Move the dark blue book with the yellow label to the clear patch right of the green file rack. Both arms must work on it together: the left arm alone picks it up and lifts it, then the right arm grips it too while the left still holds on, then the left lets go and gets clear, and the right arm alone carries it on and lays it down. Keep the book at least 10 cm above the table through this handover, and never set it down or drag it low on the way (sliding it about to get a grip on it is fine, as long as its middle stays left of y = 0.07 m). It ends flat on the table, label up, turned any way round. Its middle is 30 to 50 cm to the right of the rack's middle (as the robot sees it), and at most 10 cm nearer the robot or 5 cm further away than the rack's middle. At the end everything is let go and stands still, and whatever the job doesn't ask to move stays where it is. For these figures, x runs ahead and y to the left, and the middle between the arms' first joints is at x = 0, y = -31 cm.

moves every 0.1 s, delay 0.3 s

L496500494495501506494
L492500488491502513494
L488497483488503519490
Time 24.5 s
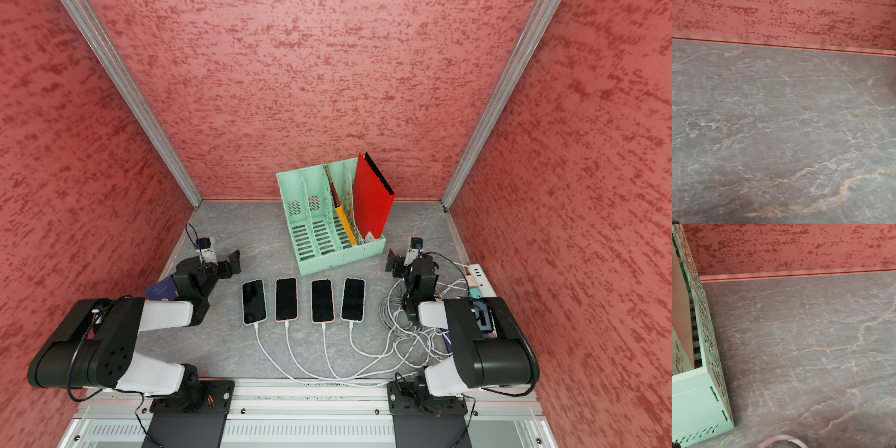C551 R559673365500530595600504499093 L407672363501532595600491502093

L485496481487503522493
L484501481484503523491
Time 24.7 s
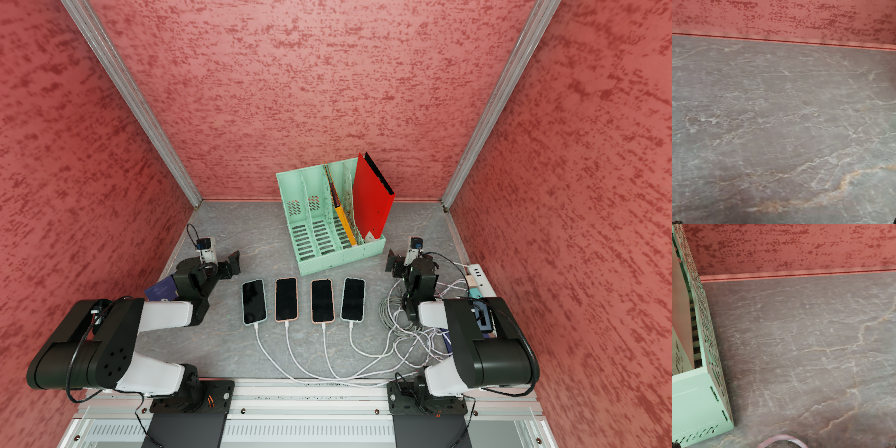C551 R559673365500530595600504499093 L407673362501536593600494502087

L484504481482503524494
L483504481482503524490
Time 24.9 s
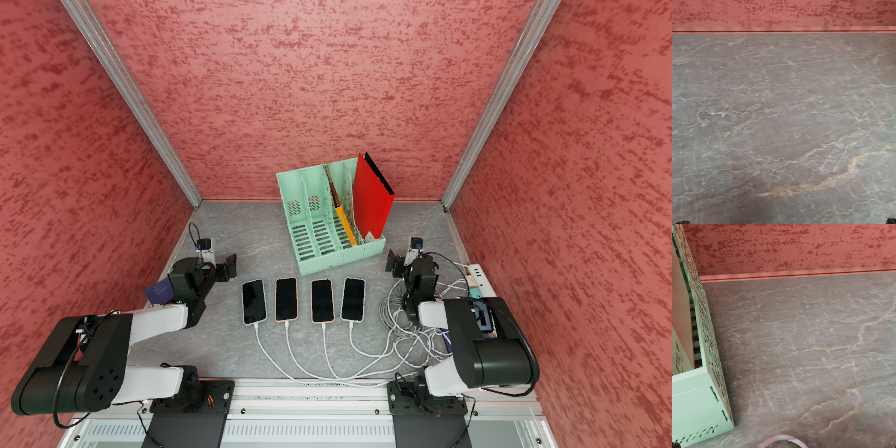C551 R559673365500530595600504499093 L405671359499540592600504500081

L482503480482503524493
L482502480482503524491
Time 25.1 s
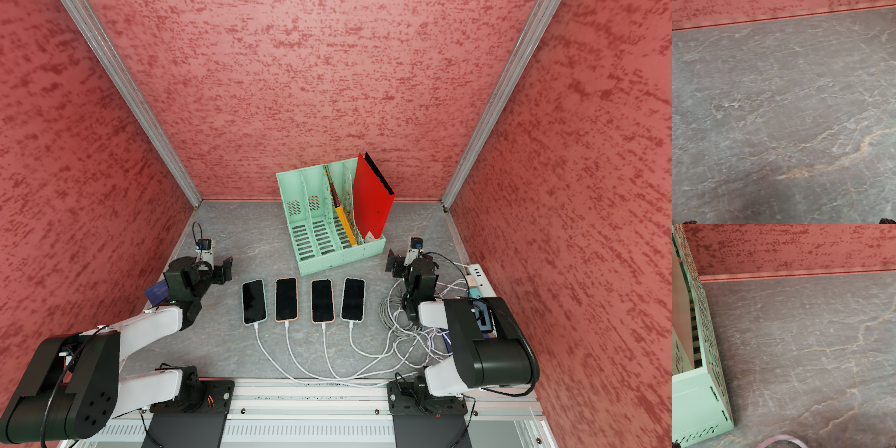C551 R559673365500530595600504499093 L404671356496546588599514497075

L482501479483503525494
L482499480483503525491
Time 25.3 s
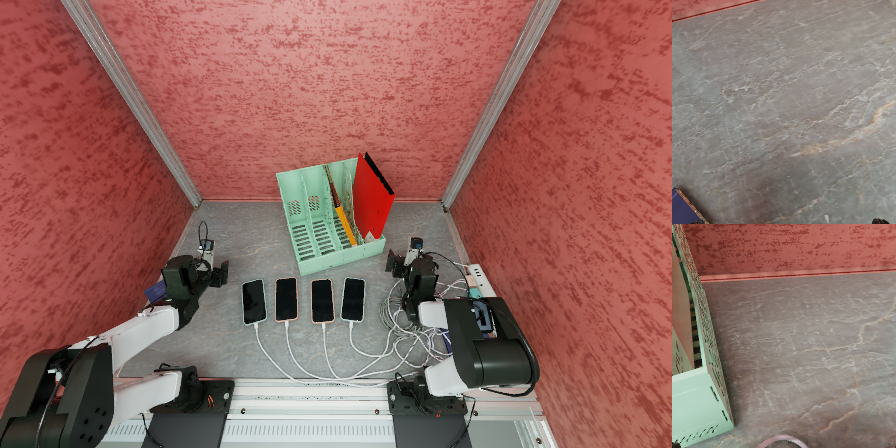C551 R559673365500530595600504499093 L402672353493553584597524493069

L483498480483503525493
L484496483484503524490
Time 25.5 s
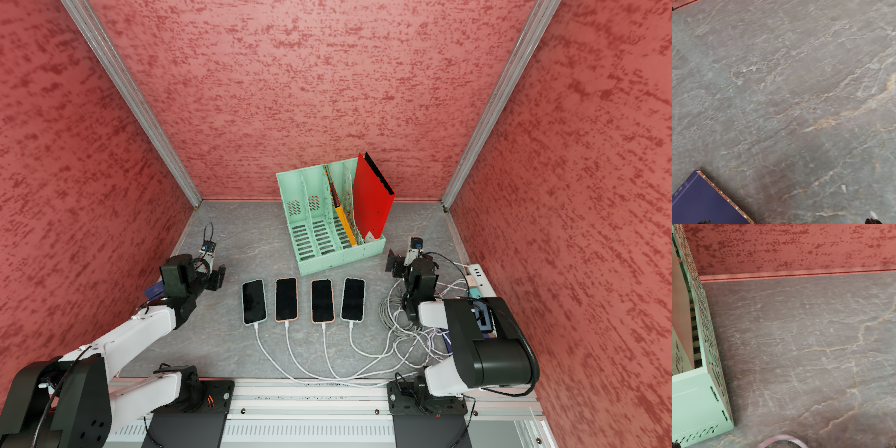C551 R559673365500530595600504499093 L400673350488559580593534489063

L485495484484504524494
L487495484484504524491
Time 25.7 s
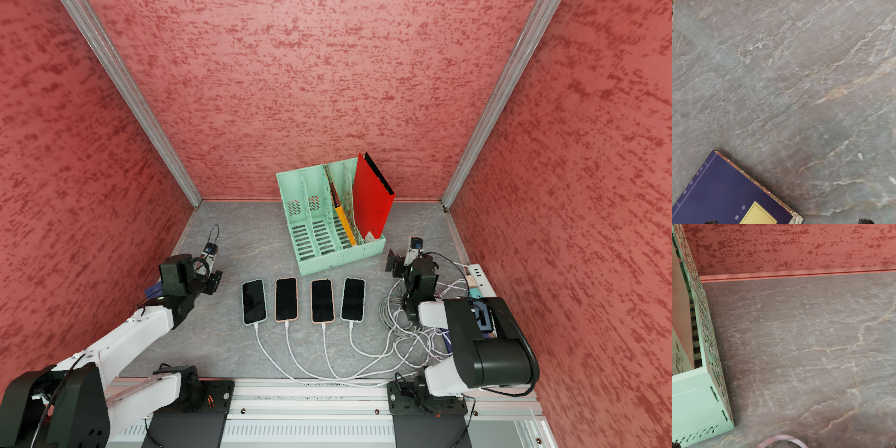C551 R559673365500530595600504499093 L397674347482564575589544484057

L487494485485504525494
L487493485485504525490
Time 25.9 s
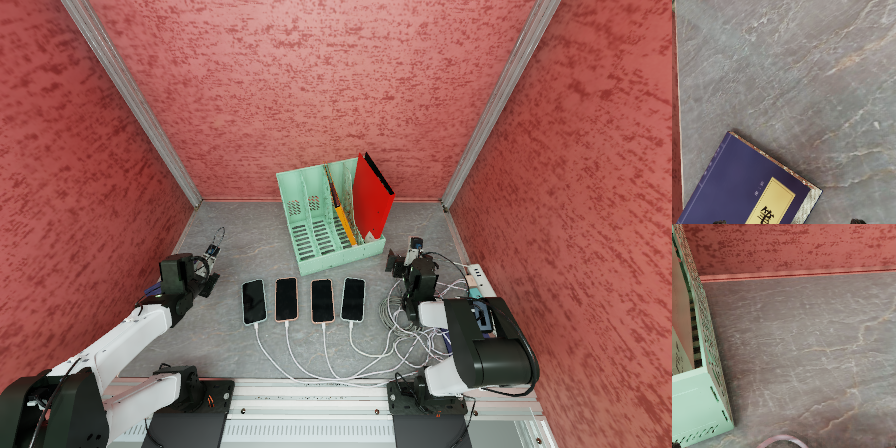C551 R559673365500530595600504499093 L396674345477567571585550480052

L485493485485503525493
L484492484486503525491
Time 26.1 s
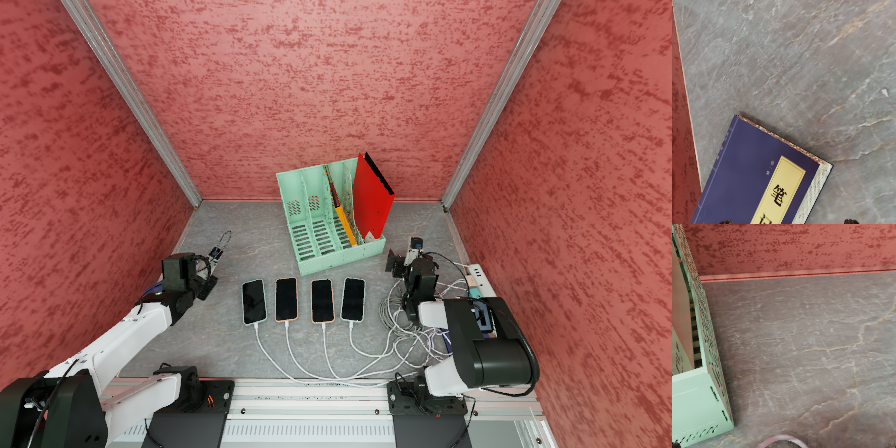C551 R559673365500530595600504499093 L395675343472570566578557473047

L483493483485503525494
L484499484489502519494
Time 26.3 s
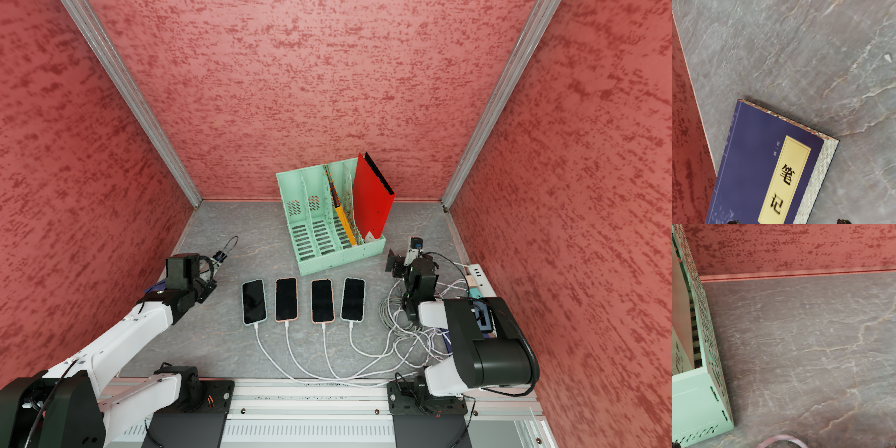C551 R559673365500530595600504499093 L393676340464571560568564465039

L486502487493501513500
L489505490496500509500
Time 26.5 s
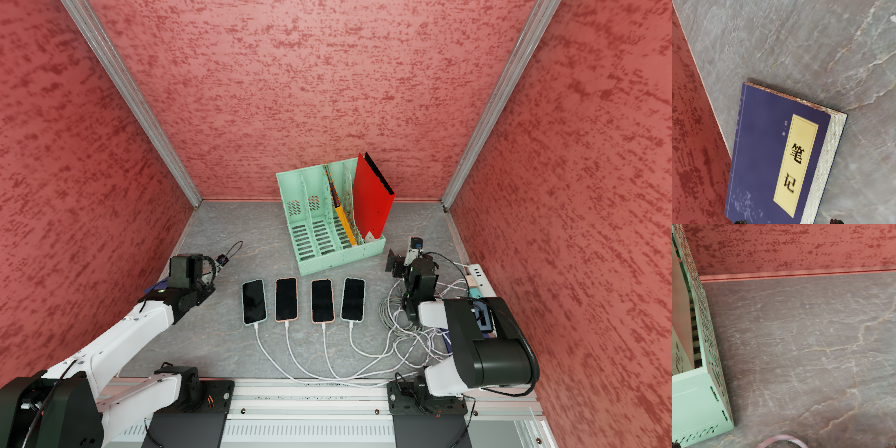C551 R559673365500530595600504499093 L391676337457571556560569459033

L492506491497500506500
L493503495500500505500
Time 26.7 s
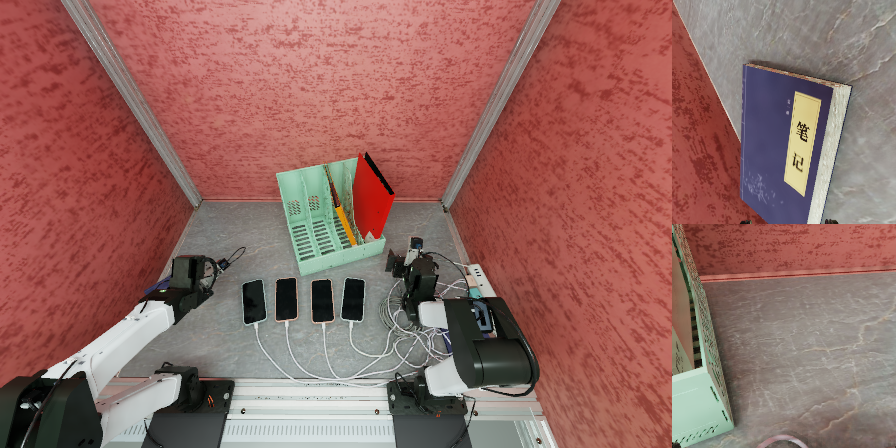C551 R559673365500530595600504499093 L390676336454571553555570455031

L493502497501499504500
L493502497501499504500
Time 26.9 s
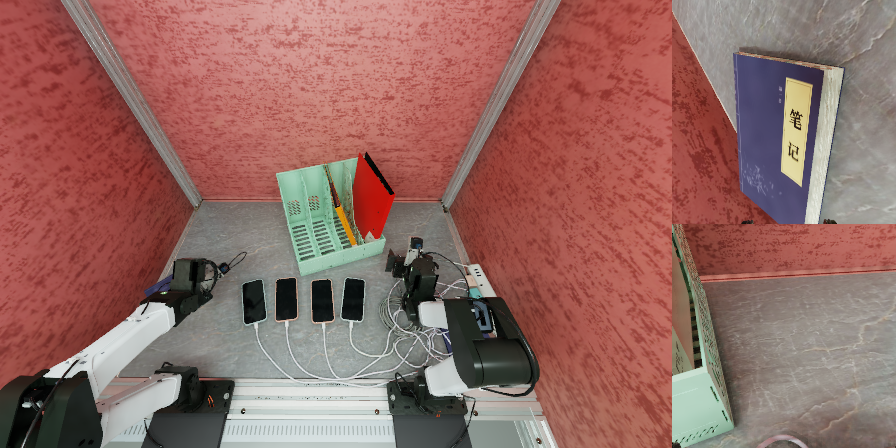C551 R559673365500530595600504499093 L389679333451571551552570451030

L492501497502499504500
L493500498502499503500
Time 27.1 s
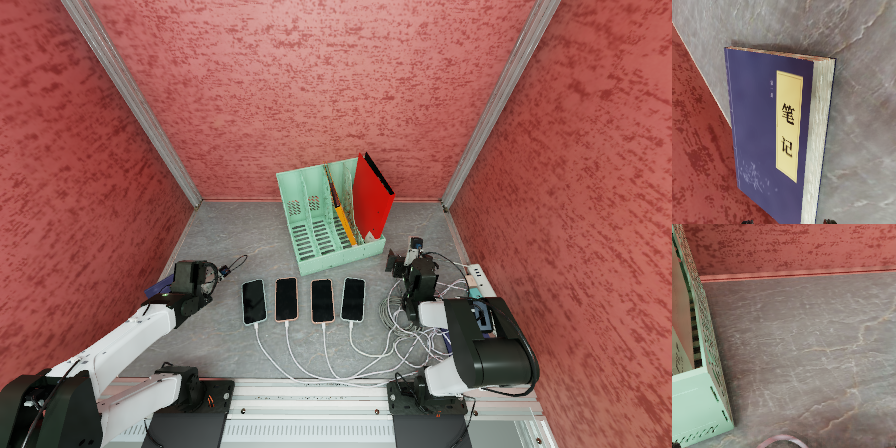C551 R559673365500530595600504499093 L388680332451571550550570450030

L493498499502499503500
L495495501503498502500
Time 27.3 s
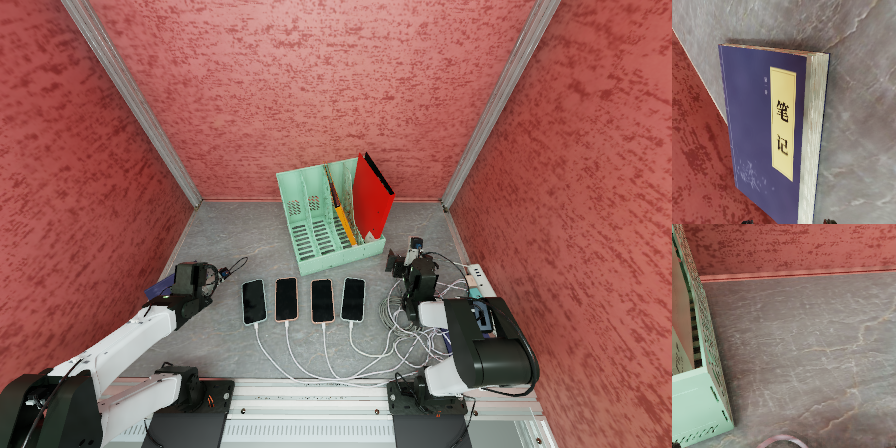C551 R559673365500530595600504499093 L388681332450571550549571450030

L495494501503498502500
L495495500502498501500
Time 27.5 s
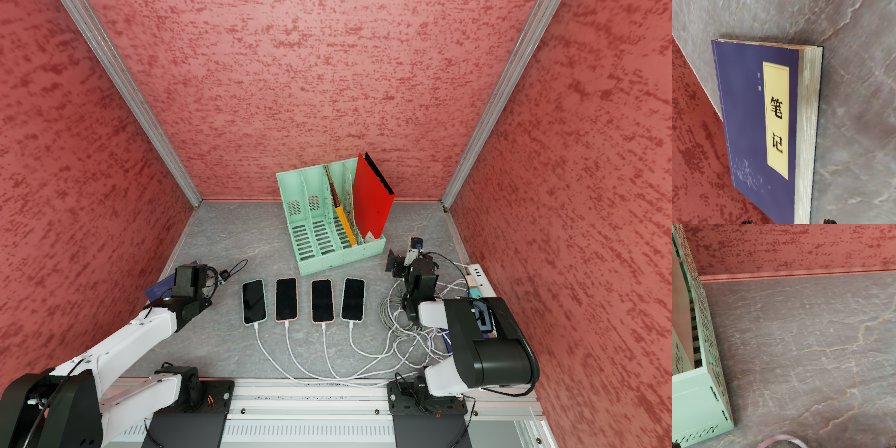C551 R559673365500530595600504499093 L388682331450571550549571449030

L496496500
L497496500
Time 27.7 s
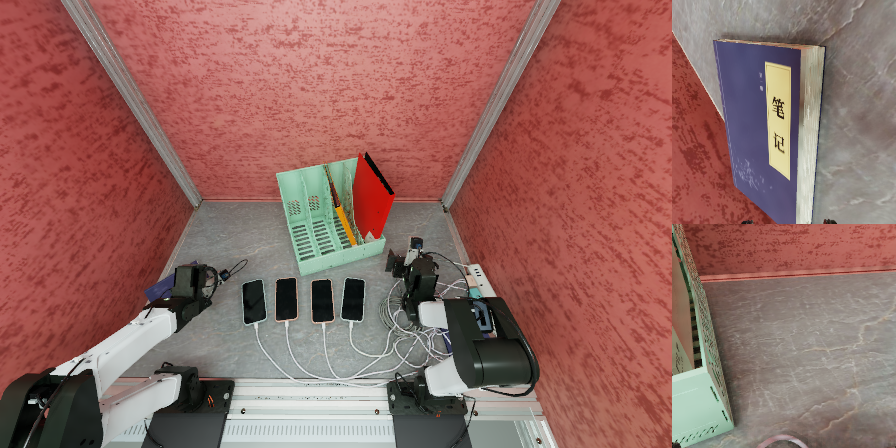C551 R559673365500530595600504499093 L387682331449570550548571449030

L498498500
hold
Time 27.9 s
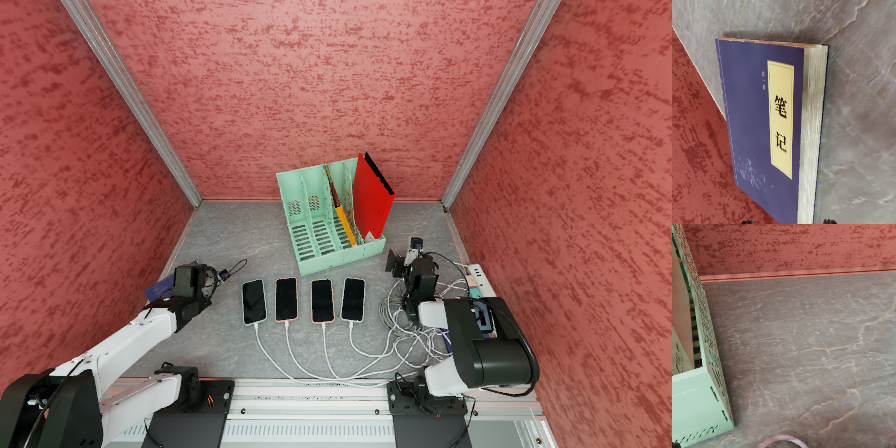C551 R559673365500530595600504499093 L387682331449570550549572450030

hold
hold
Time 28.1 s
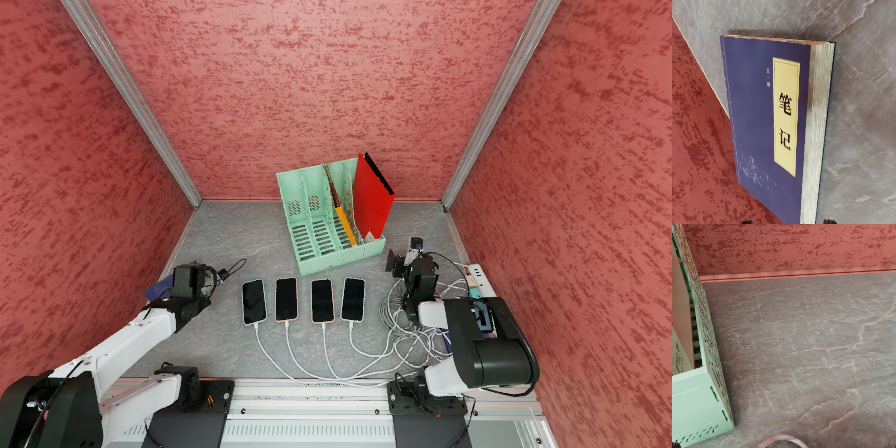C551 R559673365500530595600504499093 L387681331448569550549572451030

hold
hold
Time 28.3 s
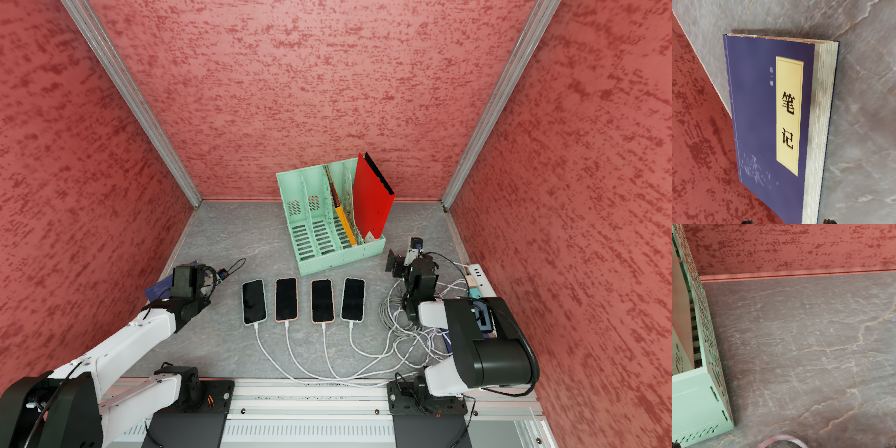C551 R559673365500530595600504499093 L386681331448569551549573451030

L498503511505504501500
L495506521509508501500
L491516519508508501500
L490521517506507500500
L494522513504505500500
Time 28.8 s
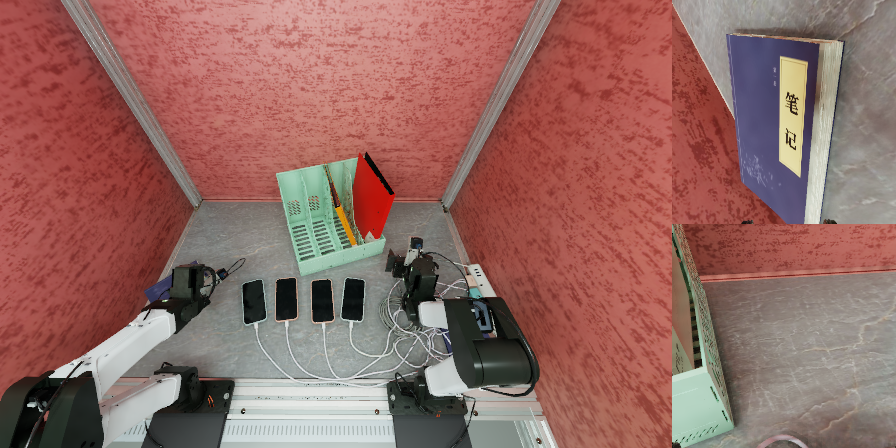C551 R559673365500530595600504499093 L385682332447567553547574453030

L497521511503504499500
L500517512502504499500
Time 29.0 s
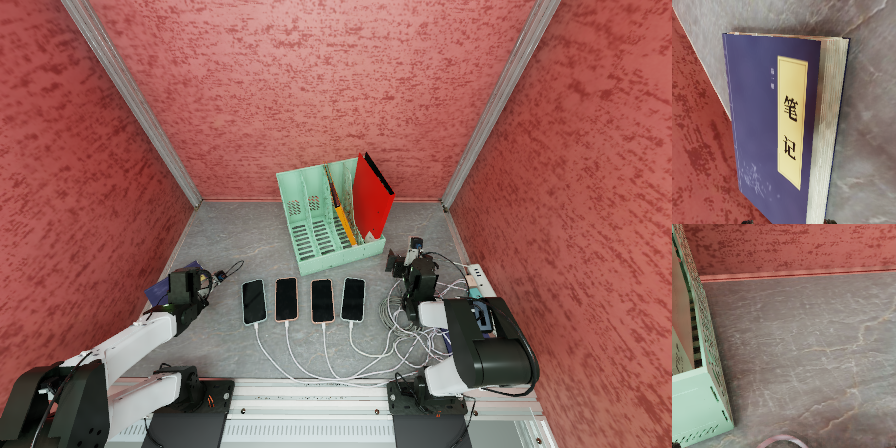C551 R559673365500530595600504499093 L382687333448566554546575453030

L499515510500503498500
L498510511500503498500
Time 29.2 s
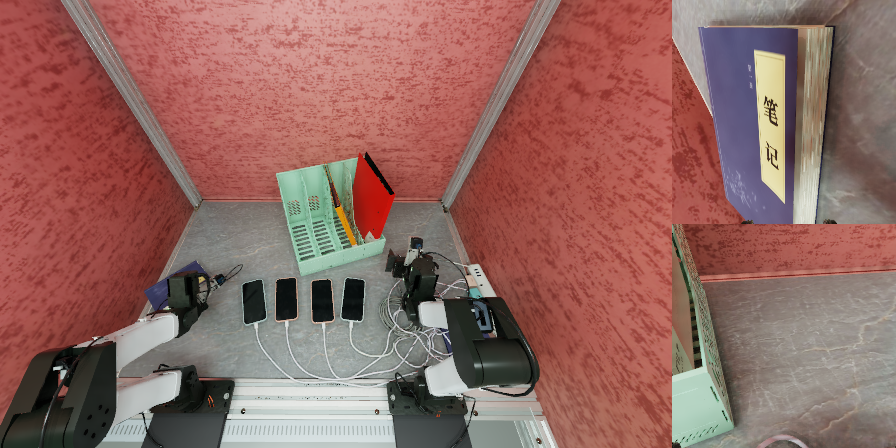C551 R559673365500530595600504499093 L380692333448566553546575452030

L497508511499503498500
L496504513500503498500
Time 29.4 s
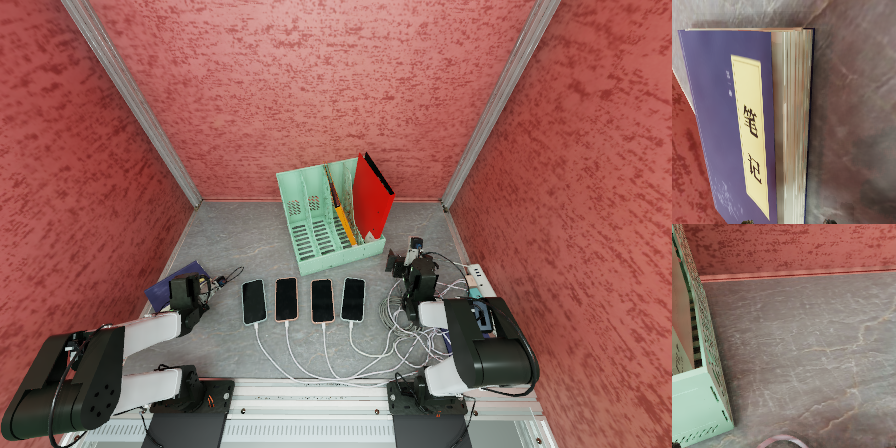C551 R559673365500530595600504499093 L380694333448567553546574451030

L496501515500503498500
L496502514499503498500
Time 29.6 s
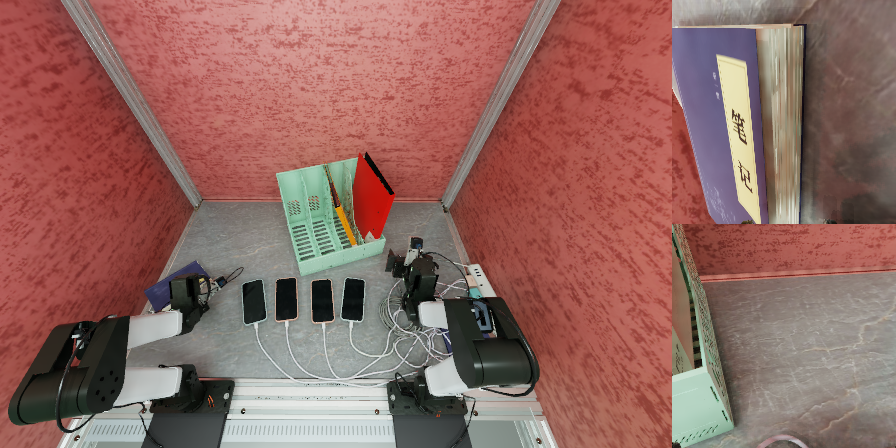C551 R559673365500530595600504499093 L379696333448568552546573450030

L497503513499503498500
L498501511498503498500
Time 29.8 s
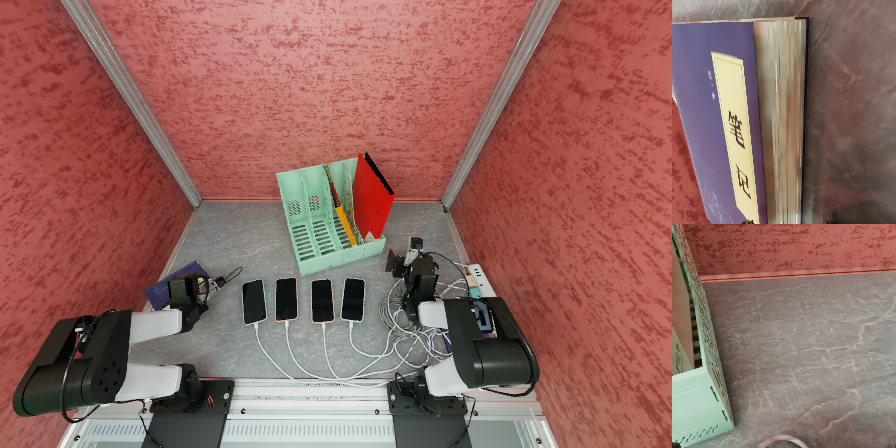C551 R559673365500530595600504499093 L378696334448568552546573450030

L499499509497503497500
L499496509496503497500
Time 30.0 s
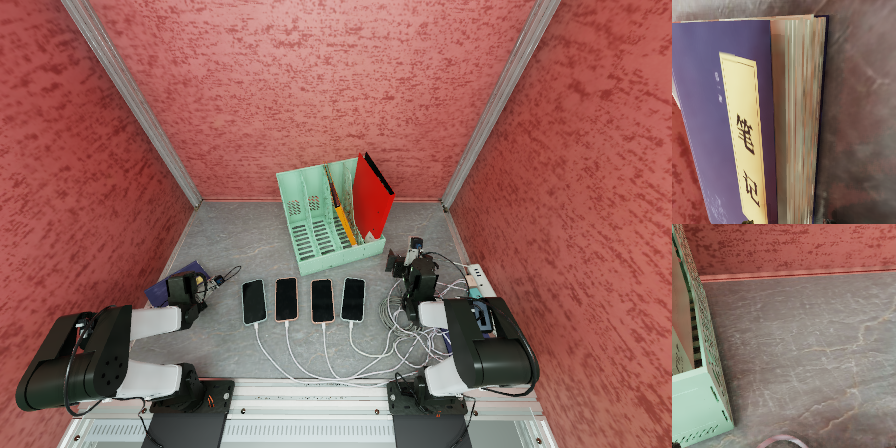C551 R559673365500530595600504499093 L376696335448568552546573450030

L499493509496503497500
L497487511497503498500
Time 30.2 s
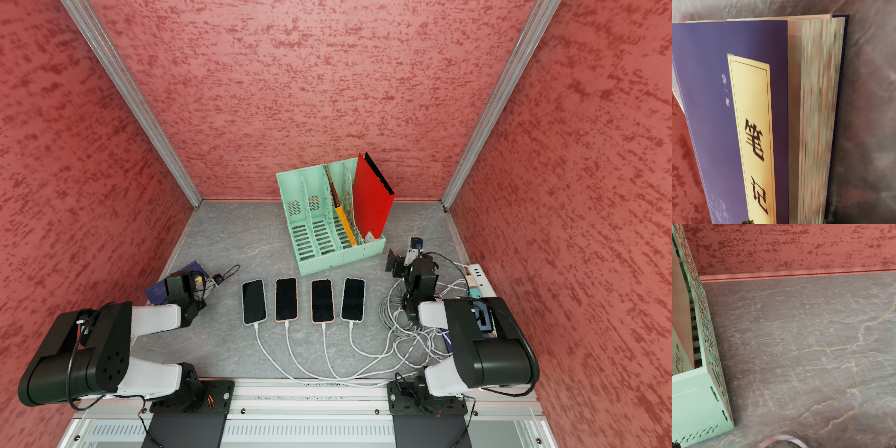C551 R559673365500530595600504499093 L375696336448568551546573450030

L495482514498503498500
L491475519500503498500
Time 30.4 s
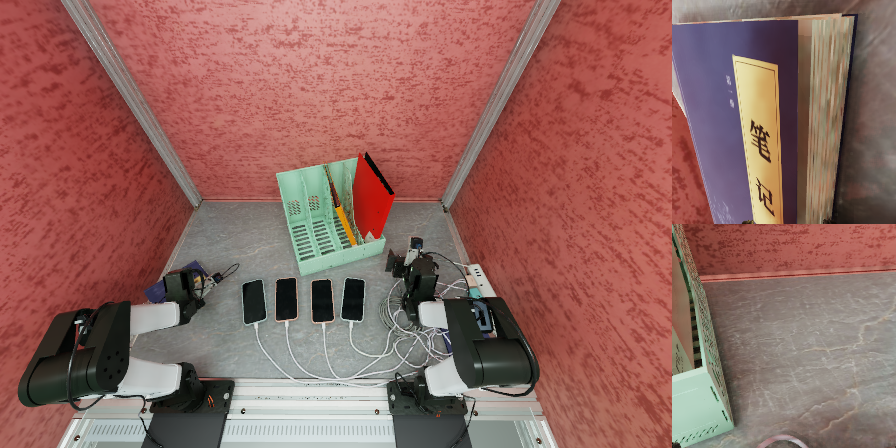C551 R559673365500530595600504499093 L375696337449570550547572448030

L488473522500503498500
L489474521501502498482
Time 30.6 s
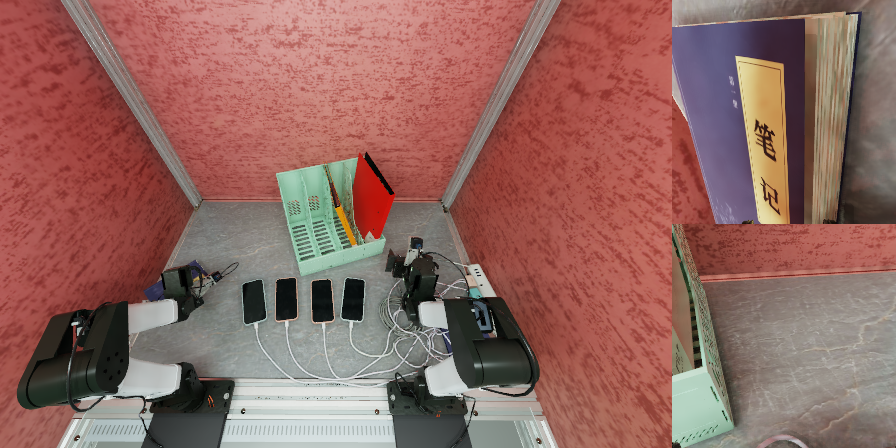C551 R559673365500530595600504499093 L373694338449571549547571447030

L490476520501502498482
L497484513501502499479
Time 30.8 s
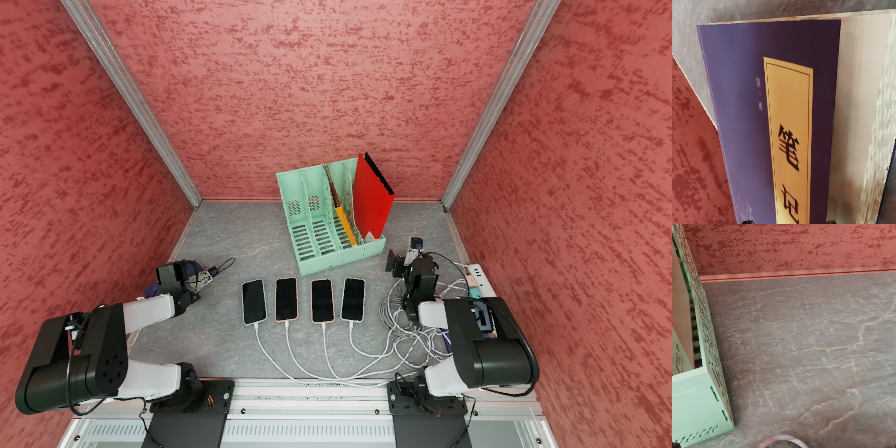C551 R559673365500530595600504499093 L370689341449570550547571448030

L502489508501502499487
L505495504501503498500
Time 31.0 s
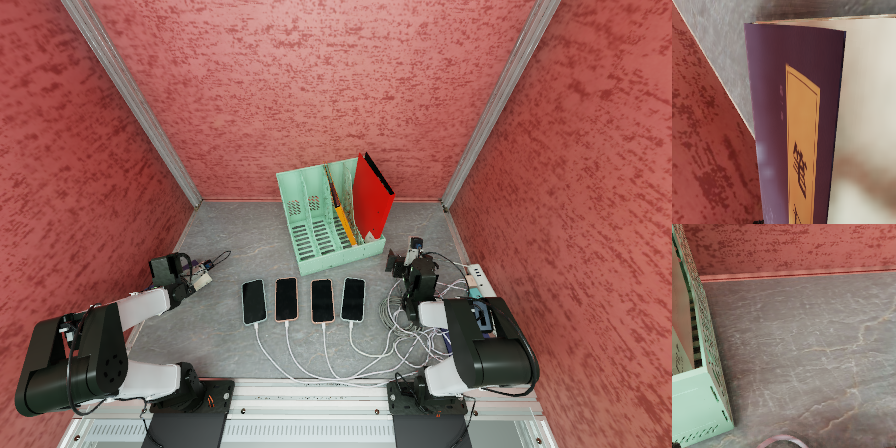C551 R559673365500530595600504499093 L368686344448569551547572449017

L505494505501503499500
L504494505501503499500
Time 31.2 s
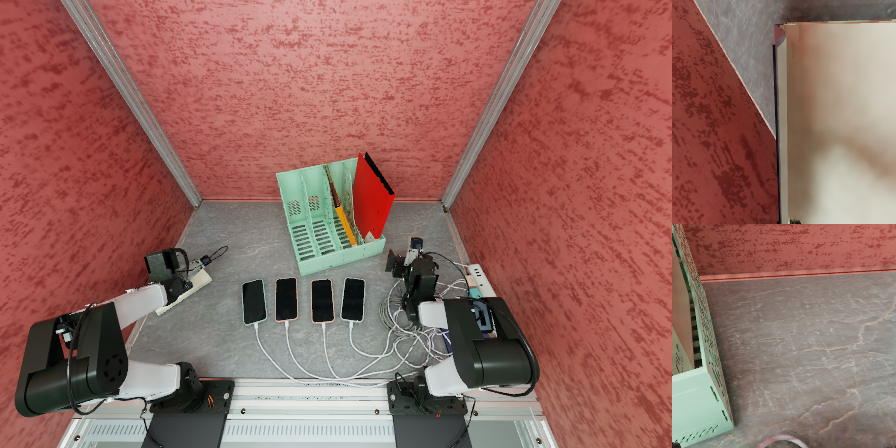C551 R559673365500530595600504499093 L367684345448569551547573450002

L504494505
L504494505
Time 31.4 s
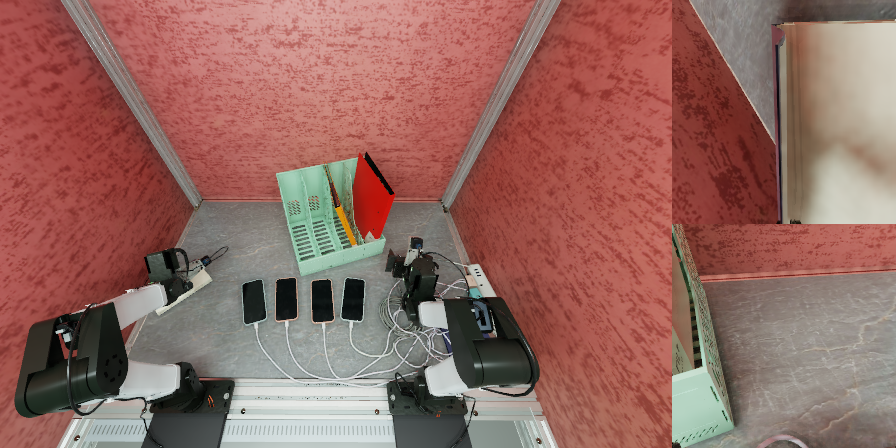C551 R559673365500530595600504499093 L367684345449569551547572450002

L504494505
L503494505
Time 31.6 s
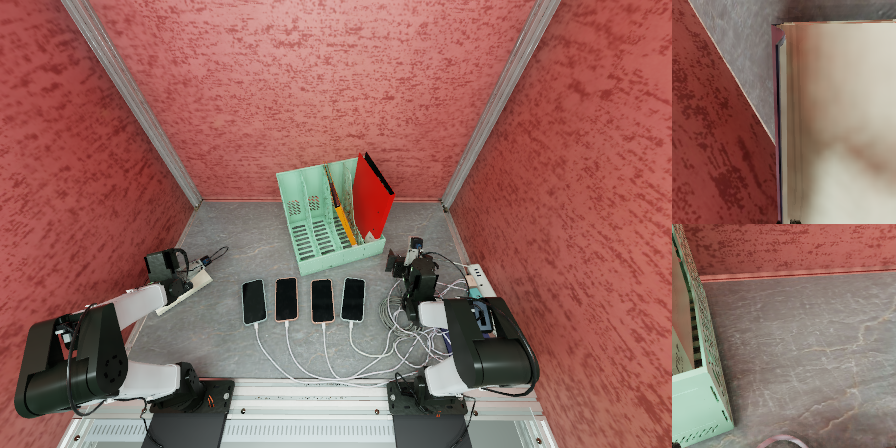C551 R559673365500530595600504499093 L368684345449569551547572450002

L502495505
L501495505
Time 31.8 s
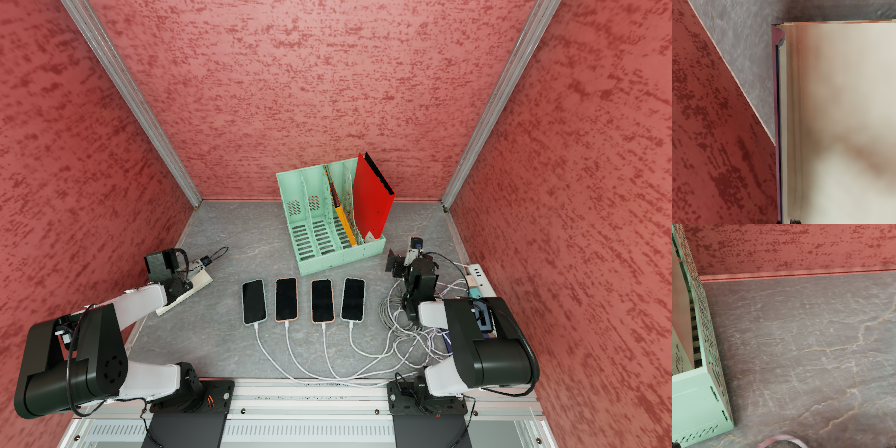C551 R559673365500530595600504499093 L368683345449569551547572449002

L500495505
L499496504
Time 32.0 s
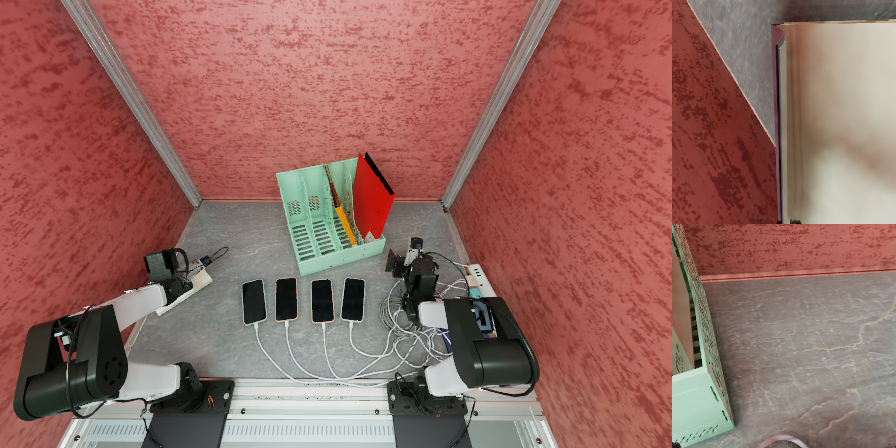C551 R559673365500530595600504499093 L368683345450570551547572449002

L499496504
L499497503
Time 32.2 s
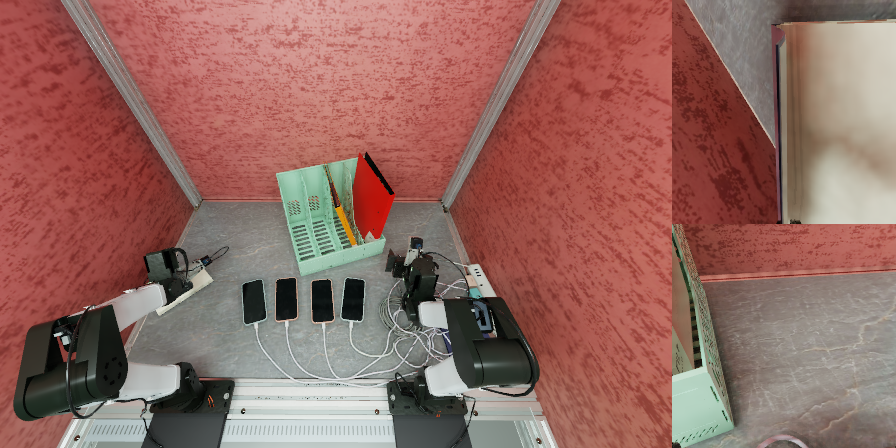C551 R559673365500530595600504499093 L368683345450570551547571448002

L499497502
L499498502
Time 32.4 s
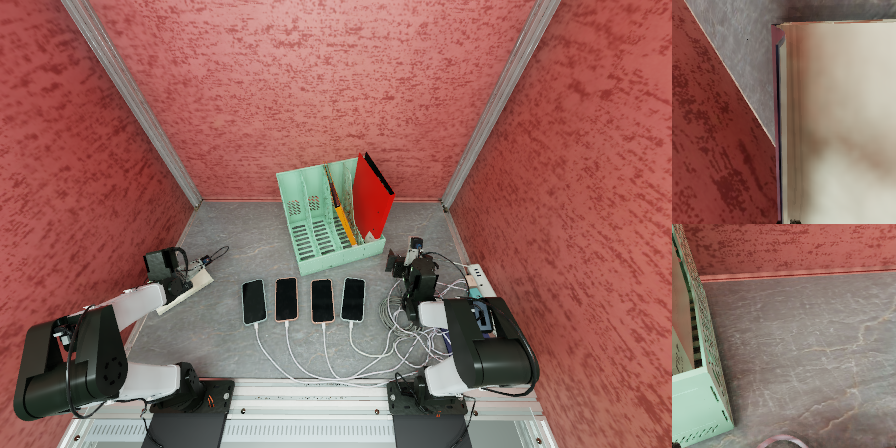C551 R559673365500530595600504499093 L368683345451570552547571448002

L499498502
L499498502
L499498502
L499498502
L499498502
L499498502
L499498502
L500498502
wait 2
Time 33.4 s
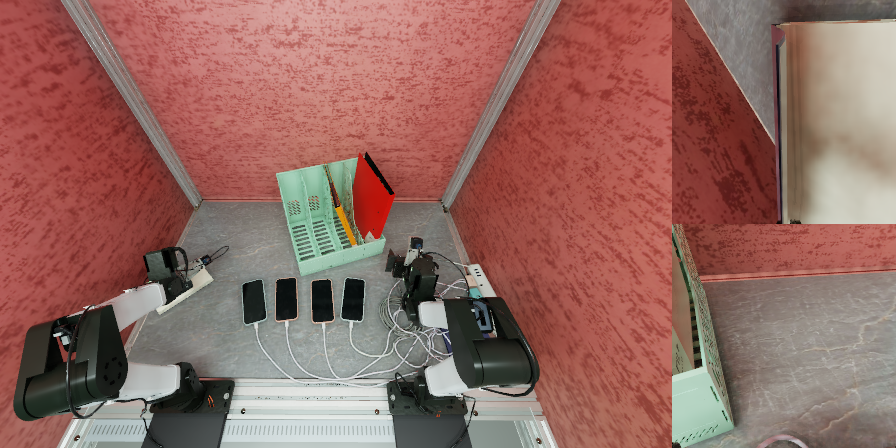C551 R559673365500530595600504499093 L368683346451570552547572448002

hold
hold
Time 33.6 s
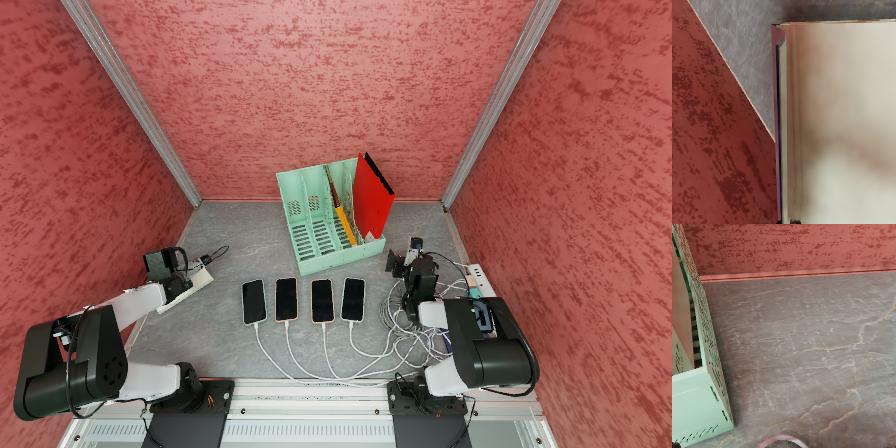C551 R559673365500530595600504499093 L368682346450569552547572449002

hold
L497500495500492500498
L494499491499484500498
L491499486499477500498
L490502481497473499498
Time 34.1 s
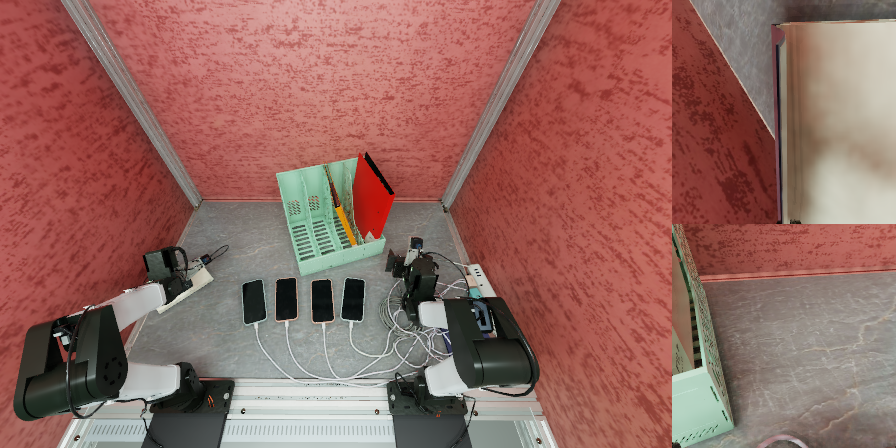C551 R559673365500530595600504499093 L368682346450569552547572449002

L490508481496472498498
L490513483494472498498
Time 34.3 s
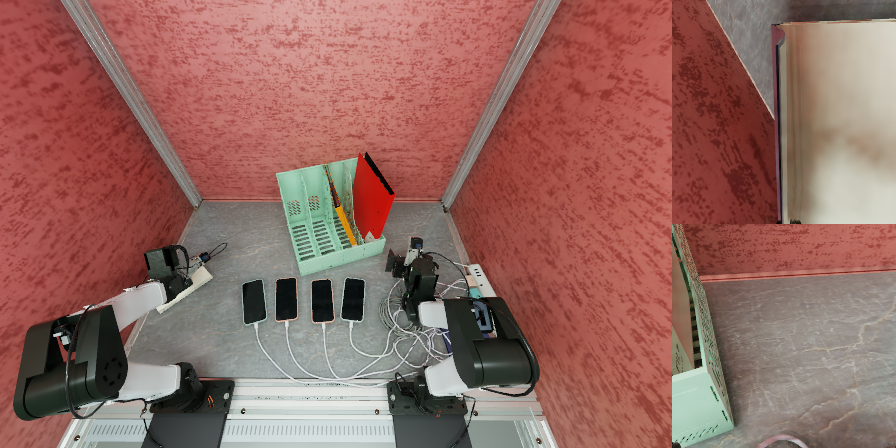C551 R559673365500530595600504499093 L367679347445567550550575456002

L490517483493472497498
L489517482492471498498
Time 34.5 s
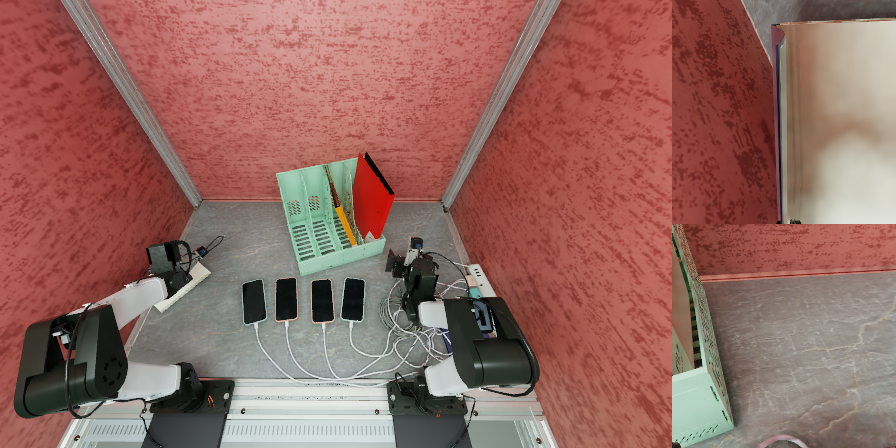C551 R559673365500530595600504499093 L365677347439565545555576464002

L488516479492470498498
L487515477492470499498
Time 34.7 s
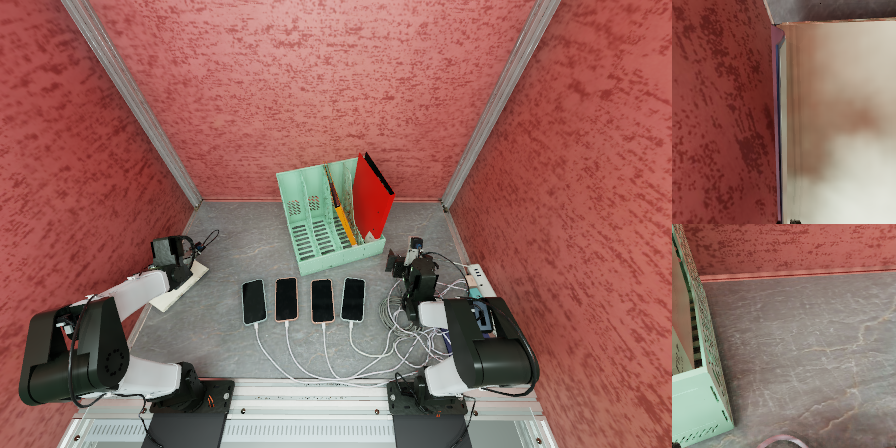C551 R559673365500530595600504499093 L364677348436566539558575469002

L488514478492470499498
L489513479492471499498
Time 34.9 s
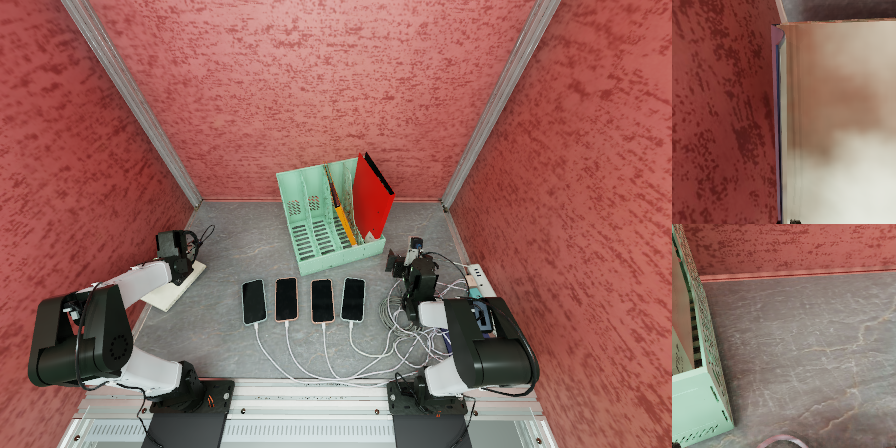C551 R559673365500530595600504499093 L361678349431567528564574479002

L487515487493476498498
L484516493494481496498
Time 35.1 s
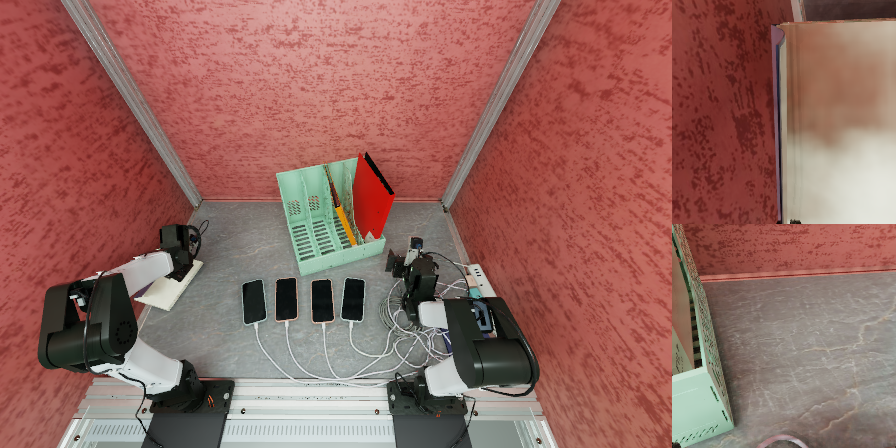C551 R559673365500530595600504499093 L360678350429568521566574485002

L481527496494491492498
L477537496494498488498
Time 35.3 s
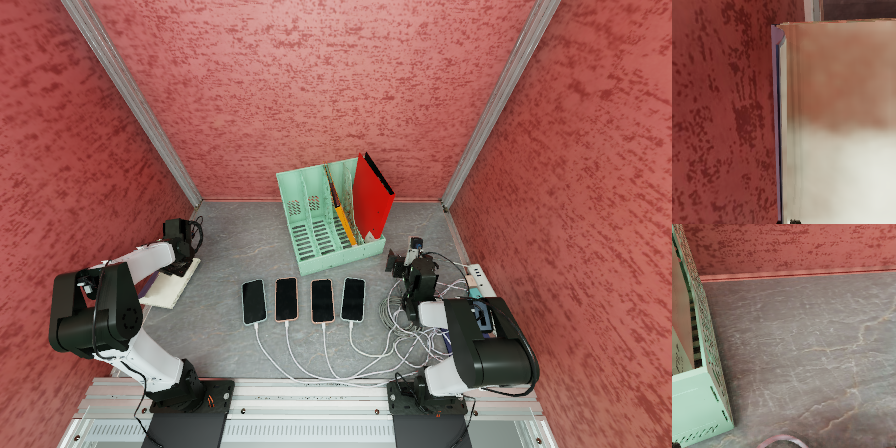C551 R559673365500530595600504499093 L358678352428569512569572495002

L484535492493500490498
L488536490492501489498
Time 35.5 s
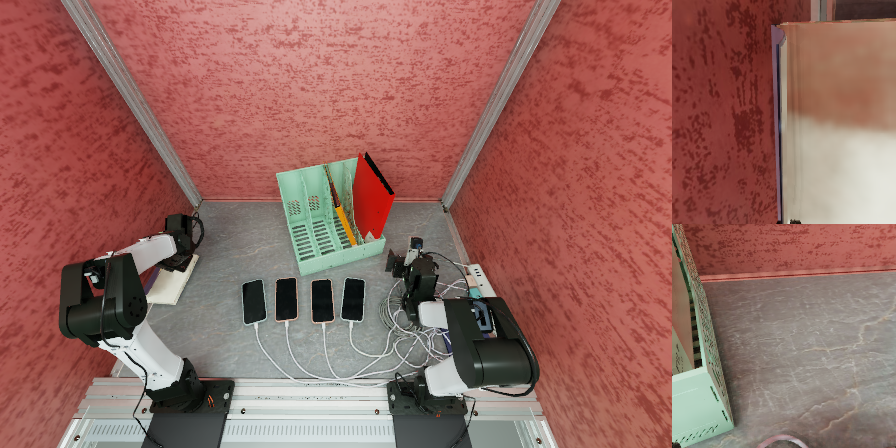C551 R559673365500530595600504499093 L355680355429570509571571500002

L491537488491501488498
L489540485491500487498
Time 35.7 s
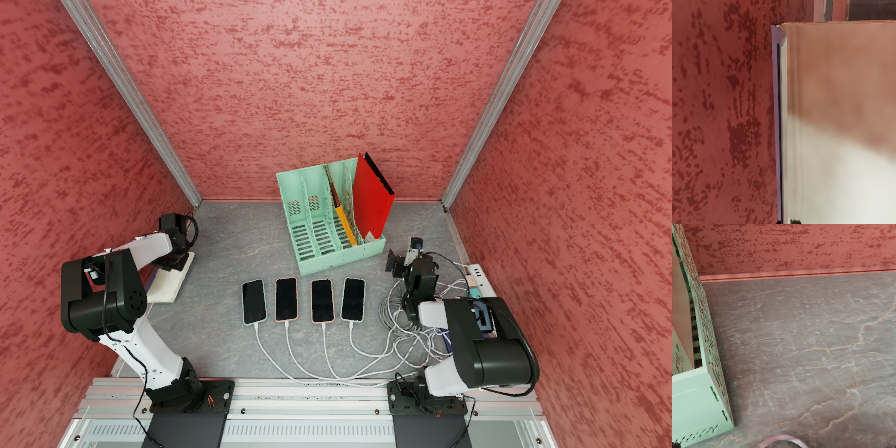C551 R559673365500530595600504499093 L352682355432573508573568502002

L486541482491498488498
L491533478489497492514
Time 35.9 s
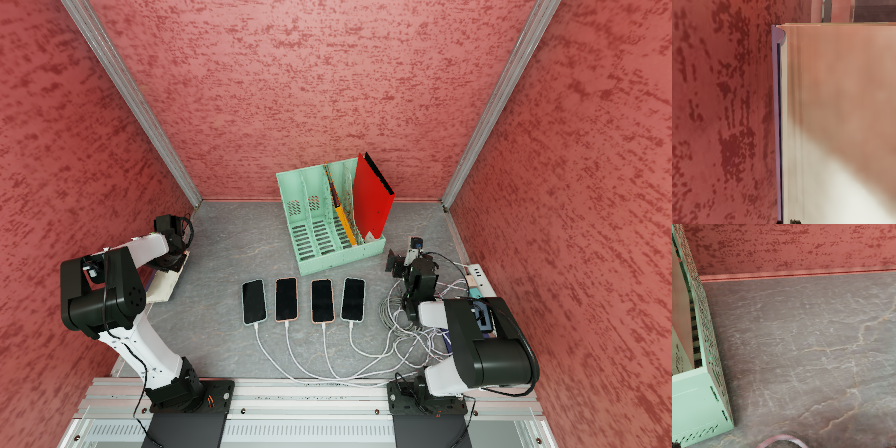C551 R559673365500530595600504499093 L349686355436576508576565501002

L493524474487496497510
L494506478487495503521
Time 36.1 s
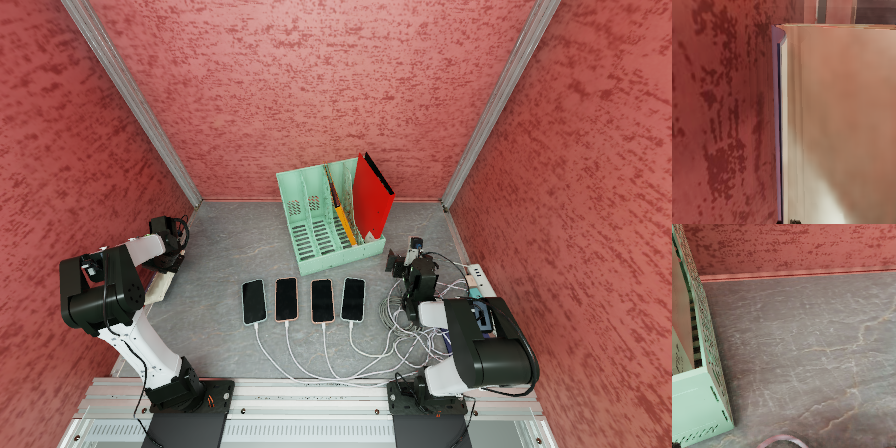C551 R559673365500530595600504499093 L347690355440579508580560502002

L496494484487495507513
L505488483487495510521
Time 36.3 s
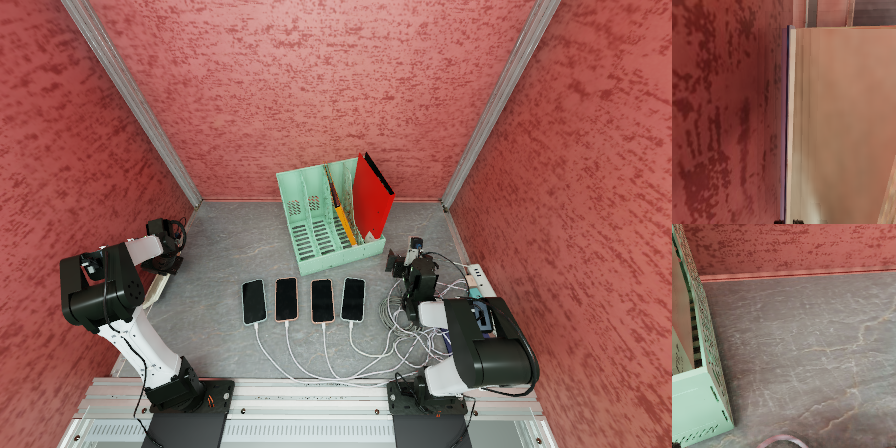C551 R559673365500530595600504499093 L345691355441580507581559502009

L515488478487495511514
L526490476488495510521
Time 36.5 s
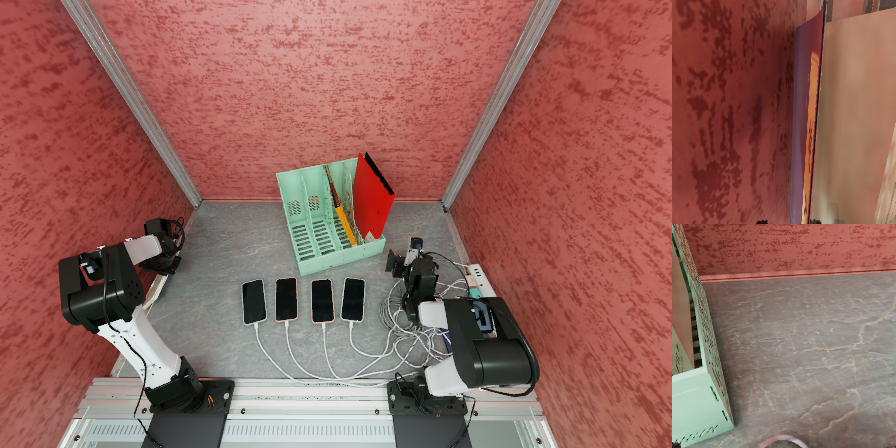C551 R559673365500530595600504499093 L343688355438578506578562505025

L528485475490495511515
L526489479494495513520
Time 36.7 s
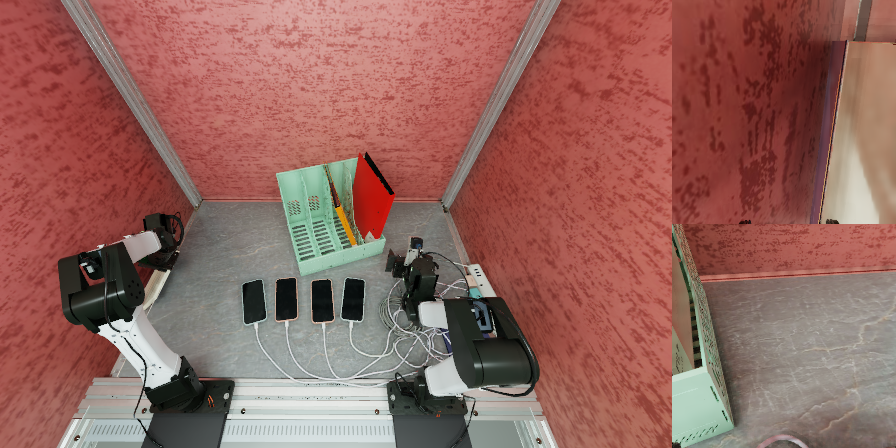C551 R559673365500530595600504499093 L344685357433574505574567506039

L523496481496495516513
L517513480492497512512
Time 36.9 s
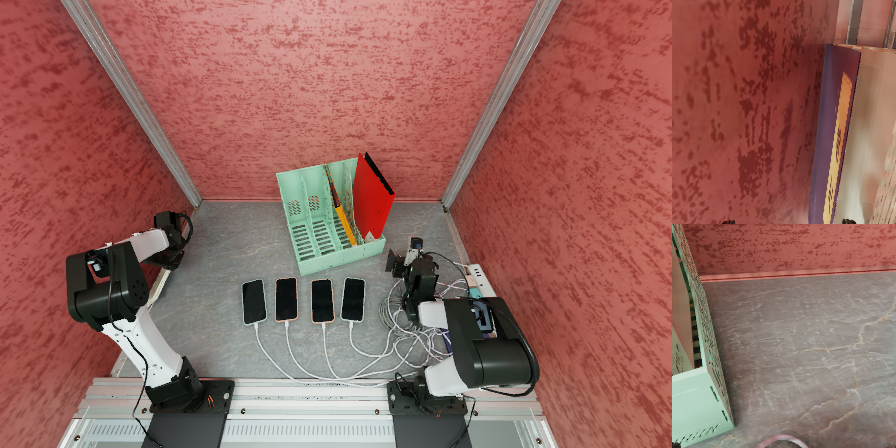C551 R559673365500530595600504499093 L347683358430571505571570506050

L510522479489497509506
L503525479487498506500
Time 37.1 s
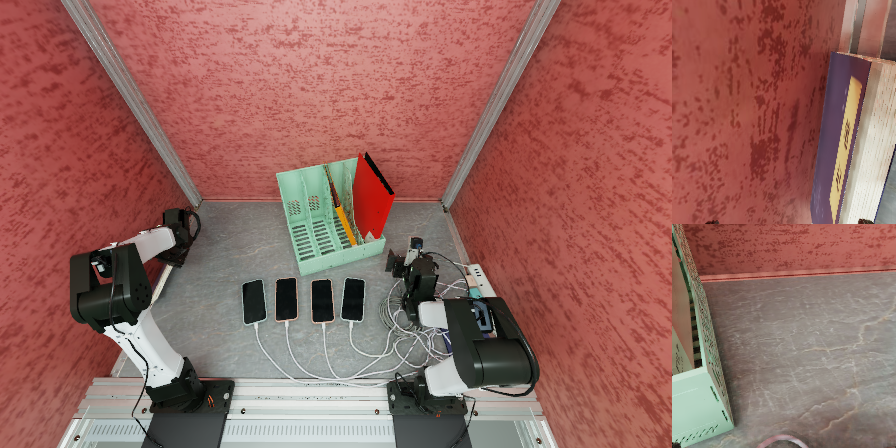C551 R559673365500530595600504499093 L353679360424565507565575509066

L501529478486498504500
L502532476484498503500
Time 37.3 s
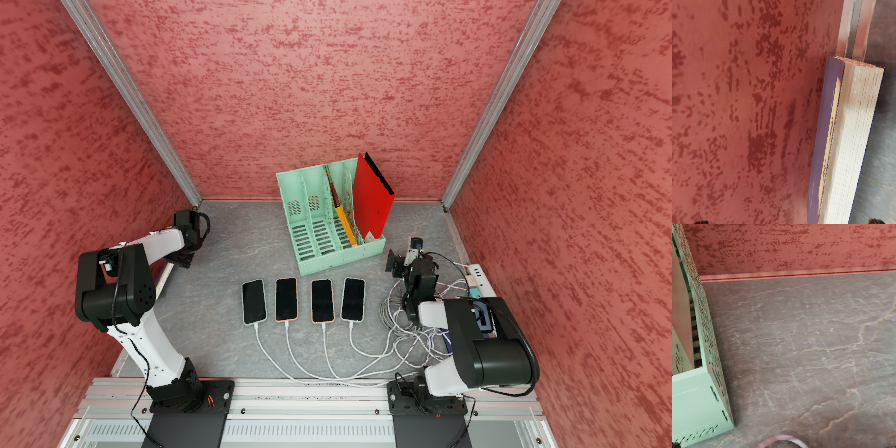C551 R559673365500530595600504499093 L356679360421561509562578510071

L504531476484499502500
L505530477484499502500
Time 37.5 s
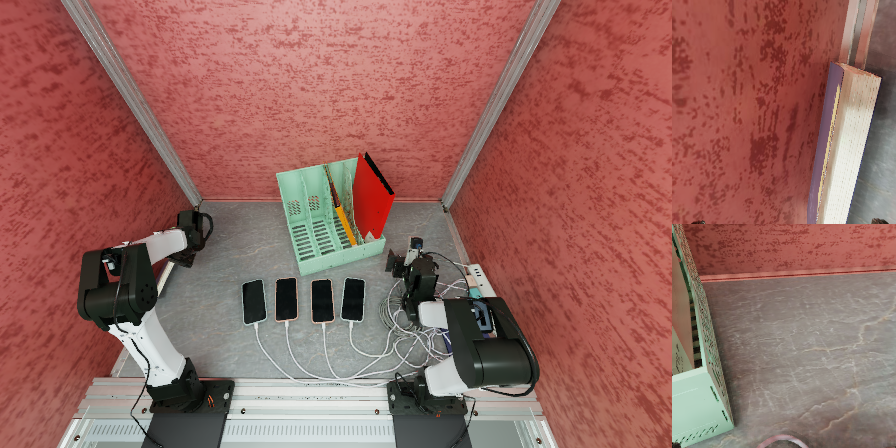C551 R559673365500530595600504499093 L355680361420559508560579511071

L505529477484500502500
L504529476484500502500
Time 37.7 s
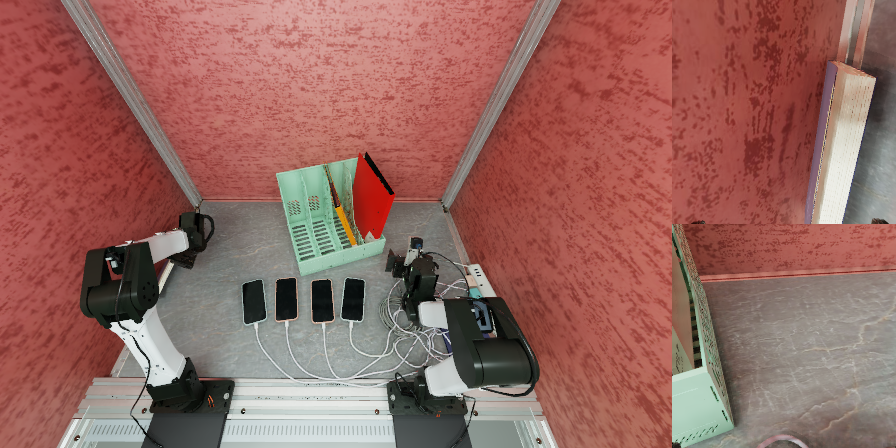C551 R559673365500530595600504499093 L355681361420559508559580510071

L503527475484499502500
L502524475484499501500
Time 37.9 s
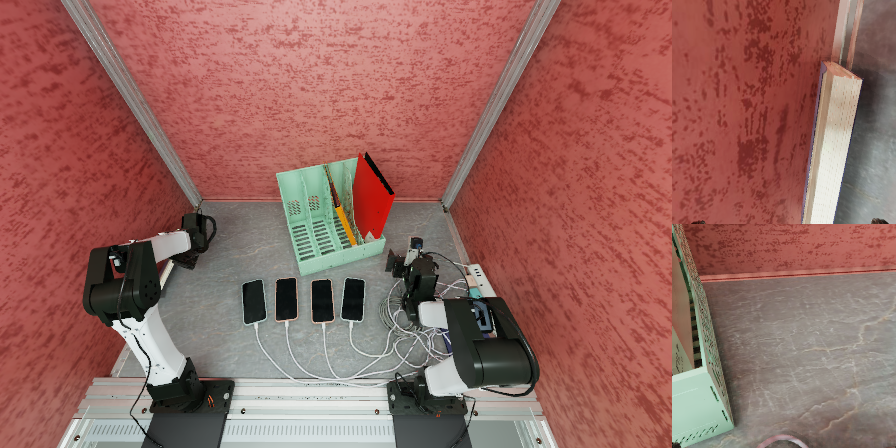C551 R559673365500530595600504499093 L356683361419558508559580509071

L502522475484499501500
L502521475485499501500
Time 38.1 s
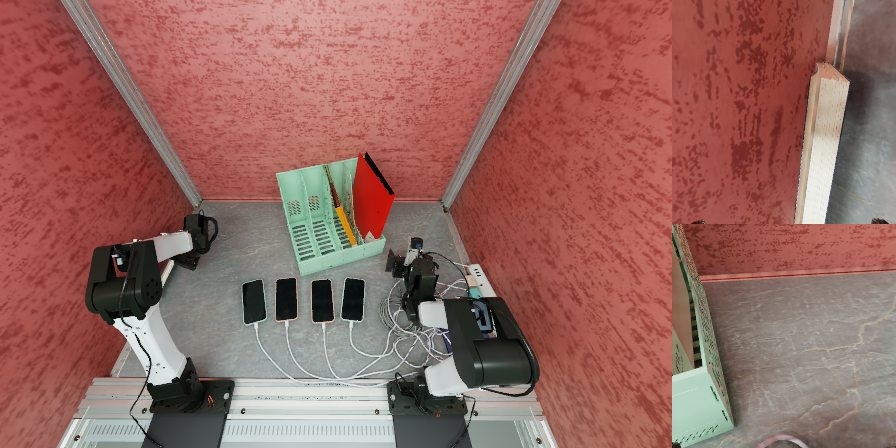C551 R559673365500530595600504499093 L357684361419558508559580509071

L502520475485499501500
L502520475485499501500
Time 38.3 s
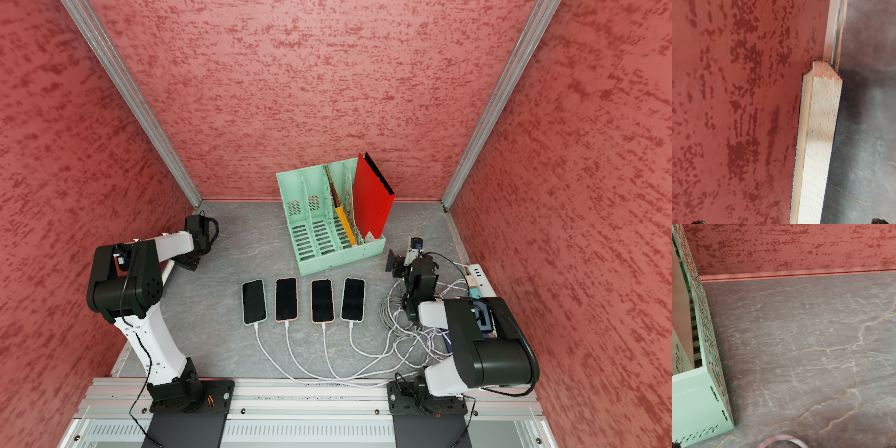C551 R559673365500530595600504499093 L357685361419558507559581508071

L502519477486499501500
L501513481489499500500
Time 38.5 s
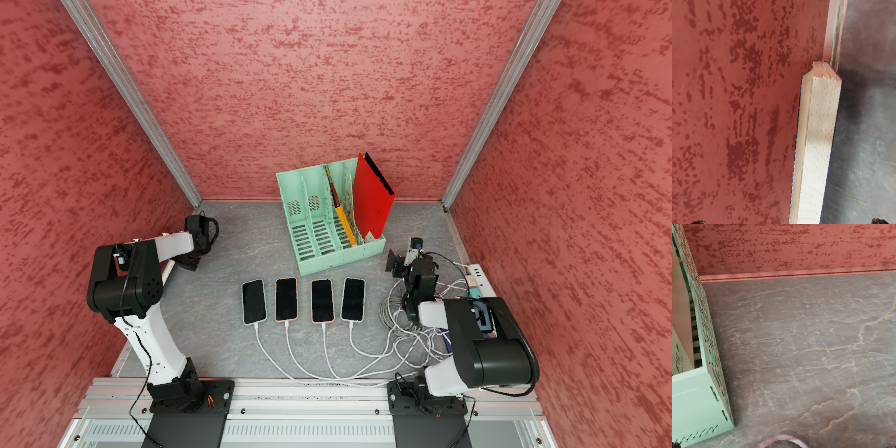C551 R559673365500530595600504499093 L357685361419558507558581508071

L501505488493500500500
L500500494
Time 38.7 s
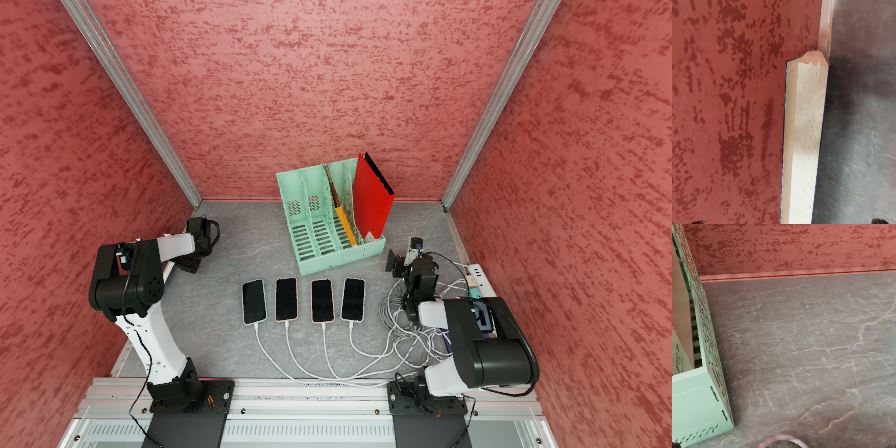C551 R559673365500530595600504499093 L357689358419558503558581503071

L500499498
hold
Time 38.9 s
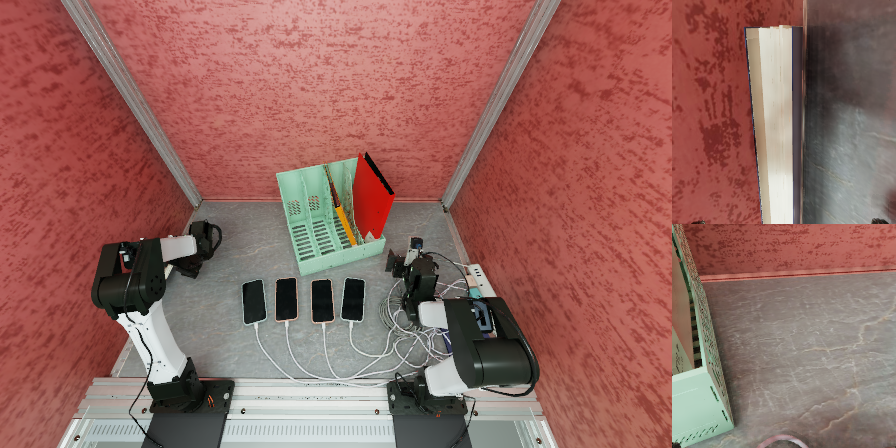C551 R559673365500530595600504499093 L357690355419558500558581499071

L500498501
L500498501
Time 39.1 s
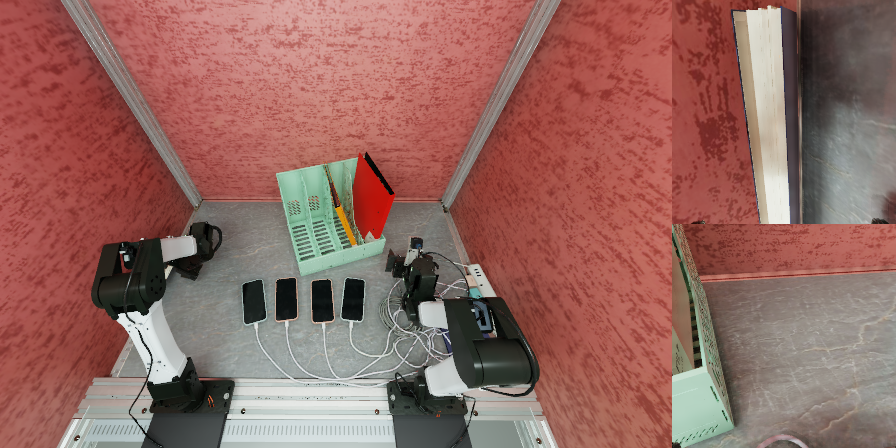C551 R559673365500530595600504499093 L357690355418558499558582498071

L500498501
L500498501
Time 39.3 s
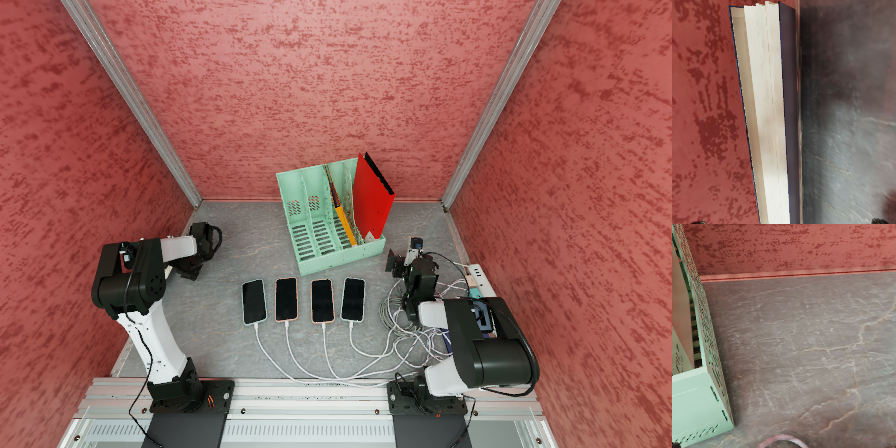C551 R559673365500530595600504499093 L357690355418558499558582497071

L500498501
L500498501
L500498501
L500498501
L490501501501500497494
L482504500501500495494
L478506501502500493500
L478508499502500491484
L484508501502501491484
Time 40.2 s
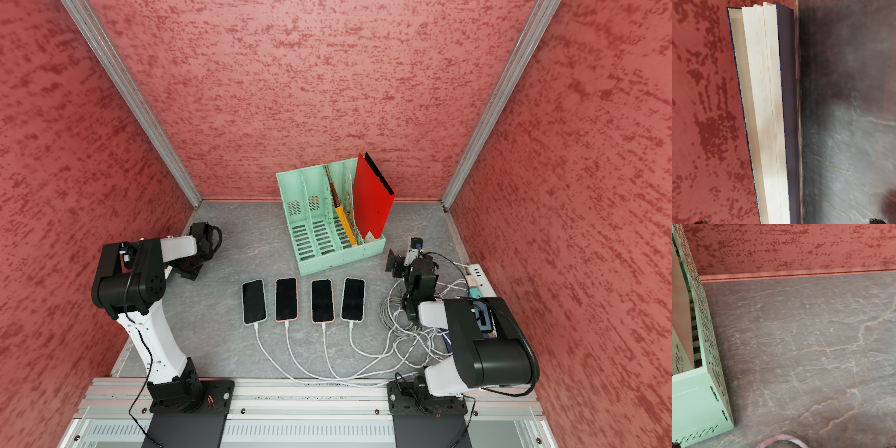C551 R559673365500530595600504499093 L356691355419559499559581496066

L490508503502502491492
L493507503503502492500
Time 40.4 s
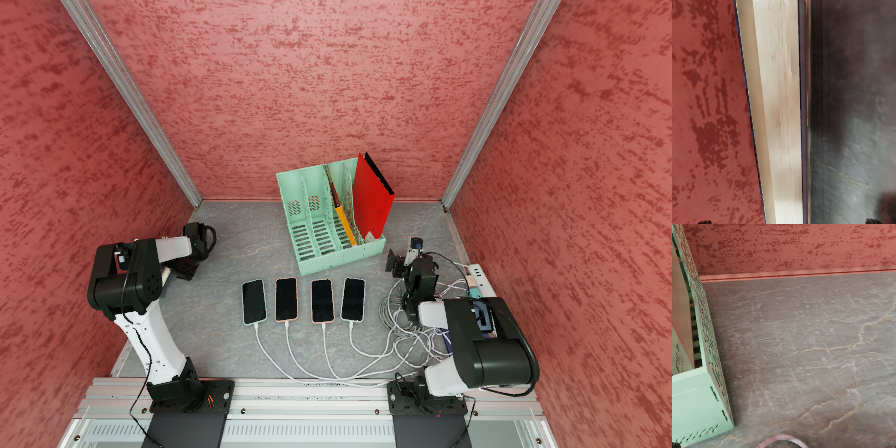C551 R559673365500530595600504499093 L352692353421561497561579497058

L494505503503501493500
L495506502503501493478
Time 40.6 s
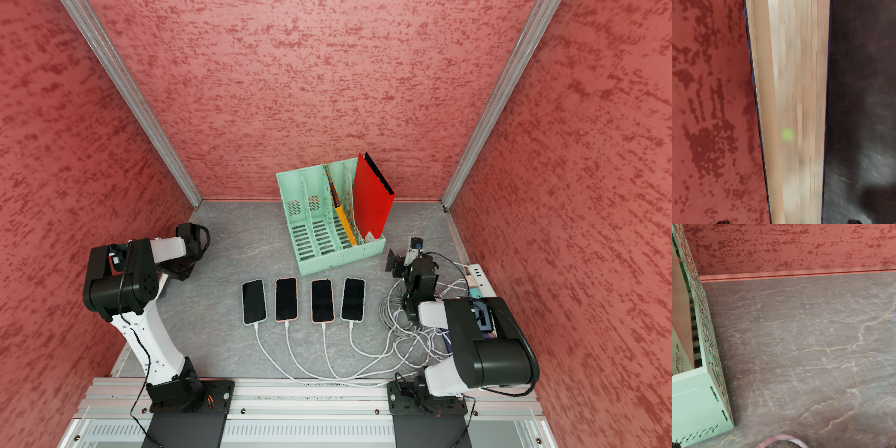C551 R559673365500530595600504499093 L350693353422563497563577497050

L496507502503500492478
L497508501503500491489
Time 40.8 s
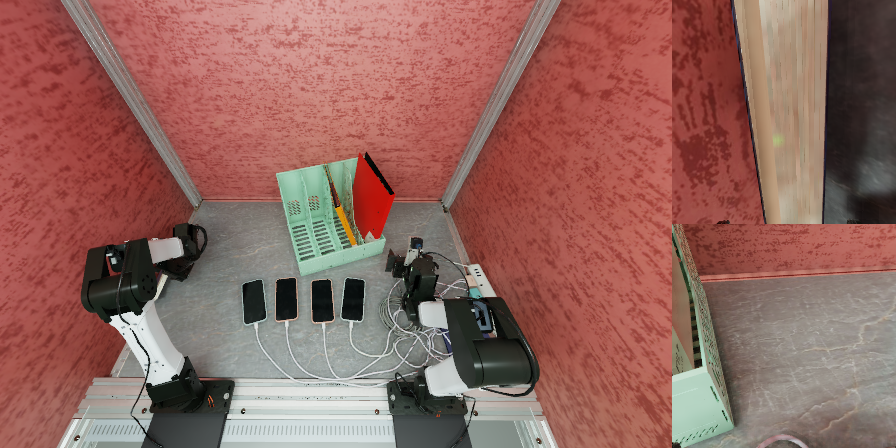C551 R559673365500530595600504499093 L349694353425566497566575496050

L498507501503500492500
L499505502503500493471
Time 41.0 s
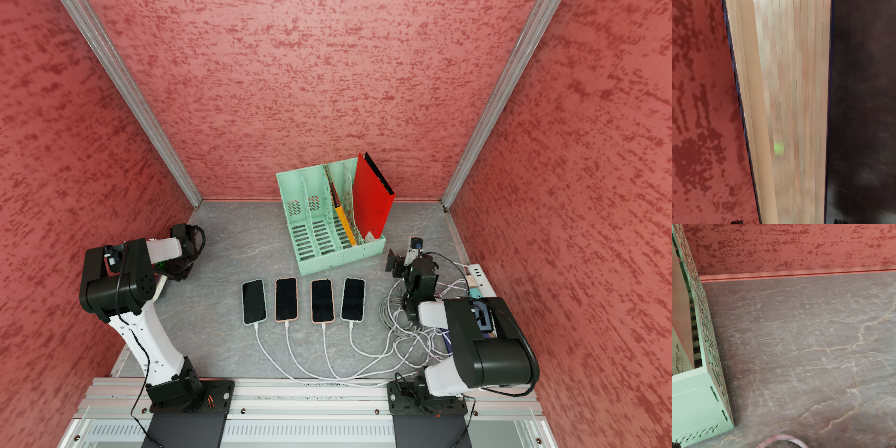C551 R559673365500530595600504499093 L349695352427568497568573496029

L499503502502500495471
L500502502501501496484
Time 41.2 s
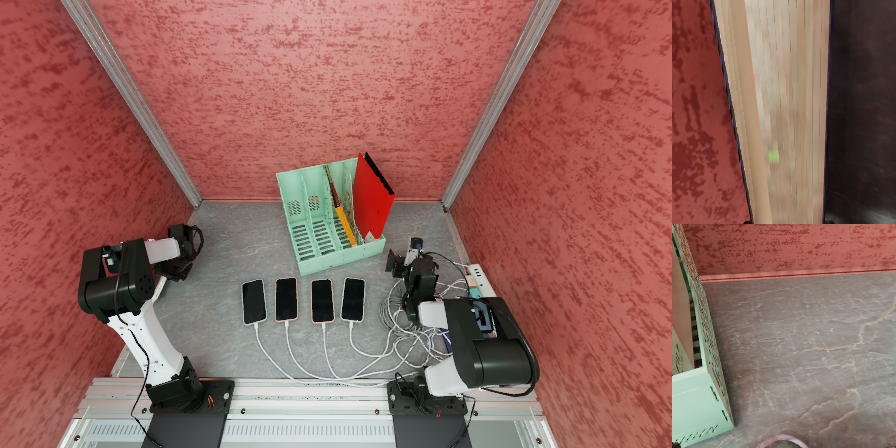C551 R559673365500530595600504499093 L348696352429570498570571497029

L499501502500502497484
L499501502500502497484
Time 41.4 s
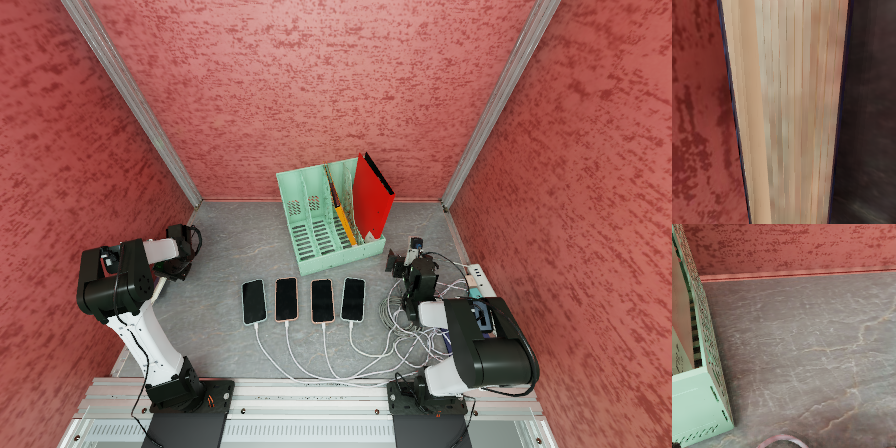C551 R559673365500530595600504499093 L348696352430571498571570500016

L499501502500502497490
L500501502
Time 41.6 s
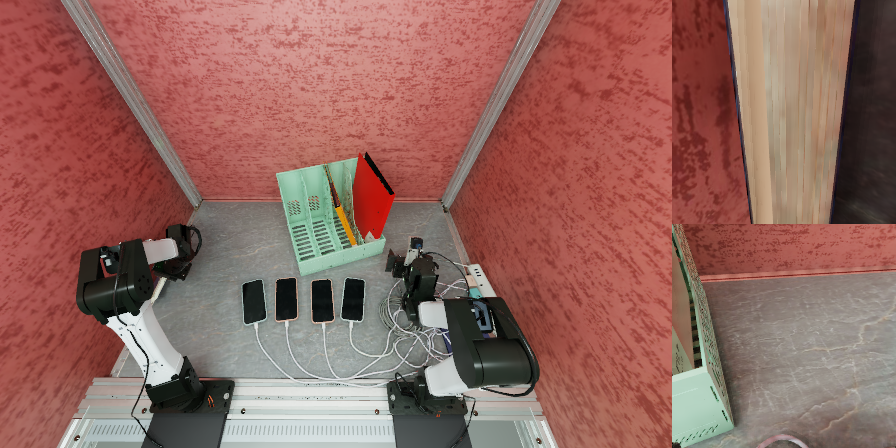C551 R559673365500530595600504499093 L348696352430572498572570500016

L500501502
L500501502
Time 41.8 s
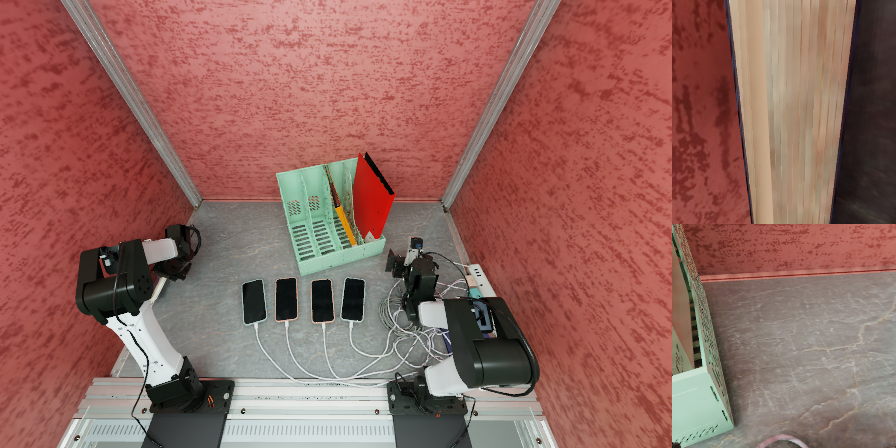C551 R559673365500530595600504499093 L348696352431572499572569500016

L500500502
hold
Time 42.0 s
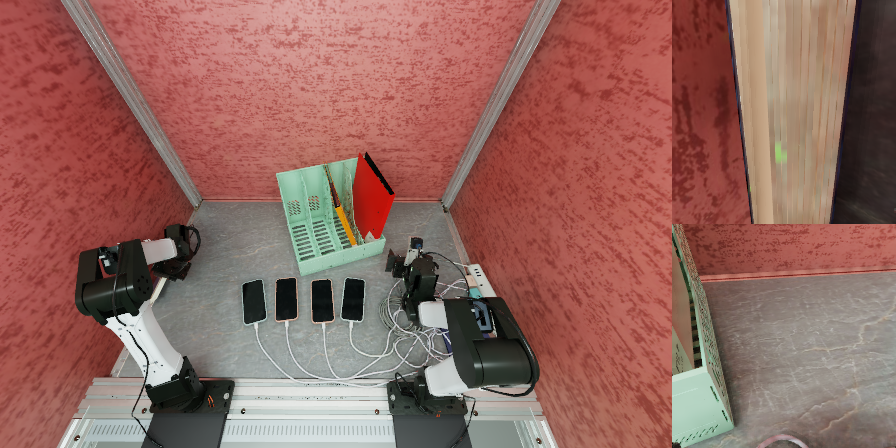C551 R559673365500530595600504499093 L348696352431573499573569500016

hold
hold
hold
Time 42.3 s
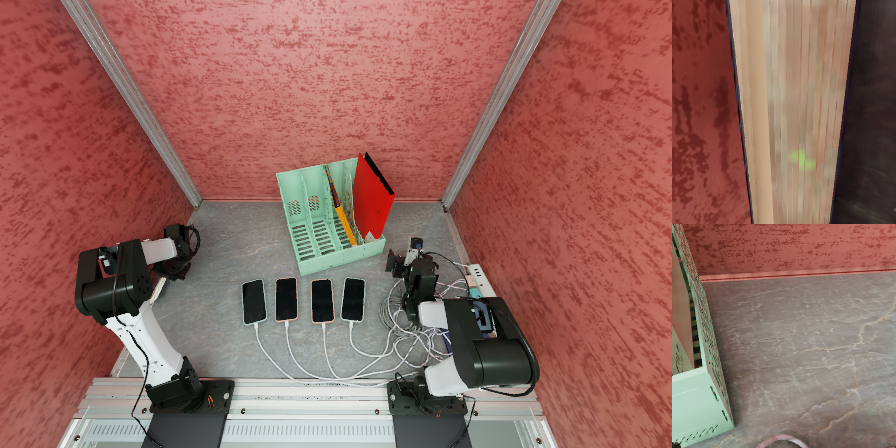C551 R559673365500530595600504499093 L348696352432573499573568500016

hold
hold
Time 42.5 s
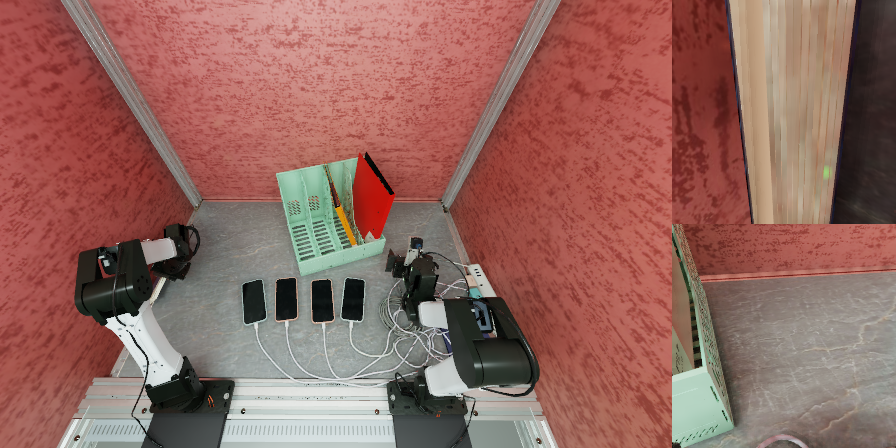C551 R559673365500530595600504499093 L348696352432573499573568500016

hold
R501498497500500501500 L503495501499502503490
R502496494500499502500 L507489501499502505490
R502492488501499505500 L515476501499503510490
R503488483501498507500 L523464501500504515490
R503486478500498509492 L536444500500507521490
R502486476500497511492 L546431498502508524490
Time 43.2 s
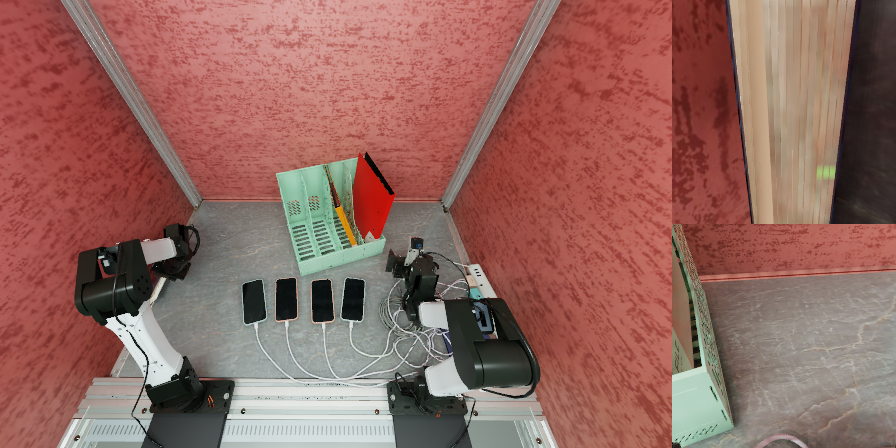C551 R560672364500529596600504499093 L348696352432573499573568500016

R501488473499496512491 L544430493505511523490
R500492471497496513495 L535433487507513523490
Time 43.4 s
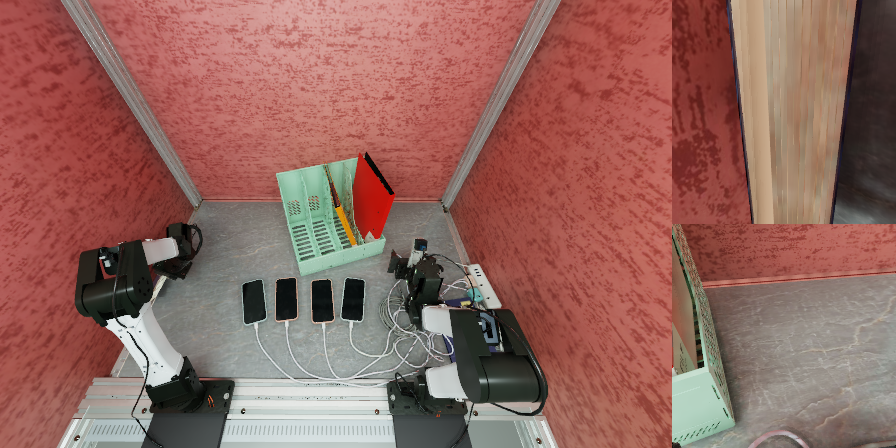C551 R561668361499527596600508499090 L353690354426568502567573493016

R498493470496495514493 L524439484510514521490
R497494469495494515495 L518441488513514520490
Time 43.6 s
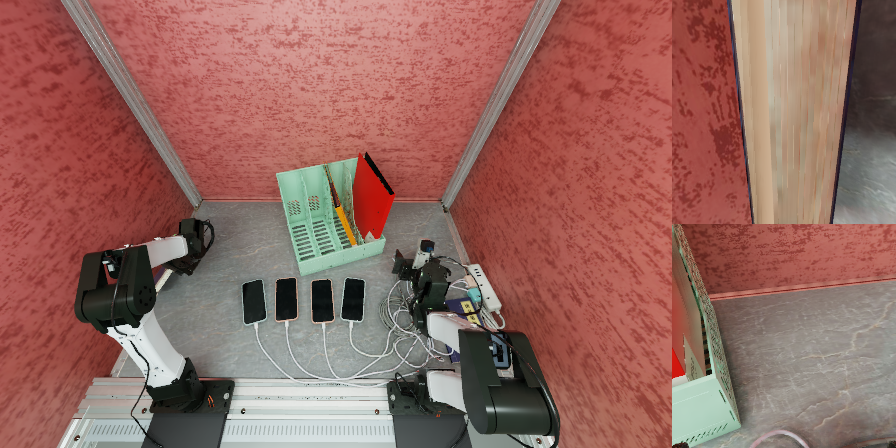C551 R562664357497524597599513500084 L364681356423563512561578484016

R496495467494493518493 L519444495516516517490
R495497465493492520495 L523447499517518514490
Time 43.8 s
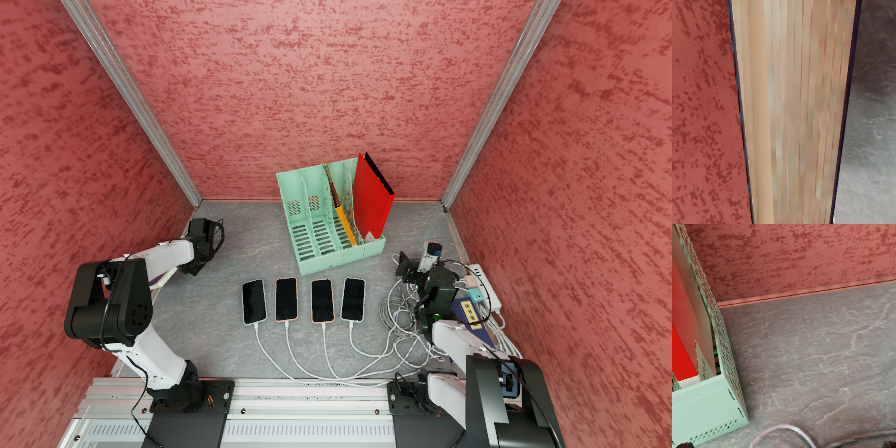C551 R563660353495522597598518501079 L370675352421558521553581474016

R492501468493491522494 L527452500518519511490
R488504471492490523500 L529456500519519508490
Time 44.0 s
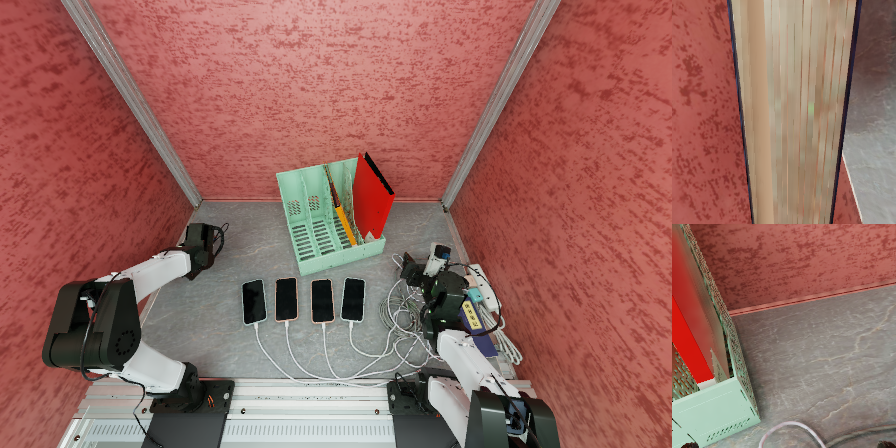C551 R564656349492520598597524503075 L373669350421553532544584469016

R484508475490488524500 L532461500519520505490
R481506478490487524500 L534463500519521503490
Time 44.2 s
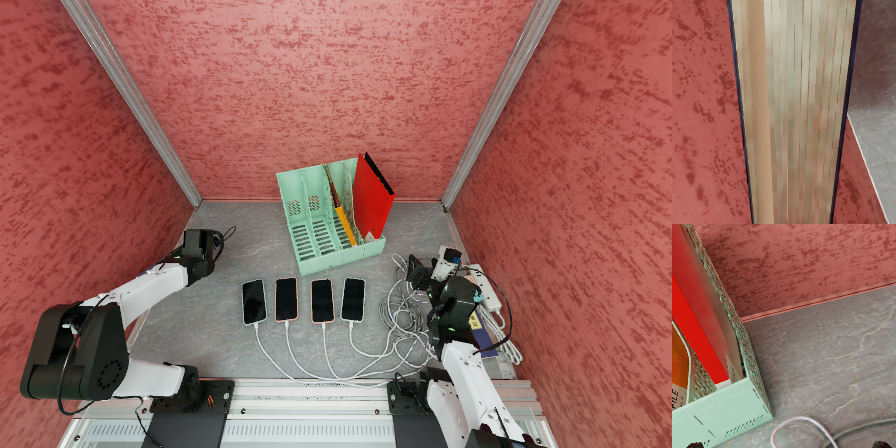C551 R565652344488517598595532505071 L377663349424548544534587465016

R478502481491486524495 L534465500519522501490
R475496483493485523495 L535466500519522499490
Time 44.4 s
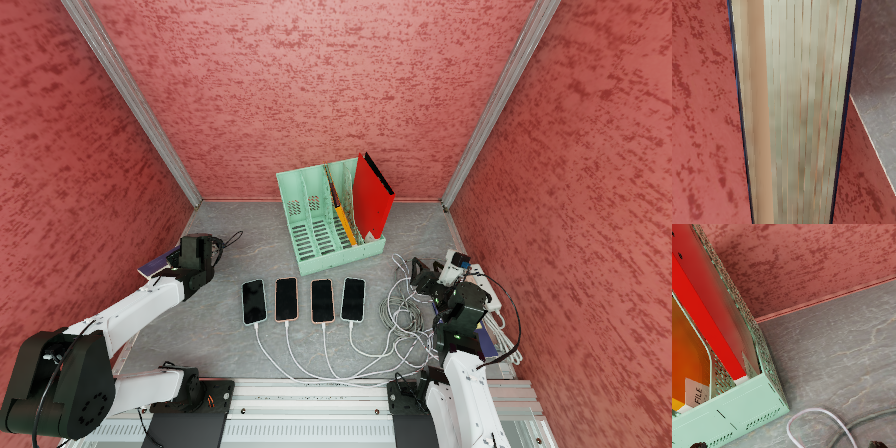C551 R565651340483518597591542508070 L383659348429544556525589462016

R473490484494484521500 L535469499519523497490
R472486485495484520500 L536470499518524495490
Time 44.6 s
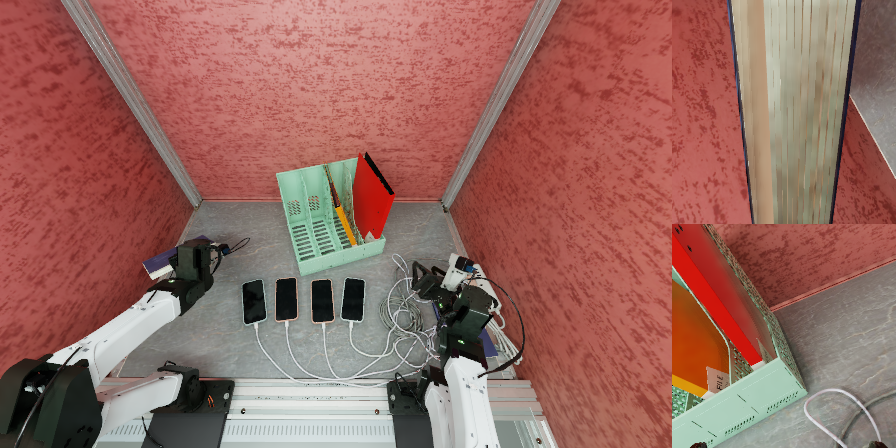C551 R563653337477520595585552510068 L388656346437540566517591461016

R471484486496484519500 L537473498518524493490
R470485487495484519500 L538474498517525492490
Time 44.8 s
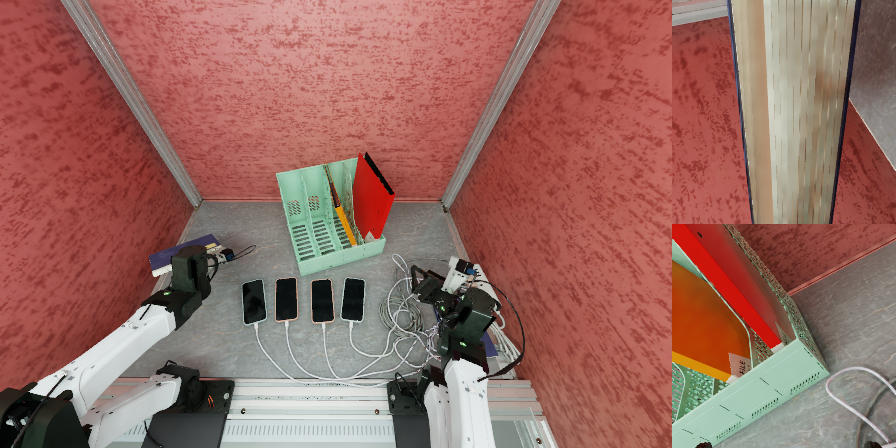C551 R560653335469520593578561513066 L393654345447537576509592461016

R469486488495483518500 L540478497516526490490
R469486489494483517500 L541480496515526489490
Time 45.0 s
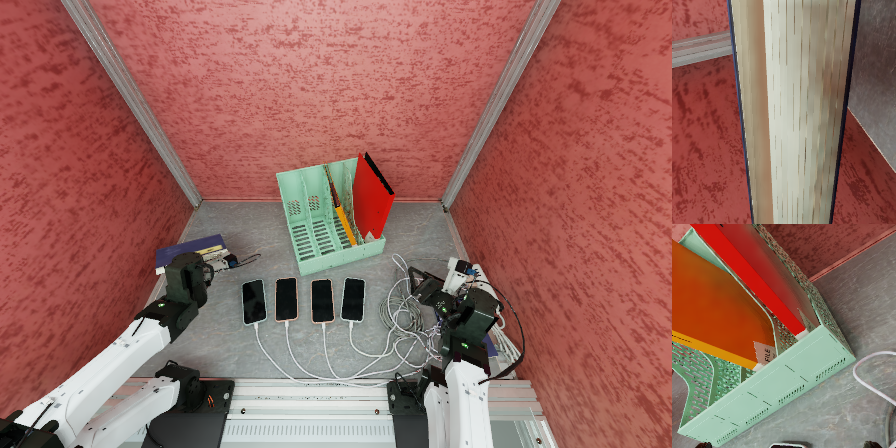C551 R556651333461519590571568517066 L398652344458535583503593462016

R467487489494483517495 L543481495515527488490
R466487489494482516495 L544482494514527488490
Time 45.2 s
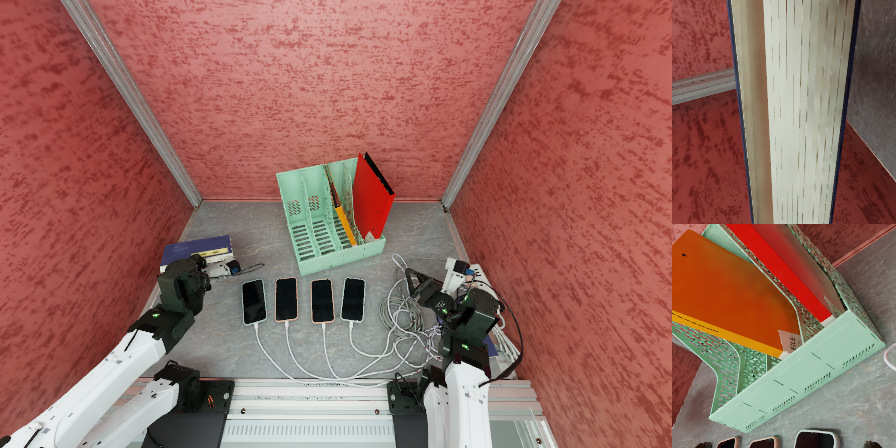C551 R553650332453517587564574520066 L403651342470533589498593464016

R466487490494482516500 L545482492513528487490
R466486491495483515500 L545480491513528486490
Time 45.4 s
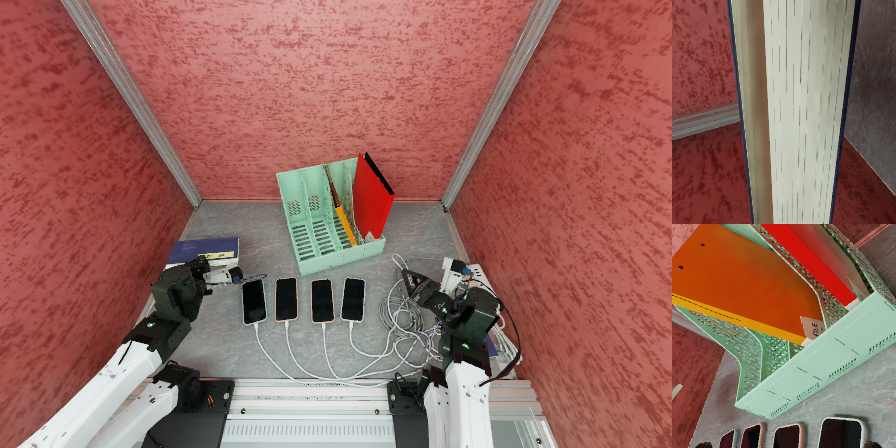C551 R550649331448516584558578522065 L407650341480532593495594466016

R465485493495483514500 L545479490512528486490
R465485493495483514500 L544480488511529486490
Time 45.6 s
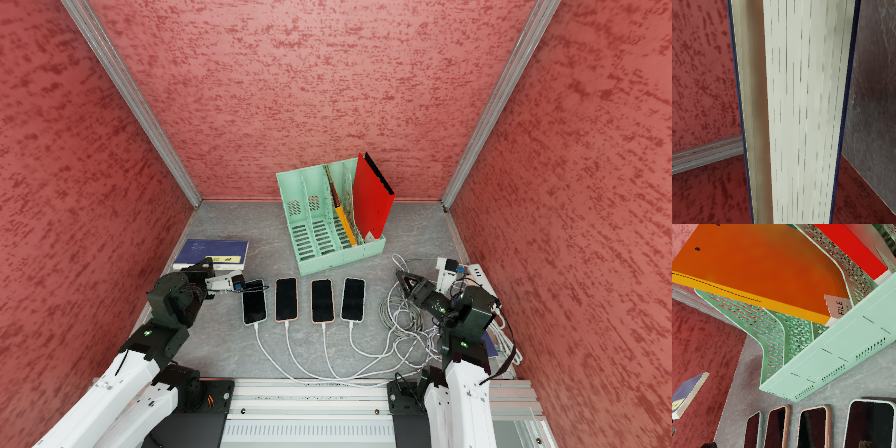C551 R543649329438514577548585523061 L414651339498530595490595470016

R465487494494484513500 L542479488510529486490
R465488494494484513500 L541478487509529486490
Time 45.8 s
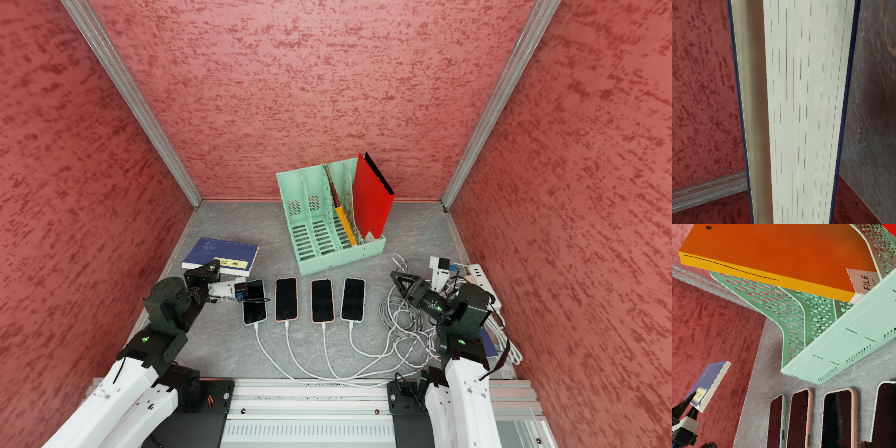C551 R539648328432513572541588523061 L419651337509529595488595472016

R463489494494484512500 L541477485509529485490
R462489495494485512500 L542476484509530485490
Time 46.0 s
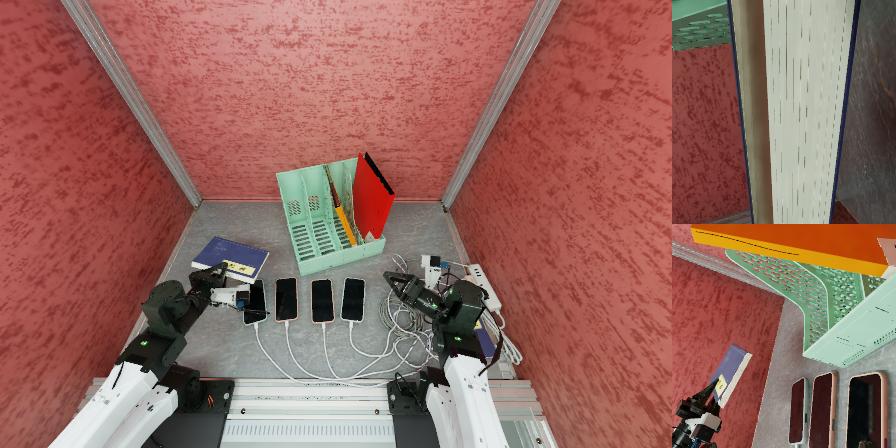C551 R533647327424511564531592522061 L426651335527528592485596476016

R460490495494485511500 L540476483509530486490
R459490496494486511500 L539475482508530486490
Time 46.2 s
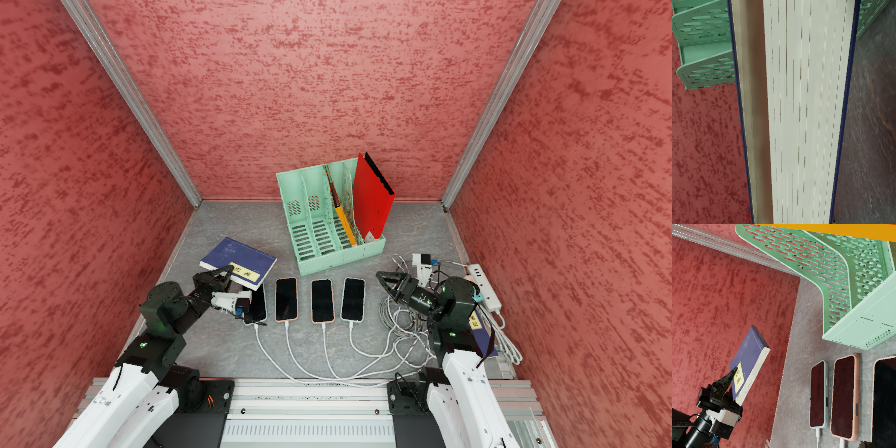C551 R528647327419509558526594521061 L430651333538527589484596478016

R458490498494486510500 L537476481507531487490
R457488499494487510500 L536478479505531487490
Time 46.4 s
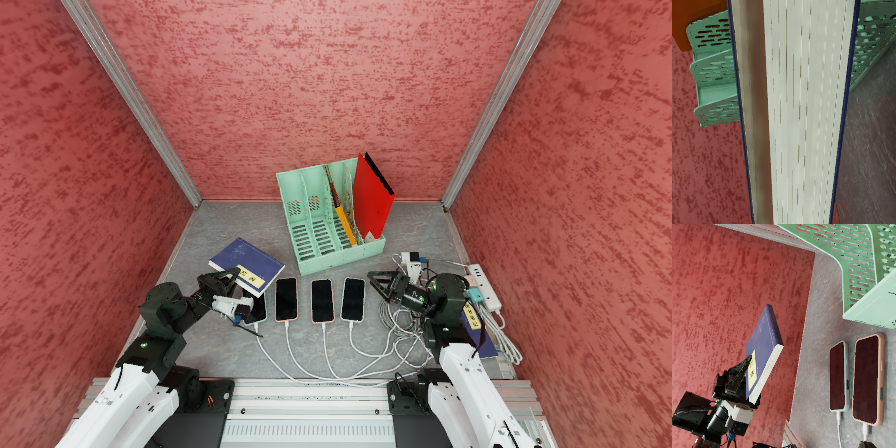C551 R519647325412507547516597516061 L436650330554523581484597483016

R456485501494487509500 L535478478504531487490
R454480503496487510500 L534478476504531488490
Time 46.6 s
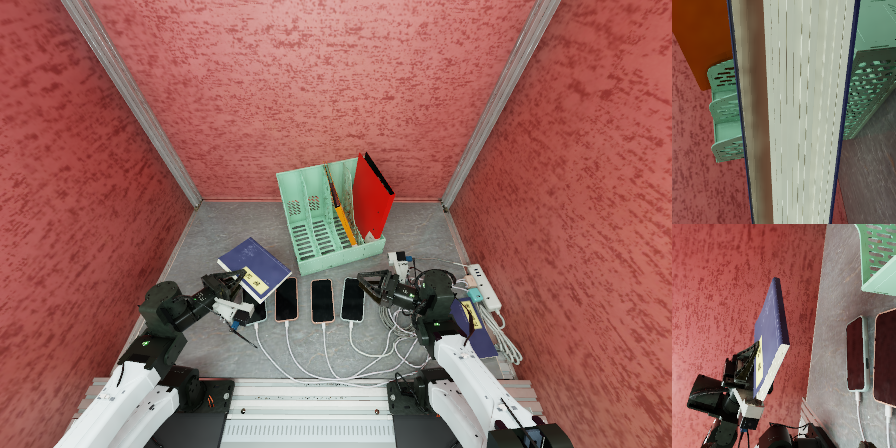C551 R512648324408506538511599511061 L441649327566520572484598487016

R457477505498489509500 L530477477504529488490
R461480504498490509500 L527477477503527489490
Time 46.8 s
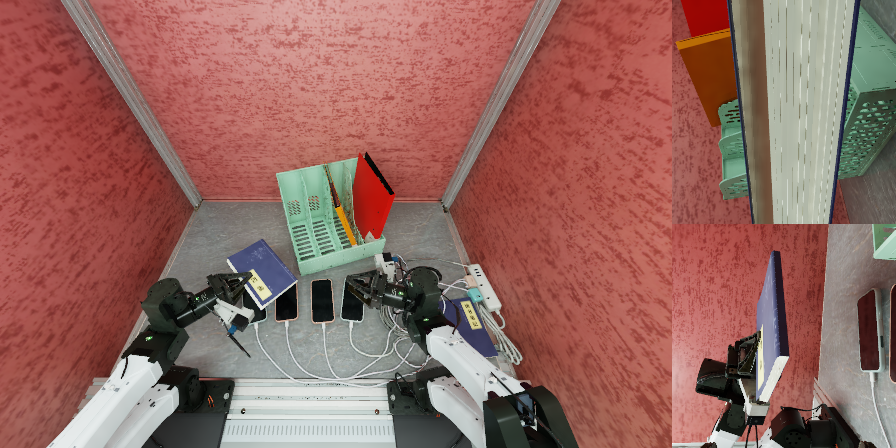C551 R507650323405506532508600505061 L445649326574519564485598489016

R470481503499492507500 L522477481503522490490
R477483504500494506500 L519476483503518491490
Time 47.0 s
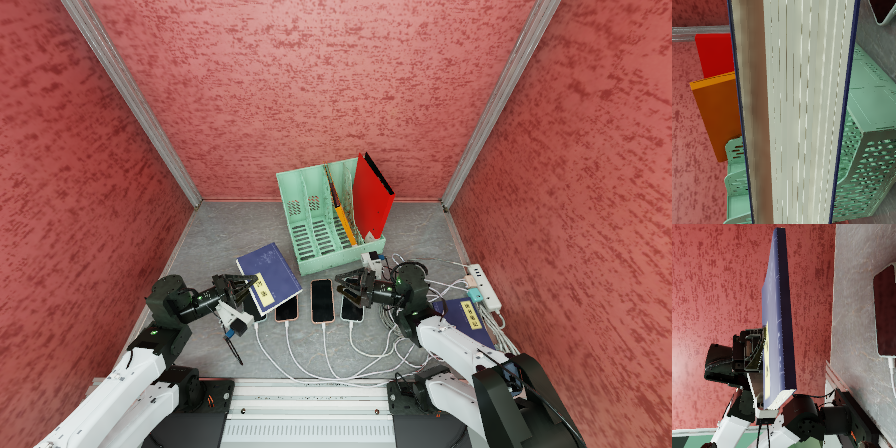C551 R499649323403504523504600501061 L449649323583516553486599491016

R486485503501497505500 L513477488502512493490
R492488502502499504500 L508479493500508494490
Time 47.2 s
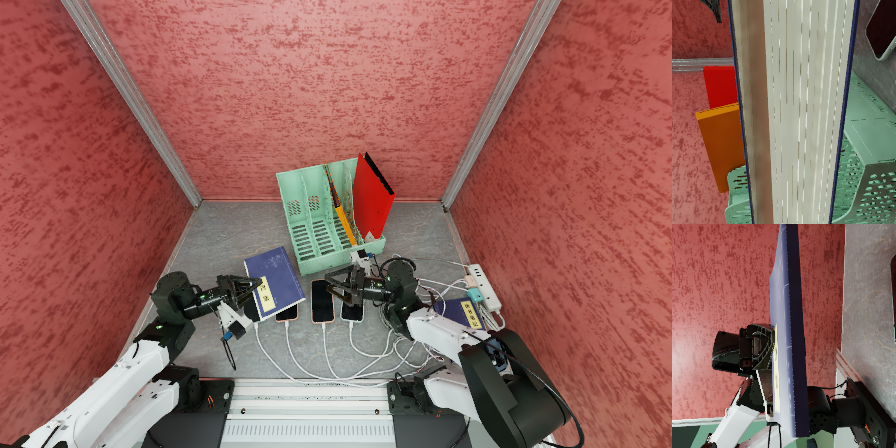C551 R493648323401502517501600497061 L452650321589514542488599492016

R496490502502500503500 L505481496499504494490
R497491502503500502500 L504483498498503495490
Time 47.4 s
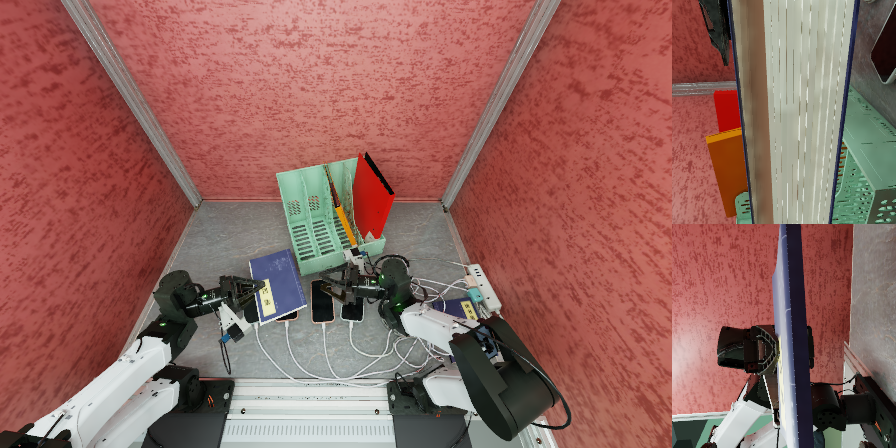C551 R489647324401499514499600496061 L454649318593511534490599496016

R498493502 L504485499497502495490
R498494502 L504486499497501495490
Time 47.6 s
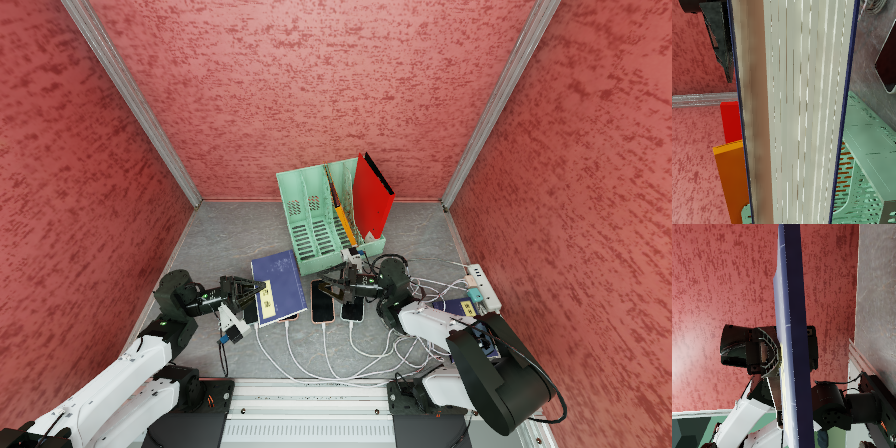C551 R489646323401498513498600496061 L455648318594510532490599498016

R498494502 L503488500496501495490
R498496502 L502492500495500496490
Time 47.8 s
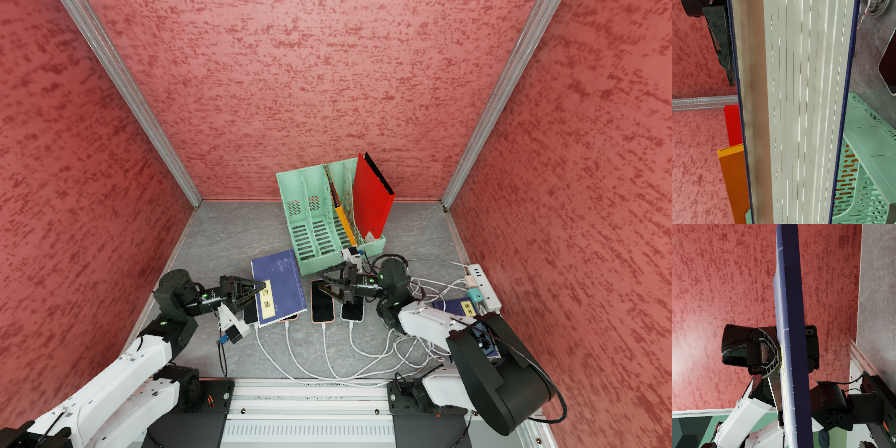C551 R489646323401498513497600496061 L455647318595510531490600499016

R499498501 L501495500494500497490
L500498500494499498490
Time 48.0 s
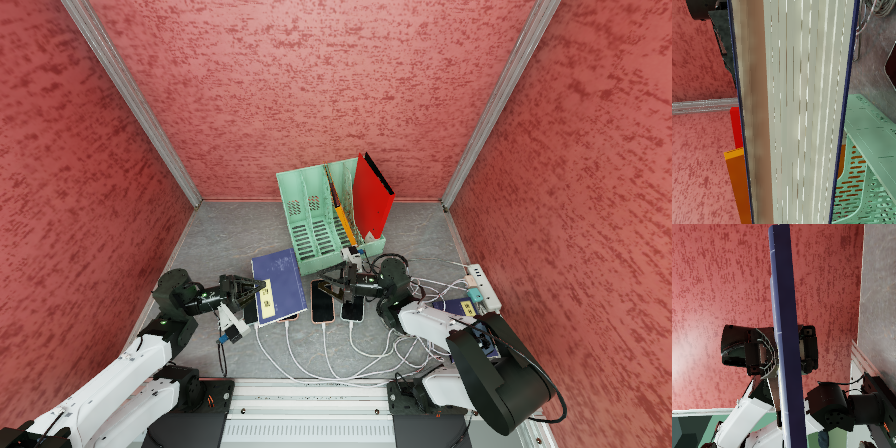C551 R489645324401497513497600497061 L455646317595508530491600501016

L500500500495499499490
L500501500496499499490
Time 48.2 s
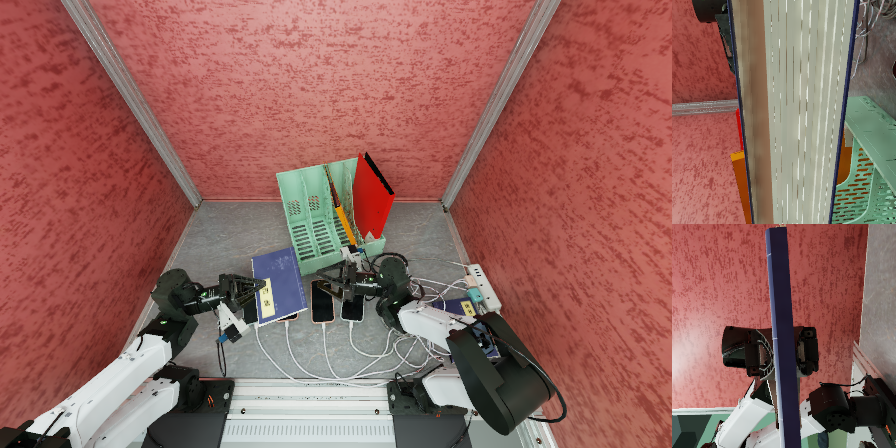C551 R488644324401497513496600498061 L455644317595507530493600500016

hold
hold
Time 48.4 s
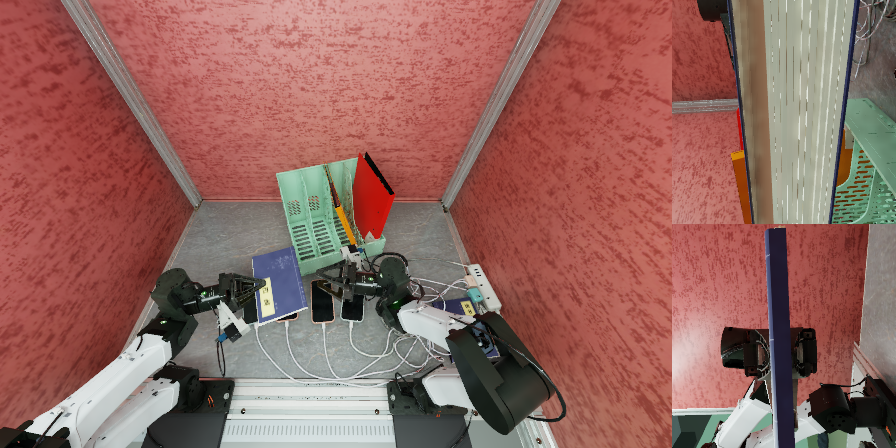C551 R488644324401497513496600498061 L456644317595506530494600498016

hold
L499502501
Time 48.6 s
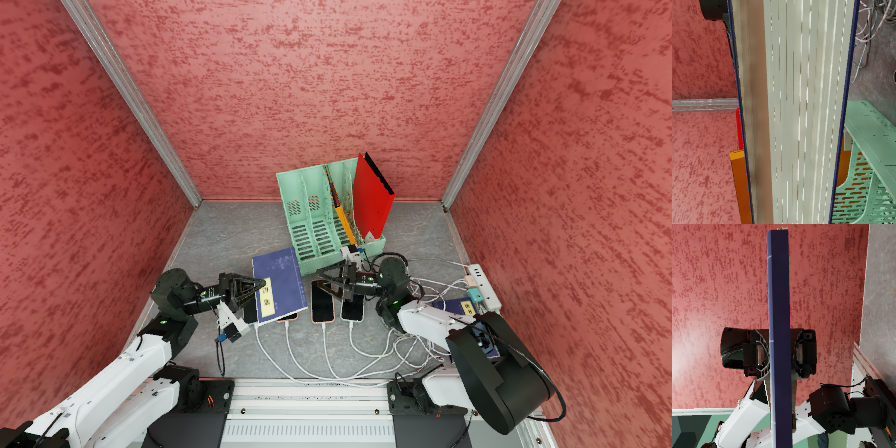C551 R488644324401497513496600498061 L456644317595506530495600496016

L499502501
L499502501
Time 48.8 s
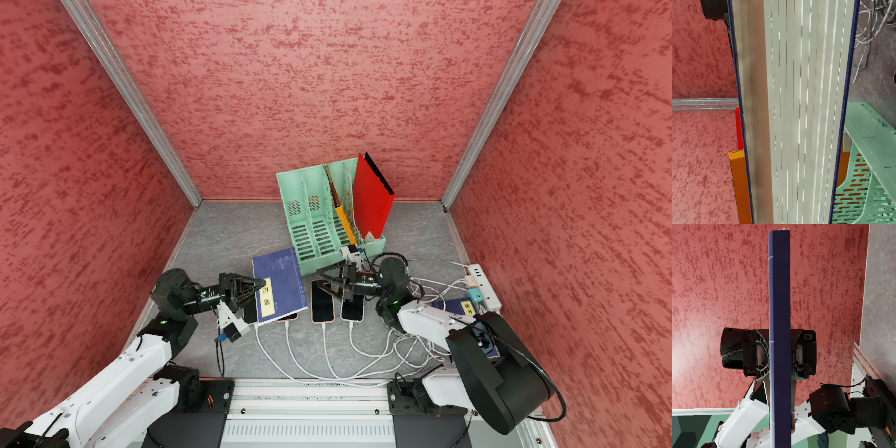C551 R488644324401497513496600498061 L456643317595506530495600496016

R486500501 L499502501
R475499501501501500500 L500502501
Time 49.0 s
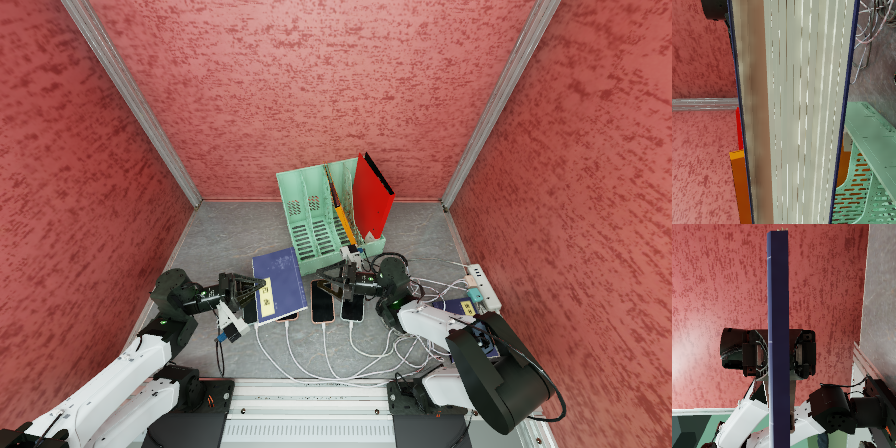C551 R488644324401497513496600498061 L456643317595506530495600496016

R469498502 L500502501
R477497505503503500500 L500502500
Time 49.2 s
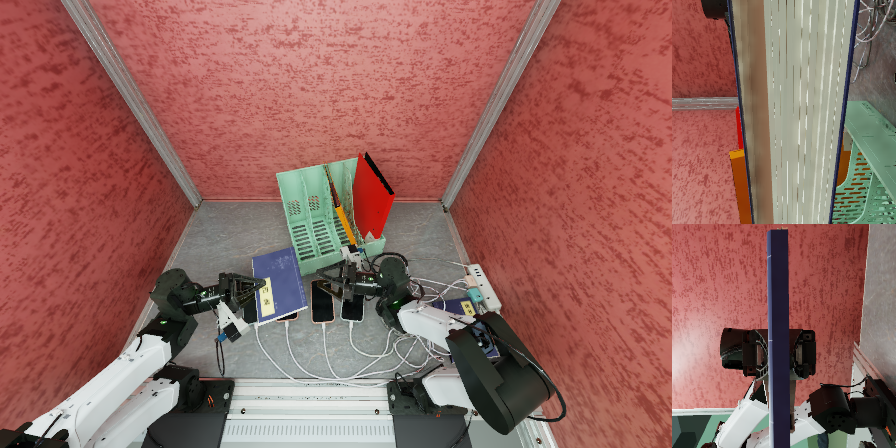C551 R487644324401497513496600498061 L456643317595506530495600496016

R483498508503504500489
R486499508502504500489
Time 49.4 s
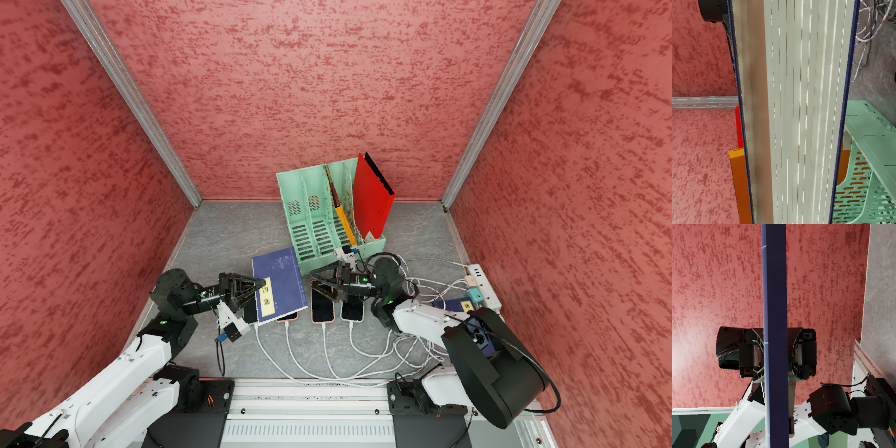C551 R481644323401497511497600497061 L456643317595506530495600496016

R487500506502503500494
R489499505
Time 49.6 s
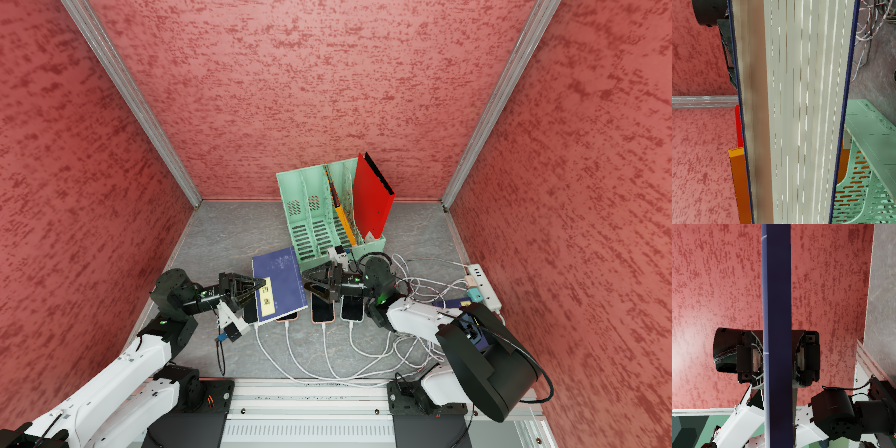C551 R478644323401497512496600498056 L456643317595506531495600495016

R490498504
R491497504
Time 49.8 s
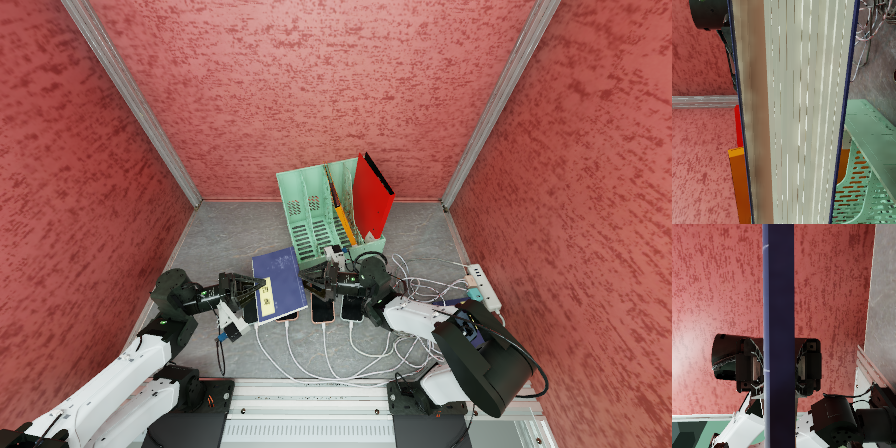C551 R476644324401497513496600498051 L456643317595506531495600495016

R493498503
R493498503502501500485
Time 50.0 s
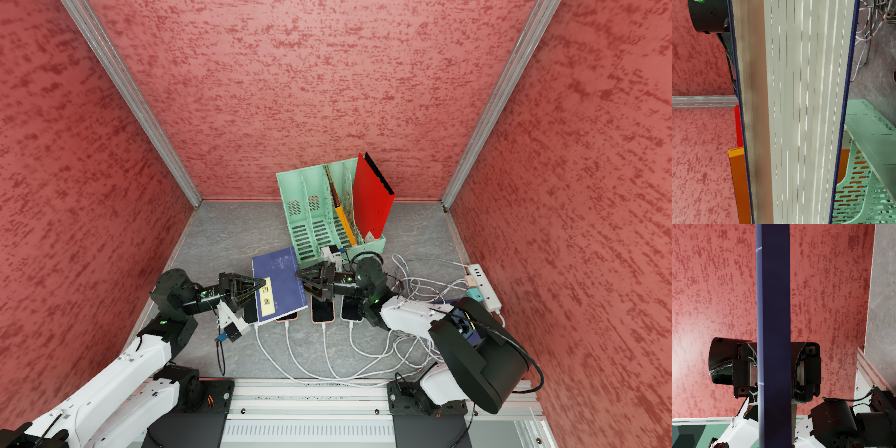C551 R474644324401497513497600498051 L456643317595506531495600495016

R493499503502501500485
R494499502502500500460
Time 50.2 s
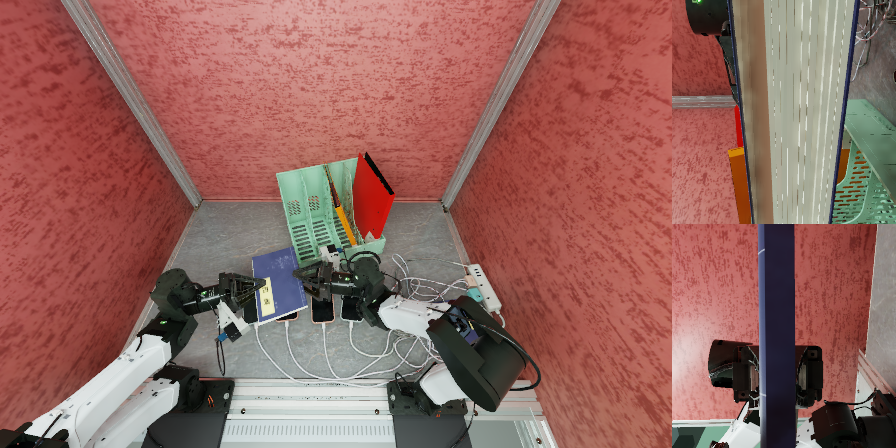C551 R473644324401497514496600498051 L456643317595506531495600496016

R497500502502500500463
R499500502502500500482
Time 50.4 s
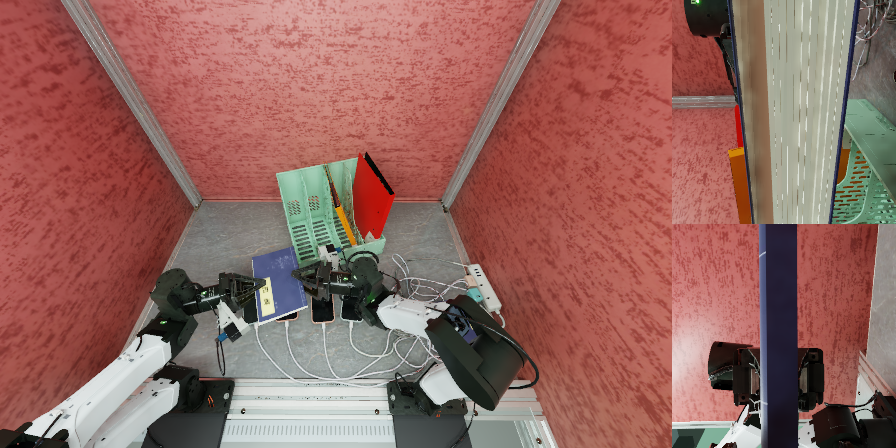C551 R472644324401496514496600499037 L456643317595506531495600496016

R499501502501500499488
R499501502501500499488
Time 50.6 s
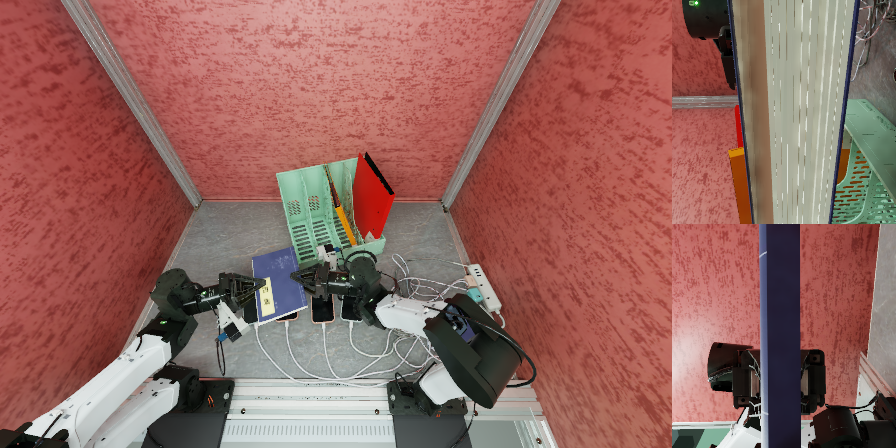C551 R471643324401496514496600499013 L456644318595507531494600496016

R499501502501500499488
R499501502
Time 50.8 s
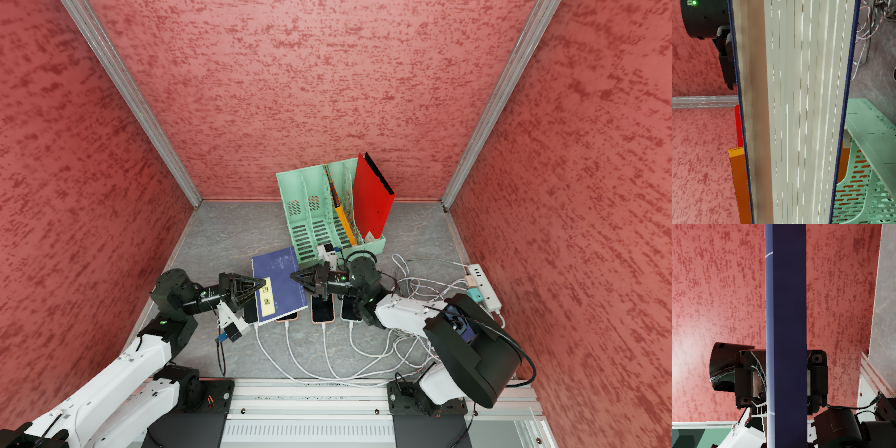C551 R471643325401496514496600499013 L456644318595506531494600496016

R499501501
hold
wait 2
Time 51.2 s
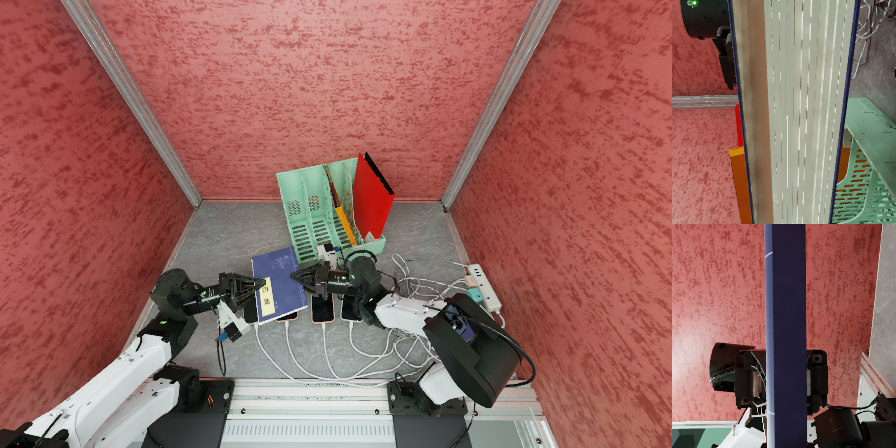C551 R471643325401496513496600499013 L455643318595506531494600497016

R500502501
R500502501 L500502499
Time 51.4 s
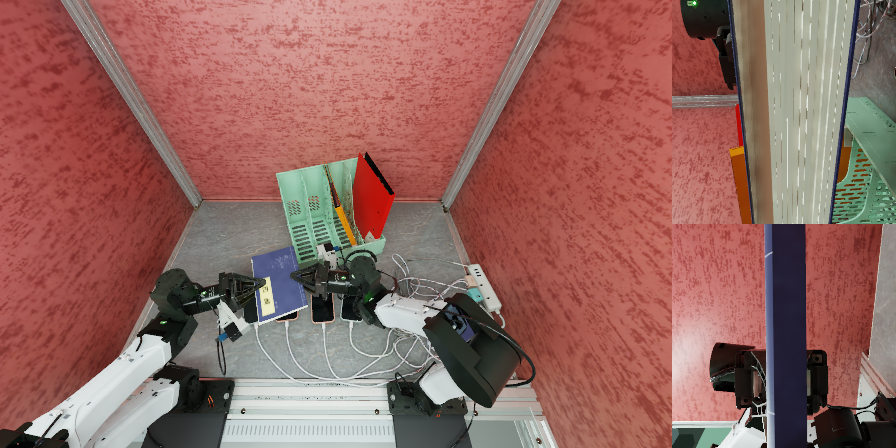C551 R471643325401496513496600499013 L455643318595506531494600497016

R500502500 L500502499
R500502500 L500502499
R500502500 L500502499
R500502500 L500502499
R500502500 L500502499
R500502500 L500502499
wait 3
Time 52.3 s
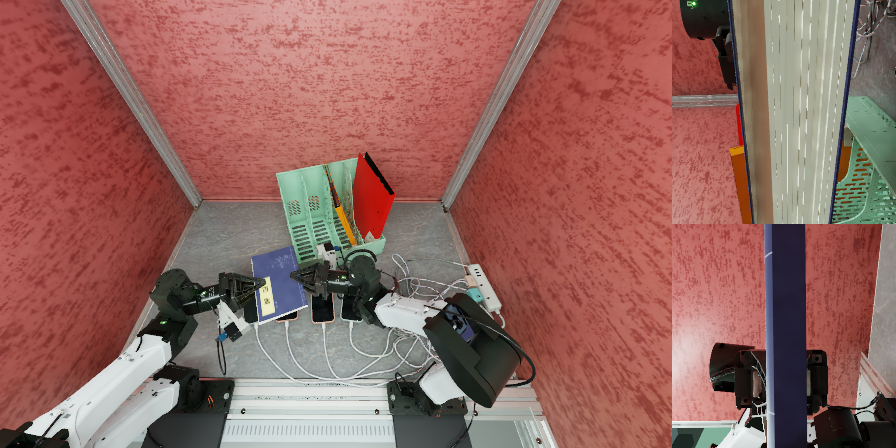C551 R471643325401496513496600499013 L455644318595506531494600497016

L500500499499501500534
L501500499499501500534
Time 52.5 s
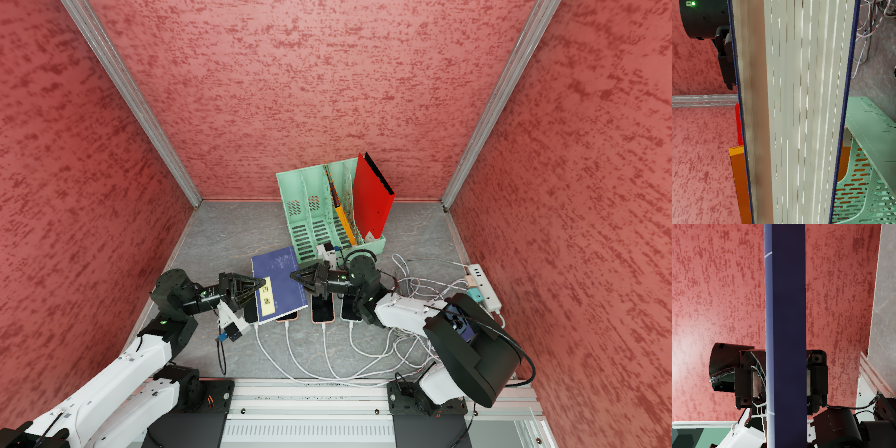C551 R471643325401496513496600499013 L455644318595506531494600497016

L500499499500500500526
R501490499501500504490 L499500502
R502488499501500505490 L499499503
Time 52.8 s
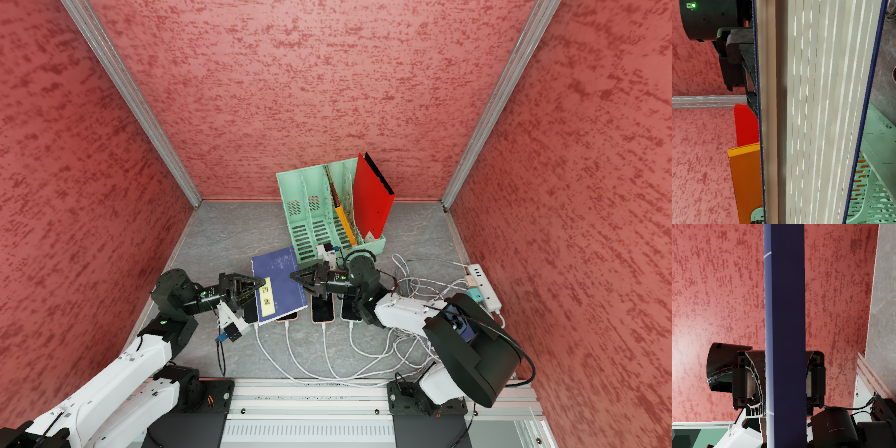C551 R471646325401500514500600499013 L456644317596506529495600495049

R501488499501500505490 L499499503
R501489499500499504490 L499499503
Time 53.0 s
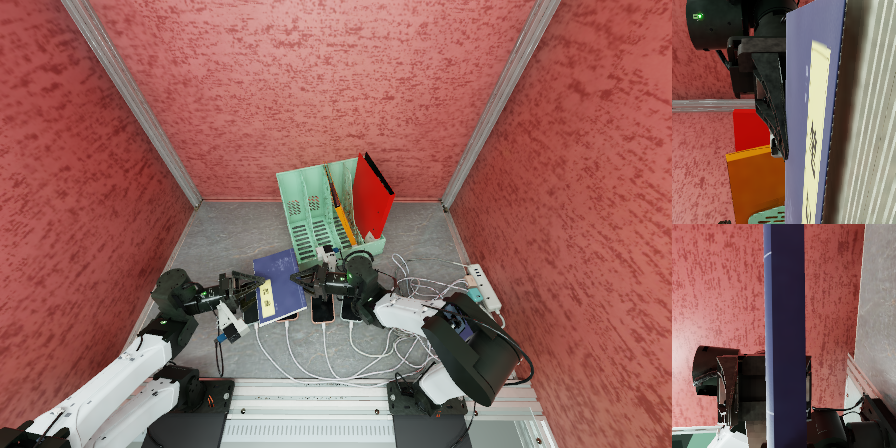C551 R471647325401501514501600499013 L456644317596507529495600495050

R501491498500499504490 L481498497502496501510
R501493498 L463497491501495501510
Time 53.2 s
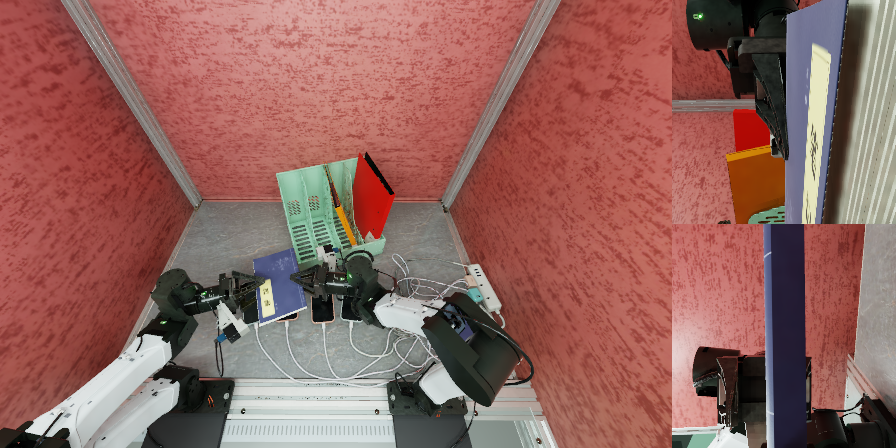C551 R471646325401500515500600500013 L456644317596506529495600495050

R501495498 L451498493501488501520
R501498498 L452503493498485500516
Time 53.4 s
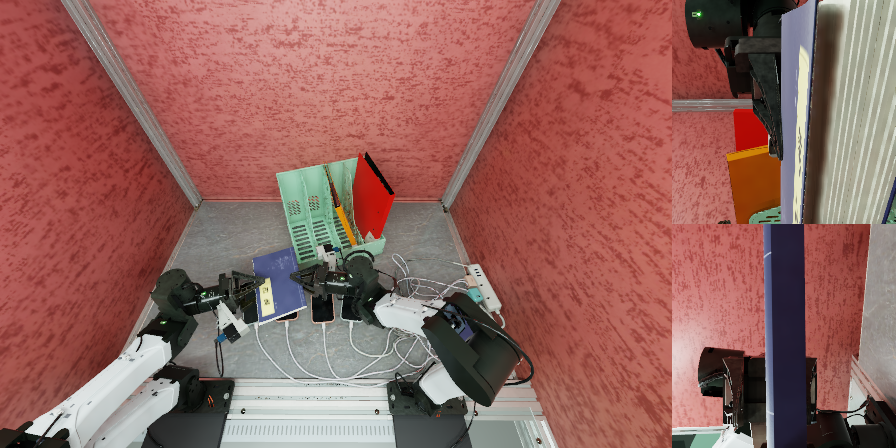C551 R471645325401499515499600500013 L455644317595506529495600495052

R512505496499500497490 L466505495496487499518
R523510494497501495490 L475509499495488499510
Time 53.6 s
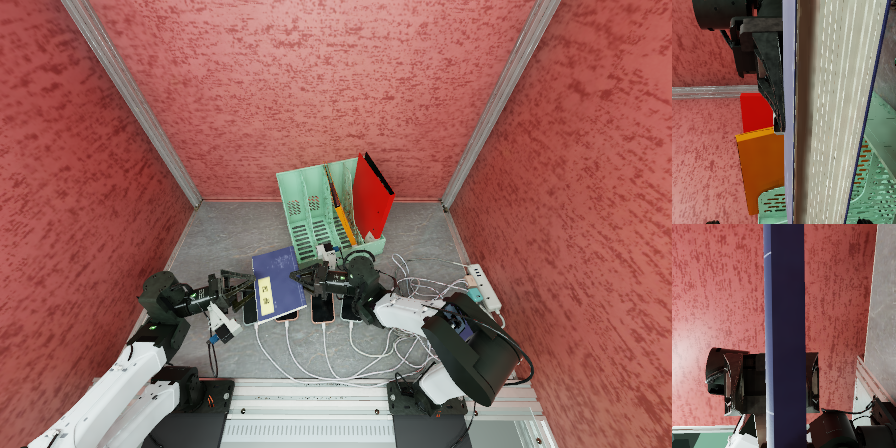C551 R471644325401497515496600500013 L445641317592505540495600499067

R540512490495504493490 L488510499495494499505
R551511489495506491490 L495509499496498499500
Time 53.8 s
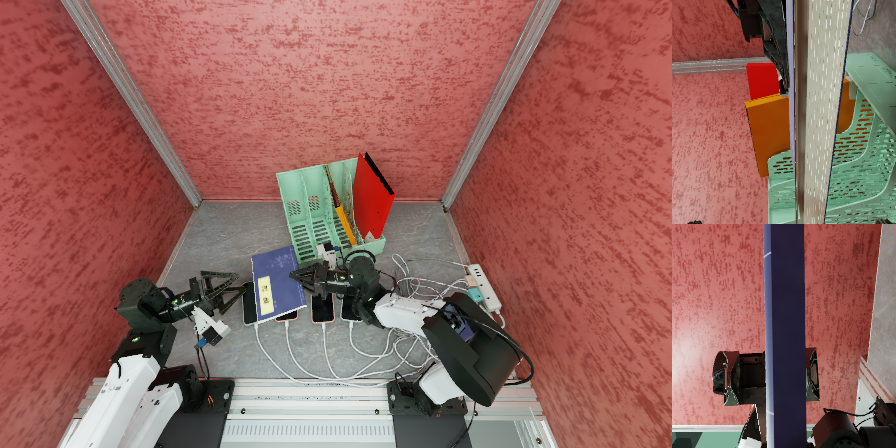C551 R471644325401497515496600499013 L438639317587505549494600501080

R561512487494508490490 L498508499497499499500
R567515486492509489490 L498507499
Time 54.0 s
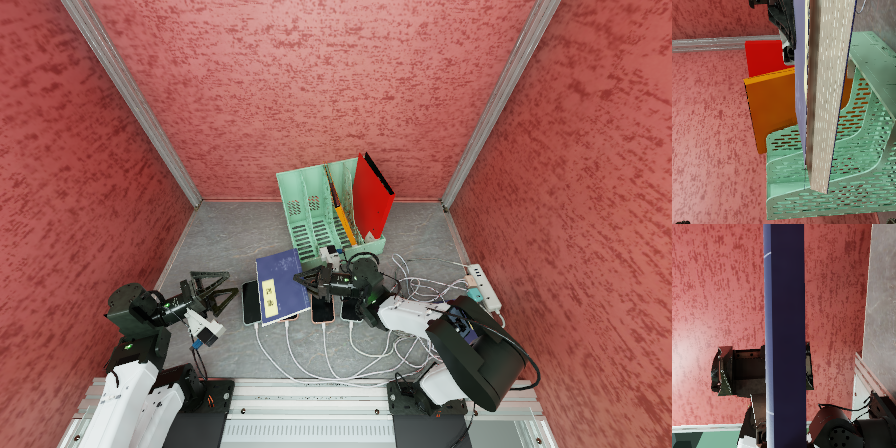C551 R477646324401499517499600496013 L436640316584505553495600499084

R570519486490512489490 L498506499
R569522485488513489490 L498505499
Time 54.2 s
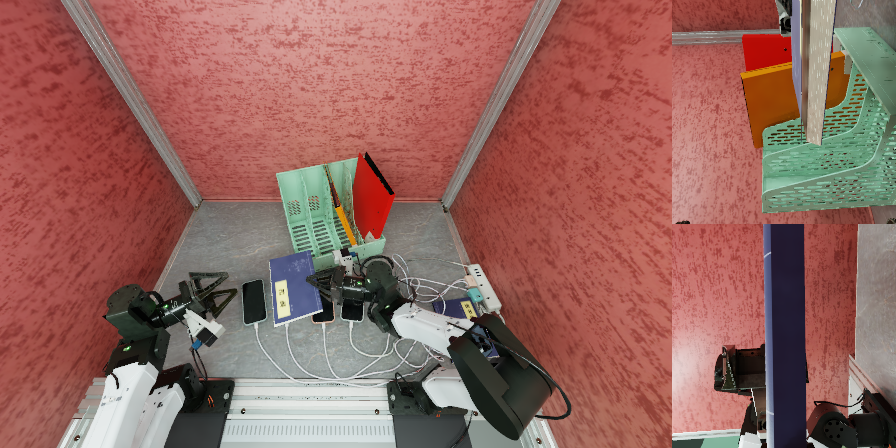C551 R487645323403502523501600496013 L436640316584505554495600498084

R566522489488516490490 L499504499
R564522492488519491490 L500503499
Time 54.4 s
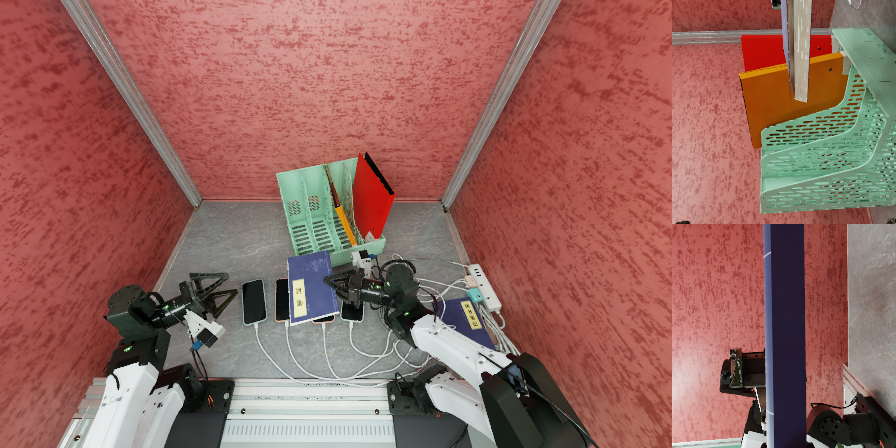C551 R499644322405504532503600496013 L436641316584505554495600497084

R557521497488522492490
R550520500488523494490
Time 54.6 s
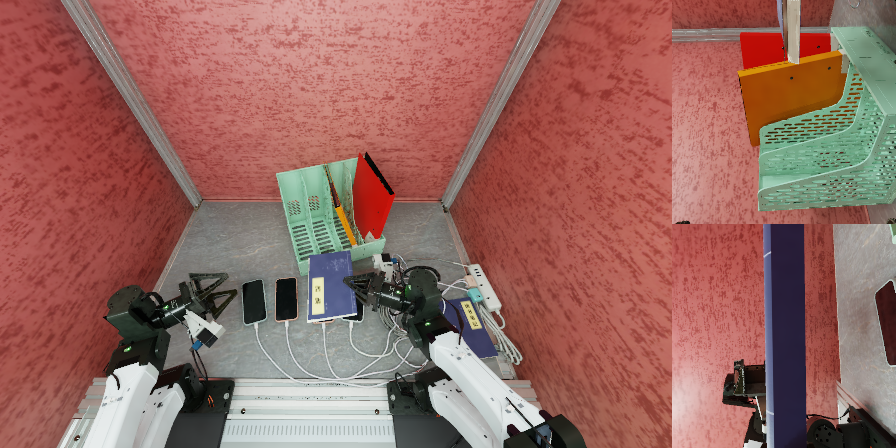C551 R512643322410507544505600495013 L435642316584506554496600496084

R543517502488523495490
R541513505489524495490
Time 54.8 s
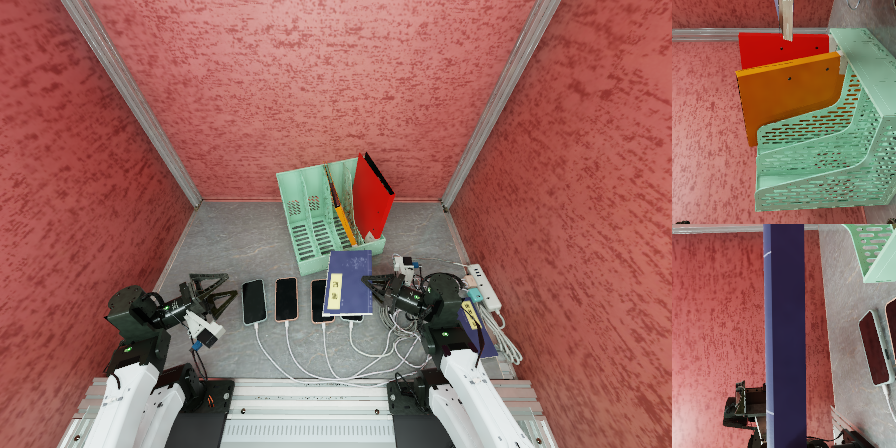C551 R521643323416509554507600494013 L435642316584506554496600496084

R541509507491525495490
R541504508493526495490
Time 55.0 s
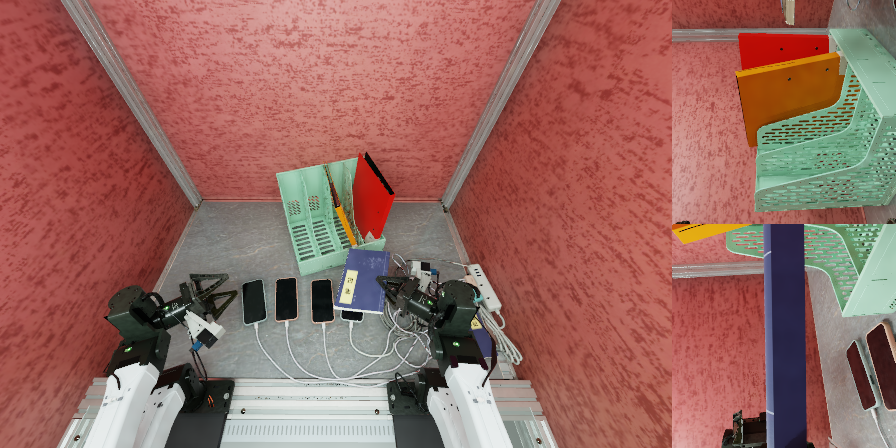C551 R531645323427514567508599489013 L435642316584506554496600496084

R541499508495525494490
R542497508496524494490
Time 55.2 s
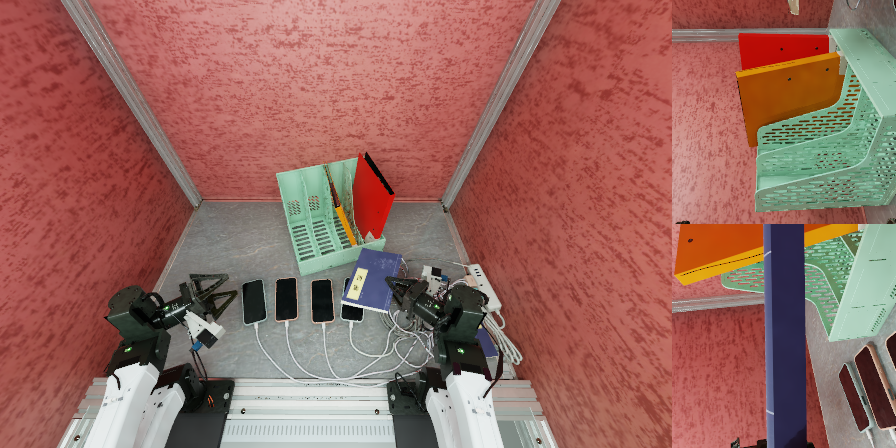C551 R537647324437518576508598484013 L435642316584506554496600496084

R549495508497523494490
R555494508498523493490
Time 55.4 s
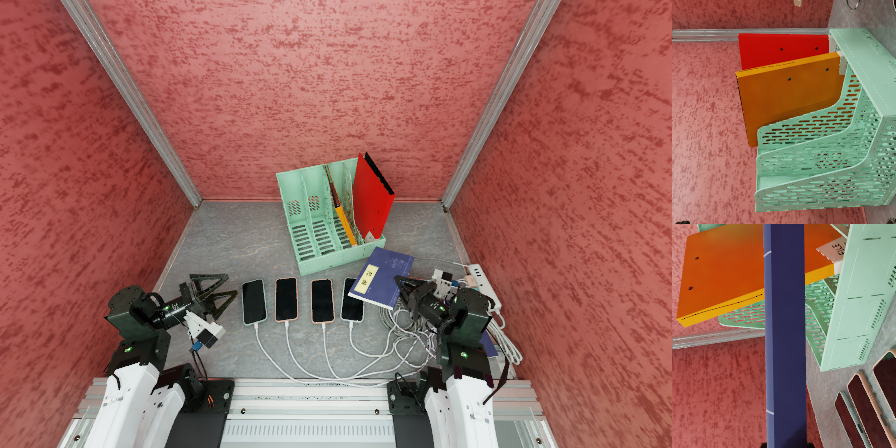C551 R542647326445520581508598481013 L435642316584506554496600496084

R564494510499525493490
R568494511499525493490
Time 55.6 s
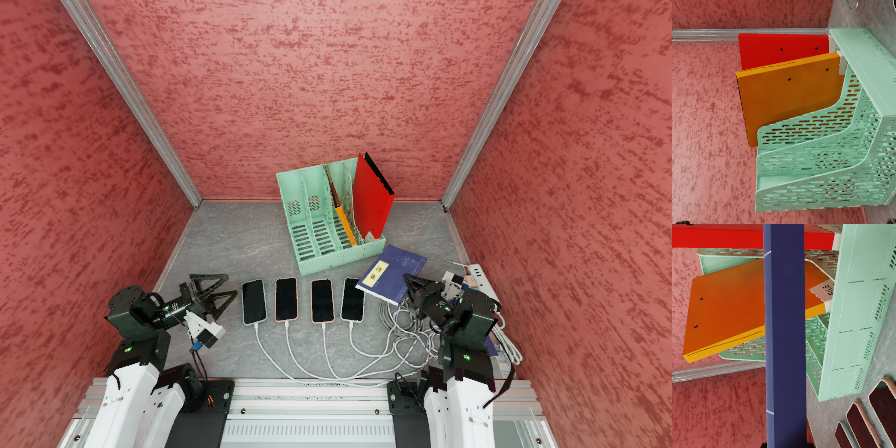C551 R551647327460522589507597479013 L435642316584506554496600496084

R573493513499527492490
R578489514500529491490
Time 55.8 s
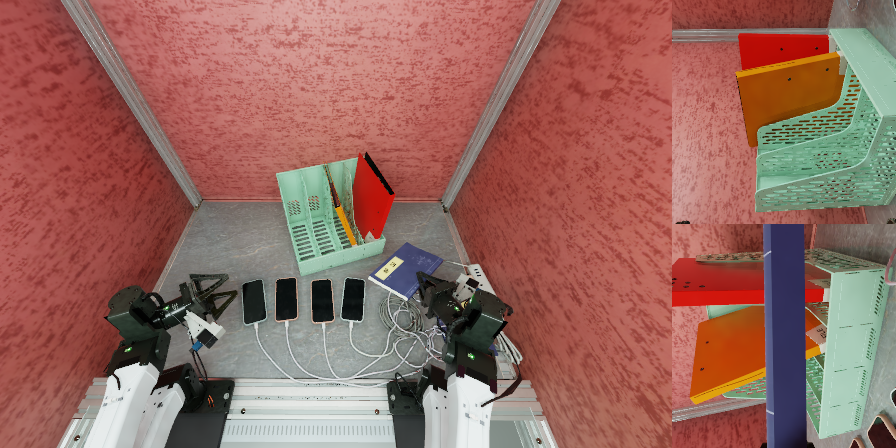C551 R562647329475524594505597476013 L435642316584506554496600496084

R575485517501533489490
R572482519502536488490
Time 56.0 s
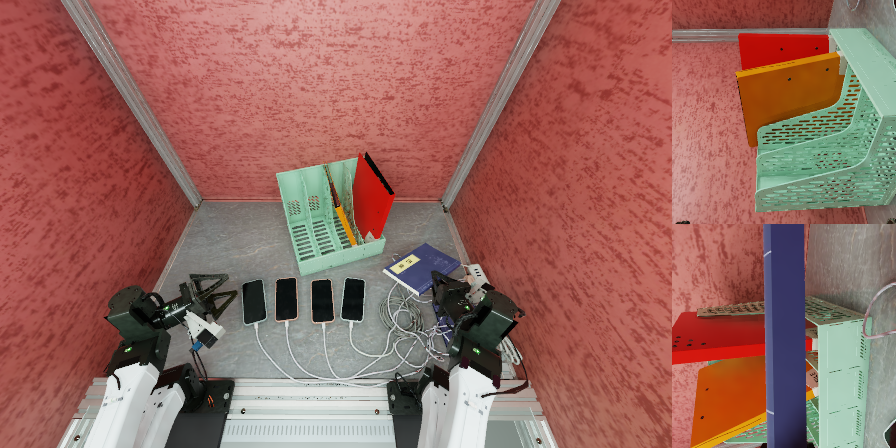C551 R570649330486527595502596473013 L435642316584506554496600496084

R553483533503534489490
R537481547504532488490
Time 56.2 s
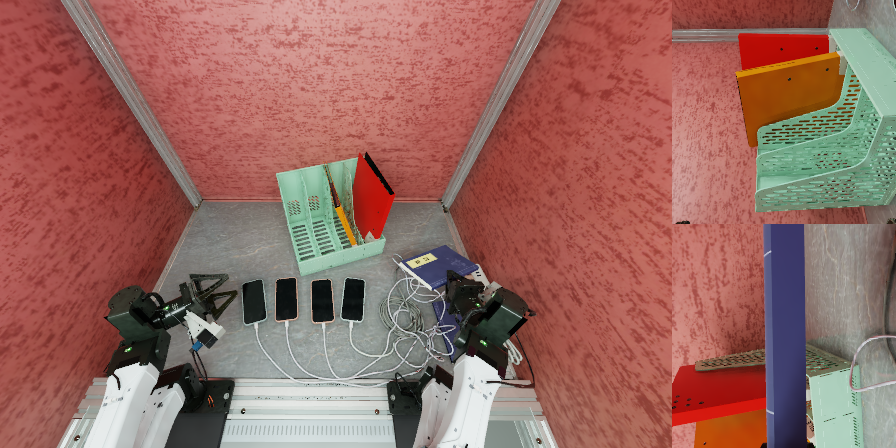C551 R585651333506532595499595468013 L435642316584506554496600496084

R521486562504525489490
R516489568504521490490
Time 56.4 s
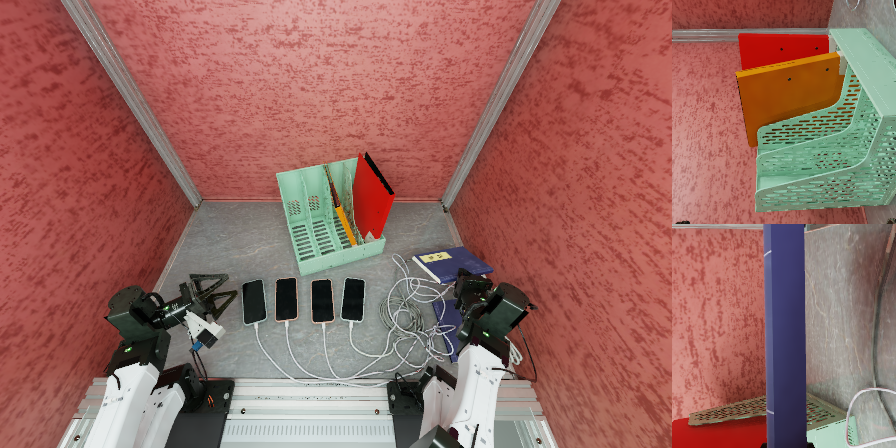C551 R593654336522534591497594465013 L435642316584506554496600496084

R516491571505518491490
R514492573505515492490
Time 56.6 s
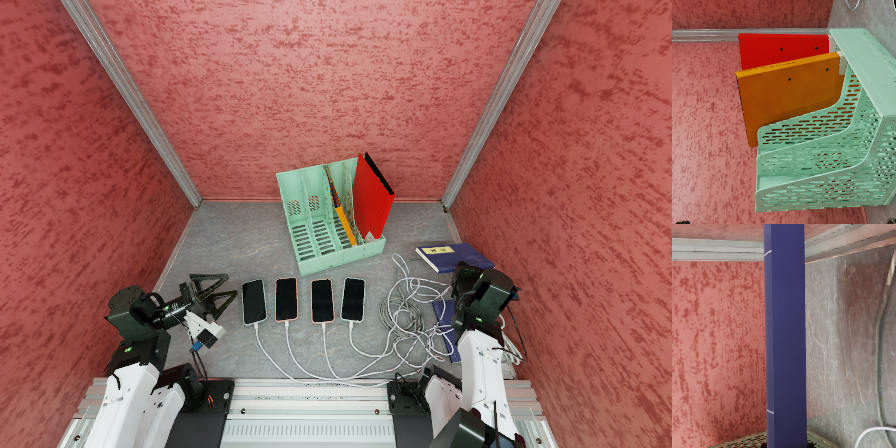C551 R592656344528536589498593463013 L435642316584506554496600496084

R510497572507511493490
R506504569508508495490
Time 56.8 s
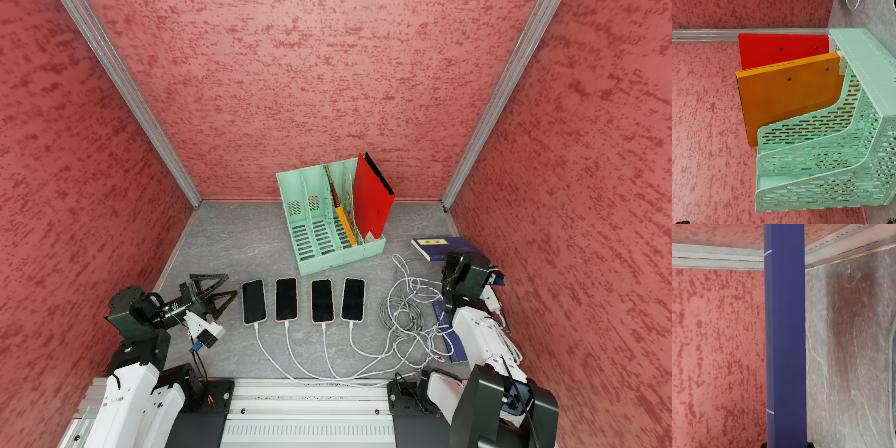C551 R592660355534539586498591459013 L435642316584506554496600496084

R498518557508506496490
R491529548507504497490
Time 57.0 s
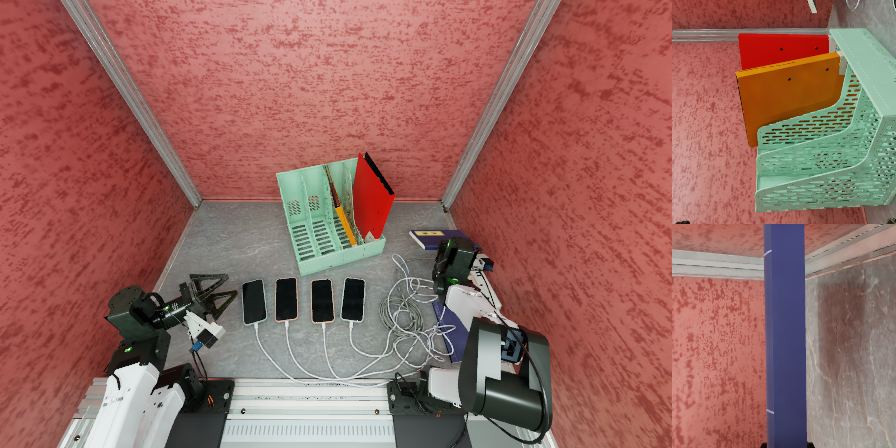C551 R593663370540539583499591458013 L435642316584506554496600496084

R490533535505503498490
R493532528504502498490
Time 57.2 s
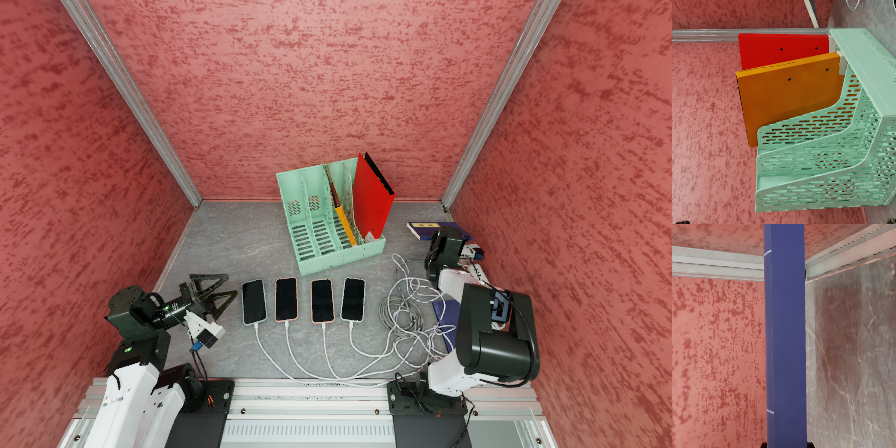C551 R592668379541537583500591459013 L435642316584506554496600496084

R500522521504503498490
R503514517504503498490
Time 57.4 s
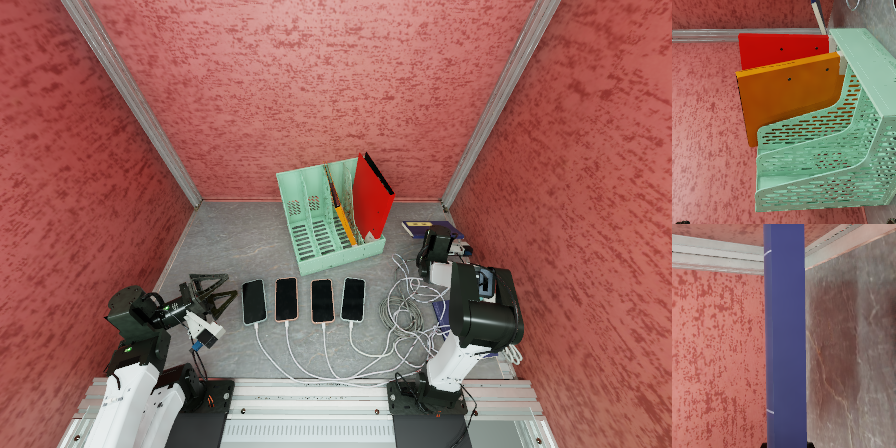C551 R590675384541538583500591459013 L435642316584506554496600496084

R504507512503503498490
R503505509502503498490
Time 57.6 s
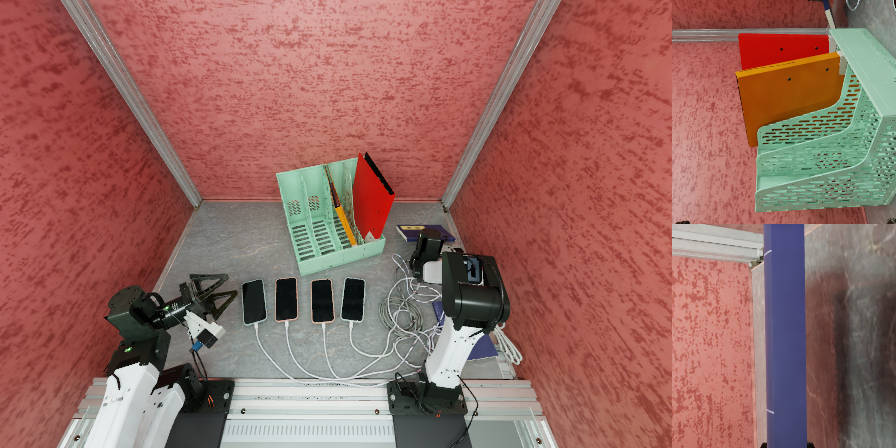C551 R588684386540539583500590457013 L435642316584506554496600496084

R502503507501502498490
R502502505500502498490
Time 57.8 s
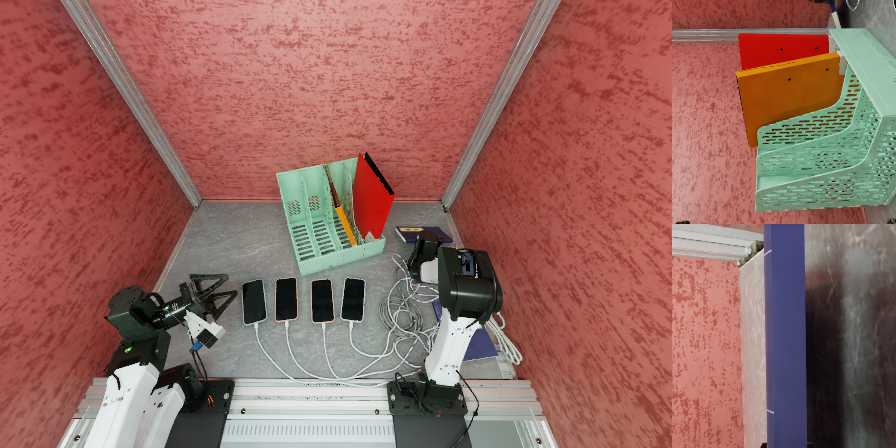C551 R588687388540539583499591458013 L435642316584506554496600496084

R502502504
R502502504
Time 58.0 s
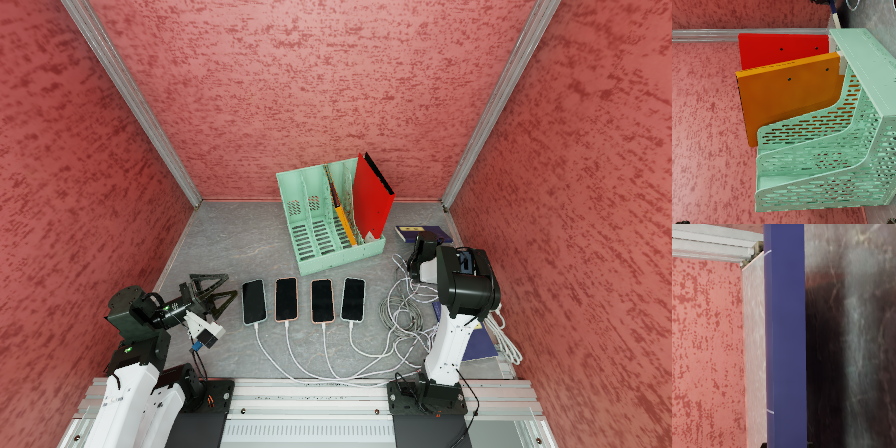C551 R588688389541537583500591460013 L435642316584506554496600496084

R502501504
R502502504499502498490
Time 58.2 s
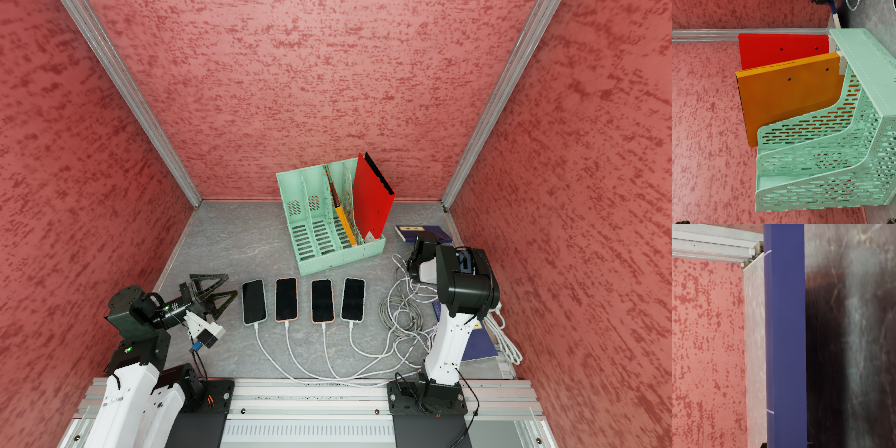C551 R588688389541537583500592460013 L435642316584506554496600496084

R501501503
R501501501
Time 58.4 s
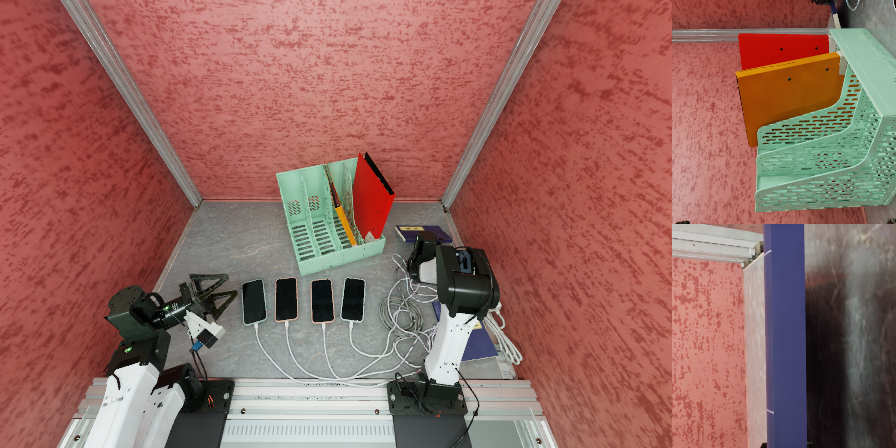C551 R588688389541537583500592460013 L435642316584506554496600496084

hold
R501502499
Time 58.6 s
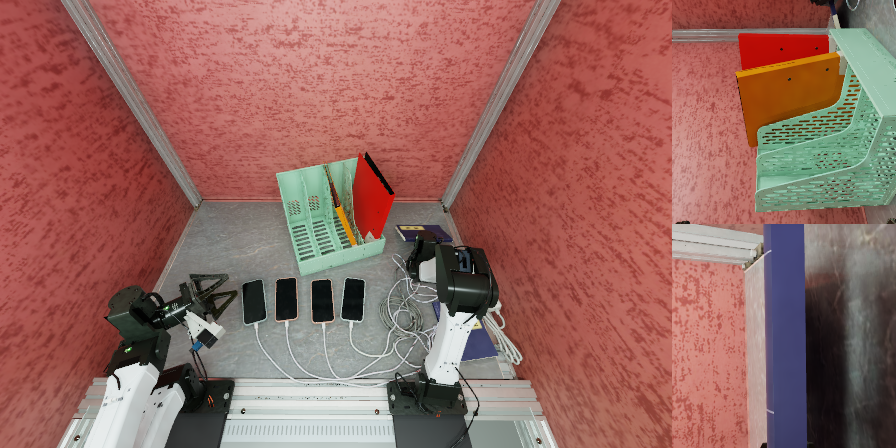C551 R588688390542536583500592460013 L435642316584506554496600496084

R501502499
R500502499
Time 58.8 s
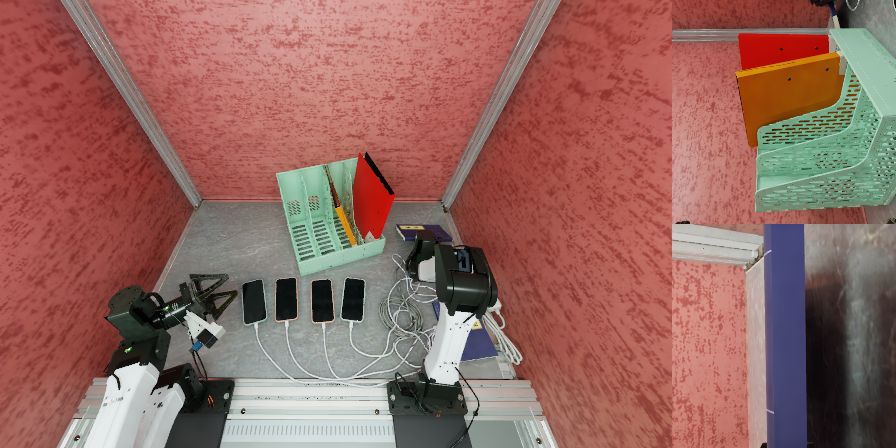C551 R588688390543536583500592460013 L435642316584506554496600496084

hold
hold
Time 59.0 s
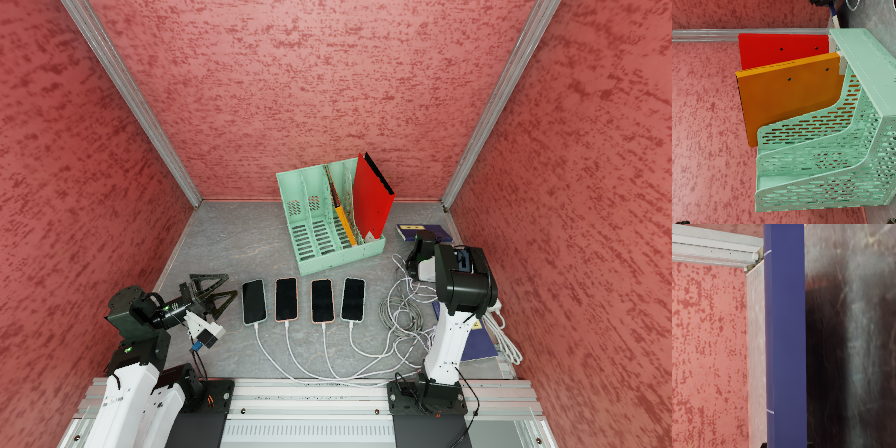C551 R589688390543536583500592460013 L435642316584506554496600496084

hold
R500500500500500500528
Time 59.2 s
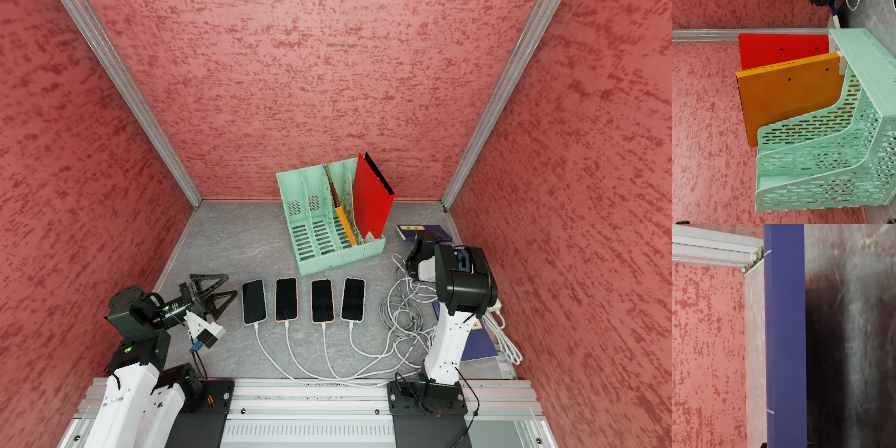C551 R589688390543536582500591459013 L435642316584506554496600496084

R500501500500500500528
R500501499499500500521
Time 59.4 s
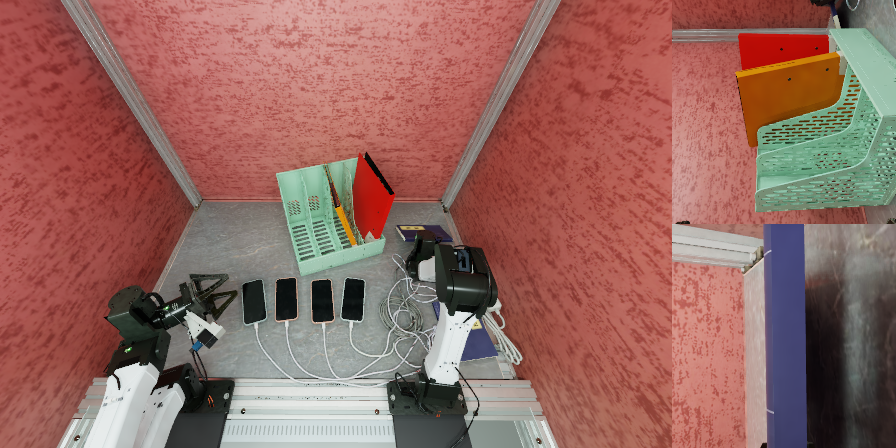C551 R589688390543537582500591459013 L435642316584506554496600496084

R499503498
R499503498
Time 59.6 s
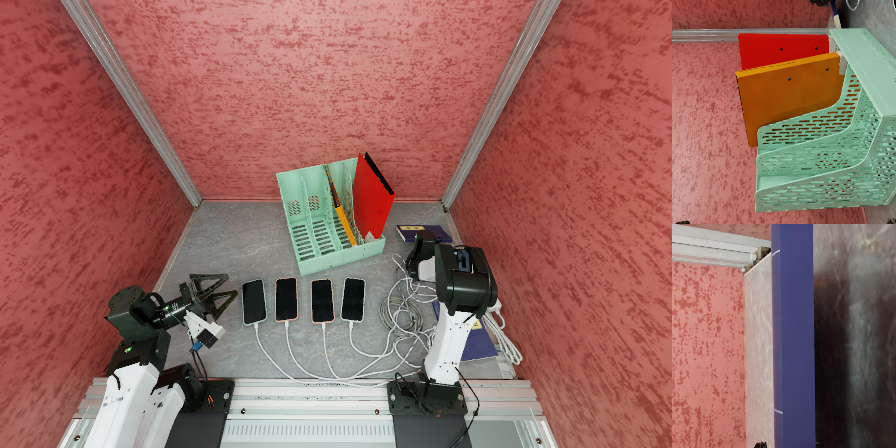C551 R589688390543536583500592460039 L435642316584506554496600496084

R499503498
R499507497493500500506
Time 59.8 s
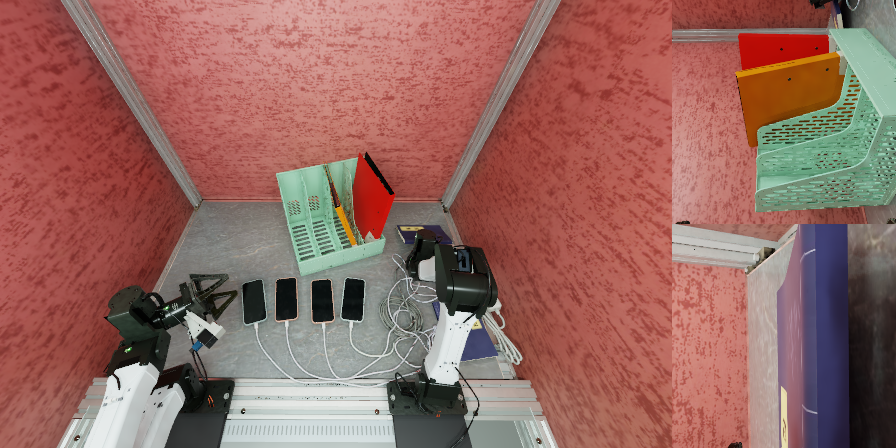C551 R589688390543536583500592460039 L435642316584506554496600496084

R499511496487500500506
R499515492482500500500
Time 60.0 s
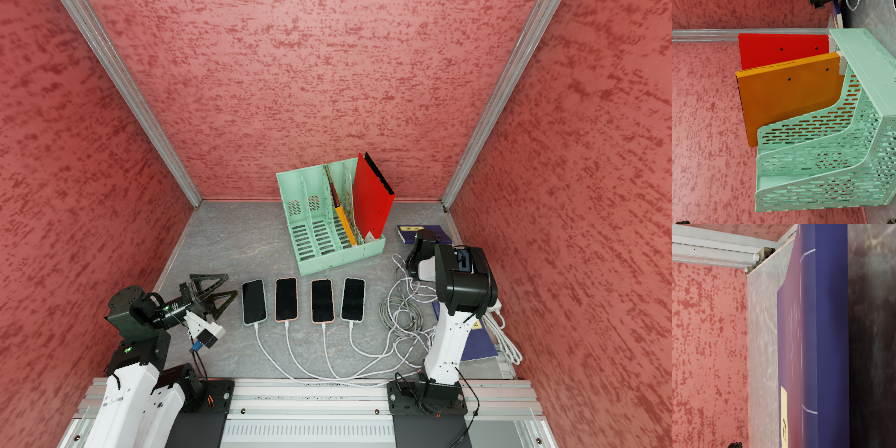C551 R589688390543536583500592460039 L435642316584506554496600496084

R499515489479499500500
R499513485479499500500
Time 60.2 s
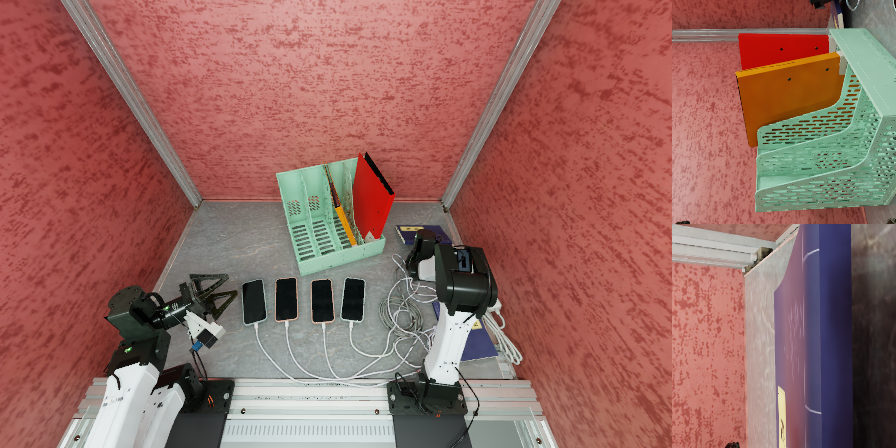C551 R589689390544539581500590456045 L435642316584506554496600496084

R499509482480499500500
R499501481485500500500
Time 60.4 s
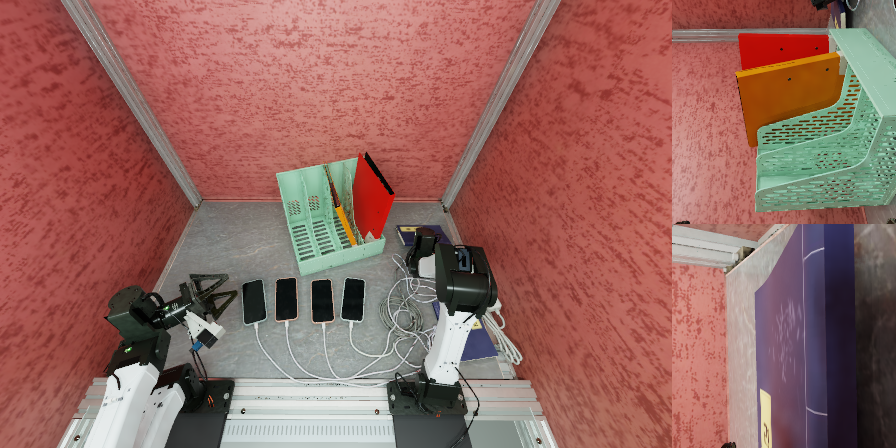C551 R589691390544545578500587450045 L435642316584506554496600496084

R499496480489500500500
R500491478493500500500
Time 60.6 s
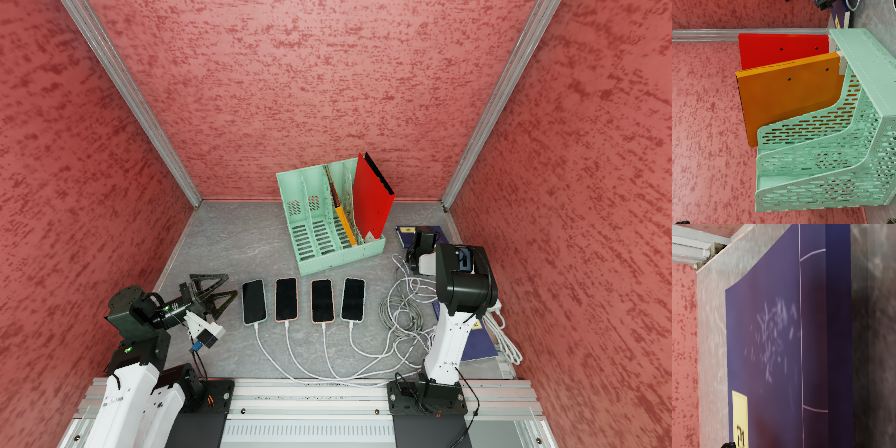C551 R589694388543554572500580440045 L435642316584506554496600496084

R500488477495500500500
R500477472497500500510
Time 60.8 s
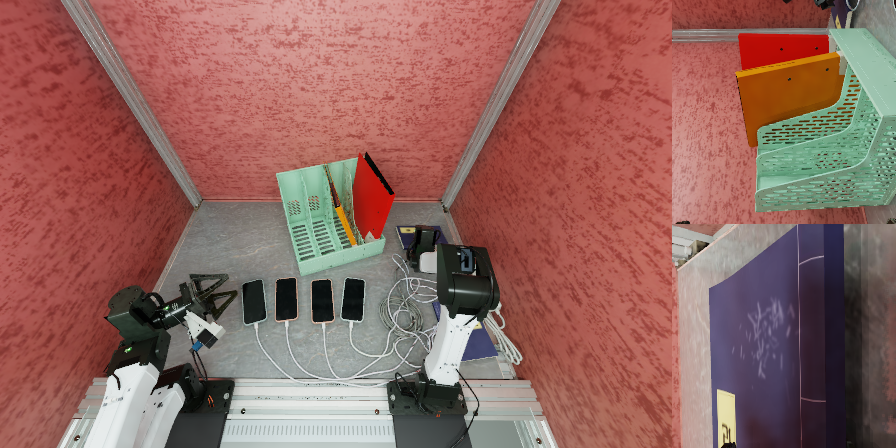C551 R588694386543558569500577436045 L435642316584506554496600496084

R501470469497500500510
R501461462495501501531
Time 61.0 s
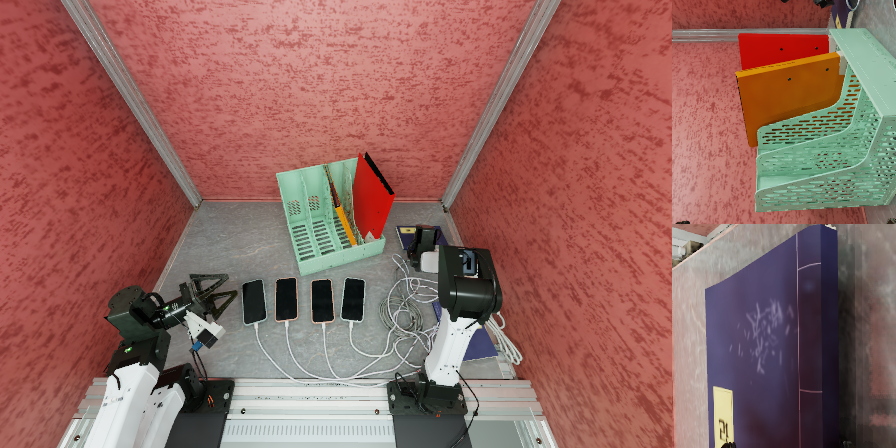C551 R588692384543559569501576435045 L435642316584506554496600496084

R501456458494501501526
R500475465492500501513
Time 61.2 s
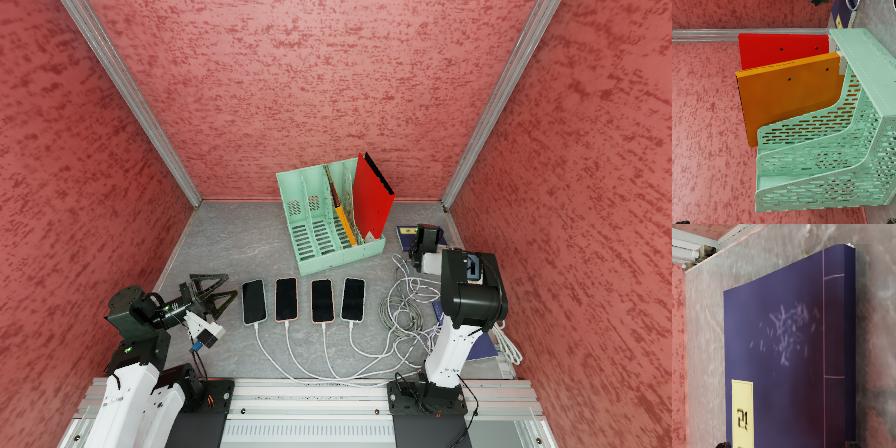C551 R588686382543557570501578437054 L435642316584506554496600496084

R501499472491500501500
R501522478488500502500
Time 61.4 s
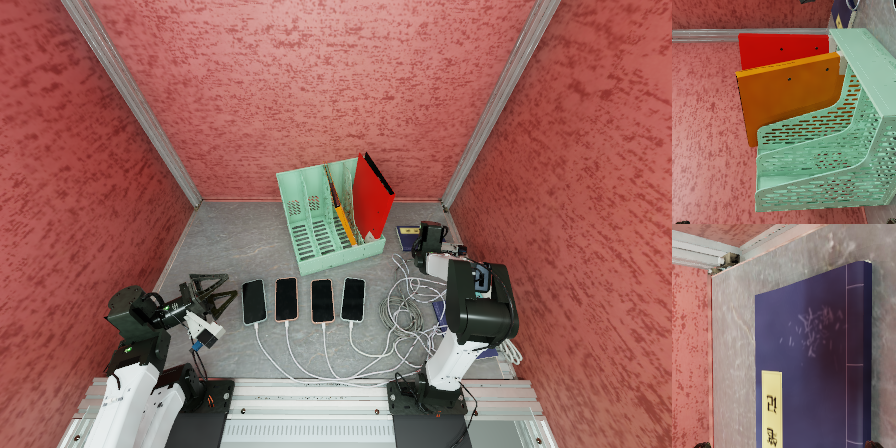C551 R588675379543554572502579439079 L435642316584506554496600496084

R501529480488500502500
R501525483490500502500
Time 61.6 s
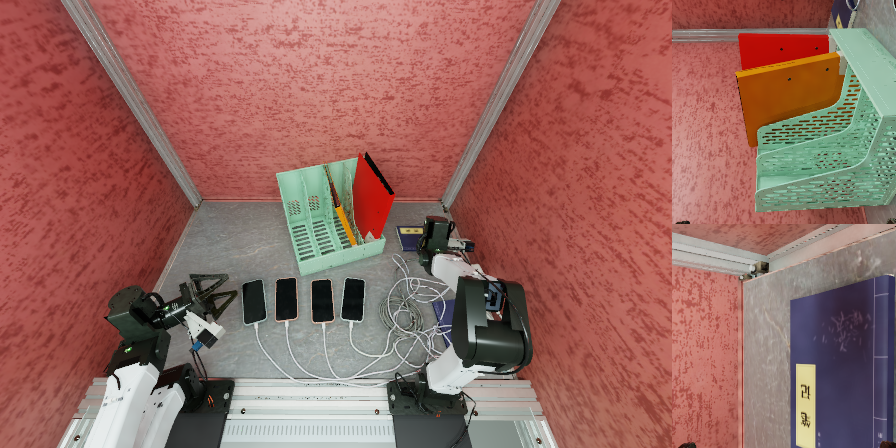C551 R588668377543552574502581441079 L435642316584506554496600496084

R501523485491501502500
R501518488493500502500
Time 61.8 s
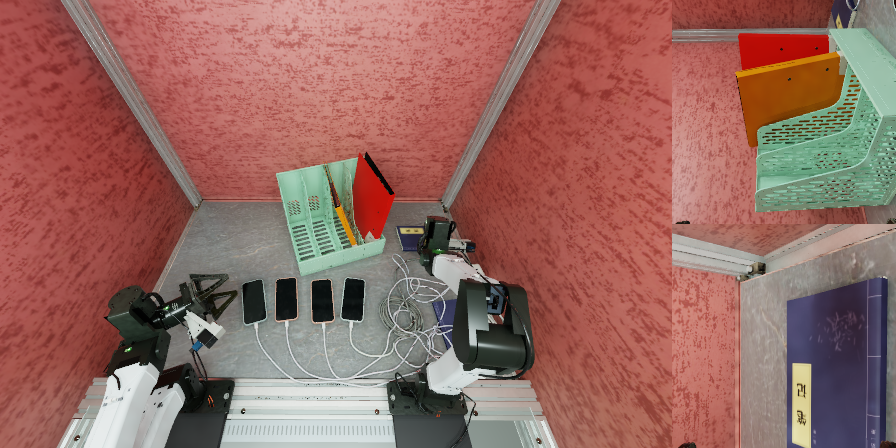C551 R588669375543554572502579439079 L435642316584506554496600496084

R500511493496500502500
R499507497
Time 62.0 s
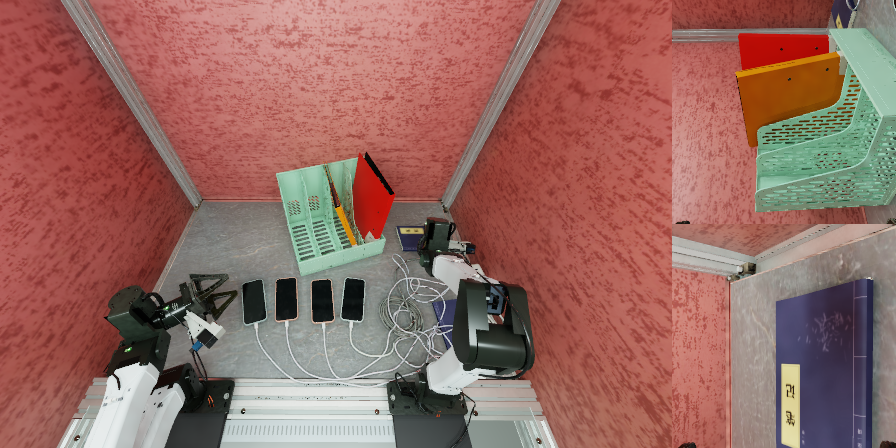C551 R588672373543557570502577436079 L435642316584506554496600496084

R499503499
hold
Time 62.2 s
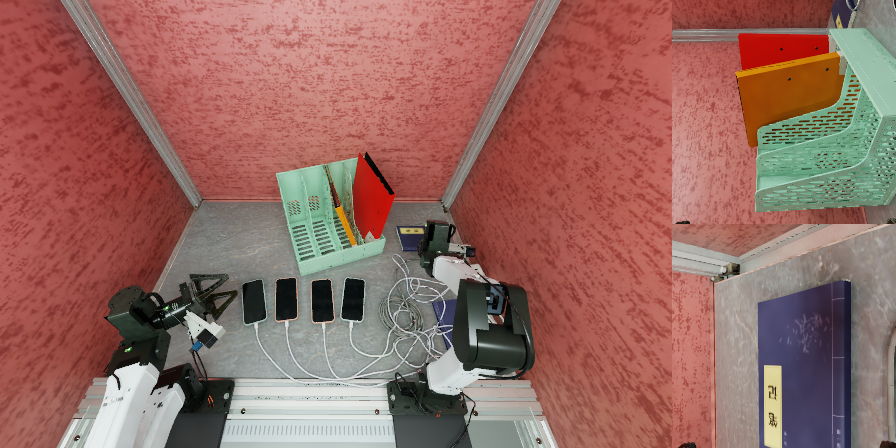C551 R588673372543559568501575434079 L435642316584506554496600496084

hold
hold
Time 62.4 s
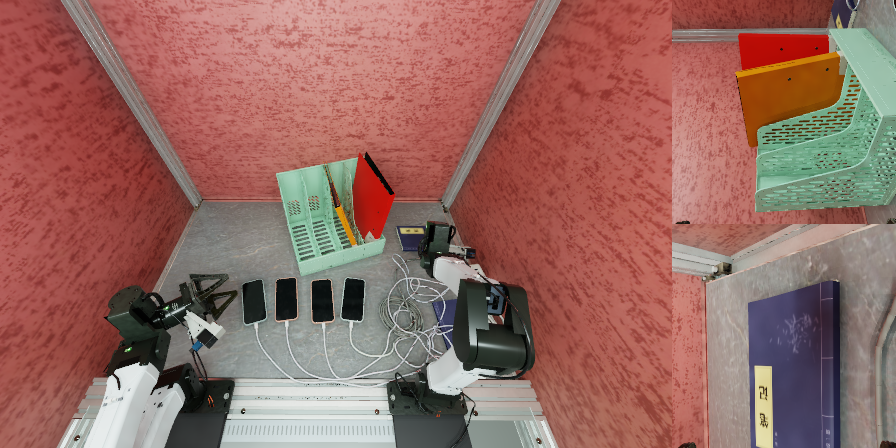C551 R588674371543560567501574433079 L435642316584506554496600496084

hold
hold
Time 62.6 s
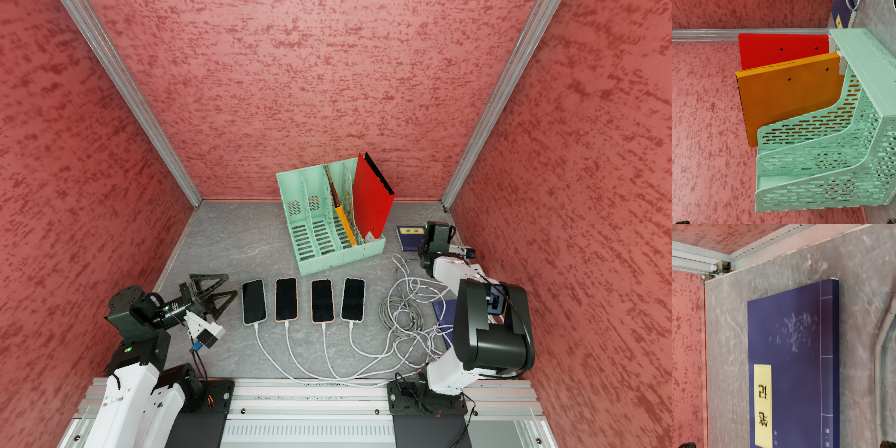C551 R588674371542560567501574433079 L435642316584506554496600496084

hold
hold
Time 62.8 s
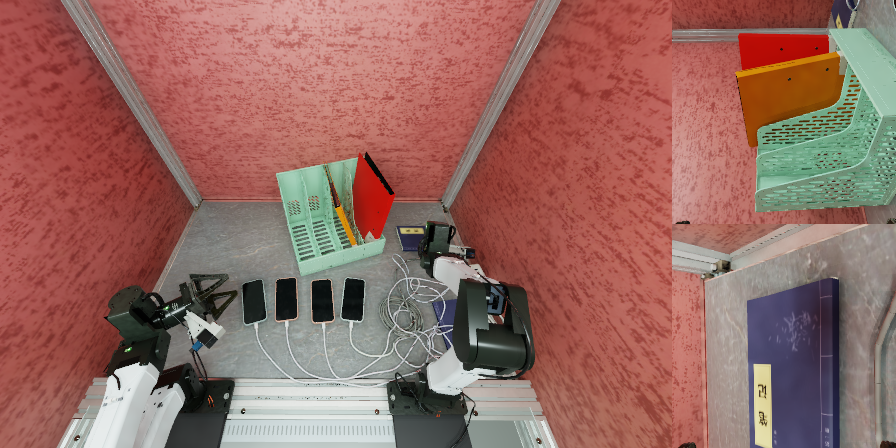C551 R588674371542560567501574433079 L435642316584506554496600496084

hold
hold
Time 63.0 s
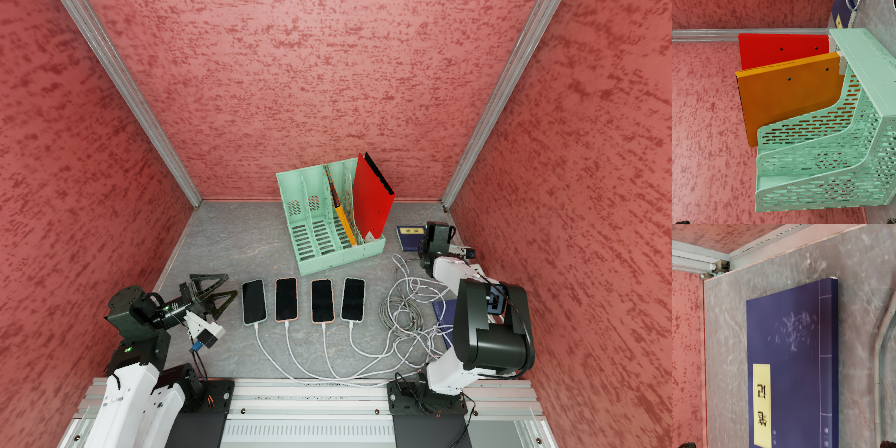C551 R588674371542561567501574433079 L435642316584506554496600496084

hold
hold
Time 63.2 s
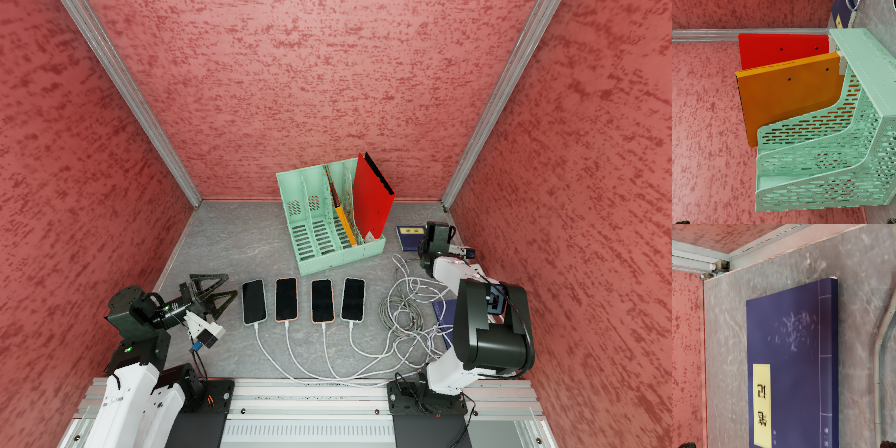C551 R588674371542561567501574433079 L435642316584506554496600496084

hold
hold
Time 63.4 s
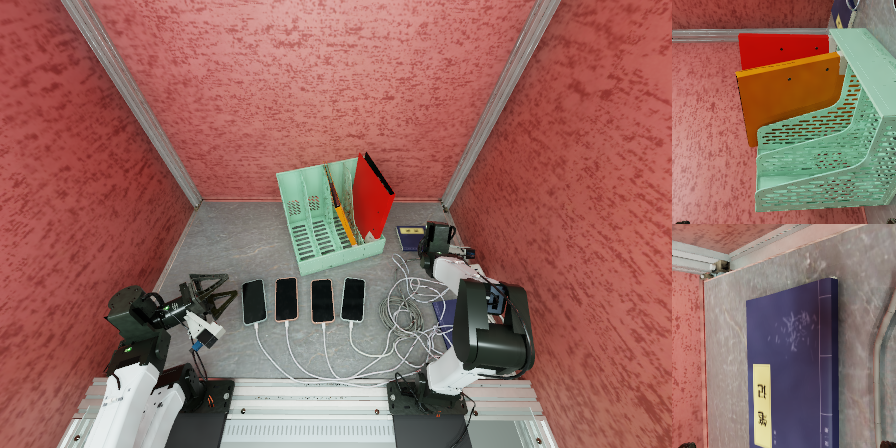C551 R588674371542561567500574433079 L435642316584506554496600496084

hold
hold
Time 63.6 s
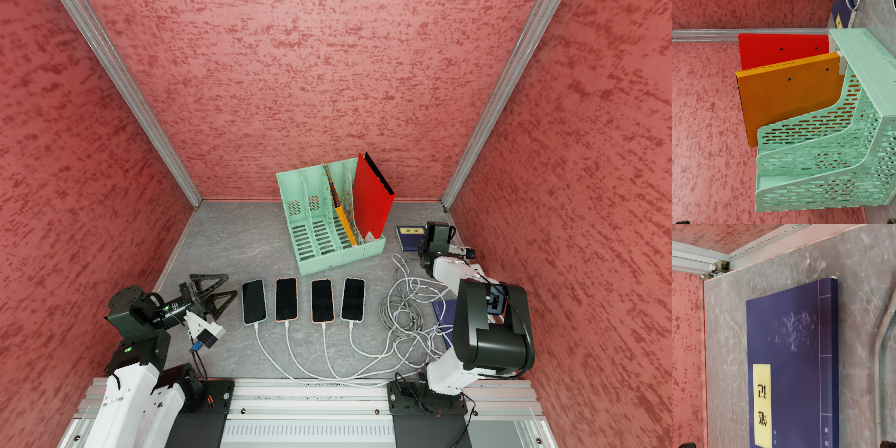C551 R588674371542561567500574433079 L435642316584506554496600496084

done
